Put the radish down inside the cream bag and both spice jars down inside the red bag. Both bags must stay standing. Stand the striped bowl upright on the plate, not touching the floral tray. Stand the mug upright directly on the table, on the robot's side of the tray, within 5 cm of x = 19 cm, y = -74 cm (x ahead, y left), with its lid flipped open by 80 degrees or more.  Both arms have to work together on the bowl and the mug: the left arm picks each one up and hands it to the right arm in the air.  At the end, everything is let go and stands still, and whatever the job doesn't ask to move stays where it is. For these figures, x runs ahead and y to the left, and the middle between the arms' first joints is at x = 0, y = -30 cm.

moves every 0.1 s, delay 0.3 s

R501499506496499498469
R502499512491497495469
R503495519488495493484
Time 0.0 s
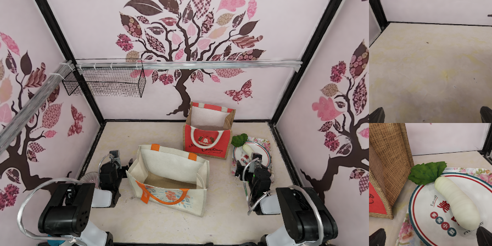C547 R578700372506531595600505492097 L418703377491537592600501510096

R504491522486494492500
R504495519482493491500
R503501515479492490500
R504503512476491490500
R505502511475491490500
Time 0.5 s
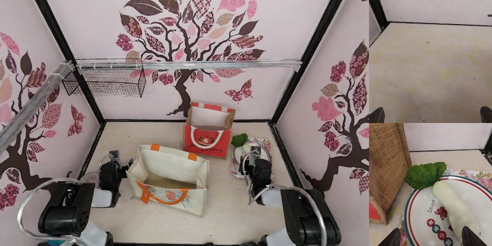C547 R579698379505540591600499494066 L418703377491537592600501510096

R505503510473490490500
R505507508471490490500
R505511505469489490500
R506510502469489490500
R507508500470489490500
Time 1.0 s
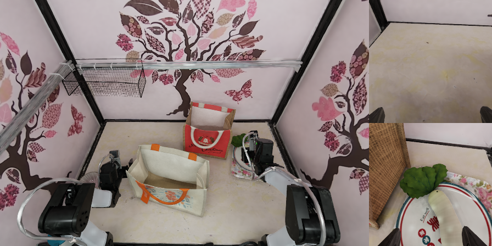C547 R581692388504559580599488504066 L418703377491537592600501510096

R507506498470489490500
R507505497471490491500
R507504495472490491500
R507505492473491491500
R507505490474491491500
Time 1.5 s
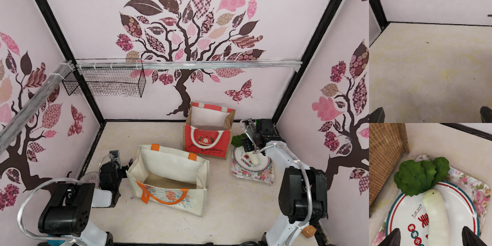C547 R583690397503582557596481522066 L418703377491537592600501510096

R506505489476491491500
R504505489477491492500
R503504488478492492500
R502504489480492492500
R500505487481492492500
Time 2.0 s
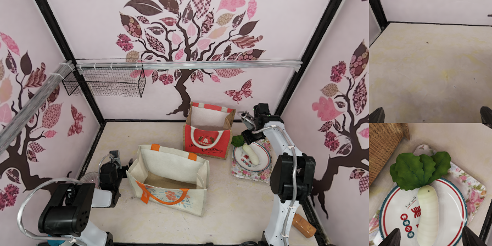C547 R586688401506593537591480536066 L418703377491537592600501510096

R497505486482492492500
R497506485485494494500
R498506484488496496500
R500507484490497498500
R501505489493498498500
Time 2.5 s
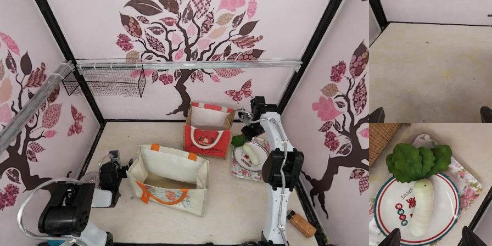C547 R586686403510596524587479545066 L418703377491537592600501510096

R501505493495498499500
R501505494496498499500
R500505495496499499500
R500503497
R500502499
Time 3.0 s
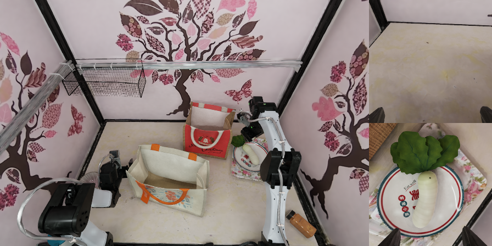C547 R586687399511598518586481548066 L418703377491537592600501510096

hold
hold
R499498500
R499498501
R499498501
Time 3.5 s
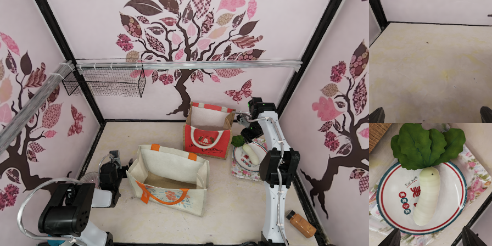C547 R586689398512598515586482548066 L418703377491537592600501510096

R499498501
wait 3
R502512504499500500494
R503525508498501499494
R504537512496501499500
R505547514494501499500
R506549514494501499500
R507544513496501499500
R506540511
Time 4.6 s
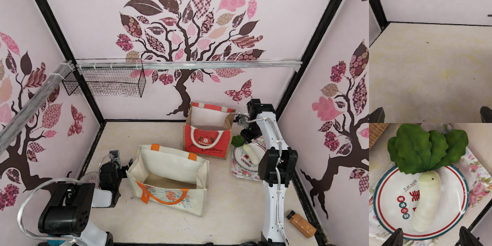C547 R586696401512599512586484549061 L418703377491537592600501510096

R505538510500501499500
R504542507
R504548503
R504539501
R504524503
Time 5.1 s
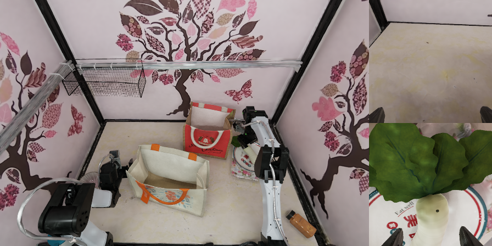C547 R586711404513599508585485550061 L418703377491537592600501510096

R504511505
R504507503
R503507499
R503507498
R503507497498501500460
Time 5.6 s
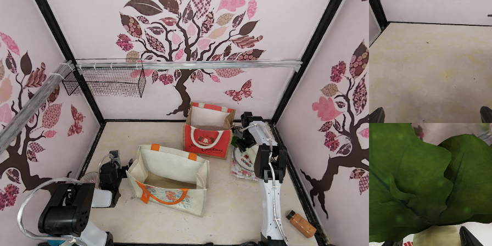C547 R587719405513599508585484550061 L418703377491537592600501510096

R503506497498501500460
R502505497498501500460
R502505498499501500461
R502505498499500500461
R502505498499500500461
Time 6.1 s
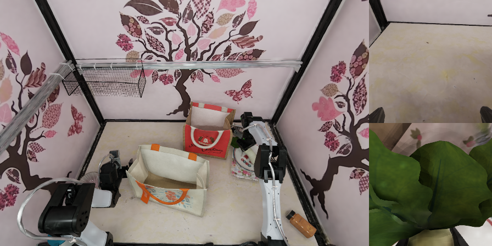C547 R587720405513599509585484550040 L418703377491537592600501510096

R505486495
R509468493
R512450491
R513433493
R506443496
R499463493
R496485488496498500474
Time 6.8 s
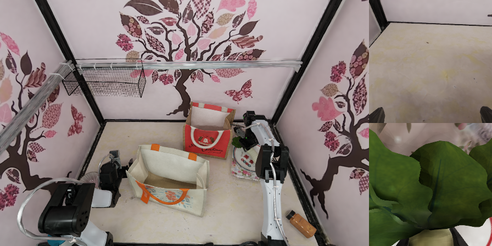C547 R591712404514599507586485548039 L418703377491537592600501510096

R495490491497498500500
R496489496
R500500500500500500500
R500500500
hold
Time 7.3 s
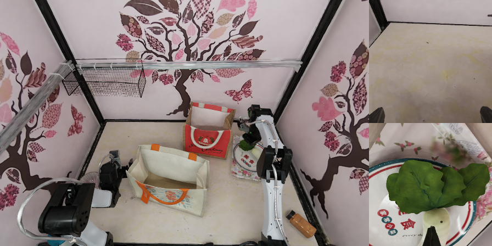C547 R592706402513599506586485548000 L418703377491537592600501510096

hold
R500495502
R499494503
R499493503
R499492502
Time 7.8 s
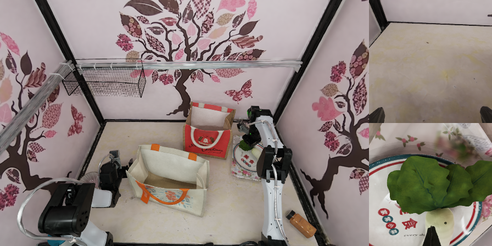C547 R592707401513599504586487548000 L418703377491537592600501510096

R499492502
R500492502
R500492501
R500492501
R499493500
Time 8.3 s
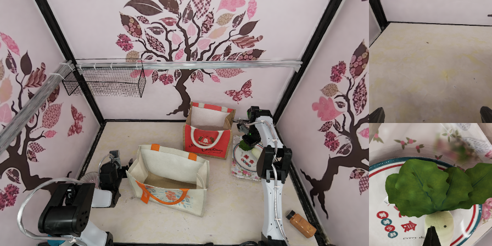C547 R592708402513599504586486548000 L418703377491537592600501510096

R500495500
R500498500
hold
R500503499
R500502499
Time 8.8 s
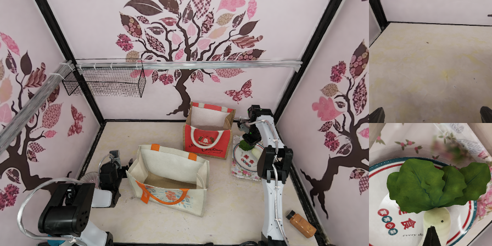C547 R592705402514599506586485548000 L418703377491537592600501510096

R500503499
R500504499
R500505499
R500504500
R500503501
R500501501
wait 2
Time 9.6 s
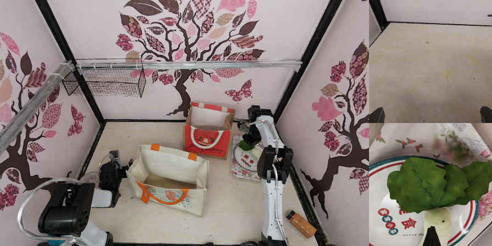C547 R592706401513599505586486548000 L418703377491537592600501510096

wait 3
R503502498498501500540
R507502495497501500540
R510502493496502500540
R513505490495503500523
R515506489494503500516
R515506489494503500505
R514508489494502500500
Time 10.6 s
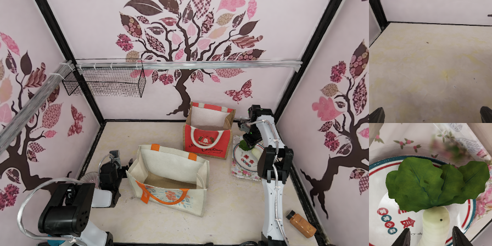C547 R593705401514599505587486547057 L418703377491537592600501510096

R513511489493502500500
R511523490493502500500
R509535490493502500500
R506548492494501500500
R504550495496500500500
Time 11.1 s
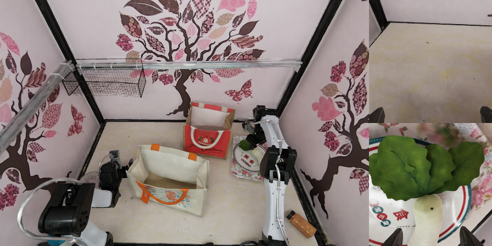C547 R598705399514599502589487544062 L418703377491537592600501510096

R504532502
R504515506
R504505507
R503505502
R503504499
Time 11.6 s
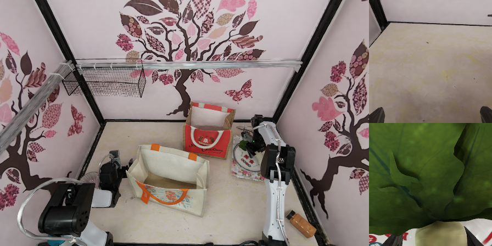C547 R598719395514599495589490545062 L418703377491537592600501510096

R503505498
R503504497499500500460
R502504497499500500460
R501504497499500500460
R500504497498500500460
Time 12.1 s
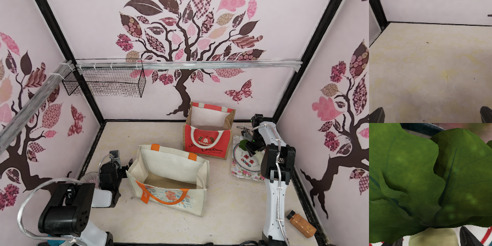C547 R599719397514599498589488544053 L418703377491537592600501510096

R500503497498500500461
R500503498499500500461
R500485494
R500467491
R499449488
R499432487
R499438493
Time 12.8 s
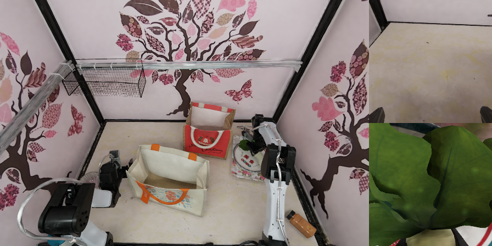C547 R599719396514599497589489544040 L418703377491537592600501510096

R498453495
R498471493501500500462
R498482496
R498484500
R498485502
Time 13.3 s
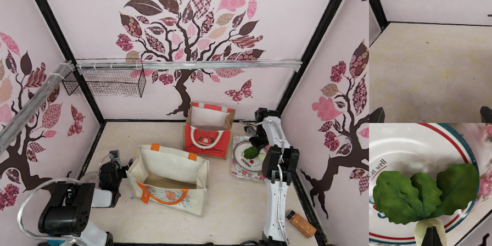C547 R599706393514599495589489544000 L418703377491537592600501510096

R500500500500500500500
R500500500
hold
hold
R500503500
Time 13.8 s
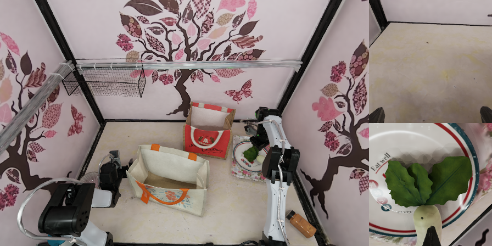C547 R599704393514599495589490544000 L418703377491537592600501510096

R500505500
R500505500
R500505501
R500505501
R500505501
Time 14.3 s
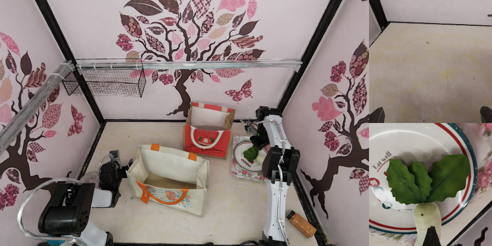C547 R599703393514599495589489544000 L418703377491537592600501510096

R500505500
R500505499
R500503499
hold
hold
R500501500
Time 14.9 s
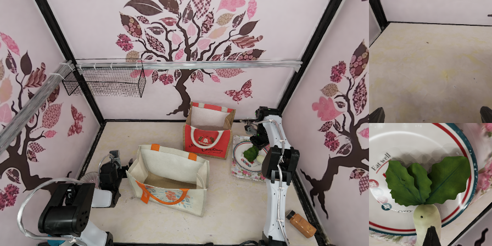C547 R599704393514599495589490544000 L418703377491537592600501510096

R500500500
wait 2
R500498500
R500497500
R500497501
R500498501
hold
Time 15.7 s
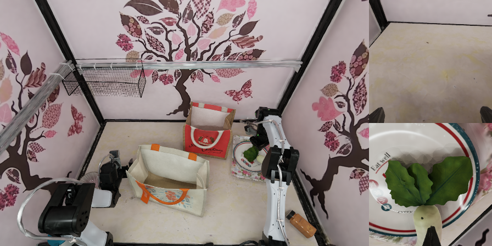C547 R599704393514599494589490544000 L418703377491537592600501510096

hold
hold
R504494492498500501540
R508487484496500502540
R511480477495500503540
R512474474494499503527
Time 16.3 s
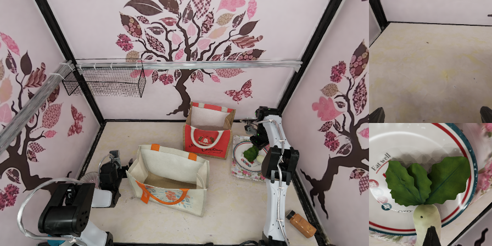C547 R599703393514599495589490544014 L418703377491537592600501510096

R511468473495499504519
R508463469498498503506
R503466474499498503500
R498472482500498502500
R495481489
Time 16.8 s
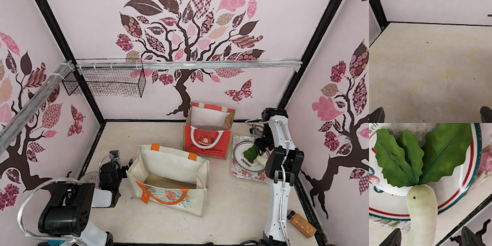C547 R606701385512598487589495544065 L418703377491537592600501510096

R493487489499499502500
R493488489499499502500
R493488489
R494486492
R496488495
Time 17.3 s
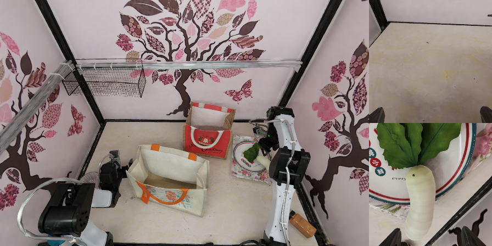C547 R607697383512598487589495545065 L418703377491537592600501510096

R497493495
R498499495497500501500
R499502495496500501500
R499502495496500501500
R499502495496500501500
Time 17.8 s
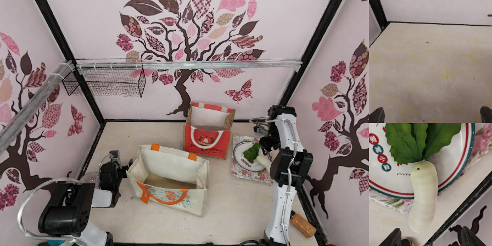C547 R606693382511599490589494545065 L418703377491537592600501510096

R499502495496500501500
R499502494496500501500
R499503493496500501500
R499504493495500501500
R499504493495500501500
R499503494496500501500
R499501497499500500500
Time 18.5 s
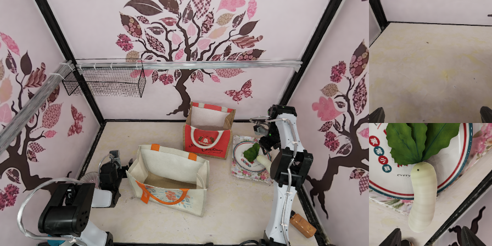C547 R606693383511599492589494545065 L418703377491537592600501510096

R500500499
hold
hold
R500500497
R499502497
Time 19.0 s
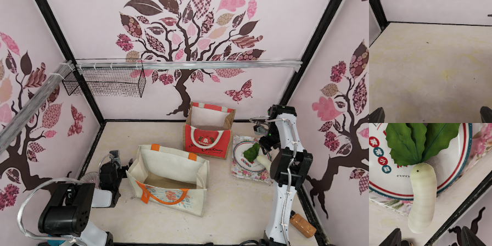C547 R606692383511599492589494545065 L418703377491537592600501510096

R499501497
R500501496
R500501496
R499500495
R499500495
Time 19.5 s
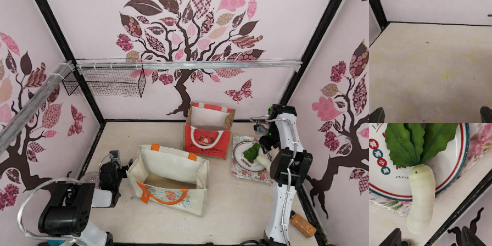C547 R606693384511599493589493545065 L418703377491537592600501510096

R499500495
R500500495
R500500495
R500500495
R499500496
R499499496
R499499496
R500499496
R499514495497501496494
R499528494495501492494
R499538497496501489494
R502532513505501486500
R506520528514501487500
R509517539520502489500
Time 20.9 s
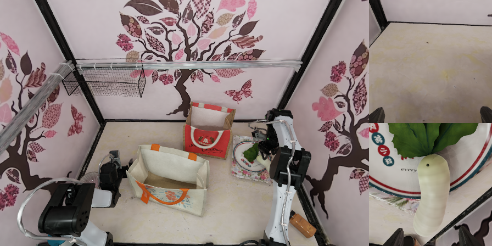C547 R604702375512596474589502546059 L418703377491537592600501510096

R510517545523502492500
R507519546524502494500
R505515547524501495500
R503516546523501497500
R501518545522501498500
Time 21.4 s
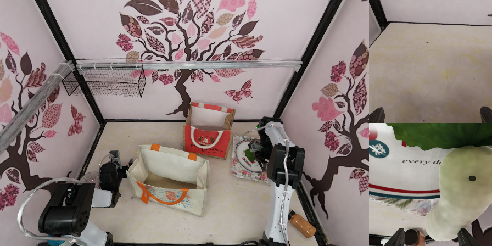C547 R605709370521592466588497547058 L418703377491537592600501510096

R500520544522501499500
R500522544521501499500
R500525544521501499500
R500527544521501500500
R500529544521501500500
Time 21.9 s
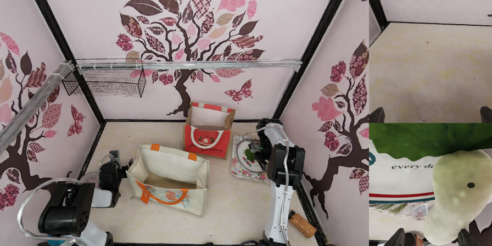C547 R605710370524592468588494547058 L418703377491537592600501510096

R499528543520501501500
R498527543519501502500
R497527543519501502500
R497527543519501503500
R497527543519501502500
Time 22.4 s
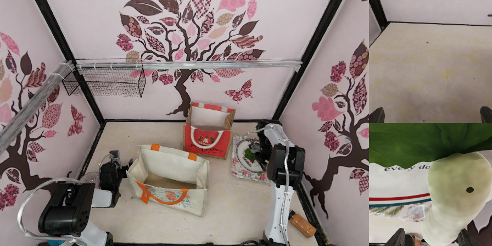C547 R606711371526591469588491547058 L418703377491537592600501510096

R497527543519501503500
R497527543519501503494
R497527543519501503494
R497527542519501503488
R495527542519501503488
R494527541518501504488
R492527540518501505488
R492527539518501506488
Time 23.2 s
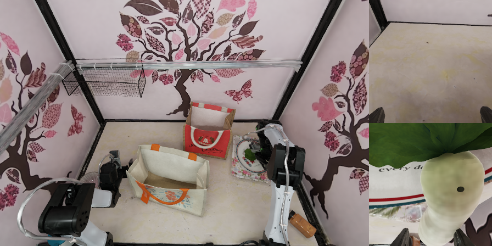C547 R607711371529591470587488548043 L418703377491537592600501510096

R490527538517501507488
R489528537517501507488
R488528536516501508488
R488528536516501508488
R488528536516501508489
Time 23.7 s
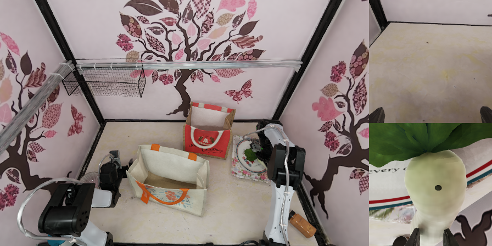C547 R609710372531591472587485548022 L418703377491537592600501510096

R488529535515501508491
R488530535515501508493
R488530535515501508495
R488530535515501508500
R489530535515501508500
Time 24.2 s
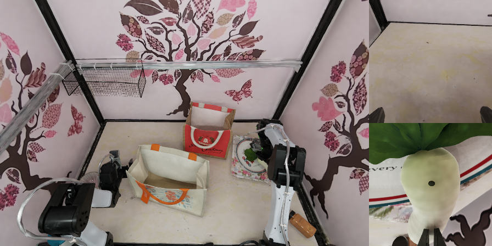C547 R609710372531591473587485548003 L418703377491537592600501510096

R489530535515501508500
R489530535515501507500
R489530535515501507500
R489530535515501507500
R489530535515501507500
R489530535515501507500
R489529535515501508500
R489530535515501507500
R489529535515501507500
R489529535515501507500
R489529535515501507500
R489530535515501508500
R489530535515501508500
R489529535515501507500
R489529535515501507500
R500500500500500500500
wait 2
R502504512506500499500
R505506520510500498500
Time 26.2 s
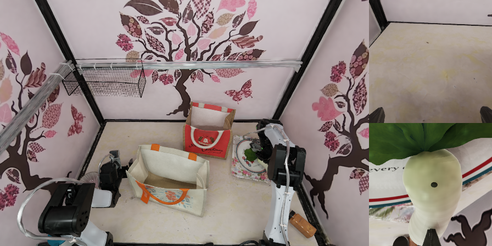C547 R607709370529590468587489548000 L418703377491537592600501510096

R506506523511500497500
R505506523511500497500
R505506523511500497500
R505505523511500497500
R505505520510500497500
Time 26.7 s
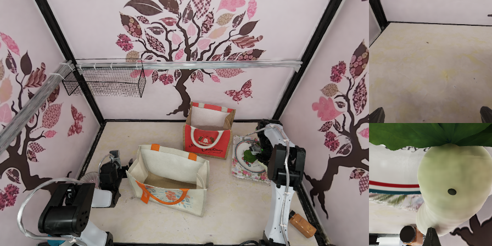C547 R606709367527589464587493548000 L418703377491537592600501510096

R504504517508500498500
R503503515507500499500
R501503512506500499500
R499503510505500500500
R499502507503500501500
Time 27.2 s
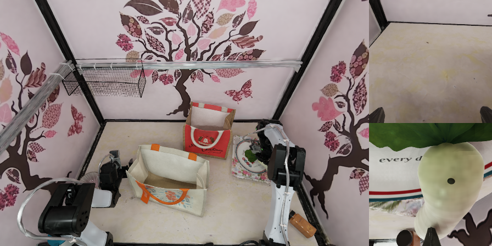C547 R608709370530590468587488548000 L418703377491537592600501510096

R499501504
R498501503
R498501502
R498501502
R498501502
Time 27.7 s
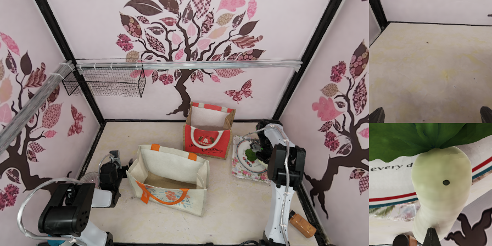C547 R608710372532590471586485548000 L418703377491537592600501510096

R498500501
R500500497499500500500
R501499494
R500499494497500499500
R500499494497500499500
R500499493497500499500
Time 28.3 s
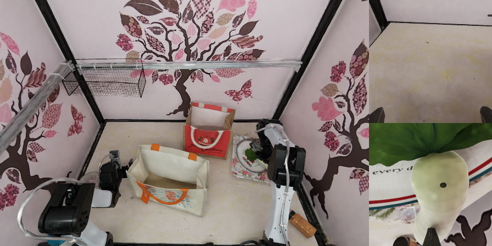C547 R608710373531591473587485548000 L418703377491537592600501510096

R501499493497500499500
R501499493497500499500
R501499493497500499500
R501499494497500499500
R501500495
R501500495
R500500495
R500500495
R500500495
R500500495
R500500495
R500500495
R500500495
R500500496
R499500496
R499499497
R499499497
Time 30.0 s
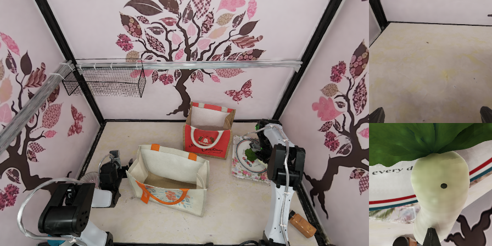C547 R608710372532591473586484548000 L418703377491537592600501510096

R499499497
R499499497
hold
hold
R501499503
R502498507503499499500
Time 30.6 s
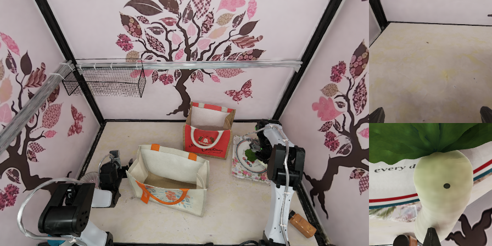C547 R607710371531590470587487548000 L418703377491537592600501510096

R503499508504499499500
R503498508504499499500
R502498507503500499500
R502497505
R502497504
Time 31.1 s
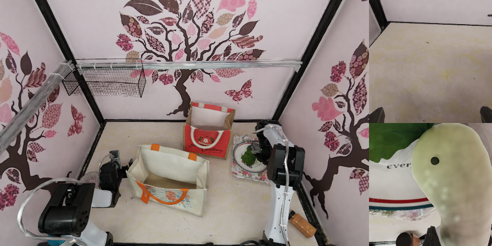C547 R607711370530590469587488548000 L418703377491537592600501510096

R502497504
R502498503
R502499502
hold
hold
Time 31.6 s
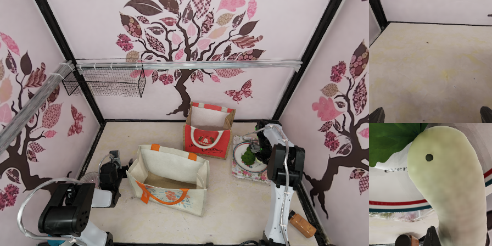C547 R607710371530591471587487548000 L418703377491537592600501510096

hold
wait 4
R498487502503495503500
R497475504506491506500
R495466510509486510540
R493457515513483513540
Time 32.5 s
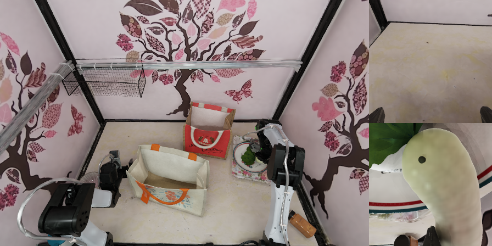C547 R608710372531591471586486549000 L418703377491537592600501510096

R492459522516482514540
R491467525516483514540
R490477524514484512535
R490484517510488510515
R491485515510490508500
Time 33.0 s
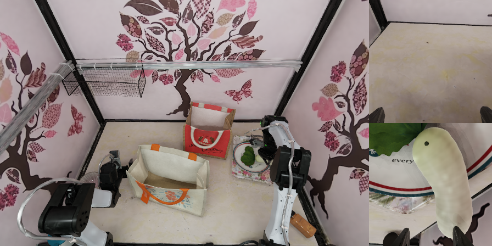C547 R608702375525595482580490560057 L418703377491537592600501510096

R492483515510491508500
R493482516511491507500
R493480517511492507500
R492480516511492507500
R492479517511492507500
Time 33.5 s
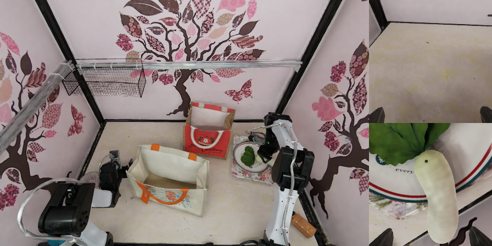C547 R607701380518598491572493569081 L418703377491537592600501510096

R493482513509493506500
R494484510508495505500
R494486507507497504500
R494487506506497503500
R494487506506498503500
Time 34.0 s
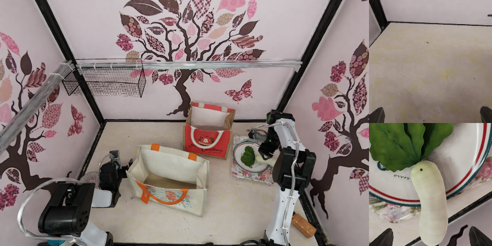C547 R606699383513599497568493573081 L418703377491537592600501510096

R495487506506498503500
R495487505506499502500
R497488504505499501500
R498492502503499501500
R499498500
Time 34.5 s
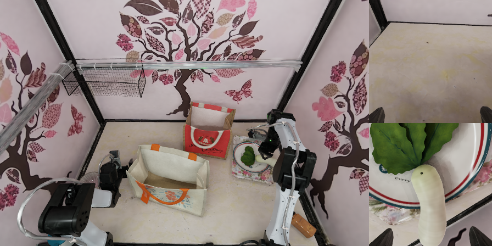C547 R606698384511599500567492574081 L418703377491537592600501510096

R499504499
R500504498
R500504499
R501504499
R501504499
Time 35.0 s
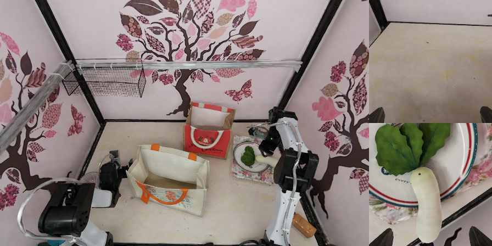C547 R605695385510599504566490574081 L418703377491537592600501510096

R500504499
R500504499
R500504499
R500504499
R500514500495494499492
R499524502490487498492
R499533503487483497500
R499537503486481496500
R498533500489485497500
R497527499493489497500
R498516500497493498500
R499517500499496498500
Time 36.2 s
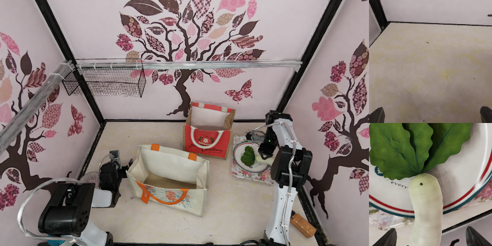C547 R606705386510599495556499583074 L418703377491537592600501510096

R499519500499497498500
R499520500499498498500
R499513502
R499512502
R499513501
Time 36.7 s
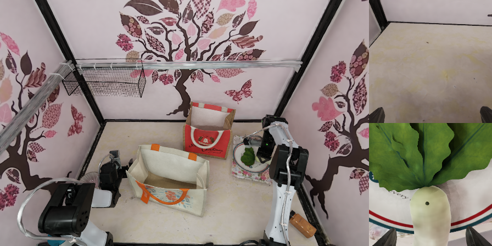C547 R605713385511599492550502586074 L418703377491537592600501510096

R498515499498498498500
R498516499498498498500
R498517499498498498500
R498517498498498498500
R498514498498498499500
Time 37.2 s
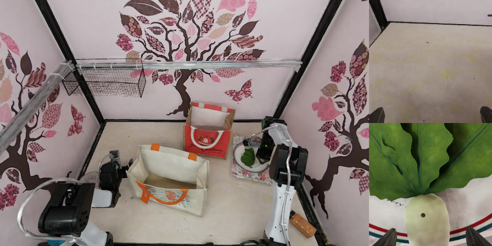C547 R605715386511599493550500586074 L418703377491537592600501510096

R498511499
R498508499
R498508498498499498500
R498508498497499498500
R498508498497499499500
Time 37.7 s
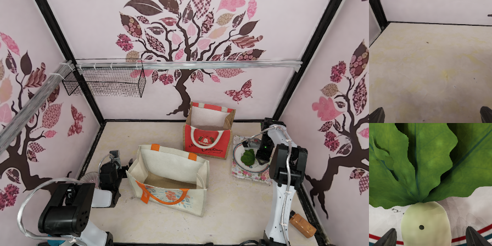C547 R605717386512599494550500587074 L418703377491537592600501510096

R498506498
hold
R500497500
R500496500
R500496500
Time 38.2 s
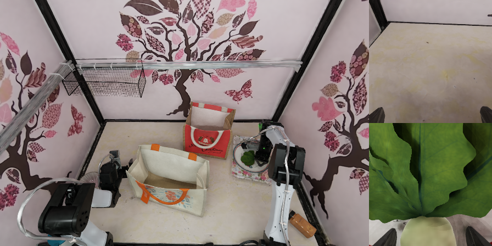C547 R605720386512599491549502587074 L418703377491537592600501510096

R500496500
R500496501
R500496501
R500497502
R500498501
R500498501
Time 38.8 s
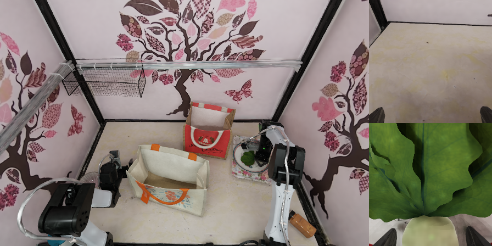C547 R605720386512599490549502587074 L418703377491537592600501510096

R500498501
R500498501
R500498501501500500493
R500498501501500500493
R500498501501500500486
R500498501501500500486
R500498501501500500486
R500498501501500500486
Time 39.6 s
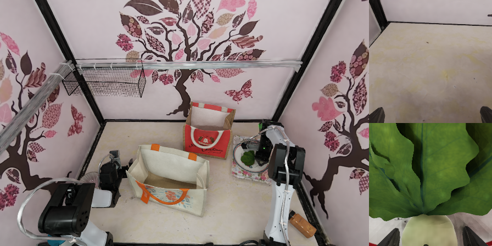C547 R605720386512599490549502587065 L418703377491537592600501510096

R500498501501500500486
R500498501501500499486
R501498501501500499486
R500498501501500500486
R500499501501500500486
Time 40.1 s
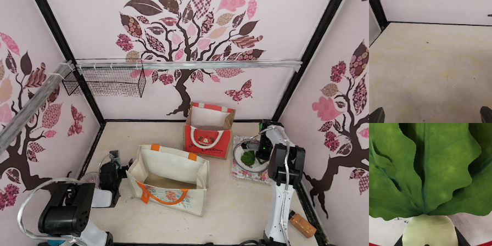C547 R605720386513599490549502587041 L418703377491537592600501510096

R500499501501500500493
R500499500501500500493
R500499499500500500493
R500499498
hold
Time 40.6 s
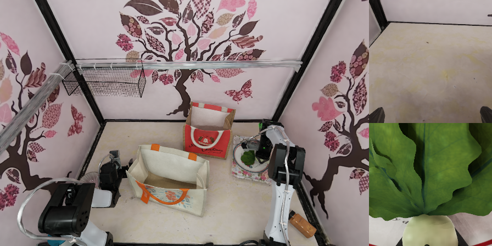C547 R605719386513599492549501587040 L418703377491537592600501510096

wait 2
R500488498
R500476498500500502490
R500465498
R500457500502500503490
R500455499502500504490
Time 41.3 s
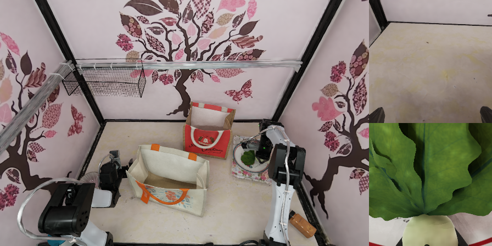C547 R605718385513599491549502587040 L418703377491537592600501510096

R499458496501500505490
R498473494499500504490
R499487493498500504490
R500496493497500503490
R501499496498500503490
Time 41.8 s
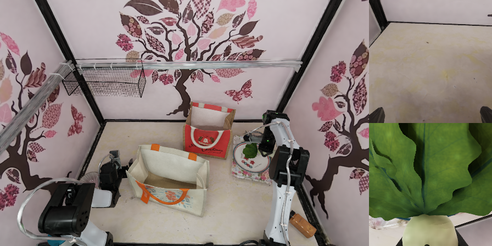C547 R604702388512599496548498588040 L418703377491537592600501510096

R502499498
R502499500
R502500501
R501501501
R500504500
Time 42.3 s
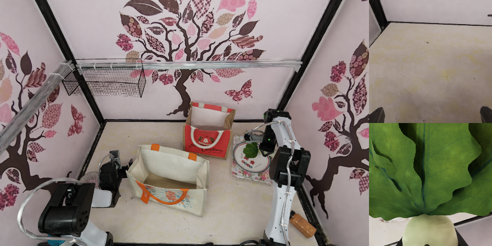C547 R604701386510599494548501588040 L418703377491537592600501510096

R500505499
R500505499
R500505499
R500505499
R488487489501503505490
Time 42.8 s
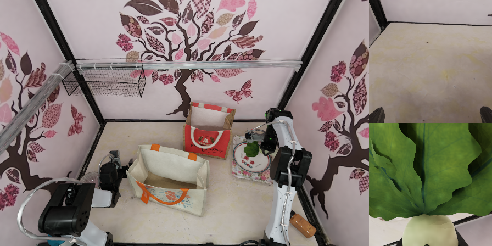C547 R604700386509599495548500588039 L418703377491537592600501510096

R475469479504505511490
R464451470507507515490
R457433469511508517490
R452427470513509518490
R449435469511510519490
R446449470508509519490
R445457473506508519490
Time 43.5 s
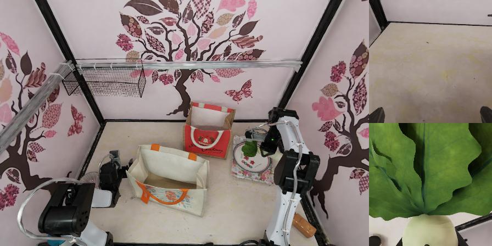C547 R595684377494600503553501585039 L418703377491537592600501510096

R448465479505507517490
R451469484504506515490
R452473486503505514490
R452475488503505513490
R453476488503505513490
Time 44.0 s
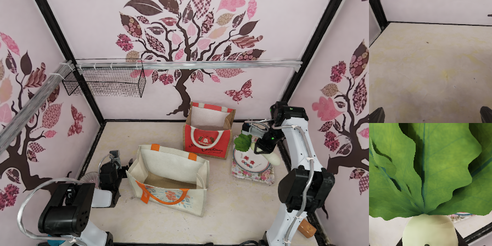C547 R577668368476596514559503581039 L418703377491537592600501510096

R453475488503505513490
R454475488503504513490
R454474489503504513490
R453475490503504513490
R453474491503504513490
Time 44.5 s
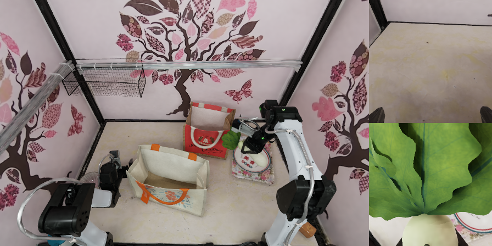C547 R560660364464592516560510580039 L418703377491537592600501510096

R454473491503503514490
R455472492504503515490
R455469492504503515490
R454467492505503515490
R453466491504502516490
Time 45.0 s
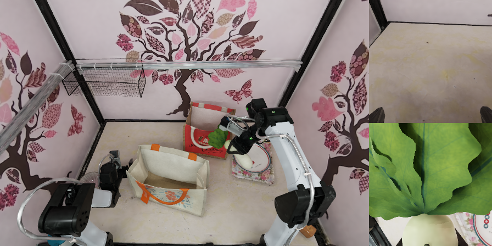C547 R543655360453587515559518579039 L418703377491537592600501510096

R454464492504502517490
R454463493504501517490
R454461493505501518490
R453461492505500518490
R453461492504500518490
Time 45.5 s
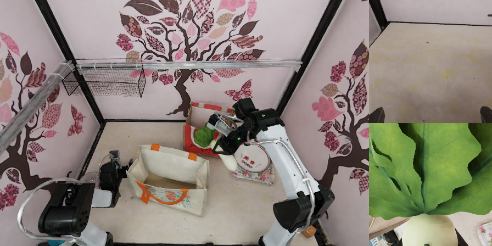C547 R527648356442580514556526578039 L418703377491537592600501510096

R452462492504499519490
R451463493504498519490
R449470494504496519490
R448475495504495519490
R448486497504493518490
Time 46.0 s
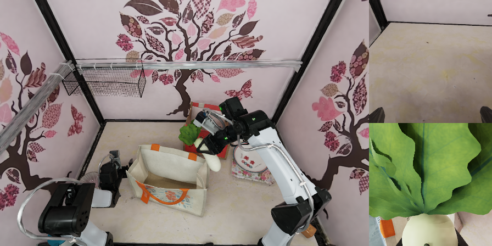C547 R512642352432572513551534579039 L418703377491537592600501510096

R449497498503492516490
R454507499504490515490
R457514501506489514490
R470523499508489511490
R480526496510489509490
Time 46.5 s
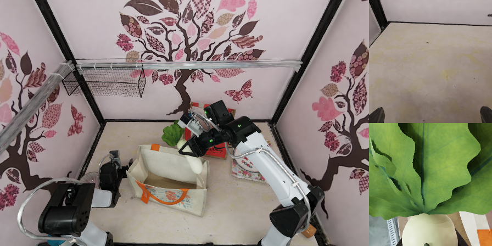C547 R496640349421561507538540583039 L418703377491537592600501510096

R490520494513491506490
R495510492517492505490
R492494494523494505490
R490487498526497505490
R486486504529499503490
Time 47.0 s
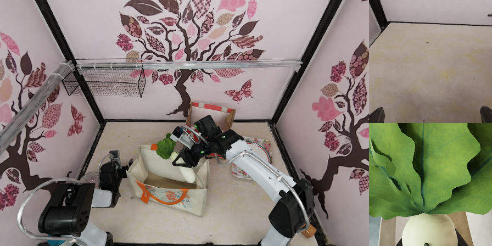C547 R490659347420560497528542586039 L418703377491537592600501510096

R486490508530501502490
R485495511530503500490
R484497512530504499490
R483498514529505499490
R481499516528505499490
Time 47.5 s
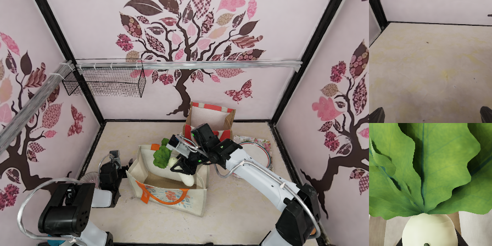C547 R487662344422563507525520595039 L418703377491537592600501510096

R480505517525506499490
R478511518522507499490
R478517517516507499490
R478521517511506498490
R480523516507506499490
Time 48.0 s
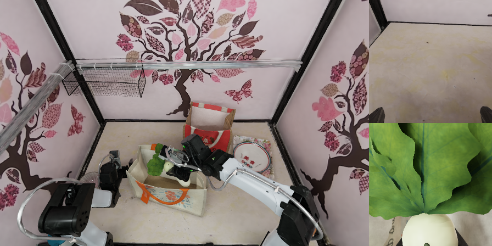C547 R482669345429566524527494596039 L418703377491537592600501510096

R482521513505505500490
R483520511503505501490
R483520509501504501490
R486512507501504503490
R486511506500504503490
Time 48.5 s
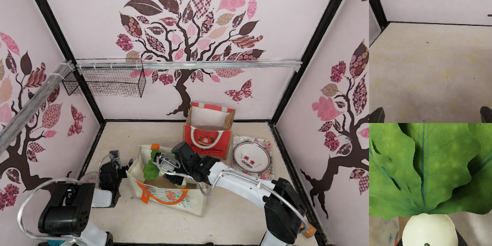C547 R478682348436571529530488595039 L418703377491537592600501510096

R486508505501504504490
R485509505500503504490
R487506505501503504490
R488504505501503504490
R487501505502503505490
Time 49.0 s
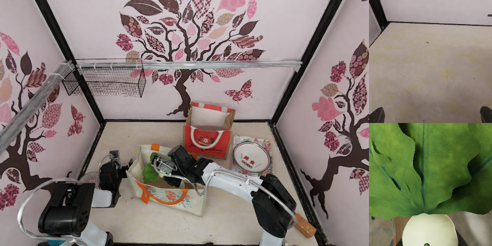C547 R476690349439575527532492595039 L418703377491537592600501510096

R487502505502503505490
R487503504501503504490
R487504504501502504490
R487504503501502504490
R487501504502502504490
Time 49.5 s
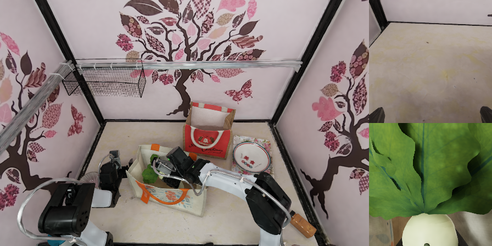C547 R475694349441576526533494594039 L418703377491537592600501510096

R487497504503502505490
R487493504503502505490
R487492504503502506514
R488492505503502506500
R488492505504502505496
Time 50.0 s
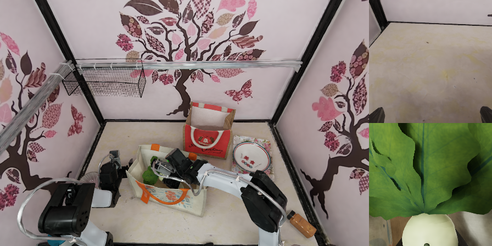C547 R475697349442578524533495594039 L418703377491537592600501510096

R490493504503501505487
R493495504503501503492
R496497503
R498499502
hold
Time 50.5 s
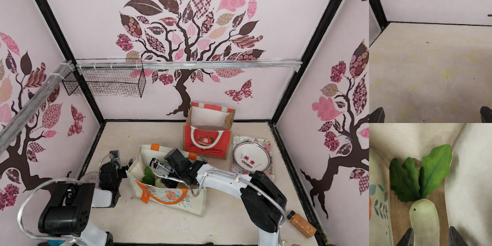C547 R473695350439575527534494594039 L418703377491537592600501510096

hold
hold
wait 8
R501500500499500500512
R501500500499500500512
R501500500500500500507
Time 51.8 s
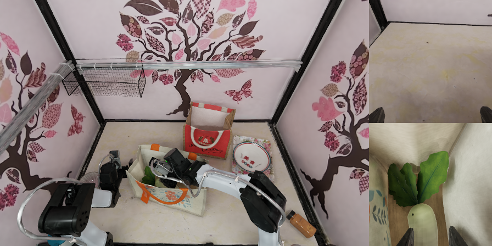C547 R472695350439574528535493593039 L418703377491537592600501510096

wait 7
R503490499502499501500
R504480499504499502500
R506470498505498503500
R508460498507498505500
R508454499509497506500
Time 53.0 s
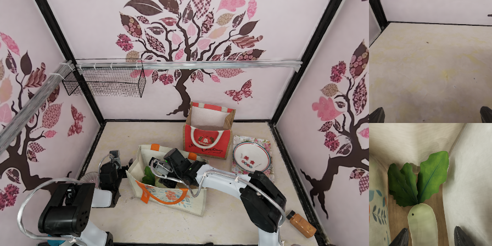C547 R472695350439574528535493593050 L418703377491537592600501510096

R508454498509497506500
R511457498508497505500
R515458498507497505500
R519453497505496507500
R521448495503495509500
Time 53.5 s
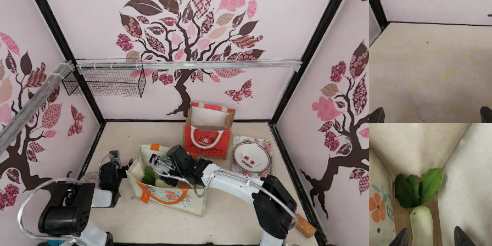C547 R474682349434568532533488594050 L418703377491537592600501510096

R526441488498492510500
R529437481495489510500
R527441470498485505500
R524448459502482500500
R521463451506480494500
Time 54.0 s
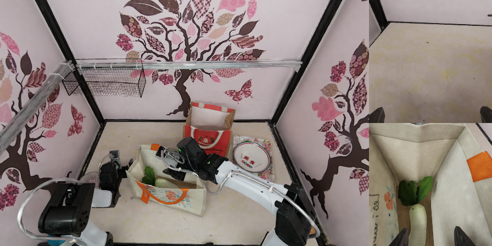C547 R482665349428562530531490595050 L418703377491537592600501510096

R520476449508480489500
R519486447510479486500
R520491448512480485500
R522497452514481484500
R524501456515481484500
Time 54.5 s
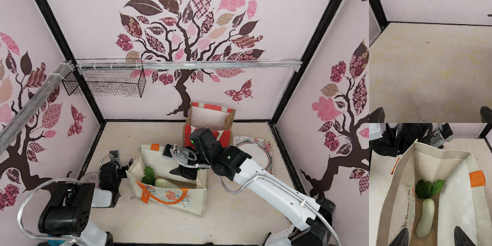C547 R488650336425563520513484598050 L418703377491537592600501510096

R524504461516482484500
R524507464516482484500
R524509466516482484500
R525511467516482484500
R526515469516482484500
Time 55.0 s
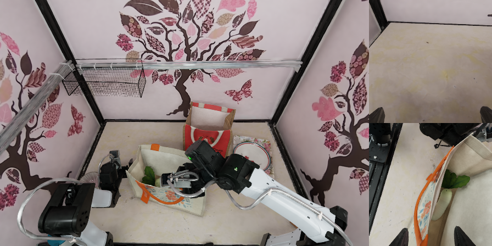C547 R493651316436576511480470593050 L418703377491537592600501510096

R527519471515482484500
R528525473515482483500
R528526475515482482500
R528527476514481483526
R528526478514481483526
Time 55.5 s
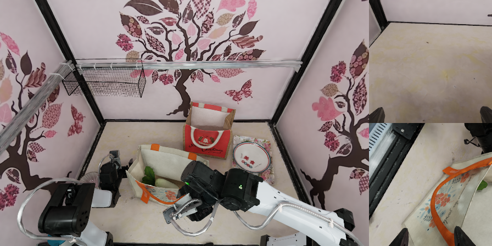C547 R498656302449585510452462579050 L418703377491537592600501510096

R529525479514481484514
R529524479514481484500
R529524479514481484500
R529524481514481484500
R529524482515481485500
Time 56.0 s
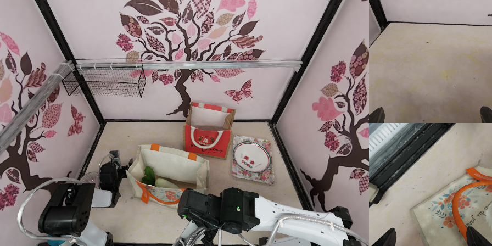C547 R505666291464593512426464558076 L418703377491537592600501510096

R529524483515481485500
R530524484515481485500
R529523486514481485500
R529523487514481485500
R529524487514480485500
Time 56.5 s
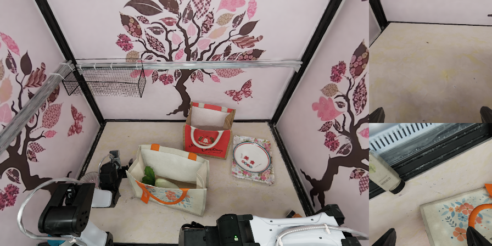C547 R512676279478596517409473530076 L418703377491537592600501510096

R523518494511486488500
R521517496511487488500
R520516497511488489500
R521517496511487489500
R519513500509491490500
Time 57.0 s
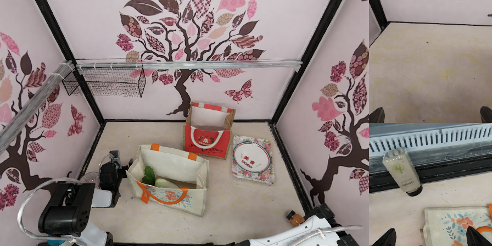C547 R518683272485596524402483507076 L418703377491537592600501510096

R517510503509493491500
R516509503508493492500
R517510502508493491500
R517510503508493491500
R516509504508493492500
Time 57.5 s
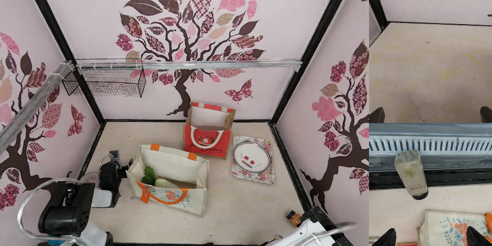C547 R521687268488595529401489494076 L418703377491537592600501510096

R517509504508493492500
R516509504508493492500
R514507506507495493500
R513505508506497494500
R511503509506498494500
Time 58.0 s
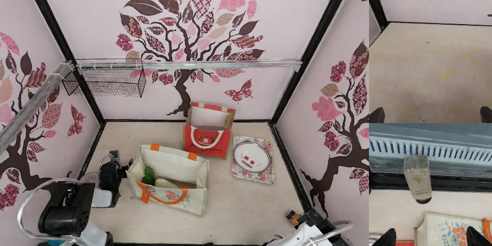C547 R523690265490594531401494486076 L418703377491537592600501510096

R511502509505498495500
R511502509505498495500
R511502509505498495500
R510501507505498496500
R507500505503498497500
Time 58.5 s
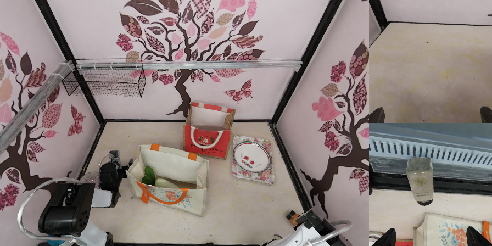C547 R524691265491594533401496485076 L418703377491537592600501510096

R504500503
R502500502
hold
hold
hold
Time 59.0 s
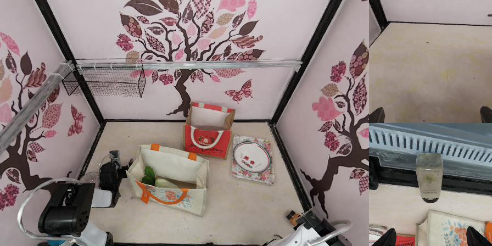C547 R526691267494593536402501482076 L418703377491537592600501510096

hold
R499513501
R499527501501500501500
R498538501
R493541499501499503500
R489541496500499504500
R488539495499499505500
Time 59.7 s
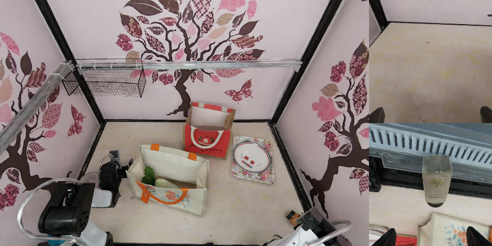C547 R529698269497592538402504482076 L418703377491537592600501510096

R487527494498499505500
R487522493498499505500
R487520493498499505500
R491522495499500503500
R493516496
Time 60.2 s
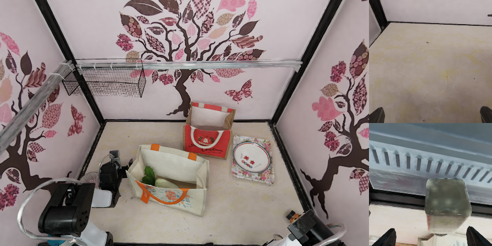C547 R529711269496592540402503481076 L418703377491537592600501510096

R493513495
R493512496498500503500
R495513497
R496513497
R495513496
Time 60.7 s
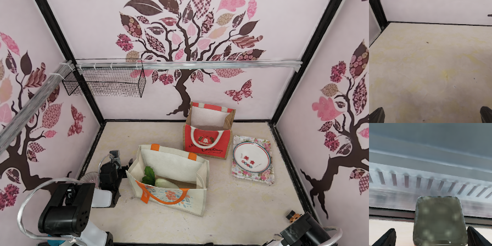C547 R528716269494592539402502481076 L418703377491537592600501510096

R495513497
R495511497
R496508497
R496505497
R497504497
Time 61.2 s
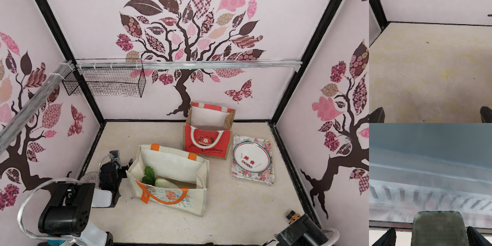C547 R528720269494592539402502481076 L418703377491537592600501510096

R497504498
R498504498
R498503498
R499502499
hold
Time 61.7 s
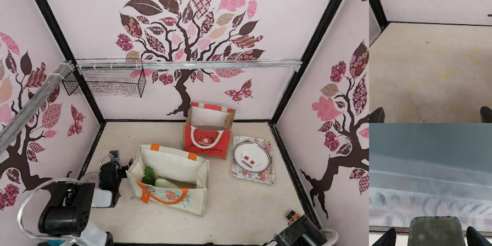C547 R527721268493592539402501481076 L418703377491537592600501510096

hold
hold
hold
R501500500500500499460
R500500500500500499460
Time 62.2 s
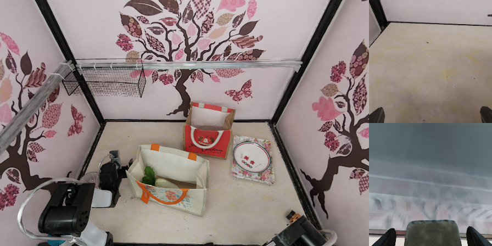C547 R527722268493592538402500481076 L418703377491537592600501510096

R500500500500500500460
R500499500500500500460
R500499500500500500460
R500499500500500500460
R500482501
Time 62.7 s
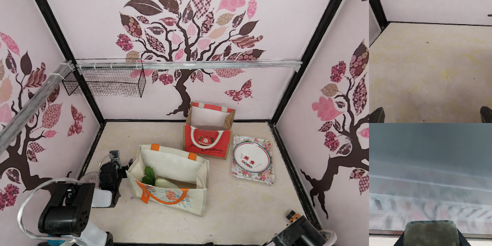C547 R527722268493592538402500481043 L418703377491537592600501510096

R500465502
R498448503
R497439503
R501456505
R507476507502500497490
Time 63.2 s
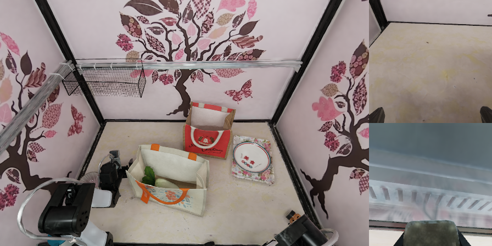C547 R526715268492592538402500481043 L418703377491537592600501510096

R509491508503500496490
R505494505502500497490
R501494503
R499494502
R498495501
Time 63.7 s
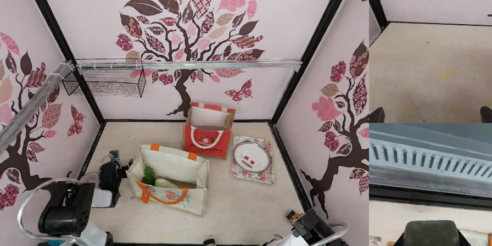C547 R527706268493592538402501480043 L418703377491537592600501510096

R497495500
R498497500
R499498500
hold
hold
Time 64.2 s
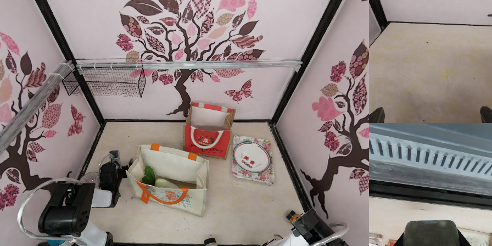C547 R527705269494592539402502480043 L418703377491537592600501510096

R501486517498508505490
R504472533497515508490
R508462545497521510490
R511459547498521509490
R512462547500521508490
R513463546500520507490
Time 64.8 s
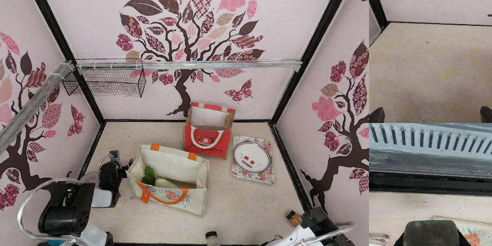C547 R527697277491593536400493495043 L418703377491537592600501510096

R513464545500519508490
R511463545500519509490
R509463544500518510490
R506464543500518511490
R503467540500516511490
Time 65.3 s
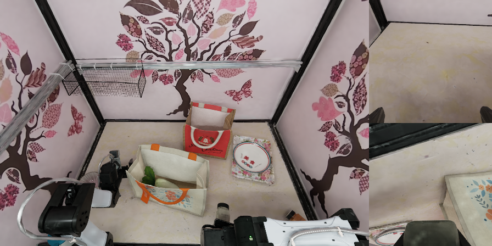C547 R533681298491592539407479529043 L418703377491537592600501510096

R500469538500514512490
R496473535500512512490
R492476535499510512490
R487478536499509512490
R483478538500509514490
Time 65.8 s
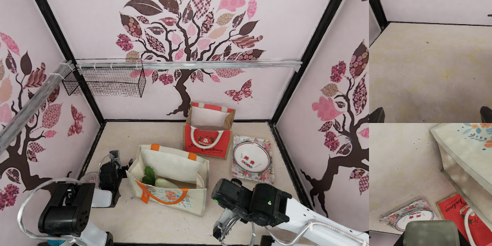C547 R540666315491590544423466554043 L418703377491537592600501510096

R480478541501509515490
R478478542502509516490
R477478545503509517490
R476478546503508517490
R477478547503509518490
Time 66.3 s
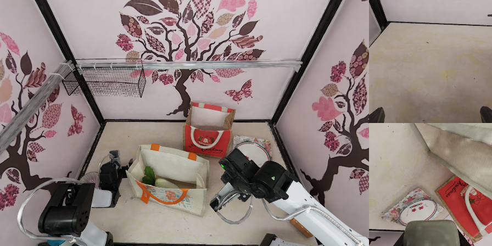C547 R541657330490589545438459567043 L418703377491537592600501510096

R476478548503509518490
R476479549504509519490
R476480550504509519490
R477480551504509520490
R477480552504510520490
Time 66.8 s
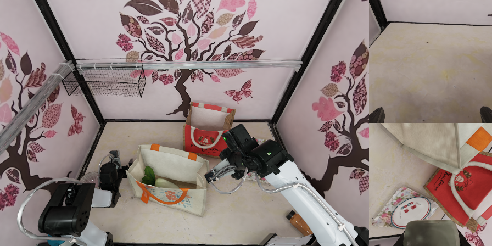C547 R538650346485587548454451574043 L418703377491537592600501510096

R477480553504510521490
R477480553505510521490
R477481554505509521490
R477481554505509521490
R478482555505509522490
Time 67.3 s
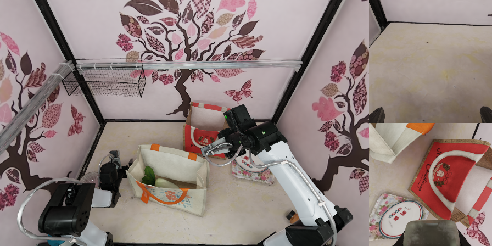C547 R536645363478583552473444578043 L418703377491537592600501510096

R479483556505509522490
R479486556504509522490
R479487557505509522490
R479490557504509523490
R480493557504509523490
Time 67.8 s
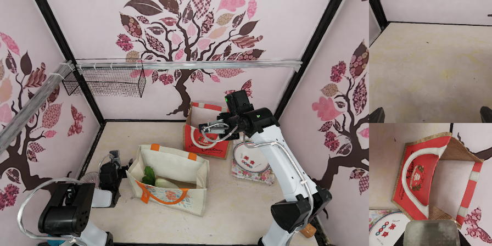C547 R534641381472577557494440579043 L418703377491537592600501510096

R481494558503509524490
R481496558503509524490
R482499558503509524490
R483503556502509524490
R485508554501508524490
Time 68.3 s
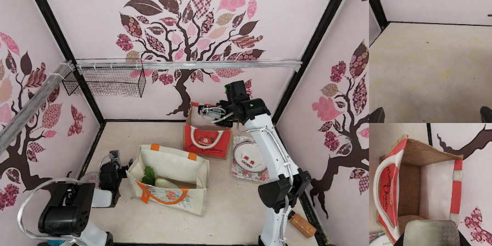C547 R532642399466571561517441579043 L418703377491537592600501510096

R487511552500507524490
R487517546498505522490
R486520540497504521490
R480524529495501519490
R474526521493499518490
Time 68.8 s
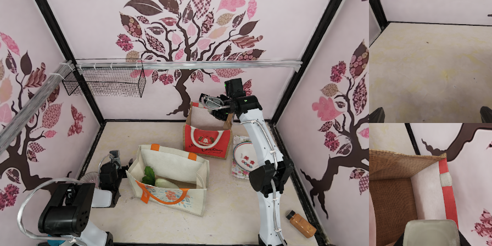C547 R533650416460567563539450578043 L418703377491537592600501510096

R471528516493497515490
R471530513493497513490
R475536510492497509490
R479540510493498505490
R483542510494498501490
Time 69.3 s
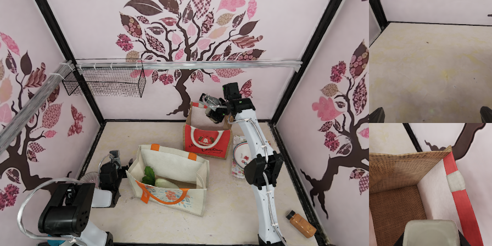C547 R530663422453569555547466582043 L418703377491537592600501510096

R485543509495498498490
R489541509497498495490
R493540509499499492490
R497539510501498490490
R500539510501498488490
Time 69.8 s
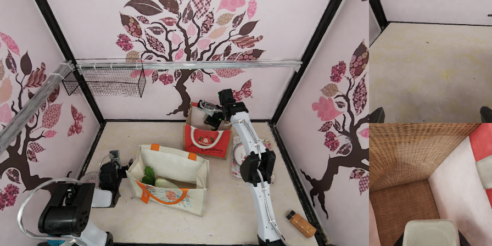C547 R528678423455576547546475585043 L418703377491537592600501510096

R502543510501497487490
R504546509500497485490
R500535508501497490490
R500530507501497490490
R499527507502497491490
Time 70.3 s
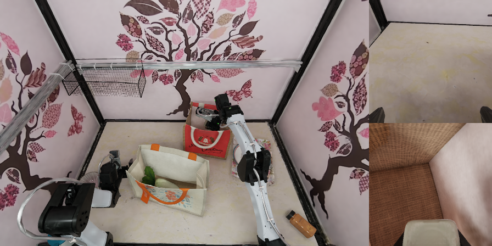C547 R532690424468583545541470586043 L418703377491537592600501510096

R499528507501497491490
R496525506501497494490
R496525506501498494490
R496523506501498495490
R497522506501498495490
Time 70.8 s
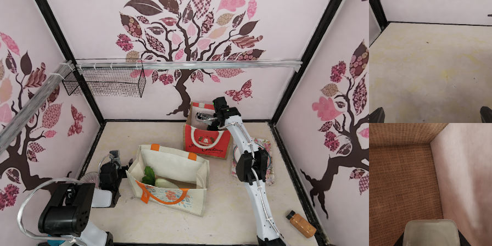C547 R535696424478587543535466587043 L418703377491537592600501510096

R496523507501498495490
R496525506500498495490
R497527506500498495490
R495522505501498497490
R493515506
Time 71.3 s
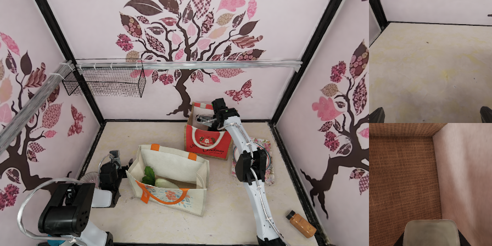C547 R537699424484589543532463587043 L418703377491537592600501510096

R492512506
R490504508504499501490
R490504508504499501490
R490503508504499502514
R491504507503499502512
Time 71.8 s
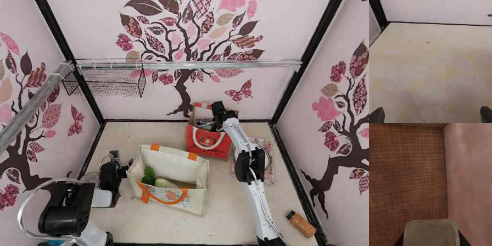C547 R538703423487591540530465589043 L418703377491537592600501510096

R493504505502499502511
R495503503
R497505501
R498506499
R499506498
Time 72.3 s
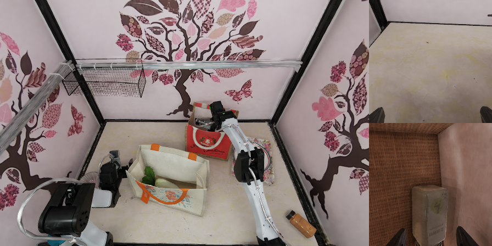C547 R537703425486589544529461587054 L418703377491537592600501510096

R499506498
R499504498
R499503498
R500502499
R500502499
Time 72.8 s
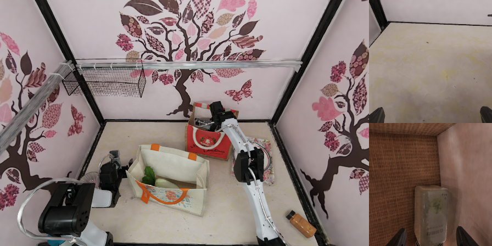C547 R536703426486589544529461587054 L418703377491537592600501510096

hold
R501497499
R500495500
R500495500
R500495500
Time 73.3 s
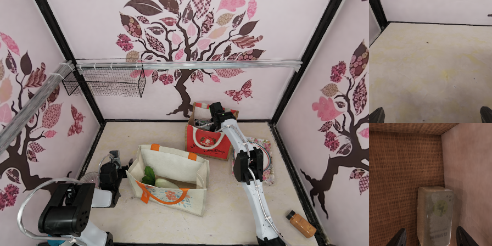C547 R536705425485589543529463588054 L418703377491537592600501510096

R500496500
R500497500
R500497500
R498490499501502504500
R496482498501503509500
R494474497501504514500
R492460499504505517500
R490449501506506520500
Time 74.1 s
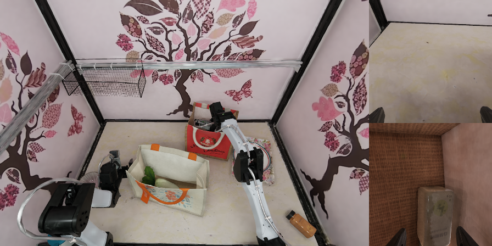C547 R536706424484590541530465589054 L418703377491537592600501510096

R491444503507506521500
R492444504507506521500
R492447504506505520500
R492449503505504519500
R491448501505502518500
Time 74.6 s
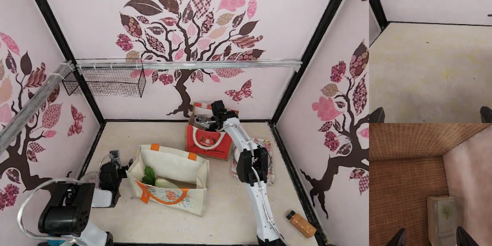C547 R531696422469585543539470587054 L418703377491537592600501510096

R494443500507502517500
R496435501509502516500
R502424501513502514500
R506420500515502512500
R517421493514503508500
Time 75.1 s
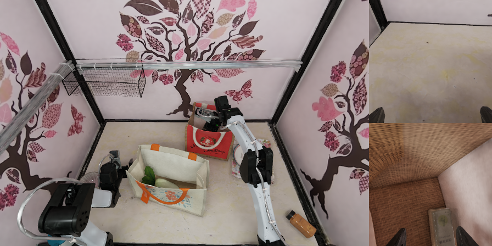C547 R527684422455577546546476585054 L418703377491537592600501510096

R526424485513504505500
R532441477507505501500
R535457472502505499500
R535475468498505497500
R536490465493506495500
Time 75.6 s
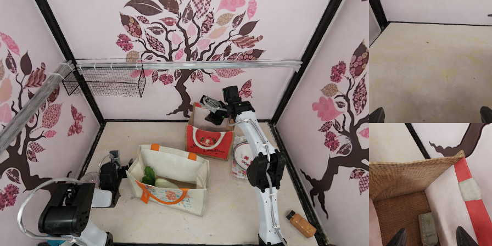C547 R532659418451566557550468580054 L418703377491537592600501510096

R537498463492506493500
R538496463493506492500
R539498462493506492500
R540498462493506492500
R540501462492506491500
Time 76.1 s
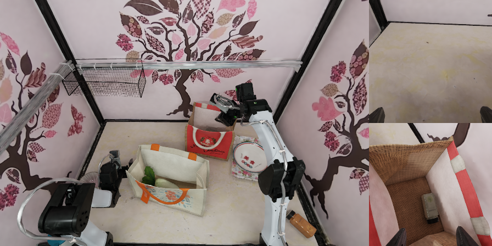C547 R542654405457572554554472580054 L418703377491537592600501510096

R539505462492506491500
R539509462491506491500
R538512462491506490500
R538512463491506490500
R538513463491505490500
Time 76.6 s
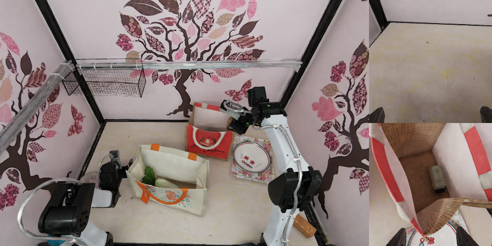C547 R554655391466581547557477579054 L418703377491537592600501510096

R538514462491505490500
R538515462491505490500
R537515462490505490522
R537514462490505490522
R537515462490505490511
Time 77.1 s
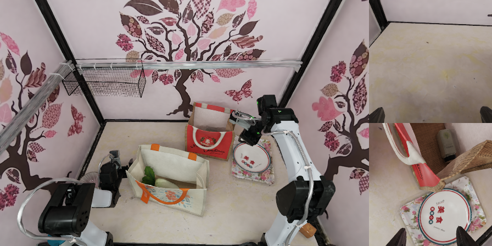C547 R566661378476589538560483578054 L418703377491537592600501510096

R536516460490505490500
R536516460490505490500
R535516460490504490500
R535516460490504490500
R535516459489504490500
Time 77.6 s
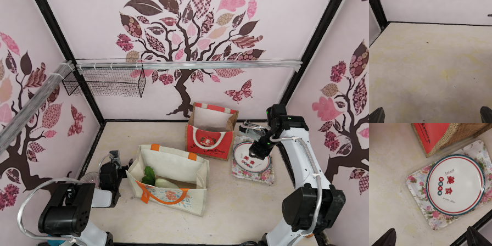C547 R578668365486595527563488576076 L418703377491537592600501510096

R535516459489504490500
R535516458489504490500
R534516458488504490500
R533515457488504490500
R533515457488503490500
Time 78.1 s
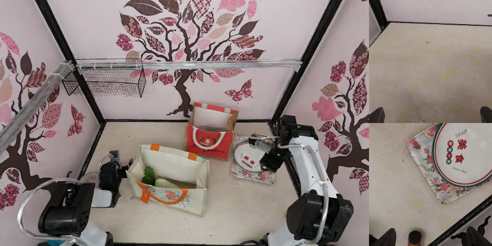C547 R589674352496599515567492573076 L418703377491537592600501510096

R533516456488503490500
R533515456487503490500
R532515456487503490500
R532515456487503491500
R531515455487503491500
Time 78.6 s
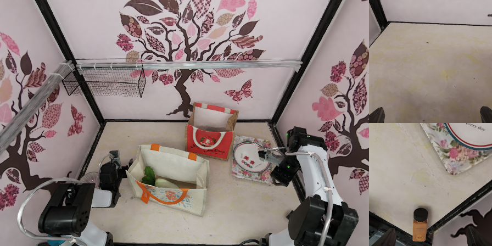C547 R601681338506600501572495570076 L418703377491537592600501510096

R523509468490502492500
R521507471491501492500
R520507473492501493500
R520509470491502494500
R515505475493501495500
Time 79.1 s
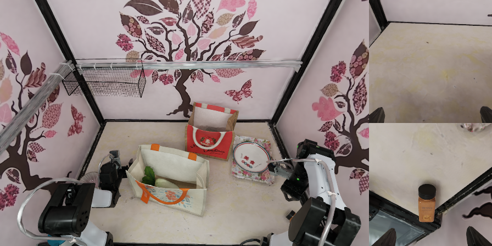C547 R609686326512599489575499566076 L418703377491537592600501510096

R512504479494500495500
R511503480494500495500
R511504479494501495500
R510503480494501496500
R509503481494500496500
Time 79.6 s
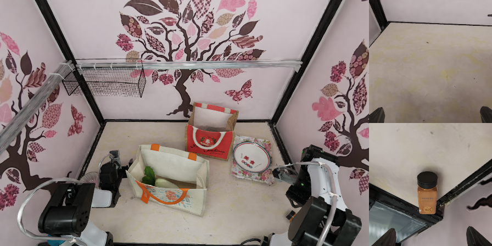C547 R615689320515597482577500564076 L418703377491537592600501510096

R508502482495500496500
R508502481495500497500
R508502481495501497500
R506501484495500497500
R503501486495500497500
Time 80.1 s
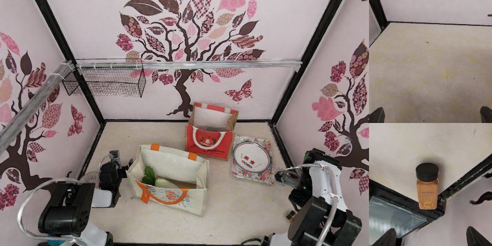C547 R617690317518596478578500563076 L418703377491537592600501510096

R502500488496499498500
R501500488496499498500
R501500488496500499500
R501500488496500499500
R501499490497500499500
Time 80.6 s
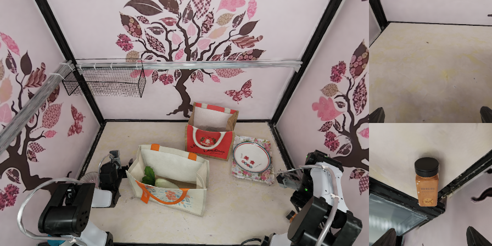C547 R619691315519596477578500563076 L418703377491537592600501510096

R500499492
R499499495
R499500496
R499500498
hold
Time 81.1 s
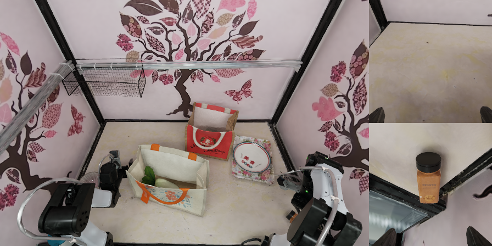C547 R619690313520595475578500563076 L418703377491537592600501510096

hold
hold
hold
hold
R502515498
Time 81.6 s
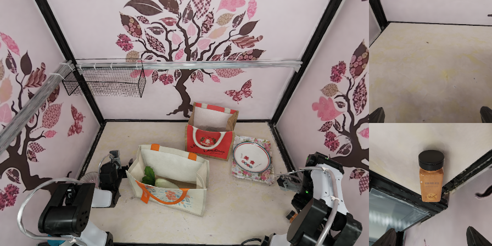C547 R619690312520595474578501563076 L418703377491537592600501510096

R504529496502500501500
R507540494503500502500
R510542499506499501500
R512540506508499500500
R511539509508498499500
R509529512507498499500
R507526512506498499500
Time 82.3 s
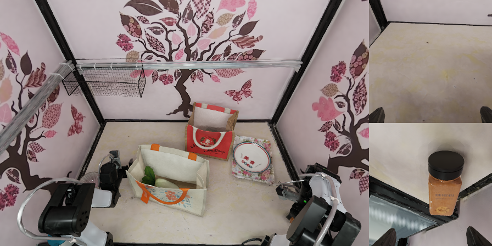C547 R619704306516594471579505561076 L418703377491537592600501510096

R506524512505499499500
R505524510504499500500
R504518508504500500500
R503515508504500500500
R503514508504500500500
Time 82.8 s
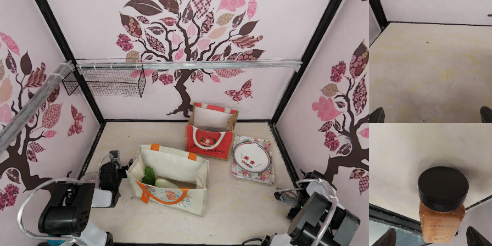C547 R621714306517595474578503563076 L418703377491537592600501510096

R501515507
R501515506
R501514506
R501514506
R500513505
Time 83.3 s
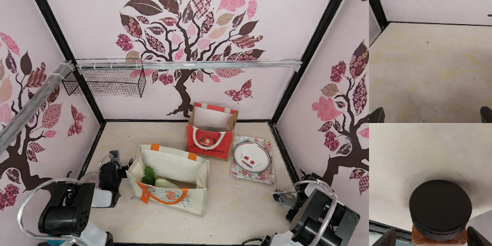C547 R621718307518595476578501563076 L418703377491537592600501510096

R500510505
R500507505
R500506505
R500506504
R499506504
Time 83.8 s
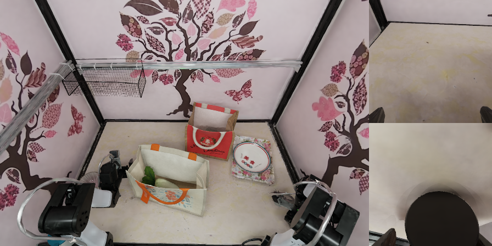C547 R621720307518595476578501563076 L418703377491537592600501510096

R499505503
R499502502
hold
hold
hold
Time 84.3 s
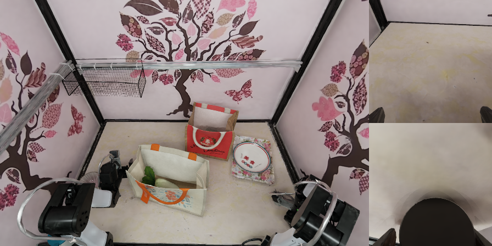C547 R621722308518596478578500563076 L418703377491537592600501510096

hold
R500500500499500500460
R500500500499500500460
R500500500499500500460
R500500500500500500460
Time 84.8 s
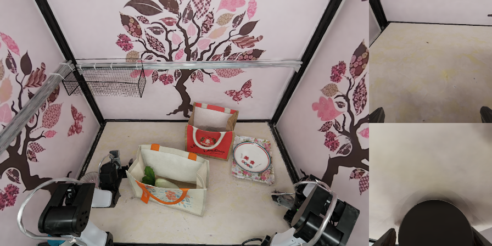C547 R621722309517596478578500563057 L418703377491537592600501510096

R500500500500500500460
R500500500500500500460
R501482499
R502465498
R503448498
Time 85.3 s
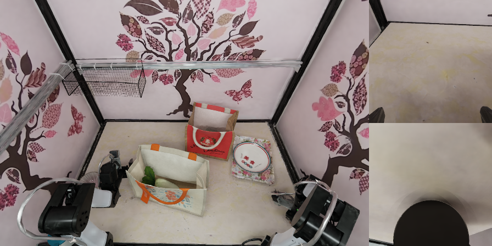C547 R621722308517596478578500563042 L418703377491537592600501510096

R505438498
R501455495
R497475492
R494491491497499502490
R497493494
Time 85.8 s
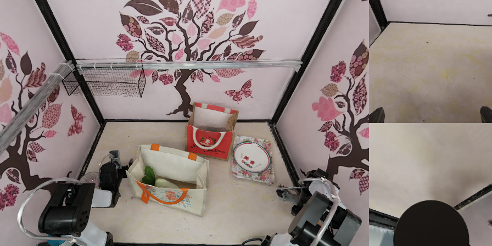C547 R624707310519596480578497563042 L418703377491537592600501510096

R500494498
R501494499
R502494500
R502494501
R502495502
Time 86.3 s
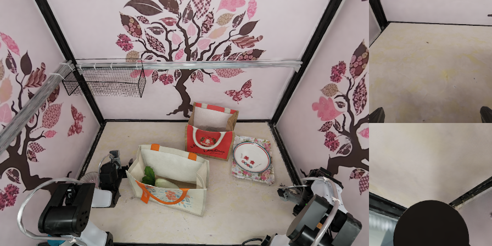C547 R622706307516596477577502563042 L418703377491537592600501510096

R502497502
R501499502
hold
hold
R493493511503498501490 L501495504499502500460
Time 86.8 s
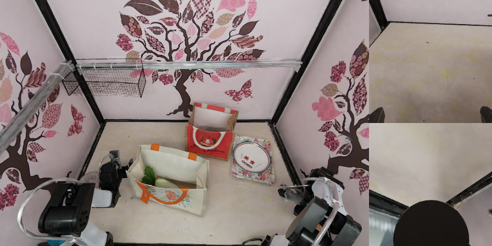C547 R622704308517596478577501563042 L418703377491537592600501510096

R486485522506496502490 L502489508497504499460
R479479530508495503490 L505483513496507499465
R475477533509495504490 L507478517496509499485
R472478530509496505490 L509483518491512499492
R472479529508497506490 L512491517486514499500
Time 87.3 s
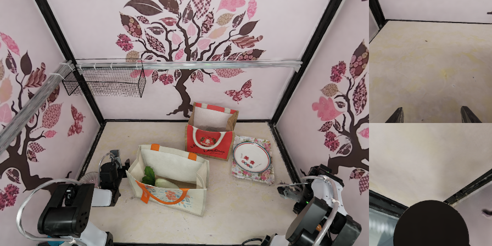C547 R620700313518597483574498567042 L419701378493539592600501507049

R471479529509497506490 L517496518482517499500
R471479529509497506490 L521499518480519500500
R471480529509497506490 L524507517477521500500
R471479529509497506490 L525517514474522500500
R471479531509497505490 L528523510473522500500
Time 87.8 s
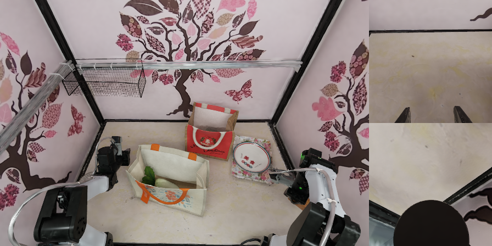C547 R612691326515599497567492573042 L424691389508546589600500491042

R471479531509497505490 L530522507473523500500
R471481532509497506490 L532519505474523500500
R472482532508498506490 L534517503475523499500
R472483533508497507490 L538517498475523499500
R472483533508497507490 L539517494475522499500
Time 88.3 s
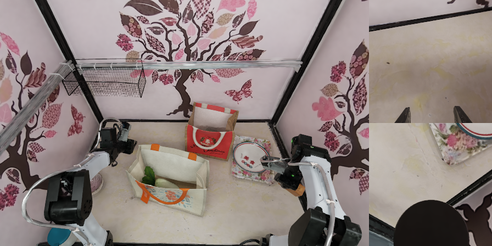C547 R602680338512599512561483577042 L431692400525566571595497469042

R471483533508497506490 L540516489476522499500
R471482534508497506490 L540515486476521499500
R470482535509497506490 L540514480476521500500
R471482535509497506490 L540513476476520500500
R470482535509496506490 L537512469477520500500
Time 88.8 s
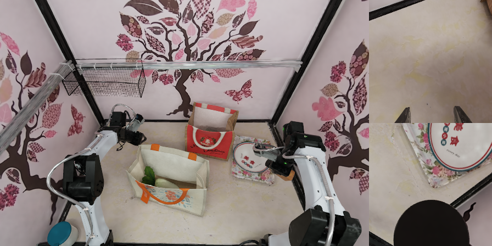C547 R592670350506597523556477580042 L445693406539579547584489447042

R470482536509496507490 L534510465477519500500
R469482537510496507490 L529508463478517499500
R469482536510496507490 L526506463479516499500
R468481537510496506490 L522505461480515499500
R468480539511496506490 L520504462480515499500
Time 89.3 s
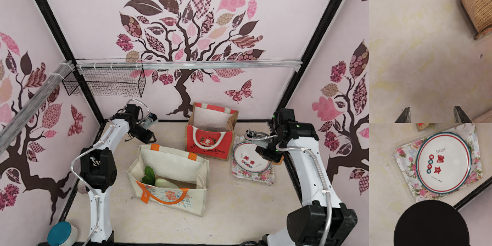C547 R583661362500594535551470581042 L458694402544587522571481433042

R468480540511496506490 L514504467484511499500
R468481540511496507490 L509505474487507499500
R467480542512496507490 L505506477489504498500
R466479542513496507490 L504505483491503498500
R464479543513496507490 L504505487492502498500
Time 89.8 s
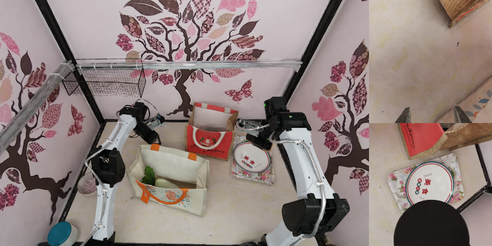C547 R573652373494589545546463581042 L464693396545589505562473426042

R463479543513496508490 L504505488493502498500
R462481544513496508490 L504504491494501498500
R462483544513495508490 L503503493496501499500
R460487544513495509490 L502501496
R458488545513495509490 L502500499
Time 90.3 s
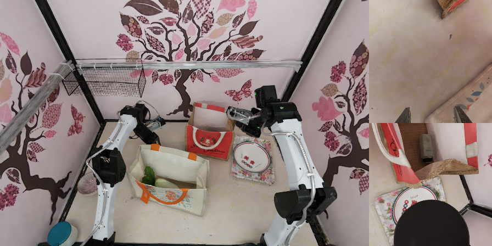C547 R563645384488583554542455579042 L464694393545589500560469427042

R457493546512495510490
R455495547511495510490
R456501547510495511490
R457504547509495511490
R460511545508495511490
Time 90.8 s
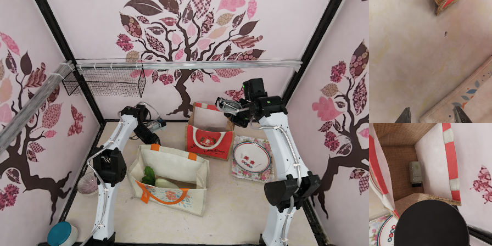C547 R550641397478576562539449576042 L464694391546589496560466427042

R463514545507495510490
R468521543504496510490
R473525542503496509490
R479532535500497509490
R484537529497497508490
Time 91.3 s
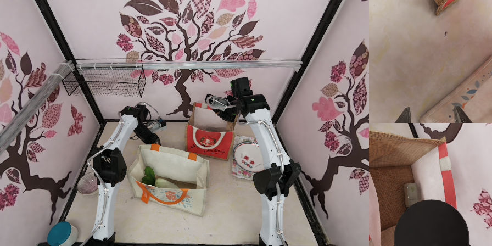C547 R539648411470572563538449577042 L464694391546589496560466427042

R485539524495497508490
R484542521493498508490
R486545518492499506490
R487546515492500504490
R489545512493500502490
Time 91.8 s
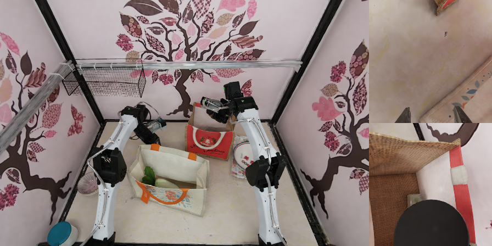C547 R535663418464575555537457582042 L464694391546589496560466427042

R490545511494500501490
R492545511495500499490
R493549512495501497490
R495553514496501495490
R497553514496501493490
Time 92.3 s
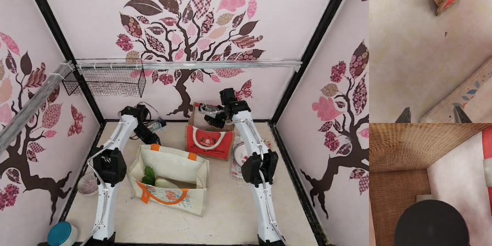C547 R534677420464581547537466587042 L465694391546589497560466427042

R496540512499501495490
R495534511500500495490
R495527510501499495490
R495525511502499495490
R494524511502499496490
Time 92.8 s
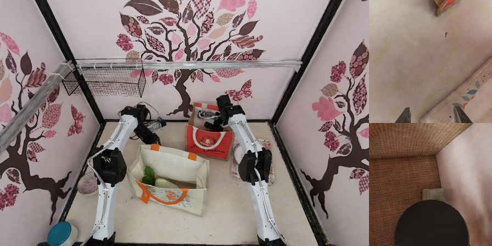C547 R536692421471587540537471589042 L465694391546589497560467427042

R494525509501499496490
R494523508501499496490
R494524508501499496490
R494522508501499497490
R494521508502499497490
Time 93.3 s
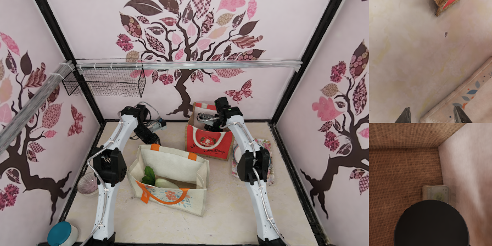C547 R536696422475588540535470589042 L465694391546589497560467427042

R494522508502500497490
R494522508502500497490
R493518508
R493512509
R492512509
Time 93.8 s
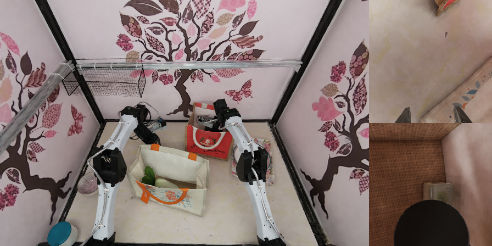C547 R537700422479590538533470589042 L464694391546589497560467427042

R492512508
R492512508502499500514
R493512507501499500512
R495511504500499500512
R498505503
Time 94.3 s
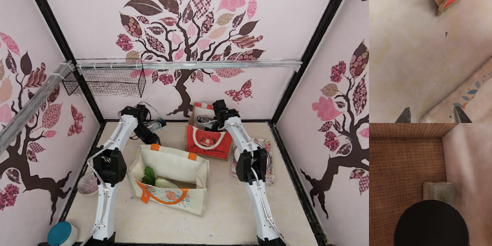C547 R537700423480589540533468589042 L464694391546589497560467427042

R501498501
R502496502
R502497501
R501497501
R501498501
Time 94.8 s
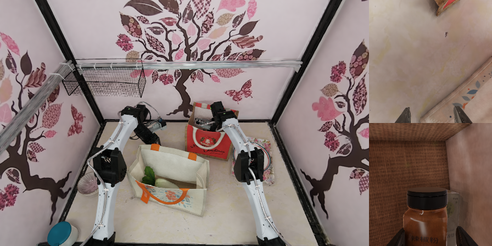C547 R535704424480590539532468589054 L464694391546589497560467427042

R500498501
R500498501
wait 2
R501504498
R501504498
R501504498
R500504498
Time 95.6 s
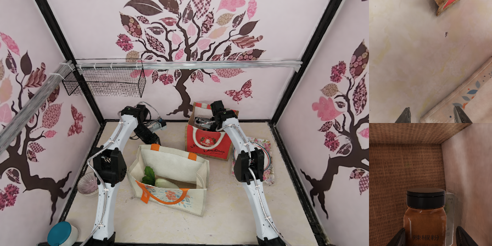C547 R535702424479589541532467589054 L464694391546589497560467427042

R500503498
R500504498
R499495497500500503500 L487504503499495498500
R497487497500500505500 L474508506499490497500
R495475497502500508500 L463510504497485496500
R493455502506500510500 L455505503498481496500
R493447502507501512500 L455490501502480496500
R494439502508501513500 L460478498504480496500
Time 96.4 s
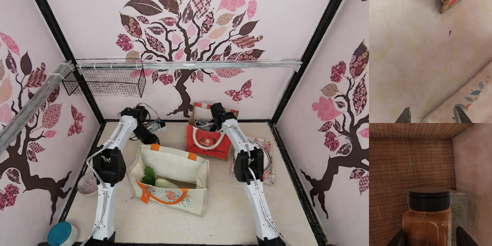C547 R534707422478590537531471590054 L460700392546589495564463432042

R496431501509502513500 L465473493505481497500
R497427500510502513500 L466475489505480497500
R497427499510502513500 L466479483503480498500
R497430497509501512500 L465480481503479499500
R498434496509501511500 L466481481503479499500
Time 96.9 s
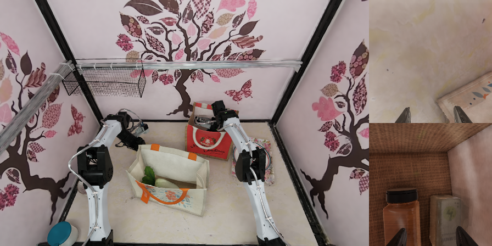C547 R533698422471587540534471589054 L442701389546589504579461452042

R499436496509501510500 L466481479503479500500
R501431494511501509500 L466482477504478501500
R503426493512501508500 L465484476504478502500
R506421493515501506500 L465485475504478503500
R509421494516502504500 L465486476504478503500
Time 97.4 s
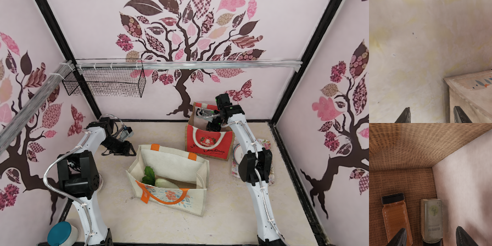C547 R532684422464581546536467587054 L428698380544588514588460475042

R508437495513502503500 L475489484503484503500
R511439496515503500500 L475490483503484503500
R516437497517504497500 L474491480503483503500
R515444497515504497500 L478492481503486502500
R511452498513503498500 L474490479503484503500
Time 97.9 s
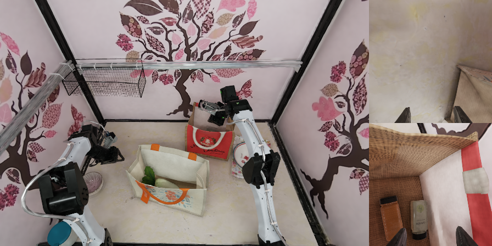C547 R533667421462574555538458583054 L417695372537589525593462496042

R508463499510502500500 L473490479504482504500
R506471499508501500500 L469492471503479504500
R505472499507501501500 L466491468504477504500
R505472499507501501500 L465491469505477505500
R505473499507501501500 L466492469504477505500
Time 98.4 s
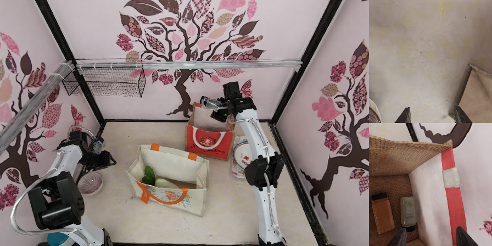C547 R535659421466572561538451578054 L408694363530590532592464515042

R504475499506501501500 L467494470504476505500
R502482499504501501500 L467494470504476505500
R500493500 L470495470504477505500
R499505500 L473495474504480505500
R499509500 L477496478504483505500
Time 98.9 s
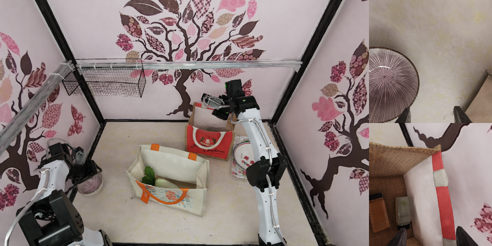C547 R537651420467567566539445574054 L395692351515590541585467541042

R499509500 L485497486503489504500
R499509500 L487497488503490504500
R499509500 L488497489503491504500
R499508500 L488497487503491504500
R499508500 L489497488503492504500
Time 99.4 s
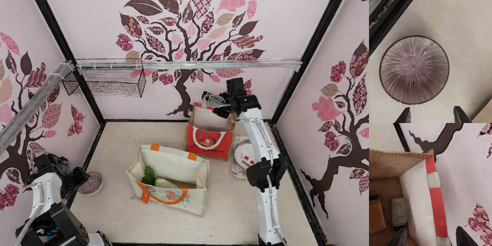C547 R537650420467566567539445574054 L387692344504589545577468556042

R499508500 L490497490503493503500
R499507501 L491497490503493503500
R499506501 L491498490502493503500
R499506501 L492497491502493504500
R499505502 L494497493502495504500
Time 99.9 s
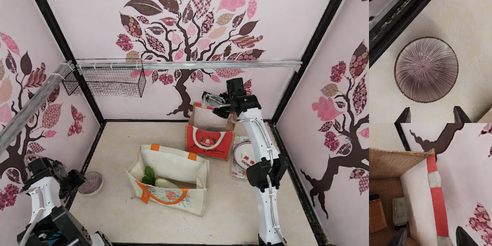C547 R537651420467567567539445574054 L383692341499589546572468562042

R499504502 L495498494502496503500
R499502501 L496498495502497503500
L496498496502497503500
R500497500 L497498496502498503500
R500497500 L497498497502498503500
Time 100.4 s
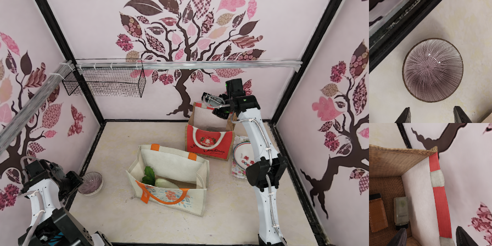C547 R537653421467568565538446575054 L382691339496588546570469565042

R500497500 L498498497502498502500
R500497500 L498498499
R500497500
R500497500
R500497500
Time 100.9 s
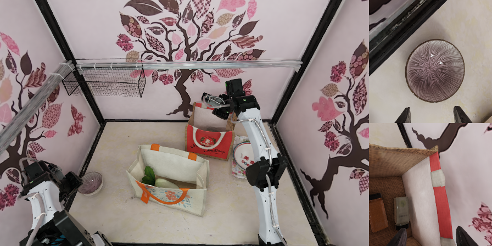C547 R537653421467568565538446575054 L382691338494587548569469565042

R500498500
hold
hold
hold
L493512499501501503500
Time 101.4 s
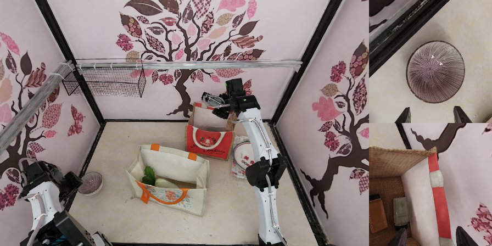C547 R537652421467568566539446575054 L381691338493587548569469566042

L487524499502502505500
L482534499503503507500
L478535504504505509500
L482522508504506508500
L484518513505506508500
L486515517505506507500
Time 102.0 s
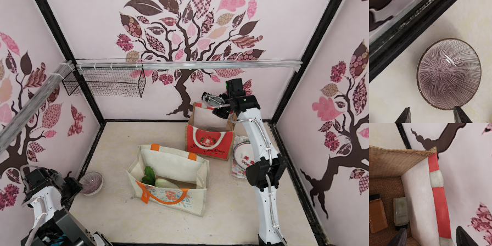C547 R537652421467568566539446575054 L378701336490587548569471567042

L488519516504505505500
L492515512503504503500
L495511513503504503500
L496508513503504503500
L498510513502504502500
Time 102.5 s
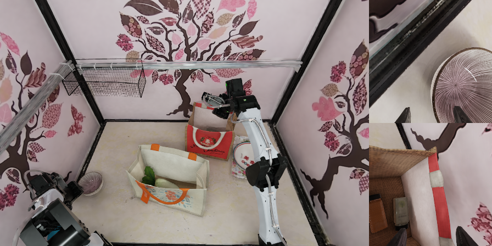C547 R537652421467568566539446575054 L374709338487585550572473564042

L499511511501503500500
L500511511501503500500
L501510511
L501510511
L502510510
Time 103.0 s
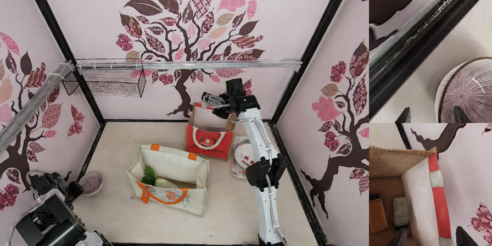C547 R537652421467568566539446575054 L371712341485584552573473563042

L502508508
L503506506
L503504505
L503504504
L504505504
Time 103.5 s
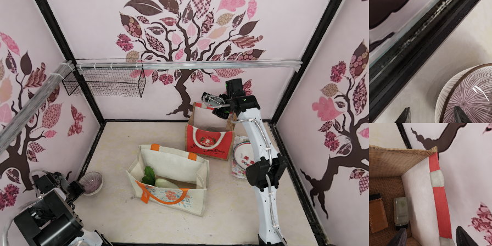C547 R537652421467568566539446575054 L371714342485583553573473563042

L504505503
L503504503499502499460
L502502501499501499460
L501500501500501500480
L500500500500500500494
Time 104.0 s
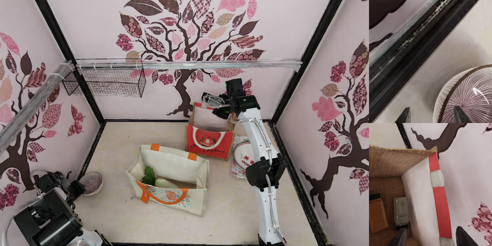C547 R537653421467568566539446575054 L372715343486584553574473562019

L500500500499500500494
L500500500500500500494
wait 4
R497493488497506504488 L501493501
R493486476493512508488 L501486501
R493478467492516511493 L507474506500501500494
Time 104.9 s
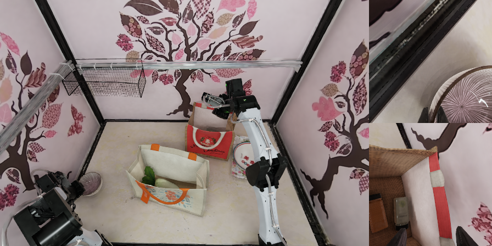C547 R537653421467568566539446575054 L372715343487584553574473562006

R489465463494517513500 L513462512502502500494
R493468466495515511500 L512457515504502501494
R496474471495515511500 L512452520506502501494
R498485473492515509500 L514453522506501500494
R498490472491515509500 L518454524505501500494
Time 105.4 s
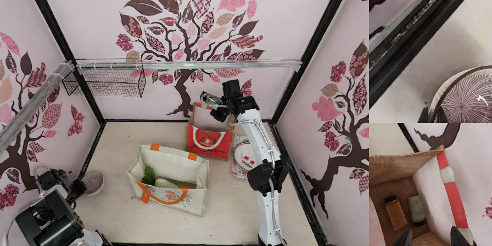C547 R533648412469570565555458572043 L376711345490585551576474560006

R497491477493512507500 L514460519505501500494
R498486475494512507500 L514460519505500500494
R499482473495513508500 L516459521506500500494
R498481470494514509500 L520454525506501500494
R499483473495511507500 L516457522507501500494
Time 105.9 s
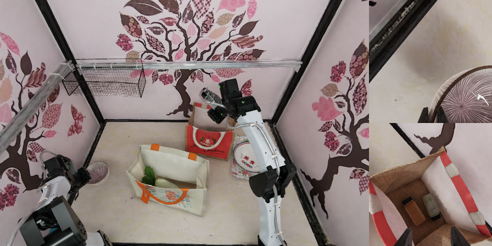C547 R530644404471572564570470565043 L383700352493585552578472556006

R499484473495511508500 L515457521507500500494
R499485473495512508500 L517458521507500500494
R498485470494514509500 L521455525507500500494
R499486474496511507500 L517459522507501500494
R499486472495513508500 L516460522507500500494
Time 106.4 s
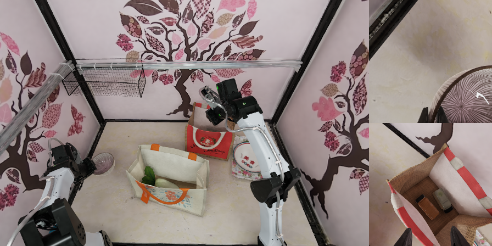C547 R528640396473573563581481556043 L392691360496585553580471552006

R500486469494515509500 L517462521506500500494
R499487469494515509500 L517464521505500500494
R498484463493516511500 L521462524506501499494
R499483459493519512500 L521462524506500499494
R499482455492521514500 L523461524506500499494
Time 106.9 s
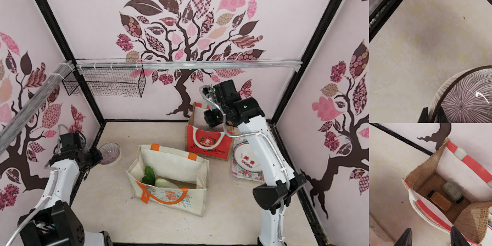C547 R525635387474573563589494544043 L402680368499583556583469547006

R499482452492523515500 L525460525506500499494
R501483453492524516500 L526459524507500499494
R503485454491525516500 L526459523507500499494
R506491469493519511500 L527460521507501499494
R508496483495513505500 L527461520507501499494
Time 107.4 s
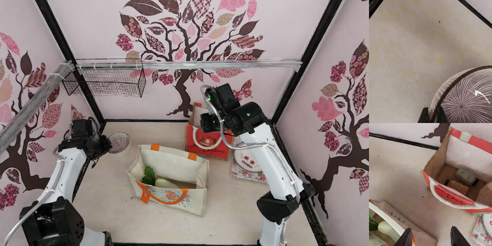C547 R520628370473573563596514524043 L413670377502581558585467542006

R509499494498508501500 L529462518506501499494
R508498497500505500500 L531463517506502499494
R507497499501503499500 L533464514506502499494
R507497499501503499500 L534465511506502500494
R506496498 L535467506506503500494
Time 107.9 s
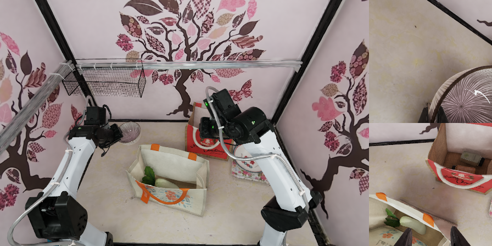C547 R519627363475574562596525509043 L427660384507580560587466535006

R504496498 L536468504506503500494
R503496498 L536470502505503500494
R502496499 L537471501505503500494
R501496499 L537472499505504500494
L536474497505504500494
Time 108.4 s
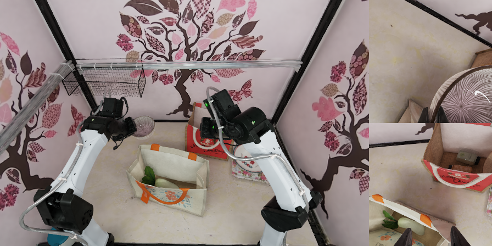C547 R521627363478575562597523506043 L444653385511579561590467527006

L536475495505504500494
L536476495505504501494
L537477494505504501494
L537477493505504500494
L536479492505504500494
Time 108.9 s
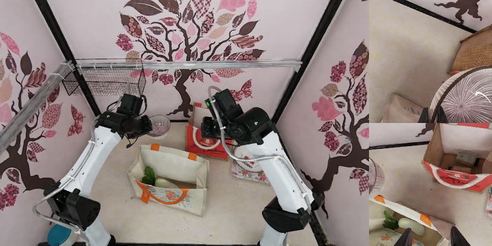C547 R521626362477574563597524507043 L462649382516579559594469516006

L535479492505504500494
L532480492505503500494
L527481494505503500494
L521483495505501499494
L510484499505499499494
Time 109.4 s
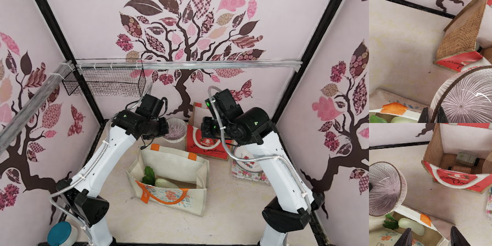C547 R521626362477574563597524507043 L480646377520579557596472505006

L508484500505499498494
L507483501506499498494
L509482501506499498494
L509482501506499498494
L508482502506499497494
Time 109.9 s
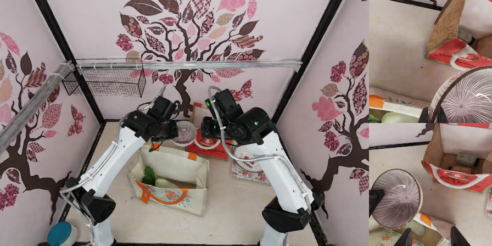C547 R521626362477574563597524507043 L487646374521580556597474501006

L506483502505499497494
L506483502505499497494
L507483502505499497494
L504484502505499497494
L501484503505498497494
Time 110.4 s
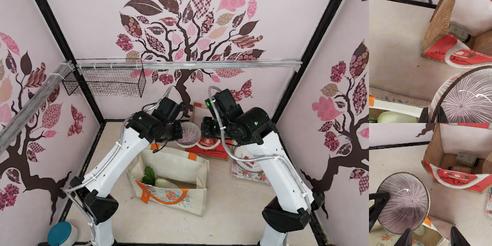C547 R521626362477574563597524507043 L491646372522580556597475498006

L499483504506497497494
L498483505506497497494
L499483505506498497494
L499483505505498496494
L499484505505498496494
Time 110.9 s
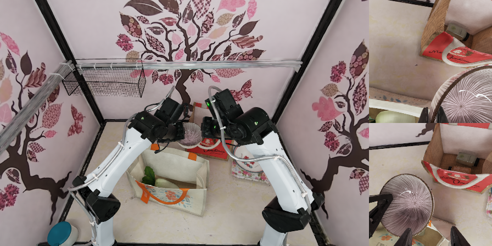C547 R521626362477574563597524507043 L492646372522580556597475497006

L499487504504498497494
L499492503503499498494
L499494502
L500495501
L500496500
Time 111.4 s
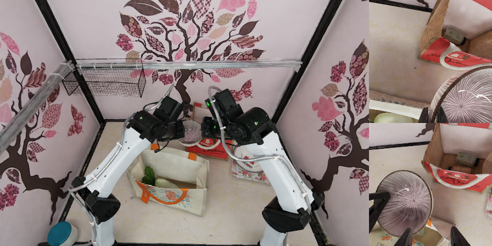C547 R521626362477574563597524507043 L492643373523578558596474498006

L500497499
L499498499
L499498498
L499498498
L499499498
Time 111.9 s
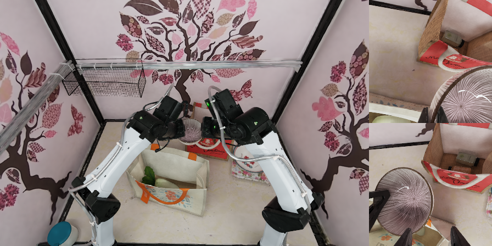C547 R521626362477574563597524507043 L493642373523577560596473498006

L498499498
L499500498
hold
L500503500
L500503500
L500502500
L501501500
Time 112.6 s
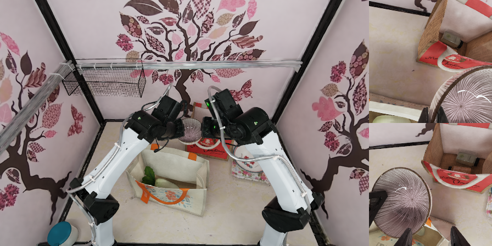C547 R521626362477574563597524507043 L493641373524576560596472497006

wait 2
R496509508501500499500
R492518516503500499500
R492516515503500499500
R493510516505499500500
R494498516509499502500
R495503516508499502500
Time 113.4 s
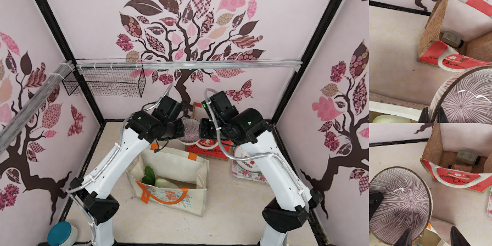C547 R519634365480577560598521506043 L493642373524576560596472497006

R499500512507500501500
R500494511507500502500
R502490510507500502500
R503494509506500501500
R503498508504500500500
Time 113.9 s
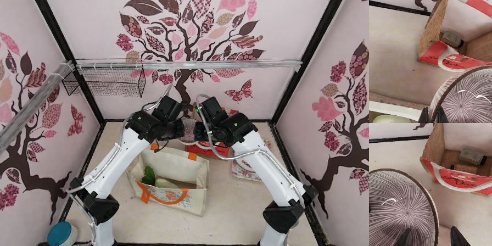C547 R516638370478575562597522508043 L493642373524576560596472497006

R503499508504500500500
R502499508504500500500
R502502508503500500500 L500502500
R502500506 L500502501
R503499505 L500503501
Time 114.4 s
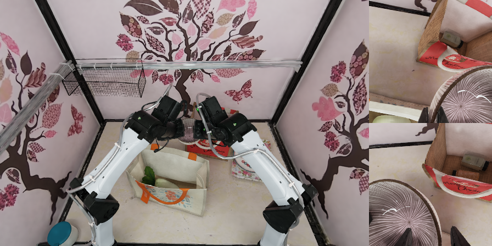C547 R515639372478573564597523508043 L493641373524576560596472497006

R503498504 L500502500
R503499503 L501502500
R503499503 L501502500
R503499502 L500502501
R503498501 L500502501
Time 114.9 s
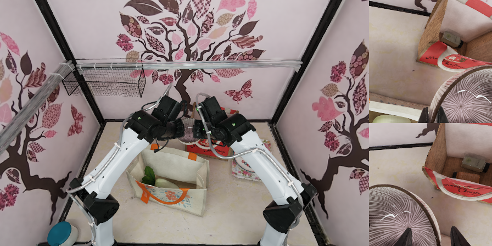C547 R515639373478573565597523508043 L493641373524576560596472497006

R502497500
R501496500
R502495499
R502496499
R502496498
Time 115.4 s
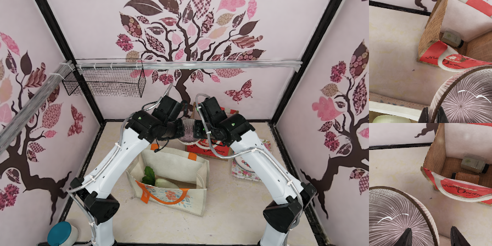C547 R516640374478573565597522509043 L493642373524577560596472497006

R501497499
hold
hold
hold
R500500500500501500460
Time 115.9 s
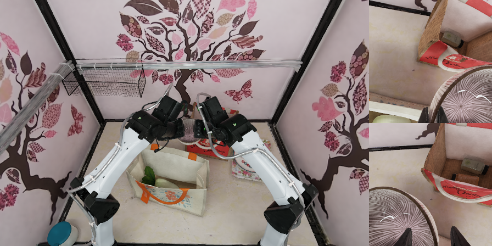C547 R516639374477572566597522509043 L493642373524577560596472497006

R500500500500501500460
R500500500500501500480
R498501498499498500494
R497501498499498500494
R497501498499498500494
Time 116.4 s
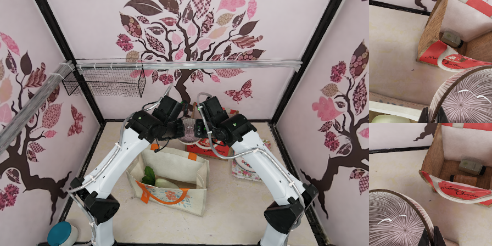C547 R517639375479572567597522507007 L493642373524577560596472498006

R498501498
R498500498
R499500499
R499500499
hold
R498500498
R498500499
L500500500500500501536
L500500500500500501536
L499500500500499501524
R499497505502502502494 L499502500
R499496507503503503494 L499504500
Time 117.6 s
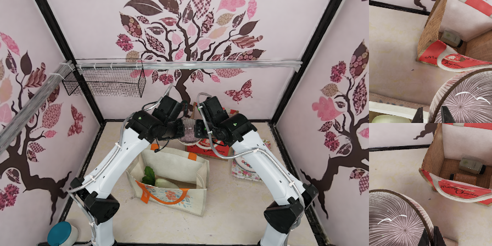C547 R517640373478574564597521510007 L493641373525576560596472496041

R499496507503503503494 L499503500
R498496506503503502494 L499503500
R499497505503503502494 L499503500
R500498504502503501494 L494492489
R502500503 L490481479
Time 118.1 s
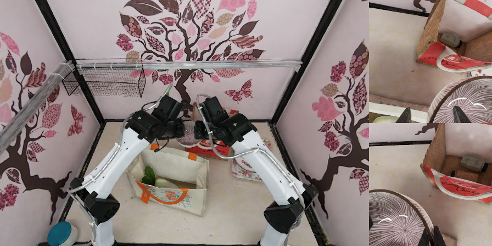C547 R516640373477573564597521510007 L493641373524576561596472496041

R502502501 L486470471
R502503500 L488476474
R501503499 L481484471496500501500
R501502499 L474492469494500503500
R515504500498500500494 L465494466493501503540
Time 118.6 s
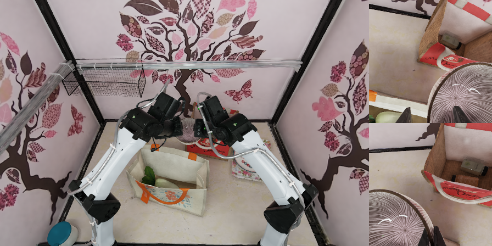C547 R516639375478571567597522508007 L490632369525574562596471497041

R529507501496500500494 L459490462494501502540
R539508500495499500494 L453493463494501501536
R544500497497498501494 L453501466493501502516
R541495492499496502494 L457510470492503503508
R537496490499494502494 L461515473492503503500
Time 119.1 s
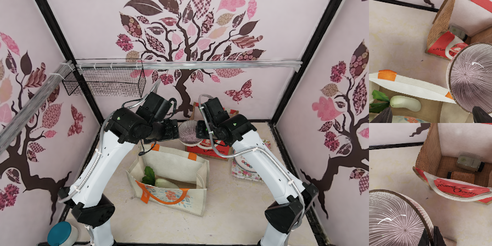C547 R523645376482576563598521503007 L479630360521579558597474501087

R535499491499493502494 L463517474492504502500
R534504493498493502494 L464516473493504502500
R533507492498493502494 L464515473494504501500
R532507491498493502494 L465515473494504501500
R531506490499492502494 L466517473494504501500
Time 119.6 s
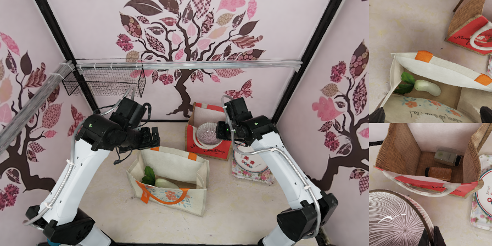C547 R542648376484579560598521499007 L461636352515585550598479506095

R530505490499492502494 L468518473494504501500
R530506491499492503494 L468520473494504501500
R529508491499492503494 L469520473495504501500
R528510491499493503494 L469521472495504501500
R527511491500492503494 L471521472495504501500
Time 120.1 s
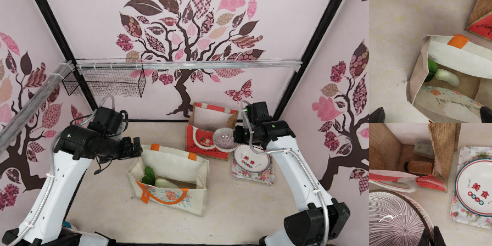C547 R560655374485582555598520496007 L445642345512589544598483509095

R525511493500492503494 L472521473495504502500
R525511495501493503494 L473522473495504502500
R524512499501493503494 L473523472495504501500
R523515501501493503494 L473523471495503501500
R521517506501494504494 L474523471495504501500
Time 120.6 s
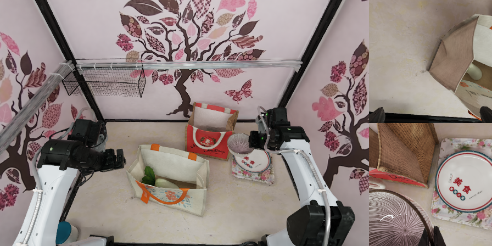C547 R576663373486584552598520494007 L429651337506592538598488514095

R520523510500494504494 L476523471495504501500
R517528516499494505494 L477524471495504501500
R516530518499495505494 L478524470495504501500
R513528521500495505494 L479523470495504501500
R512527522501496505494 L479522471495505500500
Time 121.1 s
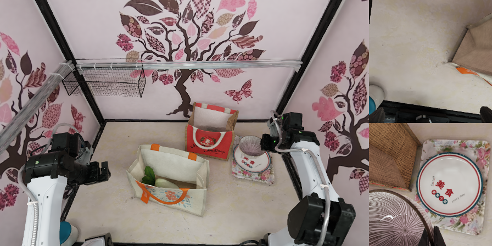C547 R590670375487584553598520492007 L414659328500595532598493520095

R511527523502496505494 L480522471494505500500
R510528523502497505494 L480522470494505500500
R509530523502497505494 L482521469494505500500
R507533522501497505494 L481520469495504500500
R505536519501497506494 L481520470495505500500
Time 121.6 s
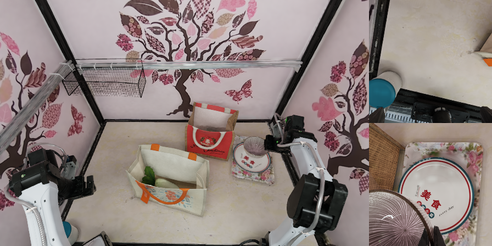C547 R599682384488584553597521490007 L401668317496597524597498525095

R504538516501497506494 L480520470495505500500
R501540511502496505494 L479520470495505500500
R499541508502496505494 L479521470495505500500
R495527505502496505494 L488516481497505500500
R494525504502495505494 L490514483498506500500
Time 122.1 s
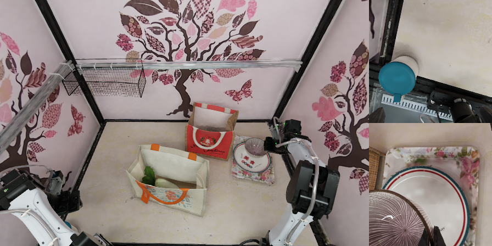C547 R605697391488584553597522487007 L389674304494599515596501529095

R493522503502495505494 L490513484498505500500
R493524501501495505494 L490514482498503499500
R492521498500495505494 L495512488499503498500
R492514497500495505494 L498510491499504499500
R492505498500495505494 L499509491500503498500
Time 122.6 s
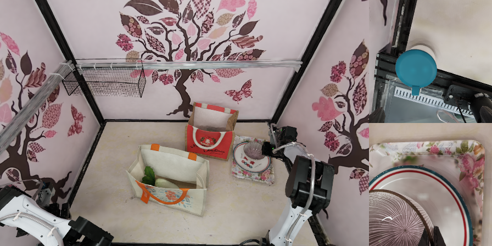C547 R605708393488583555597522488007 L381679296492599510596504529095

R492502499500495505494 L500510491
R492503497500495505494 L500510492500502497500
R492503497499495505494 L502509494500502498500
R492503497499496505494 L502508494
R494503497499497504494 L503508494
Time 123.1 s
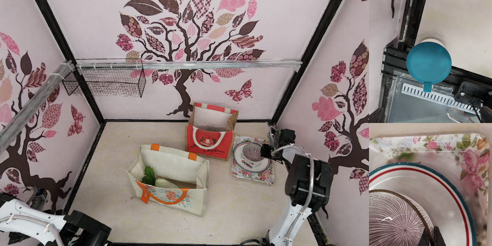C547 R605711393488583555597522488007 L377681292491599508596506529095

R495502497499498503494 L502508494501501497500
R497501497 L504508497501502497500
R499501498 L506507499501502497500
R500501498 L508506501501502497500
L509505501502501497500
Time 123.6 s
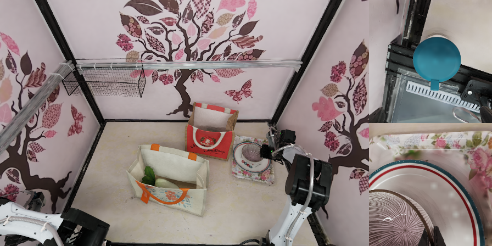C547 R603711393482582555596526492007 L375682289490599507596507529095

L509505501502501497500
L509505502502501497500
L508504502502501497500
L506501502
L504499502
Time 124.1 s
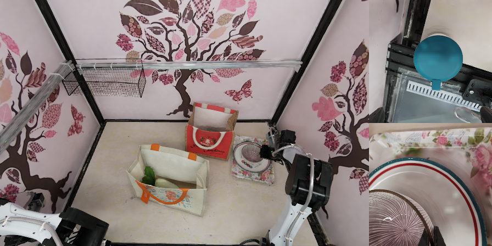C547 R603711392482582554596527492007 L375683289492599506596506528095

L504499502
L503499501
L503500500
hold
hold
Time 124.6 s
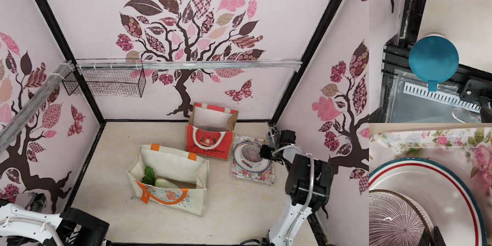C547 R603711392482582554596527492007 L376684289493599508596505527095

hold
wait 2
R500500500500501499530 L498515500
R500500500500501499530 L497530501
R500500500500501499521 L494541502
L488542503501500502500
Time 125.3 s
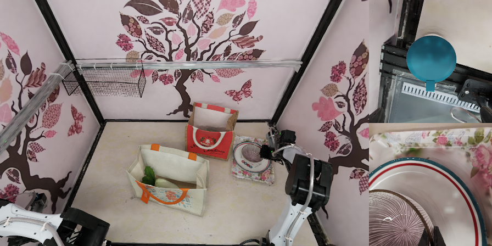C547 R603711392482582554596527492014 L377685289494599508596504527095

R503488491 L483536505502500505500
R505476483 L481532507502500505500
R506470479 L482525507502500505500
R504460478 L482522510501500505500
R500457478 L484521511501500505500
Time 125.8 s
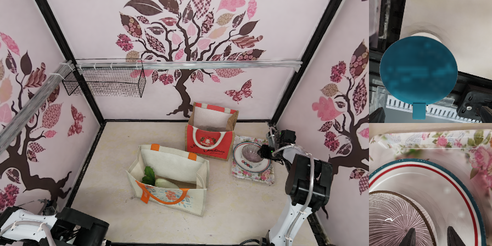C547 R604710392482582554596527492036 L379701289499600508596499527095

R496464480497498500500 L486518511501499504500
R494460484498498500500 L488519510501499503500
R493457487 L488519509501499503500
R493458488 L489519509
R493468490 L491513508
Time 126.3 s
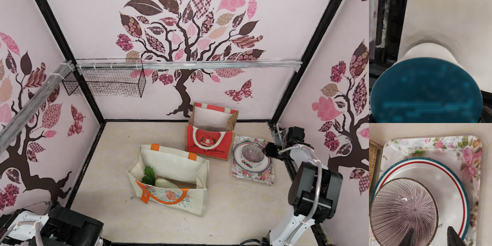C547 R605696386484582555596526490036 L376709291497600508596501526095

R493473491 L490511507501499503500
R493478490 L491510506501498503500
R493476491 L493511505
R494474493 L494510505
R495475494 L494508505
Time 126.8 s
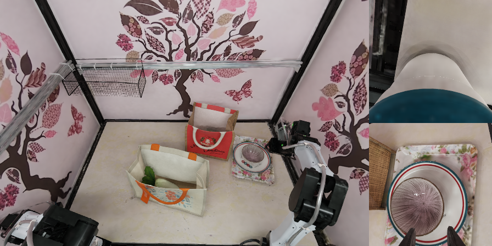C547 R604686384483582554596526490036 L375715293495600509596502527095

R495478495 L494507505
R494481494 L495507505
R494481495 L496507505
R494480495 L496507504
R494481496 L496506504
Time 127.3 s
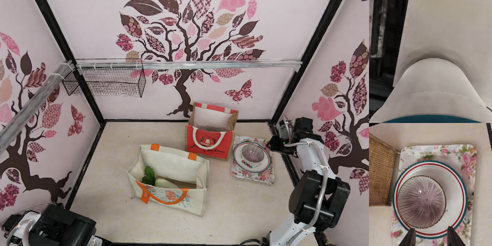C547 R603681383483583554596526489036 L375717293495599509596503527095

R495484496 L496504504
R495486497 L496503504
R495487497 L496503504
R496487498 L497503504
R496488498 L497502503500500500460
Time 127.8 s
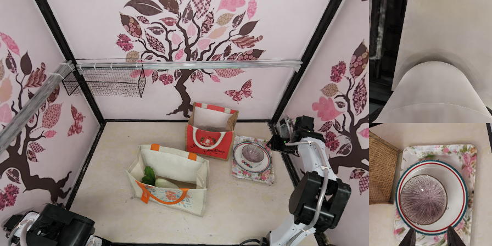C547 R603679382483583554596527489036 L375718293494599509596503527095

R497489499 L498501502500500500460
R498493499 L498500500500500500460
R500498499 L499500500500500500460
L499500500500500500460
R501502500
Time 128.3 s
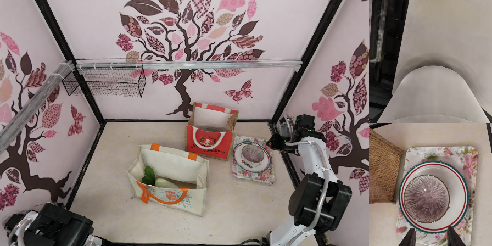C547 R602676382483582555596526491036 L374719294495599509596503527082

hold
hold
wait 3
R491494494503497496514 L499493500
R481487487507495491514 L500485500
R472481481510493487508 L502476502
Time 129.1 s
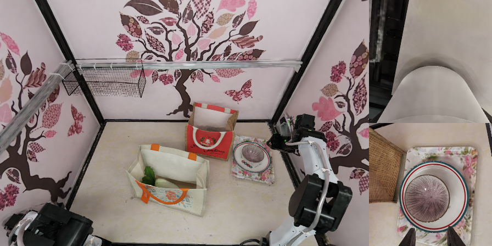C547 R602676381483582555596526491036 L374719294495599509596502527082

R470476479513492484500 L505468503
R476478483514493484500 L513461508501500502490
R480484485513494484500 L521458511502499501490
R488492490510496487500 L522465509
R490494492509497489500 L526467510502498497490
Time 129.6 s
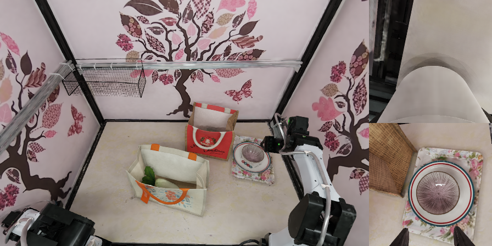C547 R590667374489578562599513502049 L374713295494599510596503527082

R491494493509497489500 L529467512503497495490
R488493491509496489500 L533464516504498495490
R491494494508497491500 L527468513504497497490
R492493494509497491500 L528469513504497496490
R491494493509498491500 L531470513504496494490
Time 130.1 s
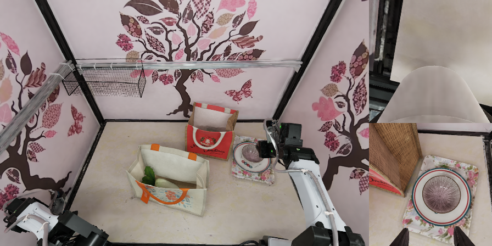C547 R583663369495572569600500508049 L381702300495599512596502526082

R487494490509497490500 L533466517505497494490
R490493493508497492500 L528470513505497496490
R492492494509498491500 L529470512506496495490
R491494494509498491500 L531469512506496494490
R487495491510497490500 L534465515506496494490
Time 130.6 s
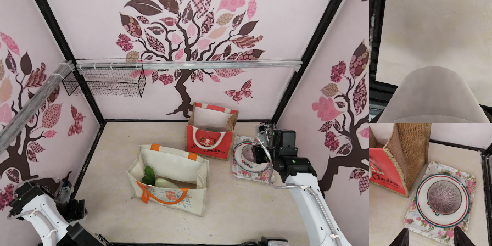C547 R576658364497565576598488515049 L392691308500599517597495526082

R492494493509498492500 L527470512506496495490
R493492494510498491500 L528470510506496494490
R492492494510498491500 L530469510506496494490
R488493491510496490500 L534465514507497494490
R492494494509498492500 L528470511506497495490
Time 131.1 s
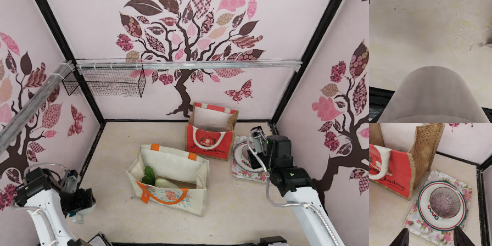C547 R571654360498557582596477518049 L402682314506597523595488527082

R493493494510498492500 L527470509506496494490
R492493494510498491500 L528469509506496494490
R488493491511497490500 L532464512507497493490
R492493494510499492500 L526471509506497494490
R493492494510499492500 L525472508506496493490
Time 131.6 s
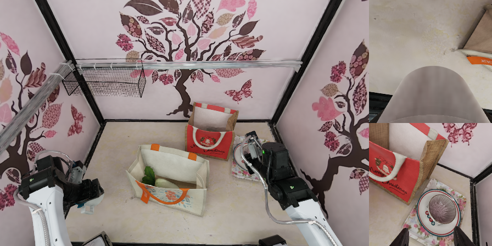C547 R564651355497549587591465522049 L413671320513595528595480526082

R492492494511499492500 L526471509505496493490
R488492491512497491500 L531465512507497492490
R492494494510499493500 L524470509506497494490
R492491494511499492500 L525471508506496493490
R488490492512499491500 L527471509505496493490
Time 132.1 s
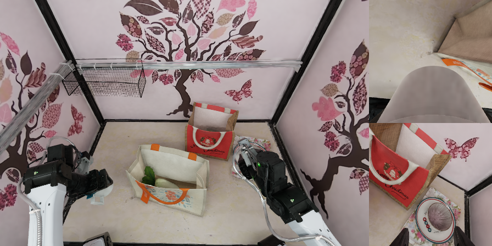C547 R557647350494539592585454525049 L424661326520592534593471523082

R485491490512497491500 L528470510505498493490
R483489487514497490500 L529470512506497492490
R482486486516497488500 L529471514506497492490
R476484484517496487500 L534472516506497491490
R476483485518498487500 L535471520507497491490
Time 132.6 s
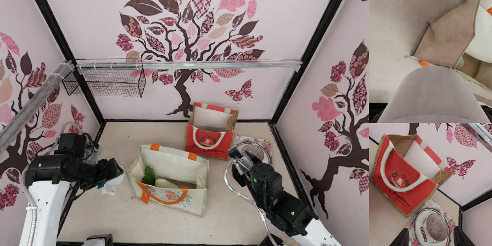C547 R550643344489528595577442526049 L436652330528589537590462522082

R476481487518499488500 L535474522507497491490
R477480487517500489500 L535475524507496492490
R476479489516501489500 L535477525508496492490
R473480490515501489500 L535477526508496492490
R483488496510503492500 L535478526509495492490
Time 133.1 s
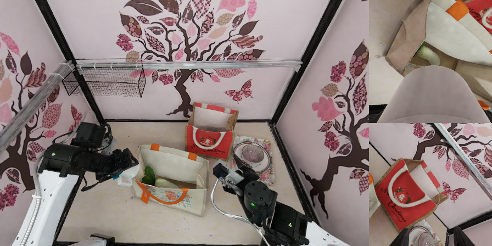C547 R537636335478511597563426523049 L452646335538586535586453520082

R494492500507505497500 L536477527509495492490
R503496503504505500500 L537477526510495491490
R505496502503504502500 L537476527510495491490
R503499502502503502500 L537476527510495491490
R502501502 L538475528510495490490
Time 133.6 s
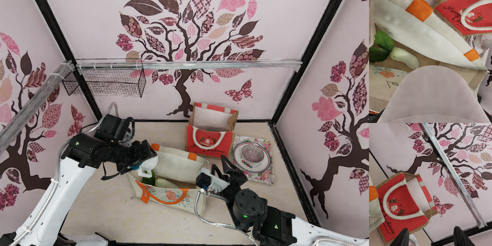C547 R528632333477503597553417515049 L469644341545582535582447521082

R502503502 L539475528511495490490
R500504501 L540475527511495490490
L540474527511495489490
L540473527511495489490
L540472527511495488490
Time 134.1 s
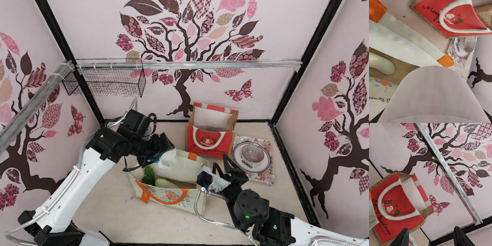C547 R529632333479501598555417512049 L485643348550578537577440521082

L541471527511495488490
L541471526512495488490
L541471526512495488490
L527472520511495490490
L525471520511495490490
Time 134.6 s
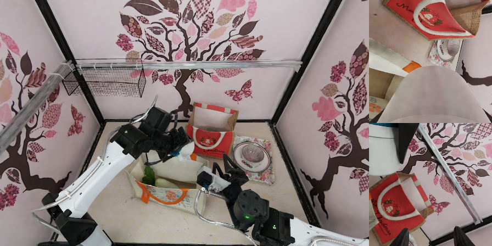C547 R529631333480500598555417512049 L503642355556573539571433522082

L522471519511495490490
L525470519511496489490
L518473515510496491490
L515474514510496492490
L513472513510496492490
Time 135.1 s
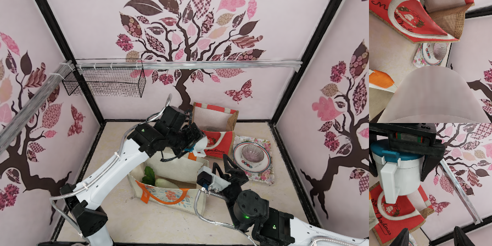C547 R529631333480500598555417512049 L514641359560567543566428522082

L513471513510497492490
L512472512510497492490
L510473511509497493490
L510474511509497493490
L510473511509497493490
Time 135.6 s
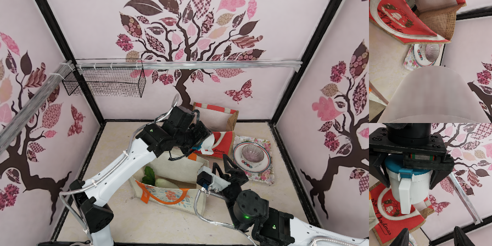C547 R529631333480500598555417512049 L520641361562565545562425522082

L510474511509498493490
L507474510509498494490
L504474508509498494490
L502473507509498495490
L501474506509498495490
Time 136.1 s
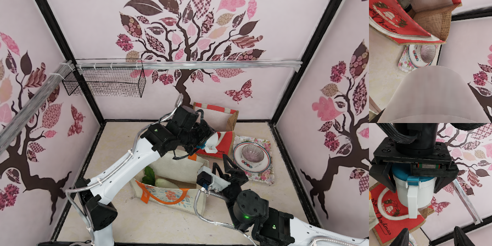C547 R529632333480501598555417512049 L523641362563563545561424522082

L501474506509498495490
L501475506508498495490
L500476505508498495490
L500480503506499496490
L499487501504499498490
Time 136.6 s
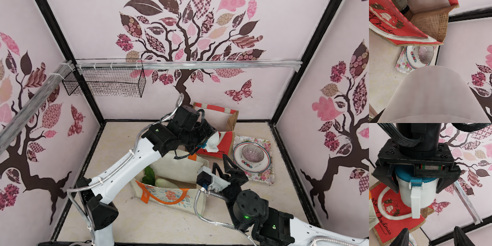C547 R529632333480501598555417512049 L524640363564561547559422520082

L498491499
L498493498
L498495498
L498496497
L498496497
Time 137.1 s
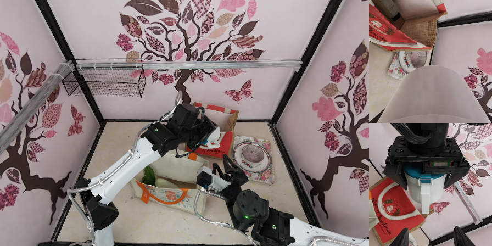C547 R529632333480501598555417512049 L525636365564557551557420518082

L498497498
L499499499
hold
L500503500
L500503500
L500503500
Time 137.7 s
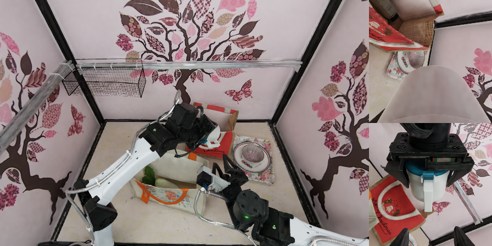C547 R529632333480501598555417512049 L524634364565555552556419517082

L500503500
L500503500
L500504500
L500503500
L500503500
R497500512499499500500 L500503500
R493501524 L500502500
R490500531499498501500 L500502500
R486496528500495503500 L500502500
R486488521501494505500
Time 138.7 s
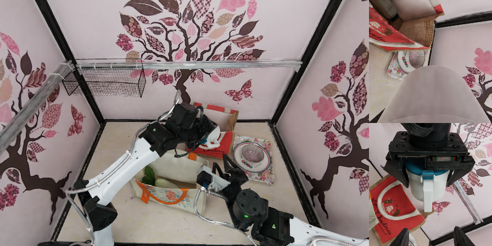C547 R530633336482502598554417512049 L524634364565556552556419517082

R490480511503494508500
R492476509504496509500
R493478510504497508500
R495480511504498506500
R496481510504498506500
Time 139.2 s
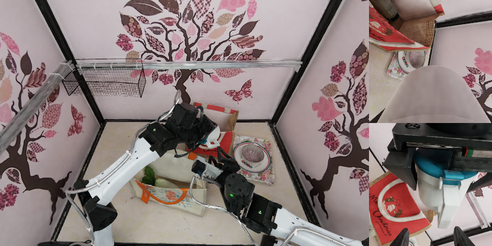C547 R526638345479507598551416517049 L524634364565556552556419517082

R496480509504498506500
R496479509504499506500
R496479510504499506500
R497479508504499505500
R498480505504499505500
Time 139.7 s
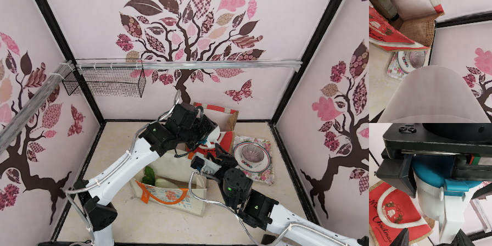C547 R525638350478507597551416517049 L524634364565556552556419517082

R499479502504499505500
R499480501504500505500
R500480501504500505500
R500480501504500505500
R500483501503500504500
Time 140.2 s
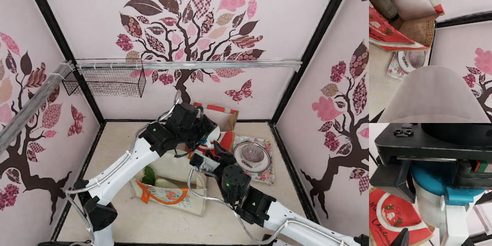C547 R524638351478507597552416518049 L524634364565556552556419517082

R500490501502500503500
R500496501
hold
R500502500
R500502500
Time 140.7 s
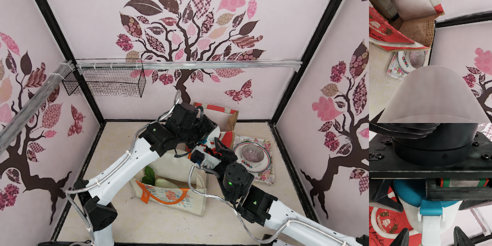C547 R524632352477502597556418515049 L524634364565556552556419517082

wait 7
R500502500500500499460
R500502500500500499460
R500502500500500499470
R501501500500500500486
R501501500500501500487
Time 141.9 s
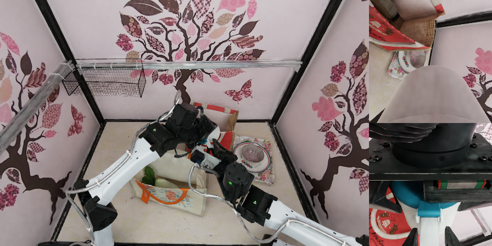C547 R524633352477503597555418515014 L524634364565556551556419517082

R501501500500501500487
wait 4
L500501500500500500515
L500501500500500500515
L500501500500500500514
hold
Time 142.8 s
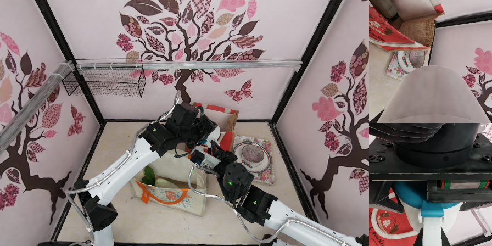C547 R524633352477503597555418515014 L524634364565556551556419517082

R500498500
R500498500
R500498500 L493496507498502500500
R500498500 L486492514497503500500
R500498500 L488492512497503500500
R500498500 L484494508495505501500
L484497499493509502500
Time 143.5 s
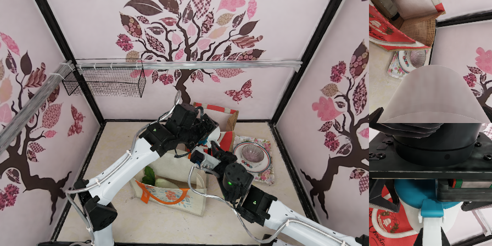C547 R524633352477503597555418515014 L524633365566556550556419516095

L483493492491512502500
L480491487491513501500
L487496487493510501500
R499501500 L494503489494507501500
R499501500 L500508493495505502500
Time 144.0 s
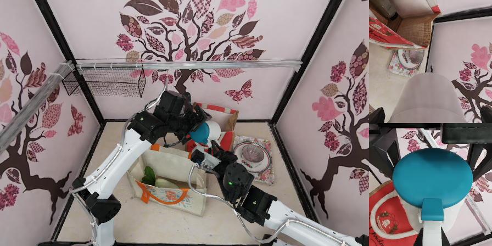C547 R524633352478502598556419514014 L516626367570557542557419516095

L501507495496503501500
R499498499 L501505498497502501500
R499498500 L502506500497502500500
R499498500 L502505500497501500500
R500498500 L501504501
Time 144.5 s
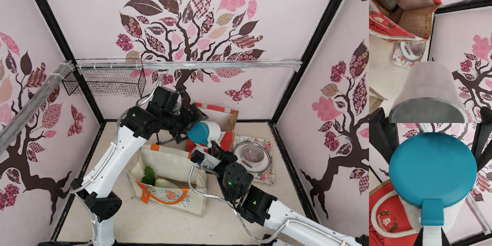C547 R525633352478503598555418515014 L514626364572559537558420515095

R500498500 L500503502
R500497500 L499501502
R500497499 L499500502
R500497499 L499500502
R500497500
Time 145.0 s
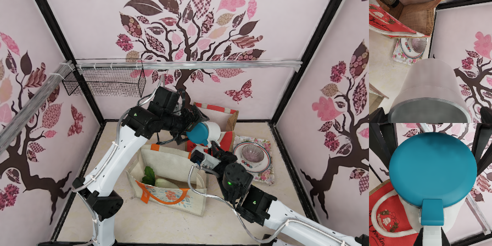C547 R524634352478503598555418515014 L515627364573560534558420516095

R501497500
R501497500
R500497500 L500501494
R500497500 L500501487
R500498500 L501501481501500499500
L500492476504500497500
R500496500 L501487477504500497500
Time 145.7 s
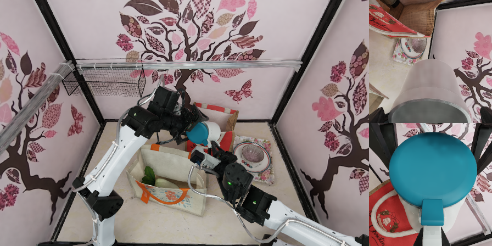C547 R524633352478503598555418515014 L514628364572561534559421517095

R502496500 L501487483504501498500
R502496500 L501489491503500498500
R502498500 L500492495503500498500
R502499500 L500492495503500498495
R502499500 L500492495503500499495
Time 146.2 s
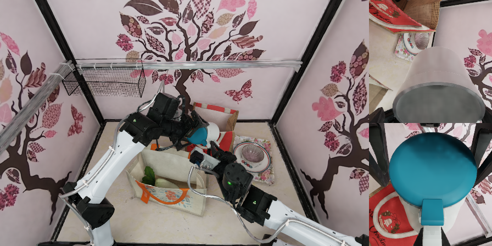C547 R524633352476503597555418516014 L514629359572561534558421518095

R502499500 L499492494502500499495
R502499500 L498495495501500500495
L498497496501500500495
L499499498500500500495
L500501499500500500495
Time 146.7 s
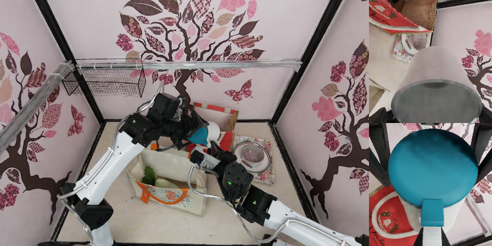C547 R524633352477503597555418515014 L514628359573559535557420516089

L500502500499500501495
L500503500499500501495
L498500495499500501508
L496497490
L495496484
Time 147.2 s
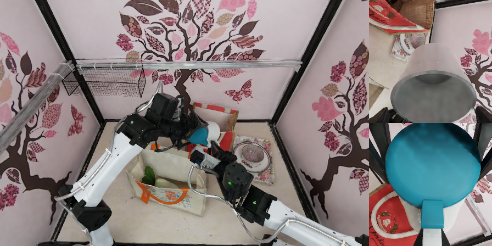C547 R524633352477503597555418515014 L514627358573558536557419515086

L494494479
L495495475
R503502502 L498495471
R503502503 L501496470498503500500
R503502502 L503498470498504499500
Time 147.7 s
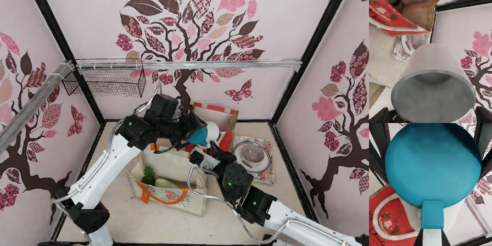C547 R523633351475502597555418516014 L513626356571558539557419516086

R503502502 L505499473497505499500
R503502502 L505500478497505499500
R503501502 L506500480497505500500
R502501502 L506501480497505500500
L506502479497504500500
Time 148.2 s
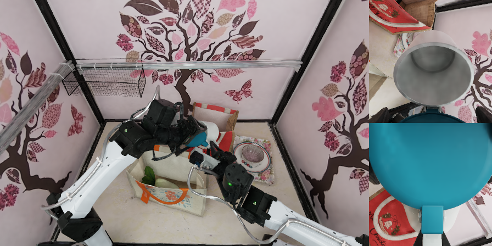C547 R523633351476502597555418516014 L512625351571558541557419516086

L506502479497504500500
L504502481497504500500
L503502484497504500500
L502502487497504499500
L501501489497503500500
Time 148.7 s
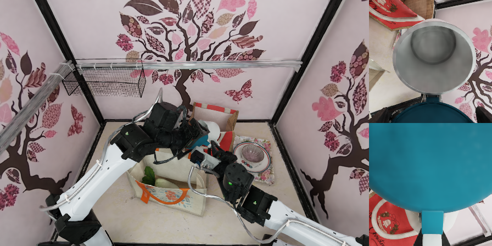C547 R524633351477502597555418515014 L514625347571558540557419515086

L501501489497503500500
L501501489497504500500
L501500489498503500500
L500500490498503500500
L500500491498503500500
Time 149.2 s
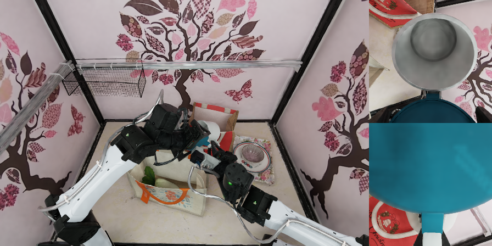C547 R524633351477503597555418515014 L515625346571558539557419516086

L499500492498503500500
L499500494
L499500495
L499500496
L498499498
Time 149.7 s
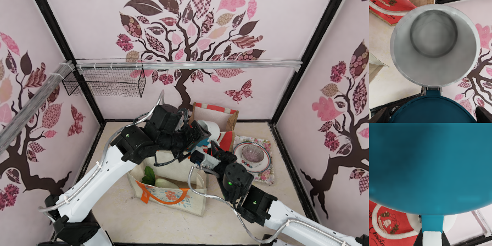C547 R524633351476503597555418516014 L515625345572558537557419516086

L499499498
L499499498
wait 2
R502501501
R502501501
R502501501 L500499499501501500514
R502501501 L500499499501501500510
L500500503501499500506
R495499496500496500490 L503503514502496500500
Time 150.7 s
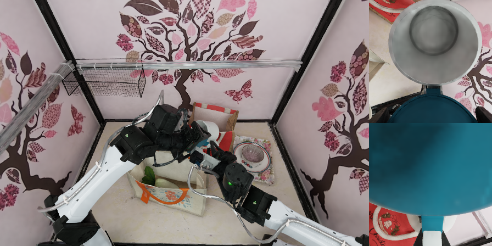C547 R523633351476503597555418516014 L515625343573559535557420516089

R490499495500494500490 L505506520503494501500
R490499495500494500490 L506506520503495501500
R492499495500494500490 L497498512502495500500
R493499496500495500490 L487490502502496500500
R495499497501496500490 L478481490
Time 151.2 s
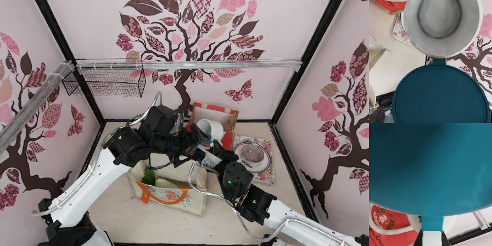C547 R526633353482503598556418513014 L514624339574559532558420515095

R497499497 L470474484
R511507496498505505490 L461472482
R524516495496512509490 L455473482
R534527495494518513490 L453483485
R541537496492523513490 L454492488
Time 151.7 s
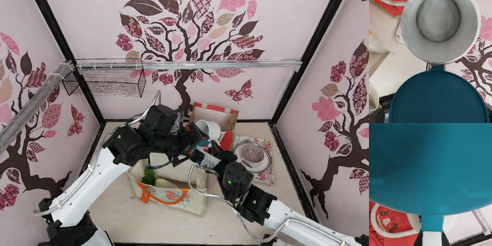C547 R524633352477503597556418515014 L510621339573560534558420516095

R542541497491524513490 L457501490
R544542496492525513490 L460505491498503501500
R545542495493525513490 L462504490499504500500
R545542493494526513490 L463503488499504499500
R544542493495526512490 L475500486500505499500
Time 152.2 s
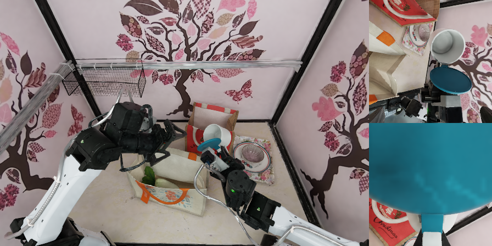C547 R536640349496506600573432506014 L491618339571559539557420517095

R545543492496526511490 L488497486500505499500
R546544491498525510490 L498497488500505499500
R547543490499525510490 L500498490499504499500
R547541490500526509490 L500497492
R548540490501526509490 L499497493
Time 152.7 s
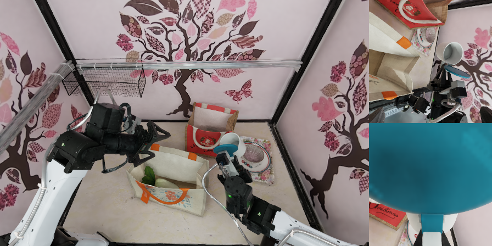C547 R549652346520511597584448489014 L482619338572559537557420517095

R548541489502526507490 L499497495
R549542488502525506490 L498496496
R548541487502525505490 L498496498
R548539486503525504490 L498495498
R547539484503524503490 L499495499
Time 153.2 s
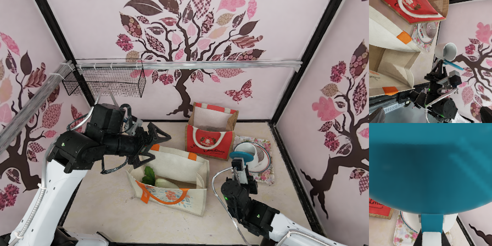C547 R562664343541514590587465466014 L482620336573559534558420517095

R548539482504524502490 L499496499
R548537481504524502490
R548536480505524501490
R548534478505523500490
R547533475505523500490
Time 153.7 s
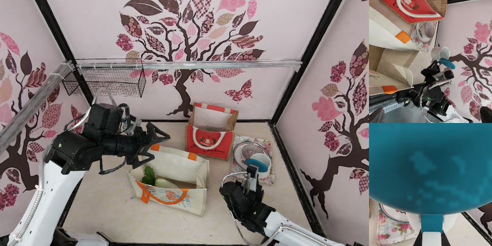C547 R575677340559518578580480444014 L482618336573558535557419516095

R545531474505523500490
R543530474504523500490
R542532471503522499490
R540533470503520499490
R534535472501517499490
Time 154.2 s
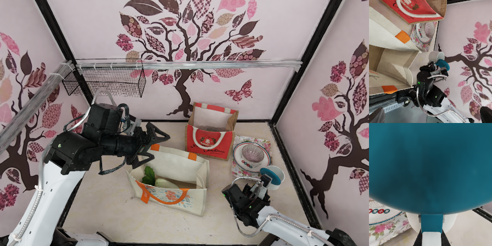C547 R588690335575522562564495423014 L482618336573558535557419516095

R528533475500514499490
R521526480499510499490
R517522483498507498490
R514519484496505497490
R513516485494503495490
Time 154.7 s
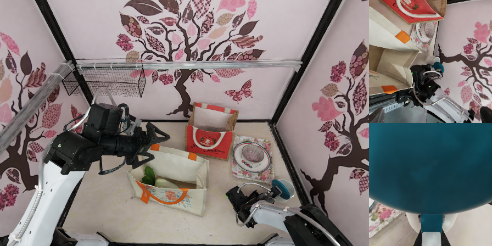C547 R597704329585526546547504412014 L482618336573558535557419516095

R512513485493502494490
R513511485493502493490
R512510485491502491490
R513511484490502491490
R513510483490501491490
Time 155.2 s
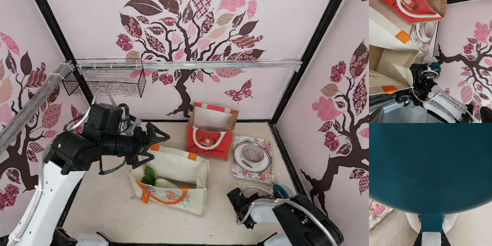C547 R598709329584530545544512411014 L482618336573558535557419516095

R512510483490501492490
R512511483489501493490
R512510482488501493490
R511510482488501494490
R511510481488501494490
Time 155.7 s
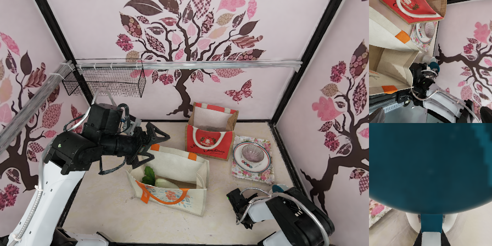C547 R598711330585527545544512411014 L482618336573558535557419516095

R511510481488501494490
R511510481487501494490
R510509482488501495490
R508508485490501497490
R506506490492501499490
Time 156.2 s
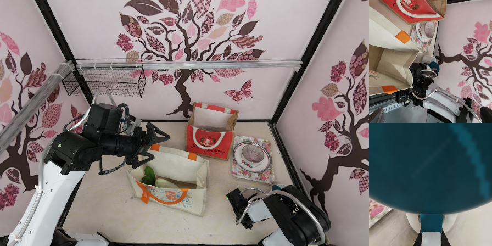C547 R599712329586526545544510411014 L482618336573558535557419516095

R503504494495500500490
R501504497497500501490
R500504497497500501490
R500504498497500502490
R499504498497500501490
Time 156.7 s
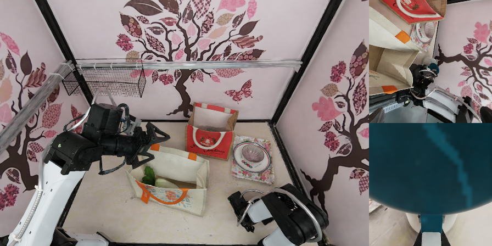C547 R601712326587525542543502410014 L482618336573558535557419516095

R499504499
R499503500
R499503500
R499503500
R499503500
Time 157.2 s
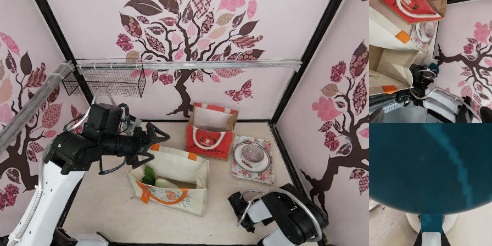C547 R601712325588525541543500409014 L482618336573558535557419516095

R499503500
R499503500
R499503500
R499503500
R499503500500499502540
R499503500500499502540
R500498501501500499532
R501486507506500494500
R501482509508500492500
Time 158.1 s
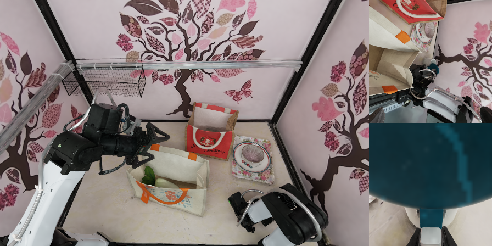C547 R601717323585534540543498410052 L481618336573558535557419516095

R502482509508500492500
R502482508508500492500
R503483506507500492500
R499480502505500494500
R494478499503501498500
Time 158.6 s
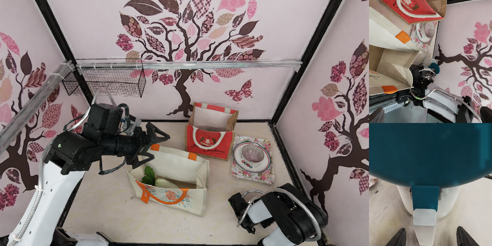C547 R600718324584535540543499410055 L481618336573558535557419516095

R492477495500501500500
R492479489497501501500
R497476483493501504500
R498471482490501508500
R499465484488502512500
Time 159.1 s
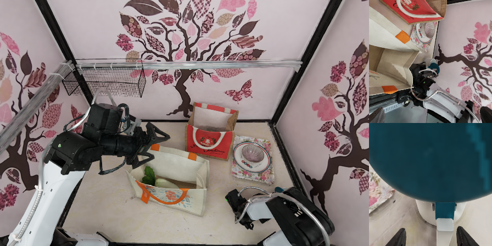C547 R597710327584532543544505410055 L481618336573558535557419516095

R498464484485501513500
R498467483481499512500
R500469481479499512500
R501483482481498507500
R501495484484498503500
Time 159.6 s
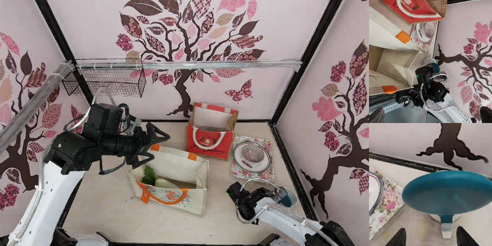C547 R594694327577547542542513410055 L481618336573558535557419516095

R502506486487498500500
R502506490491499500500
R501504494494500500500
R501503495495500500500
R501502496496500500500
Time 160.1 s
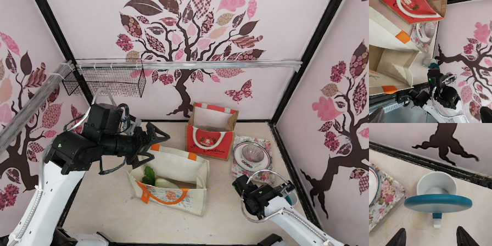C547 R593689324573557537542505409055 L481618336573558535557419516095

R500501498
hold
hold
hold
R500499501
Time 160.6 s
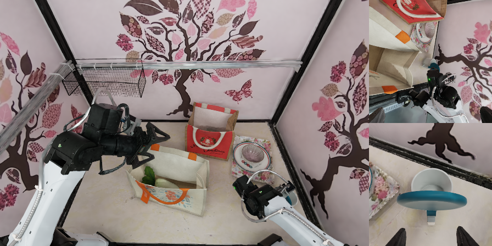C547 R594690322573559534542500409055 L481618336573558535557419516095

R500499501
hold
hold
hold
hold
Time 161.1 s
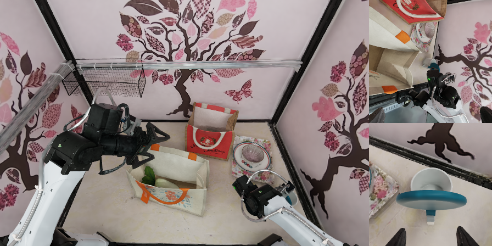C547 R594690322573559534542500409055 L481618336573558535557419516095

hold
hold
hold
hold
hold
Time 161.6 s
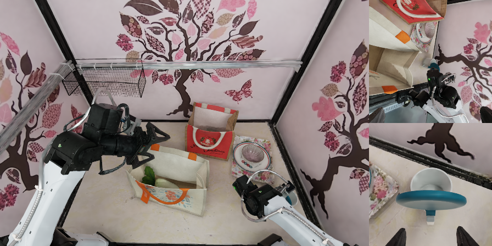C547 R594690322573559534542500409055 L481618336573558535557419516095

hold
hold
hold
hold
hold
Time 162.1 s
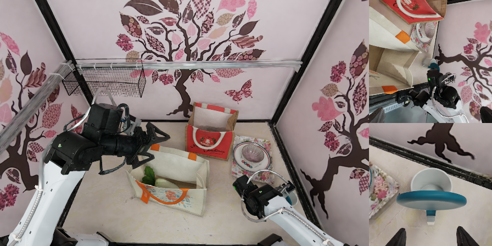C547 R594690322573560534542500409055 L481618336573558535557419516095

done
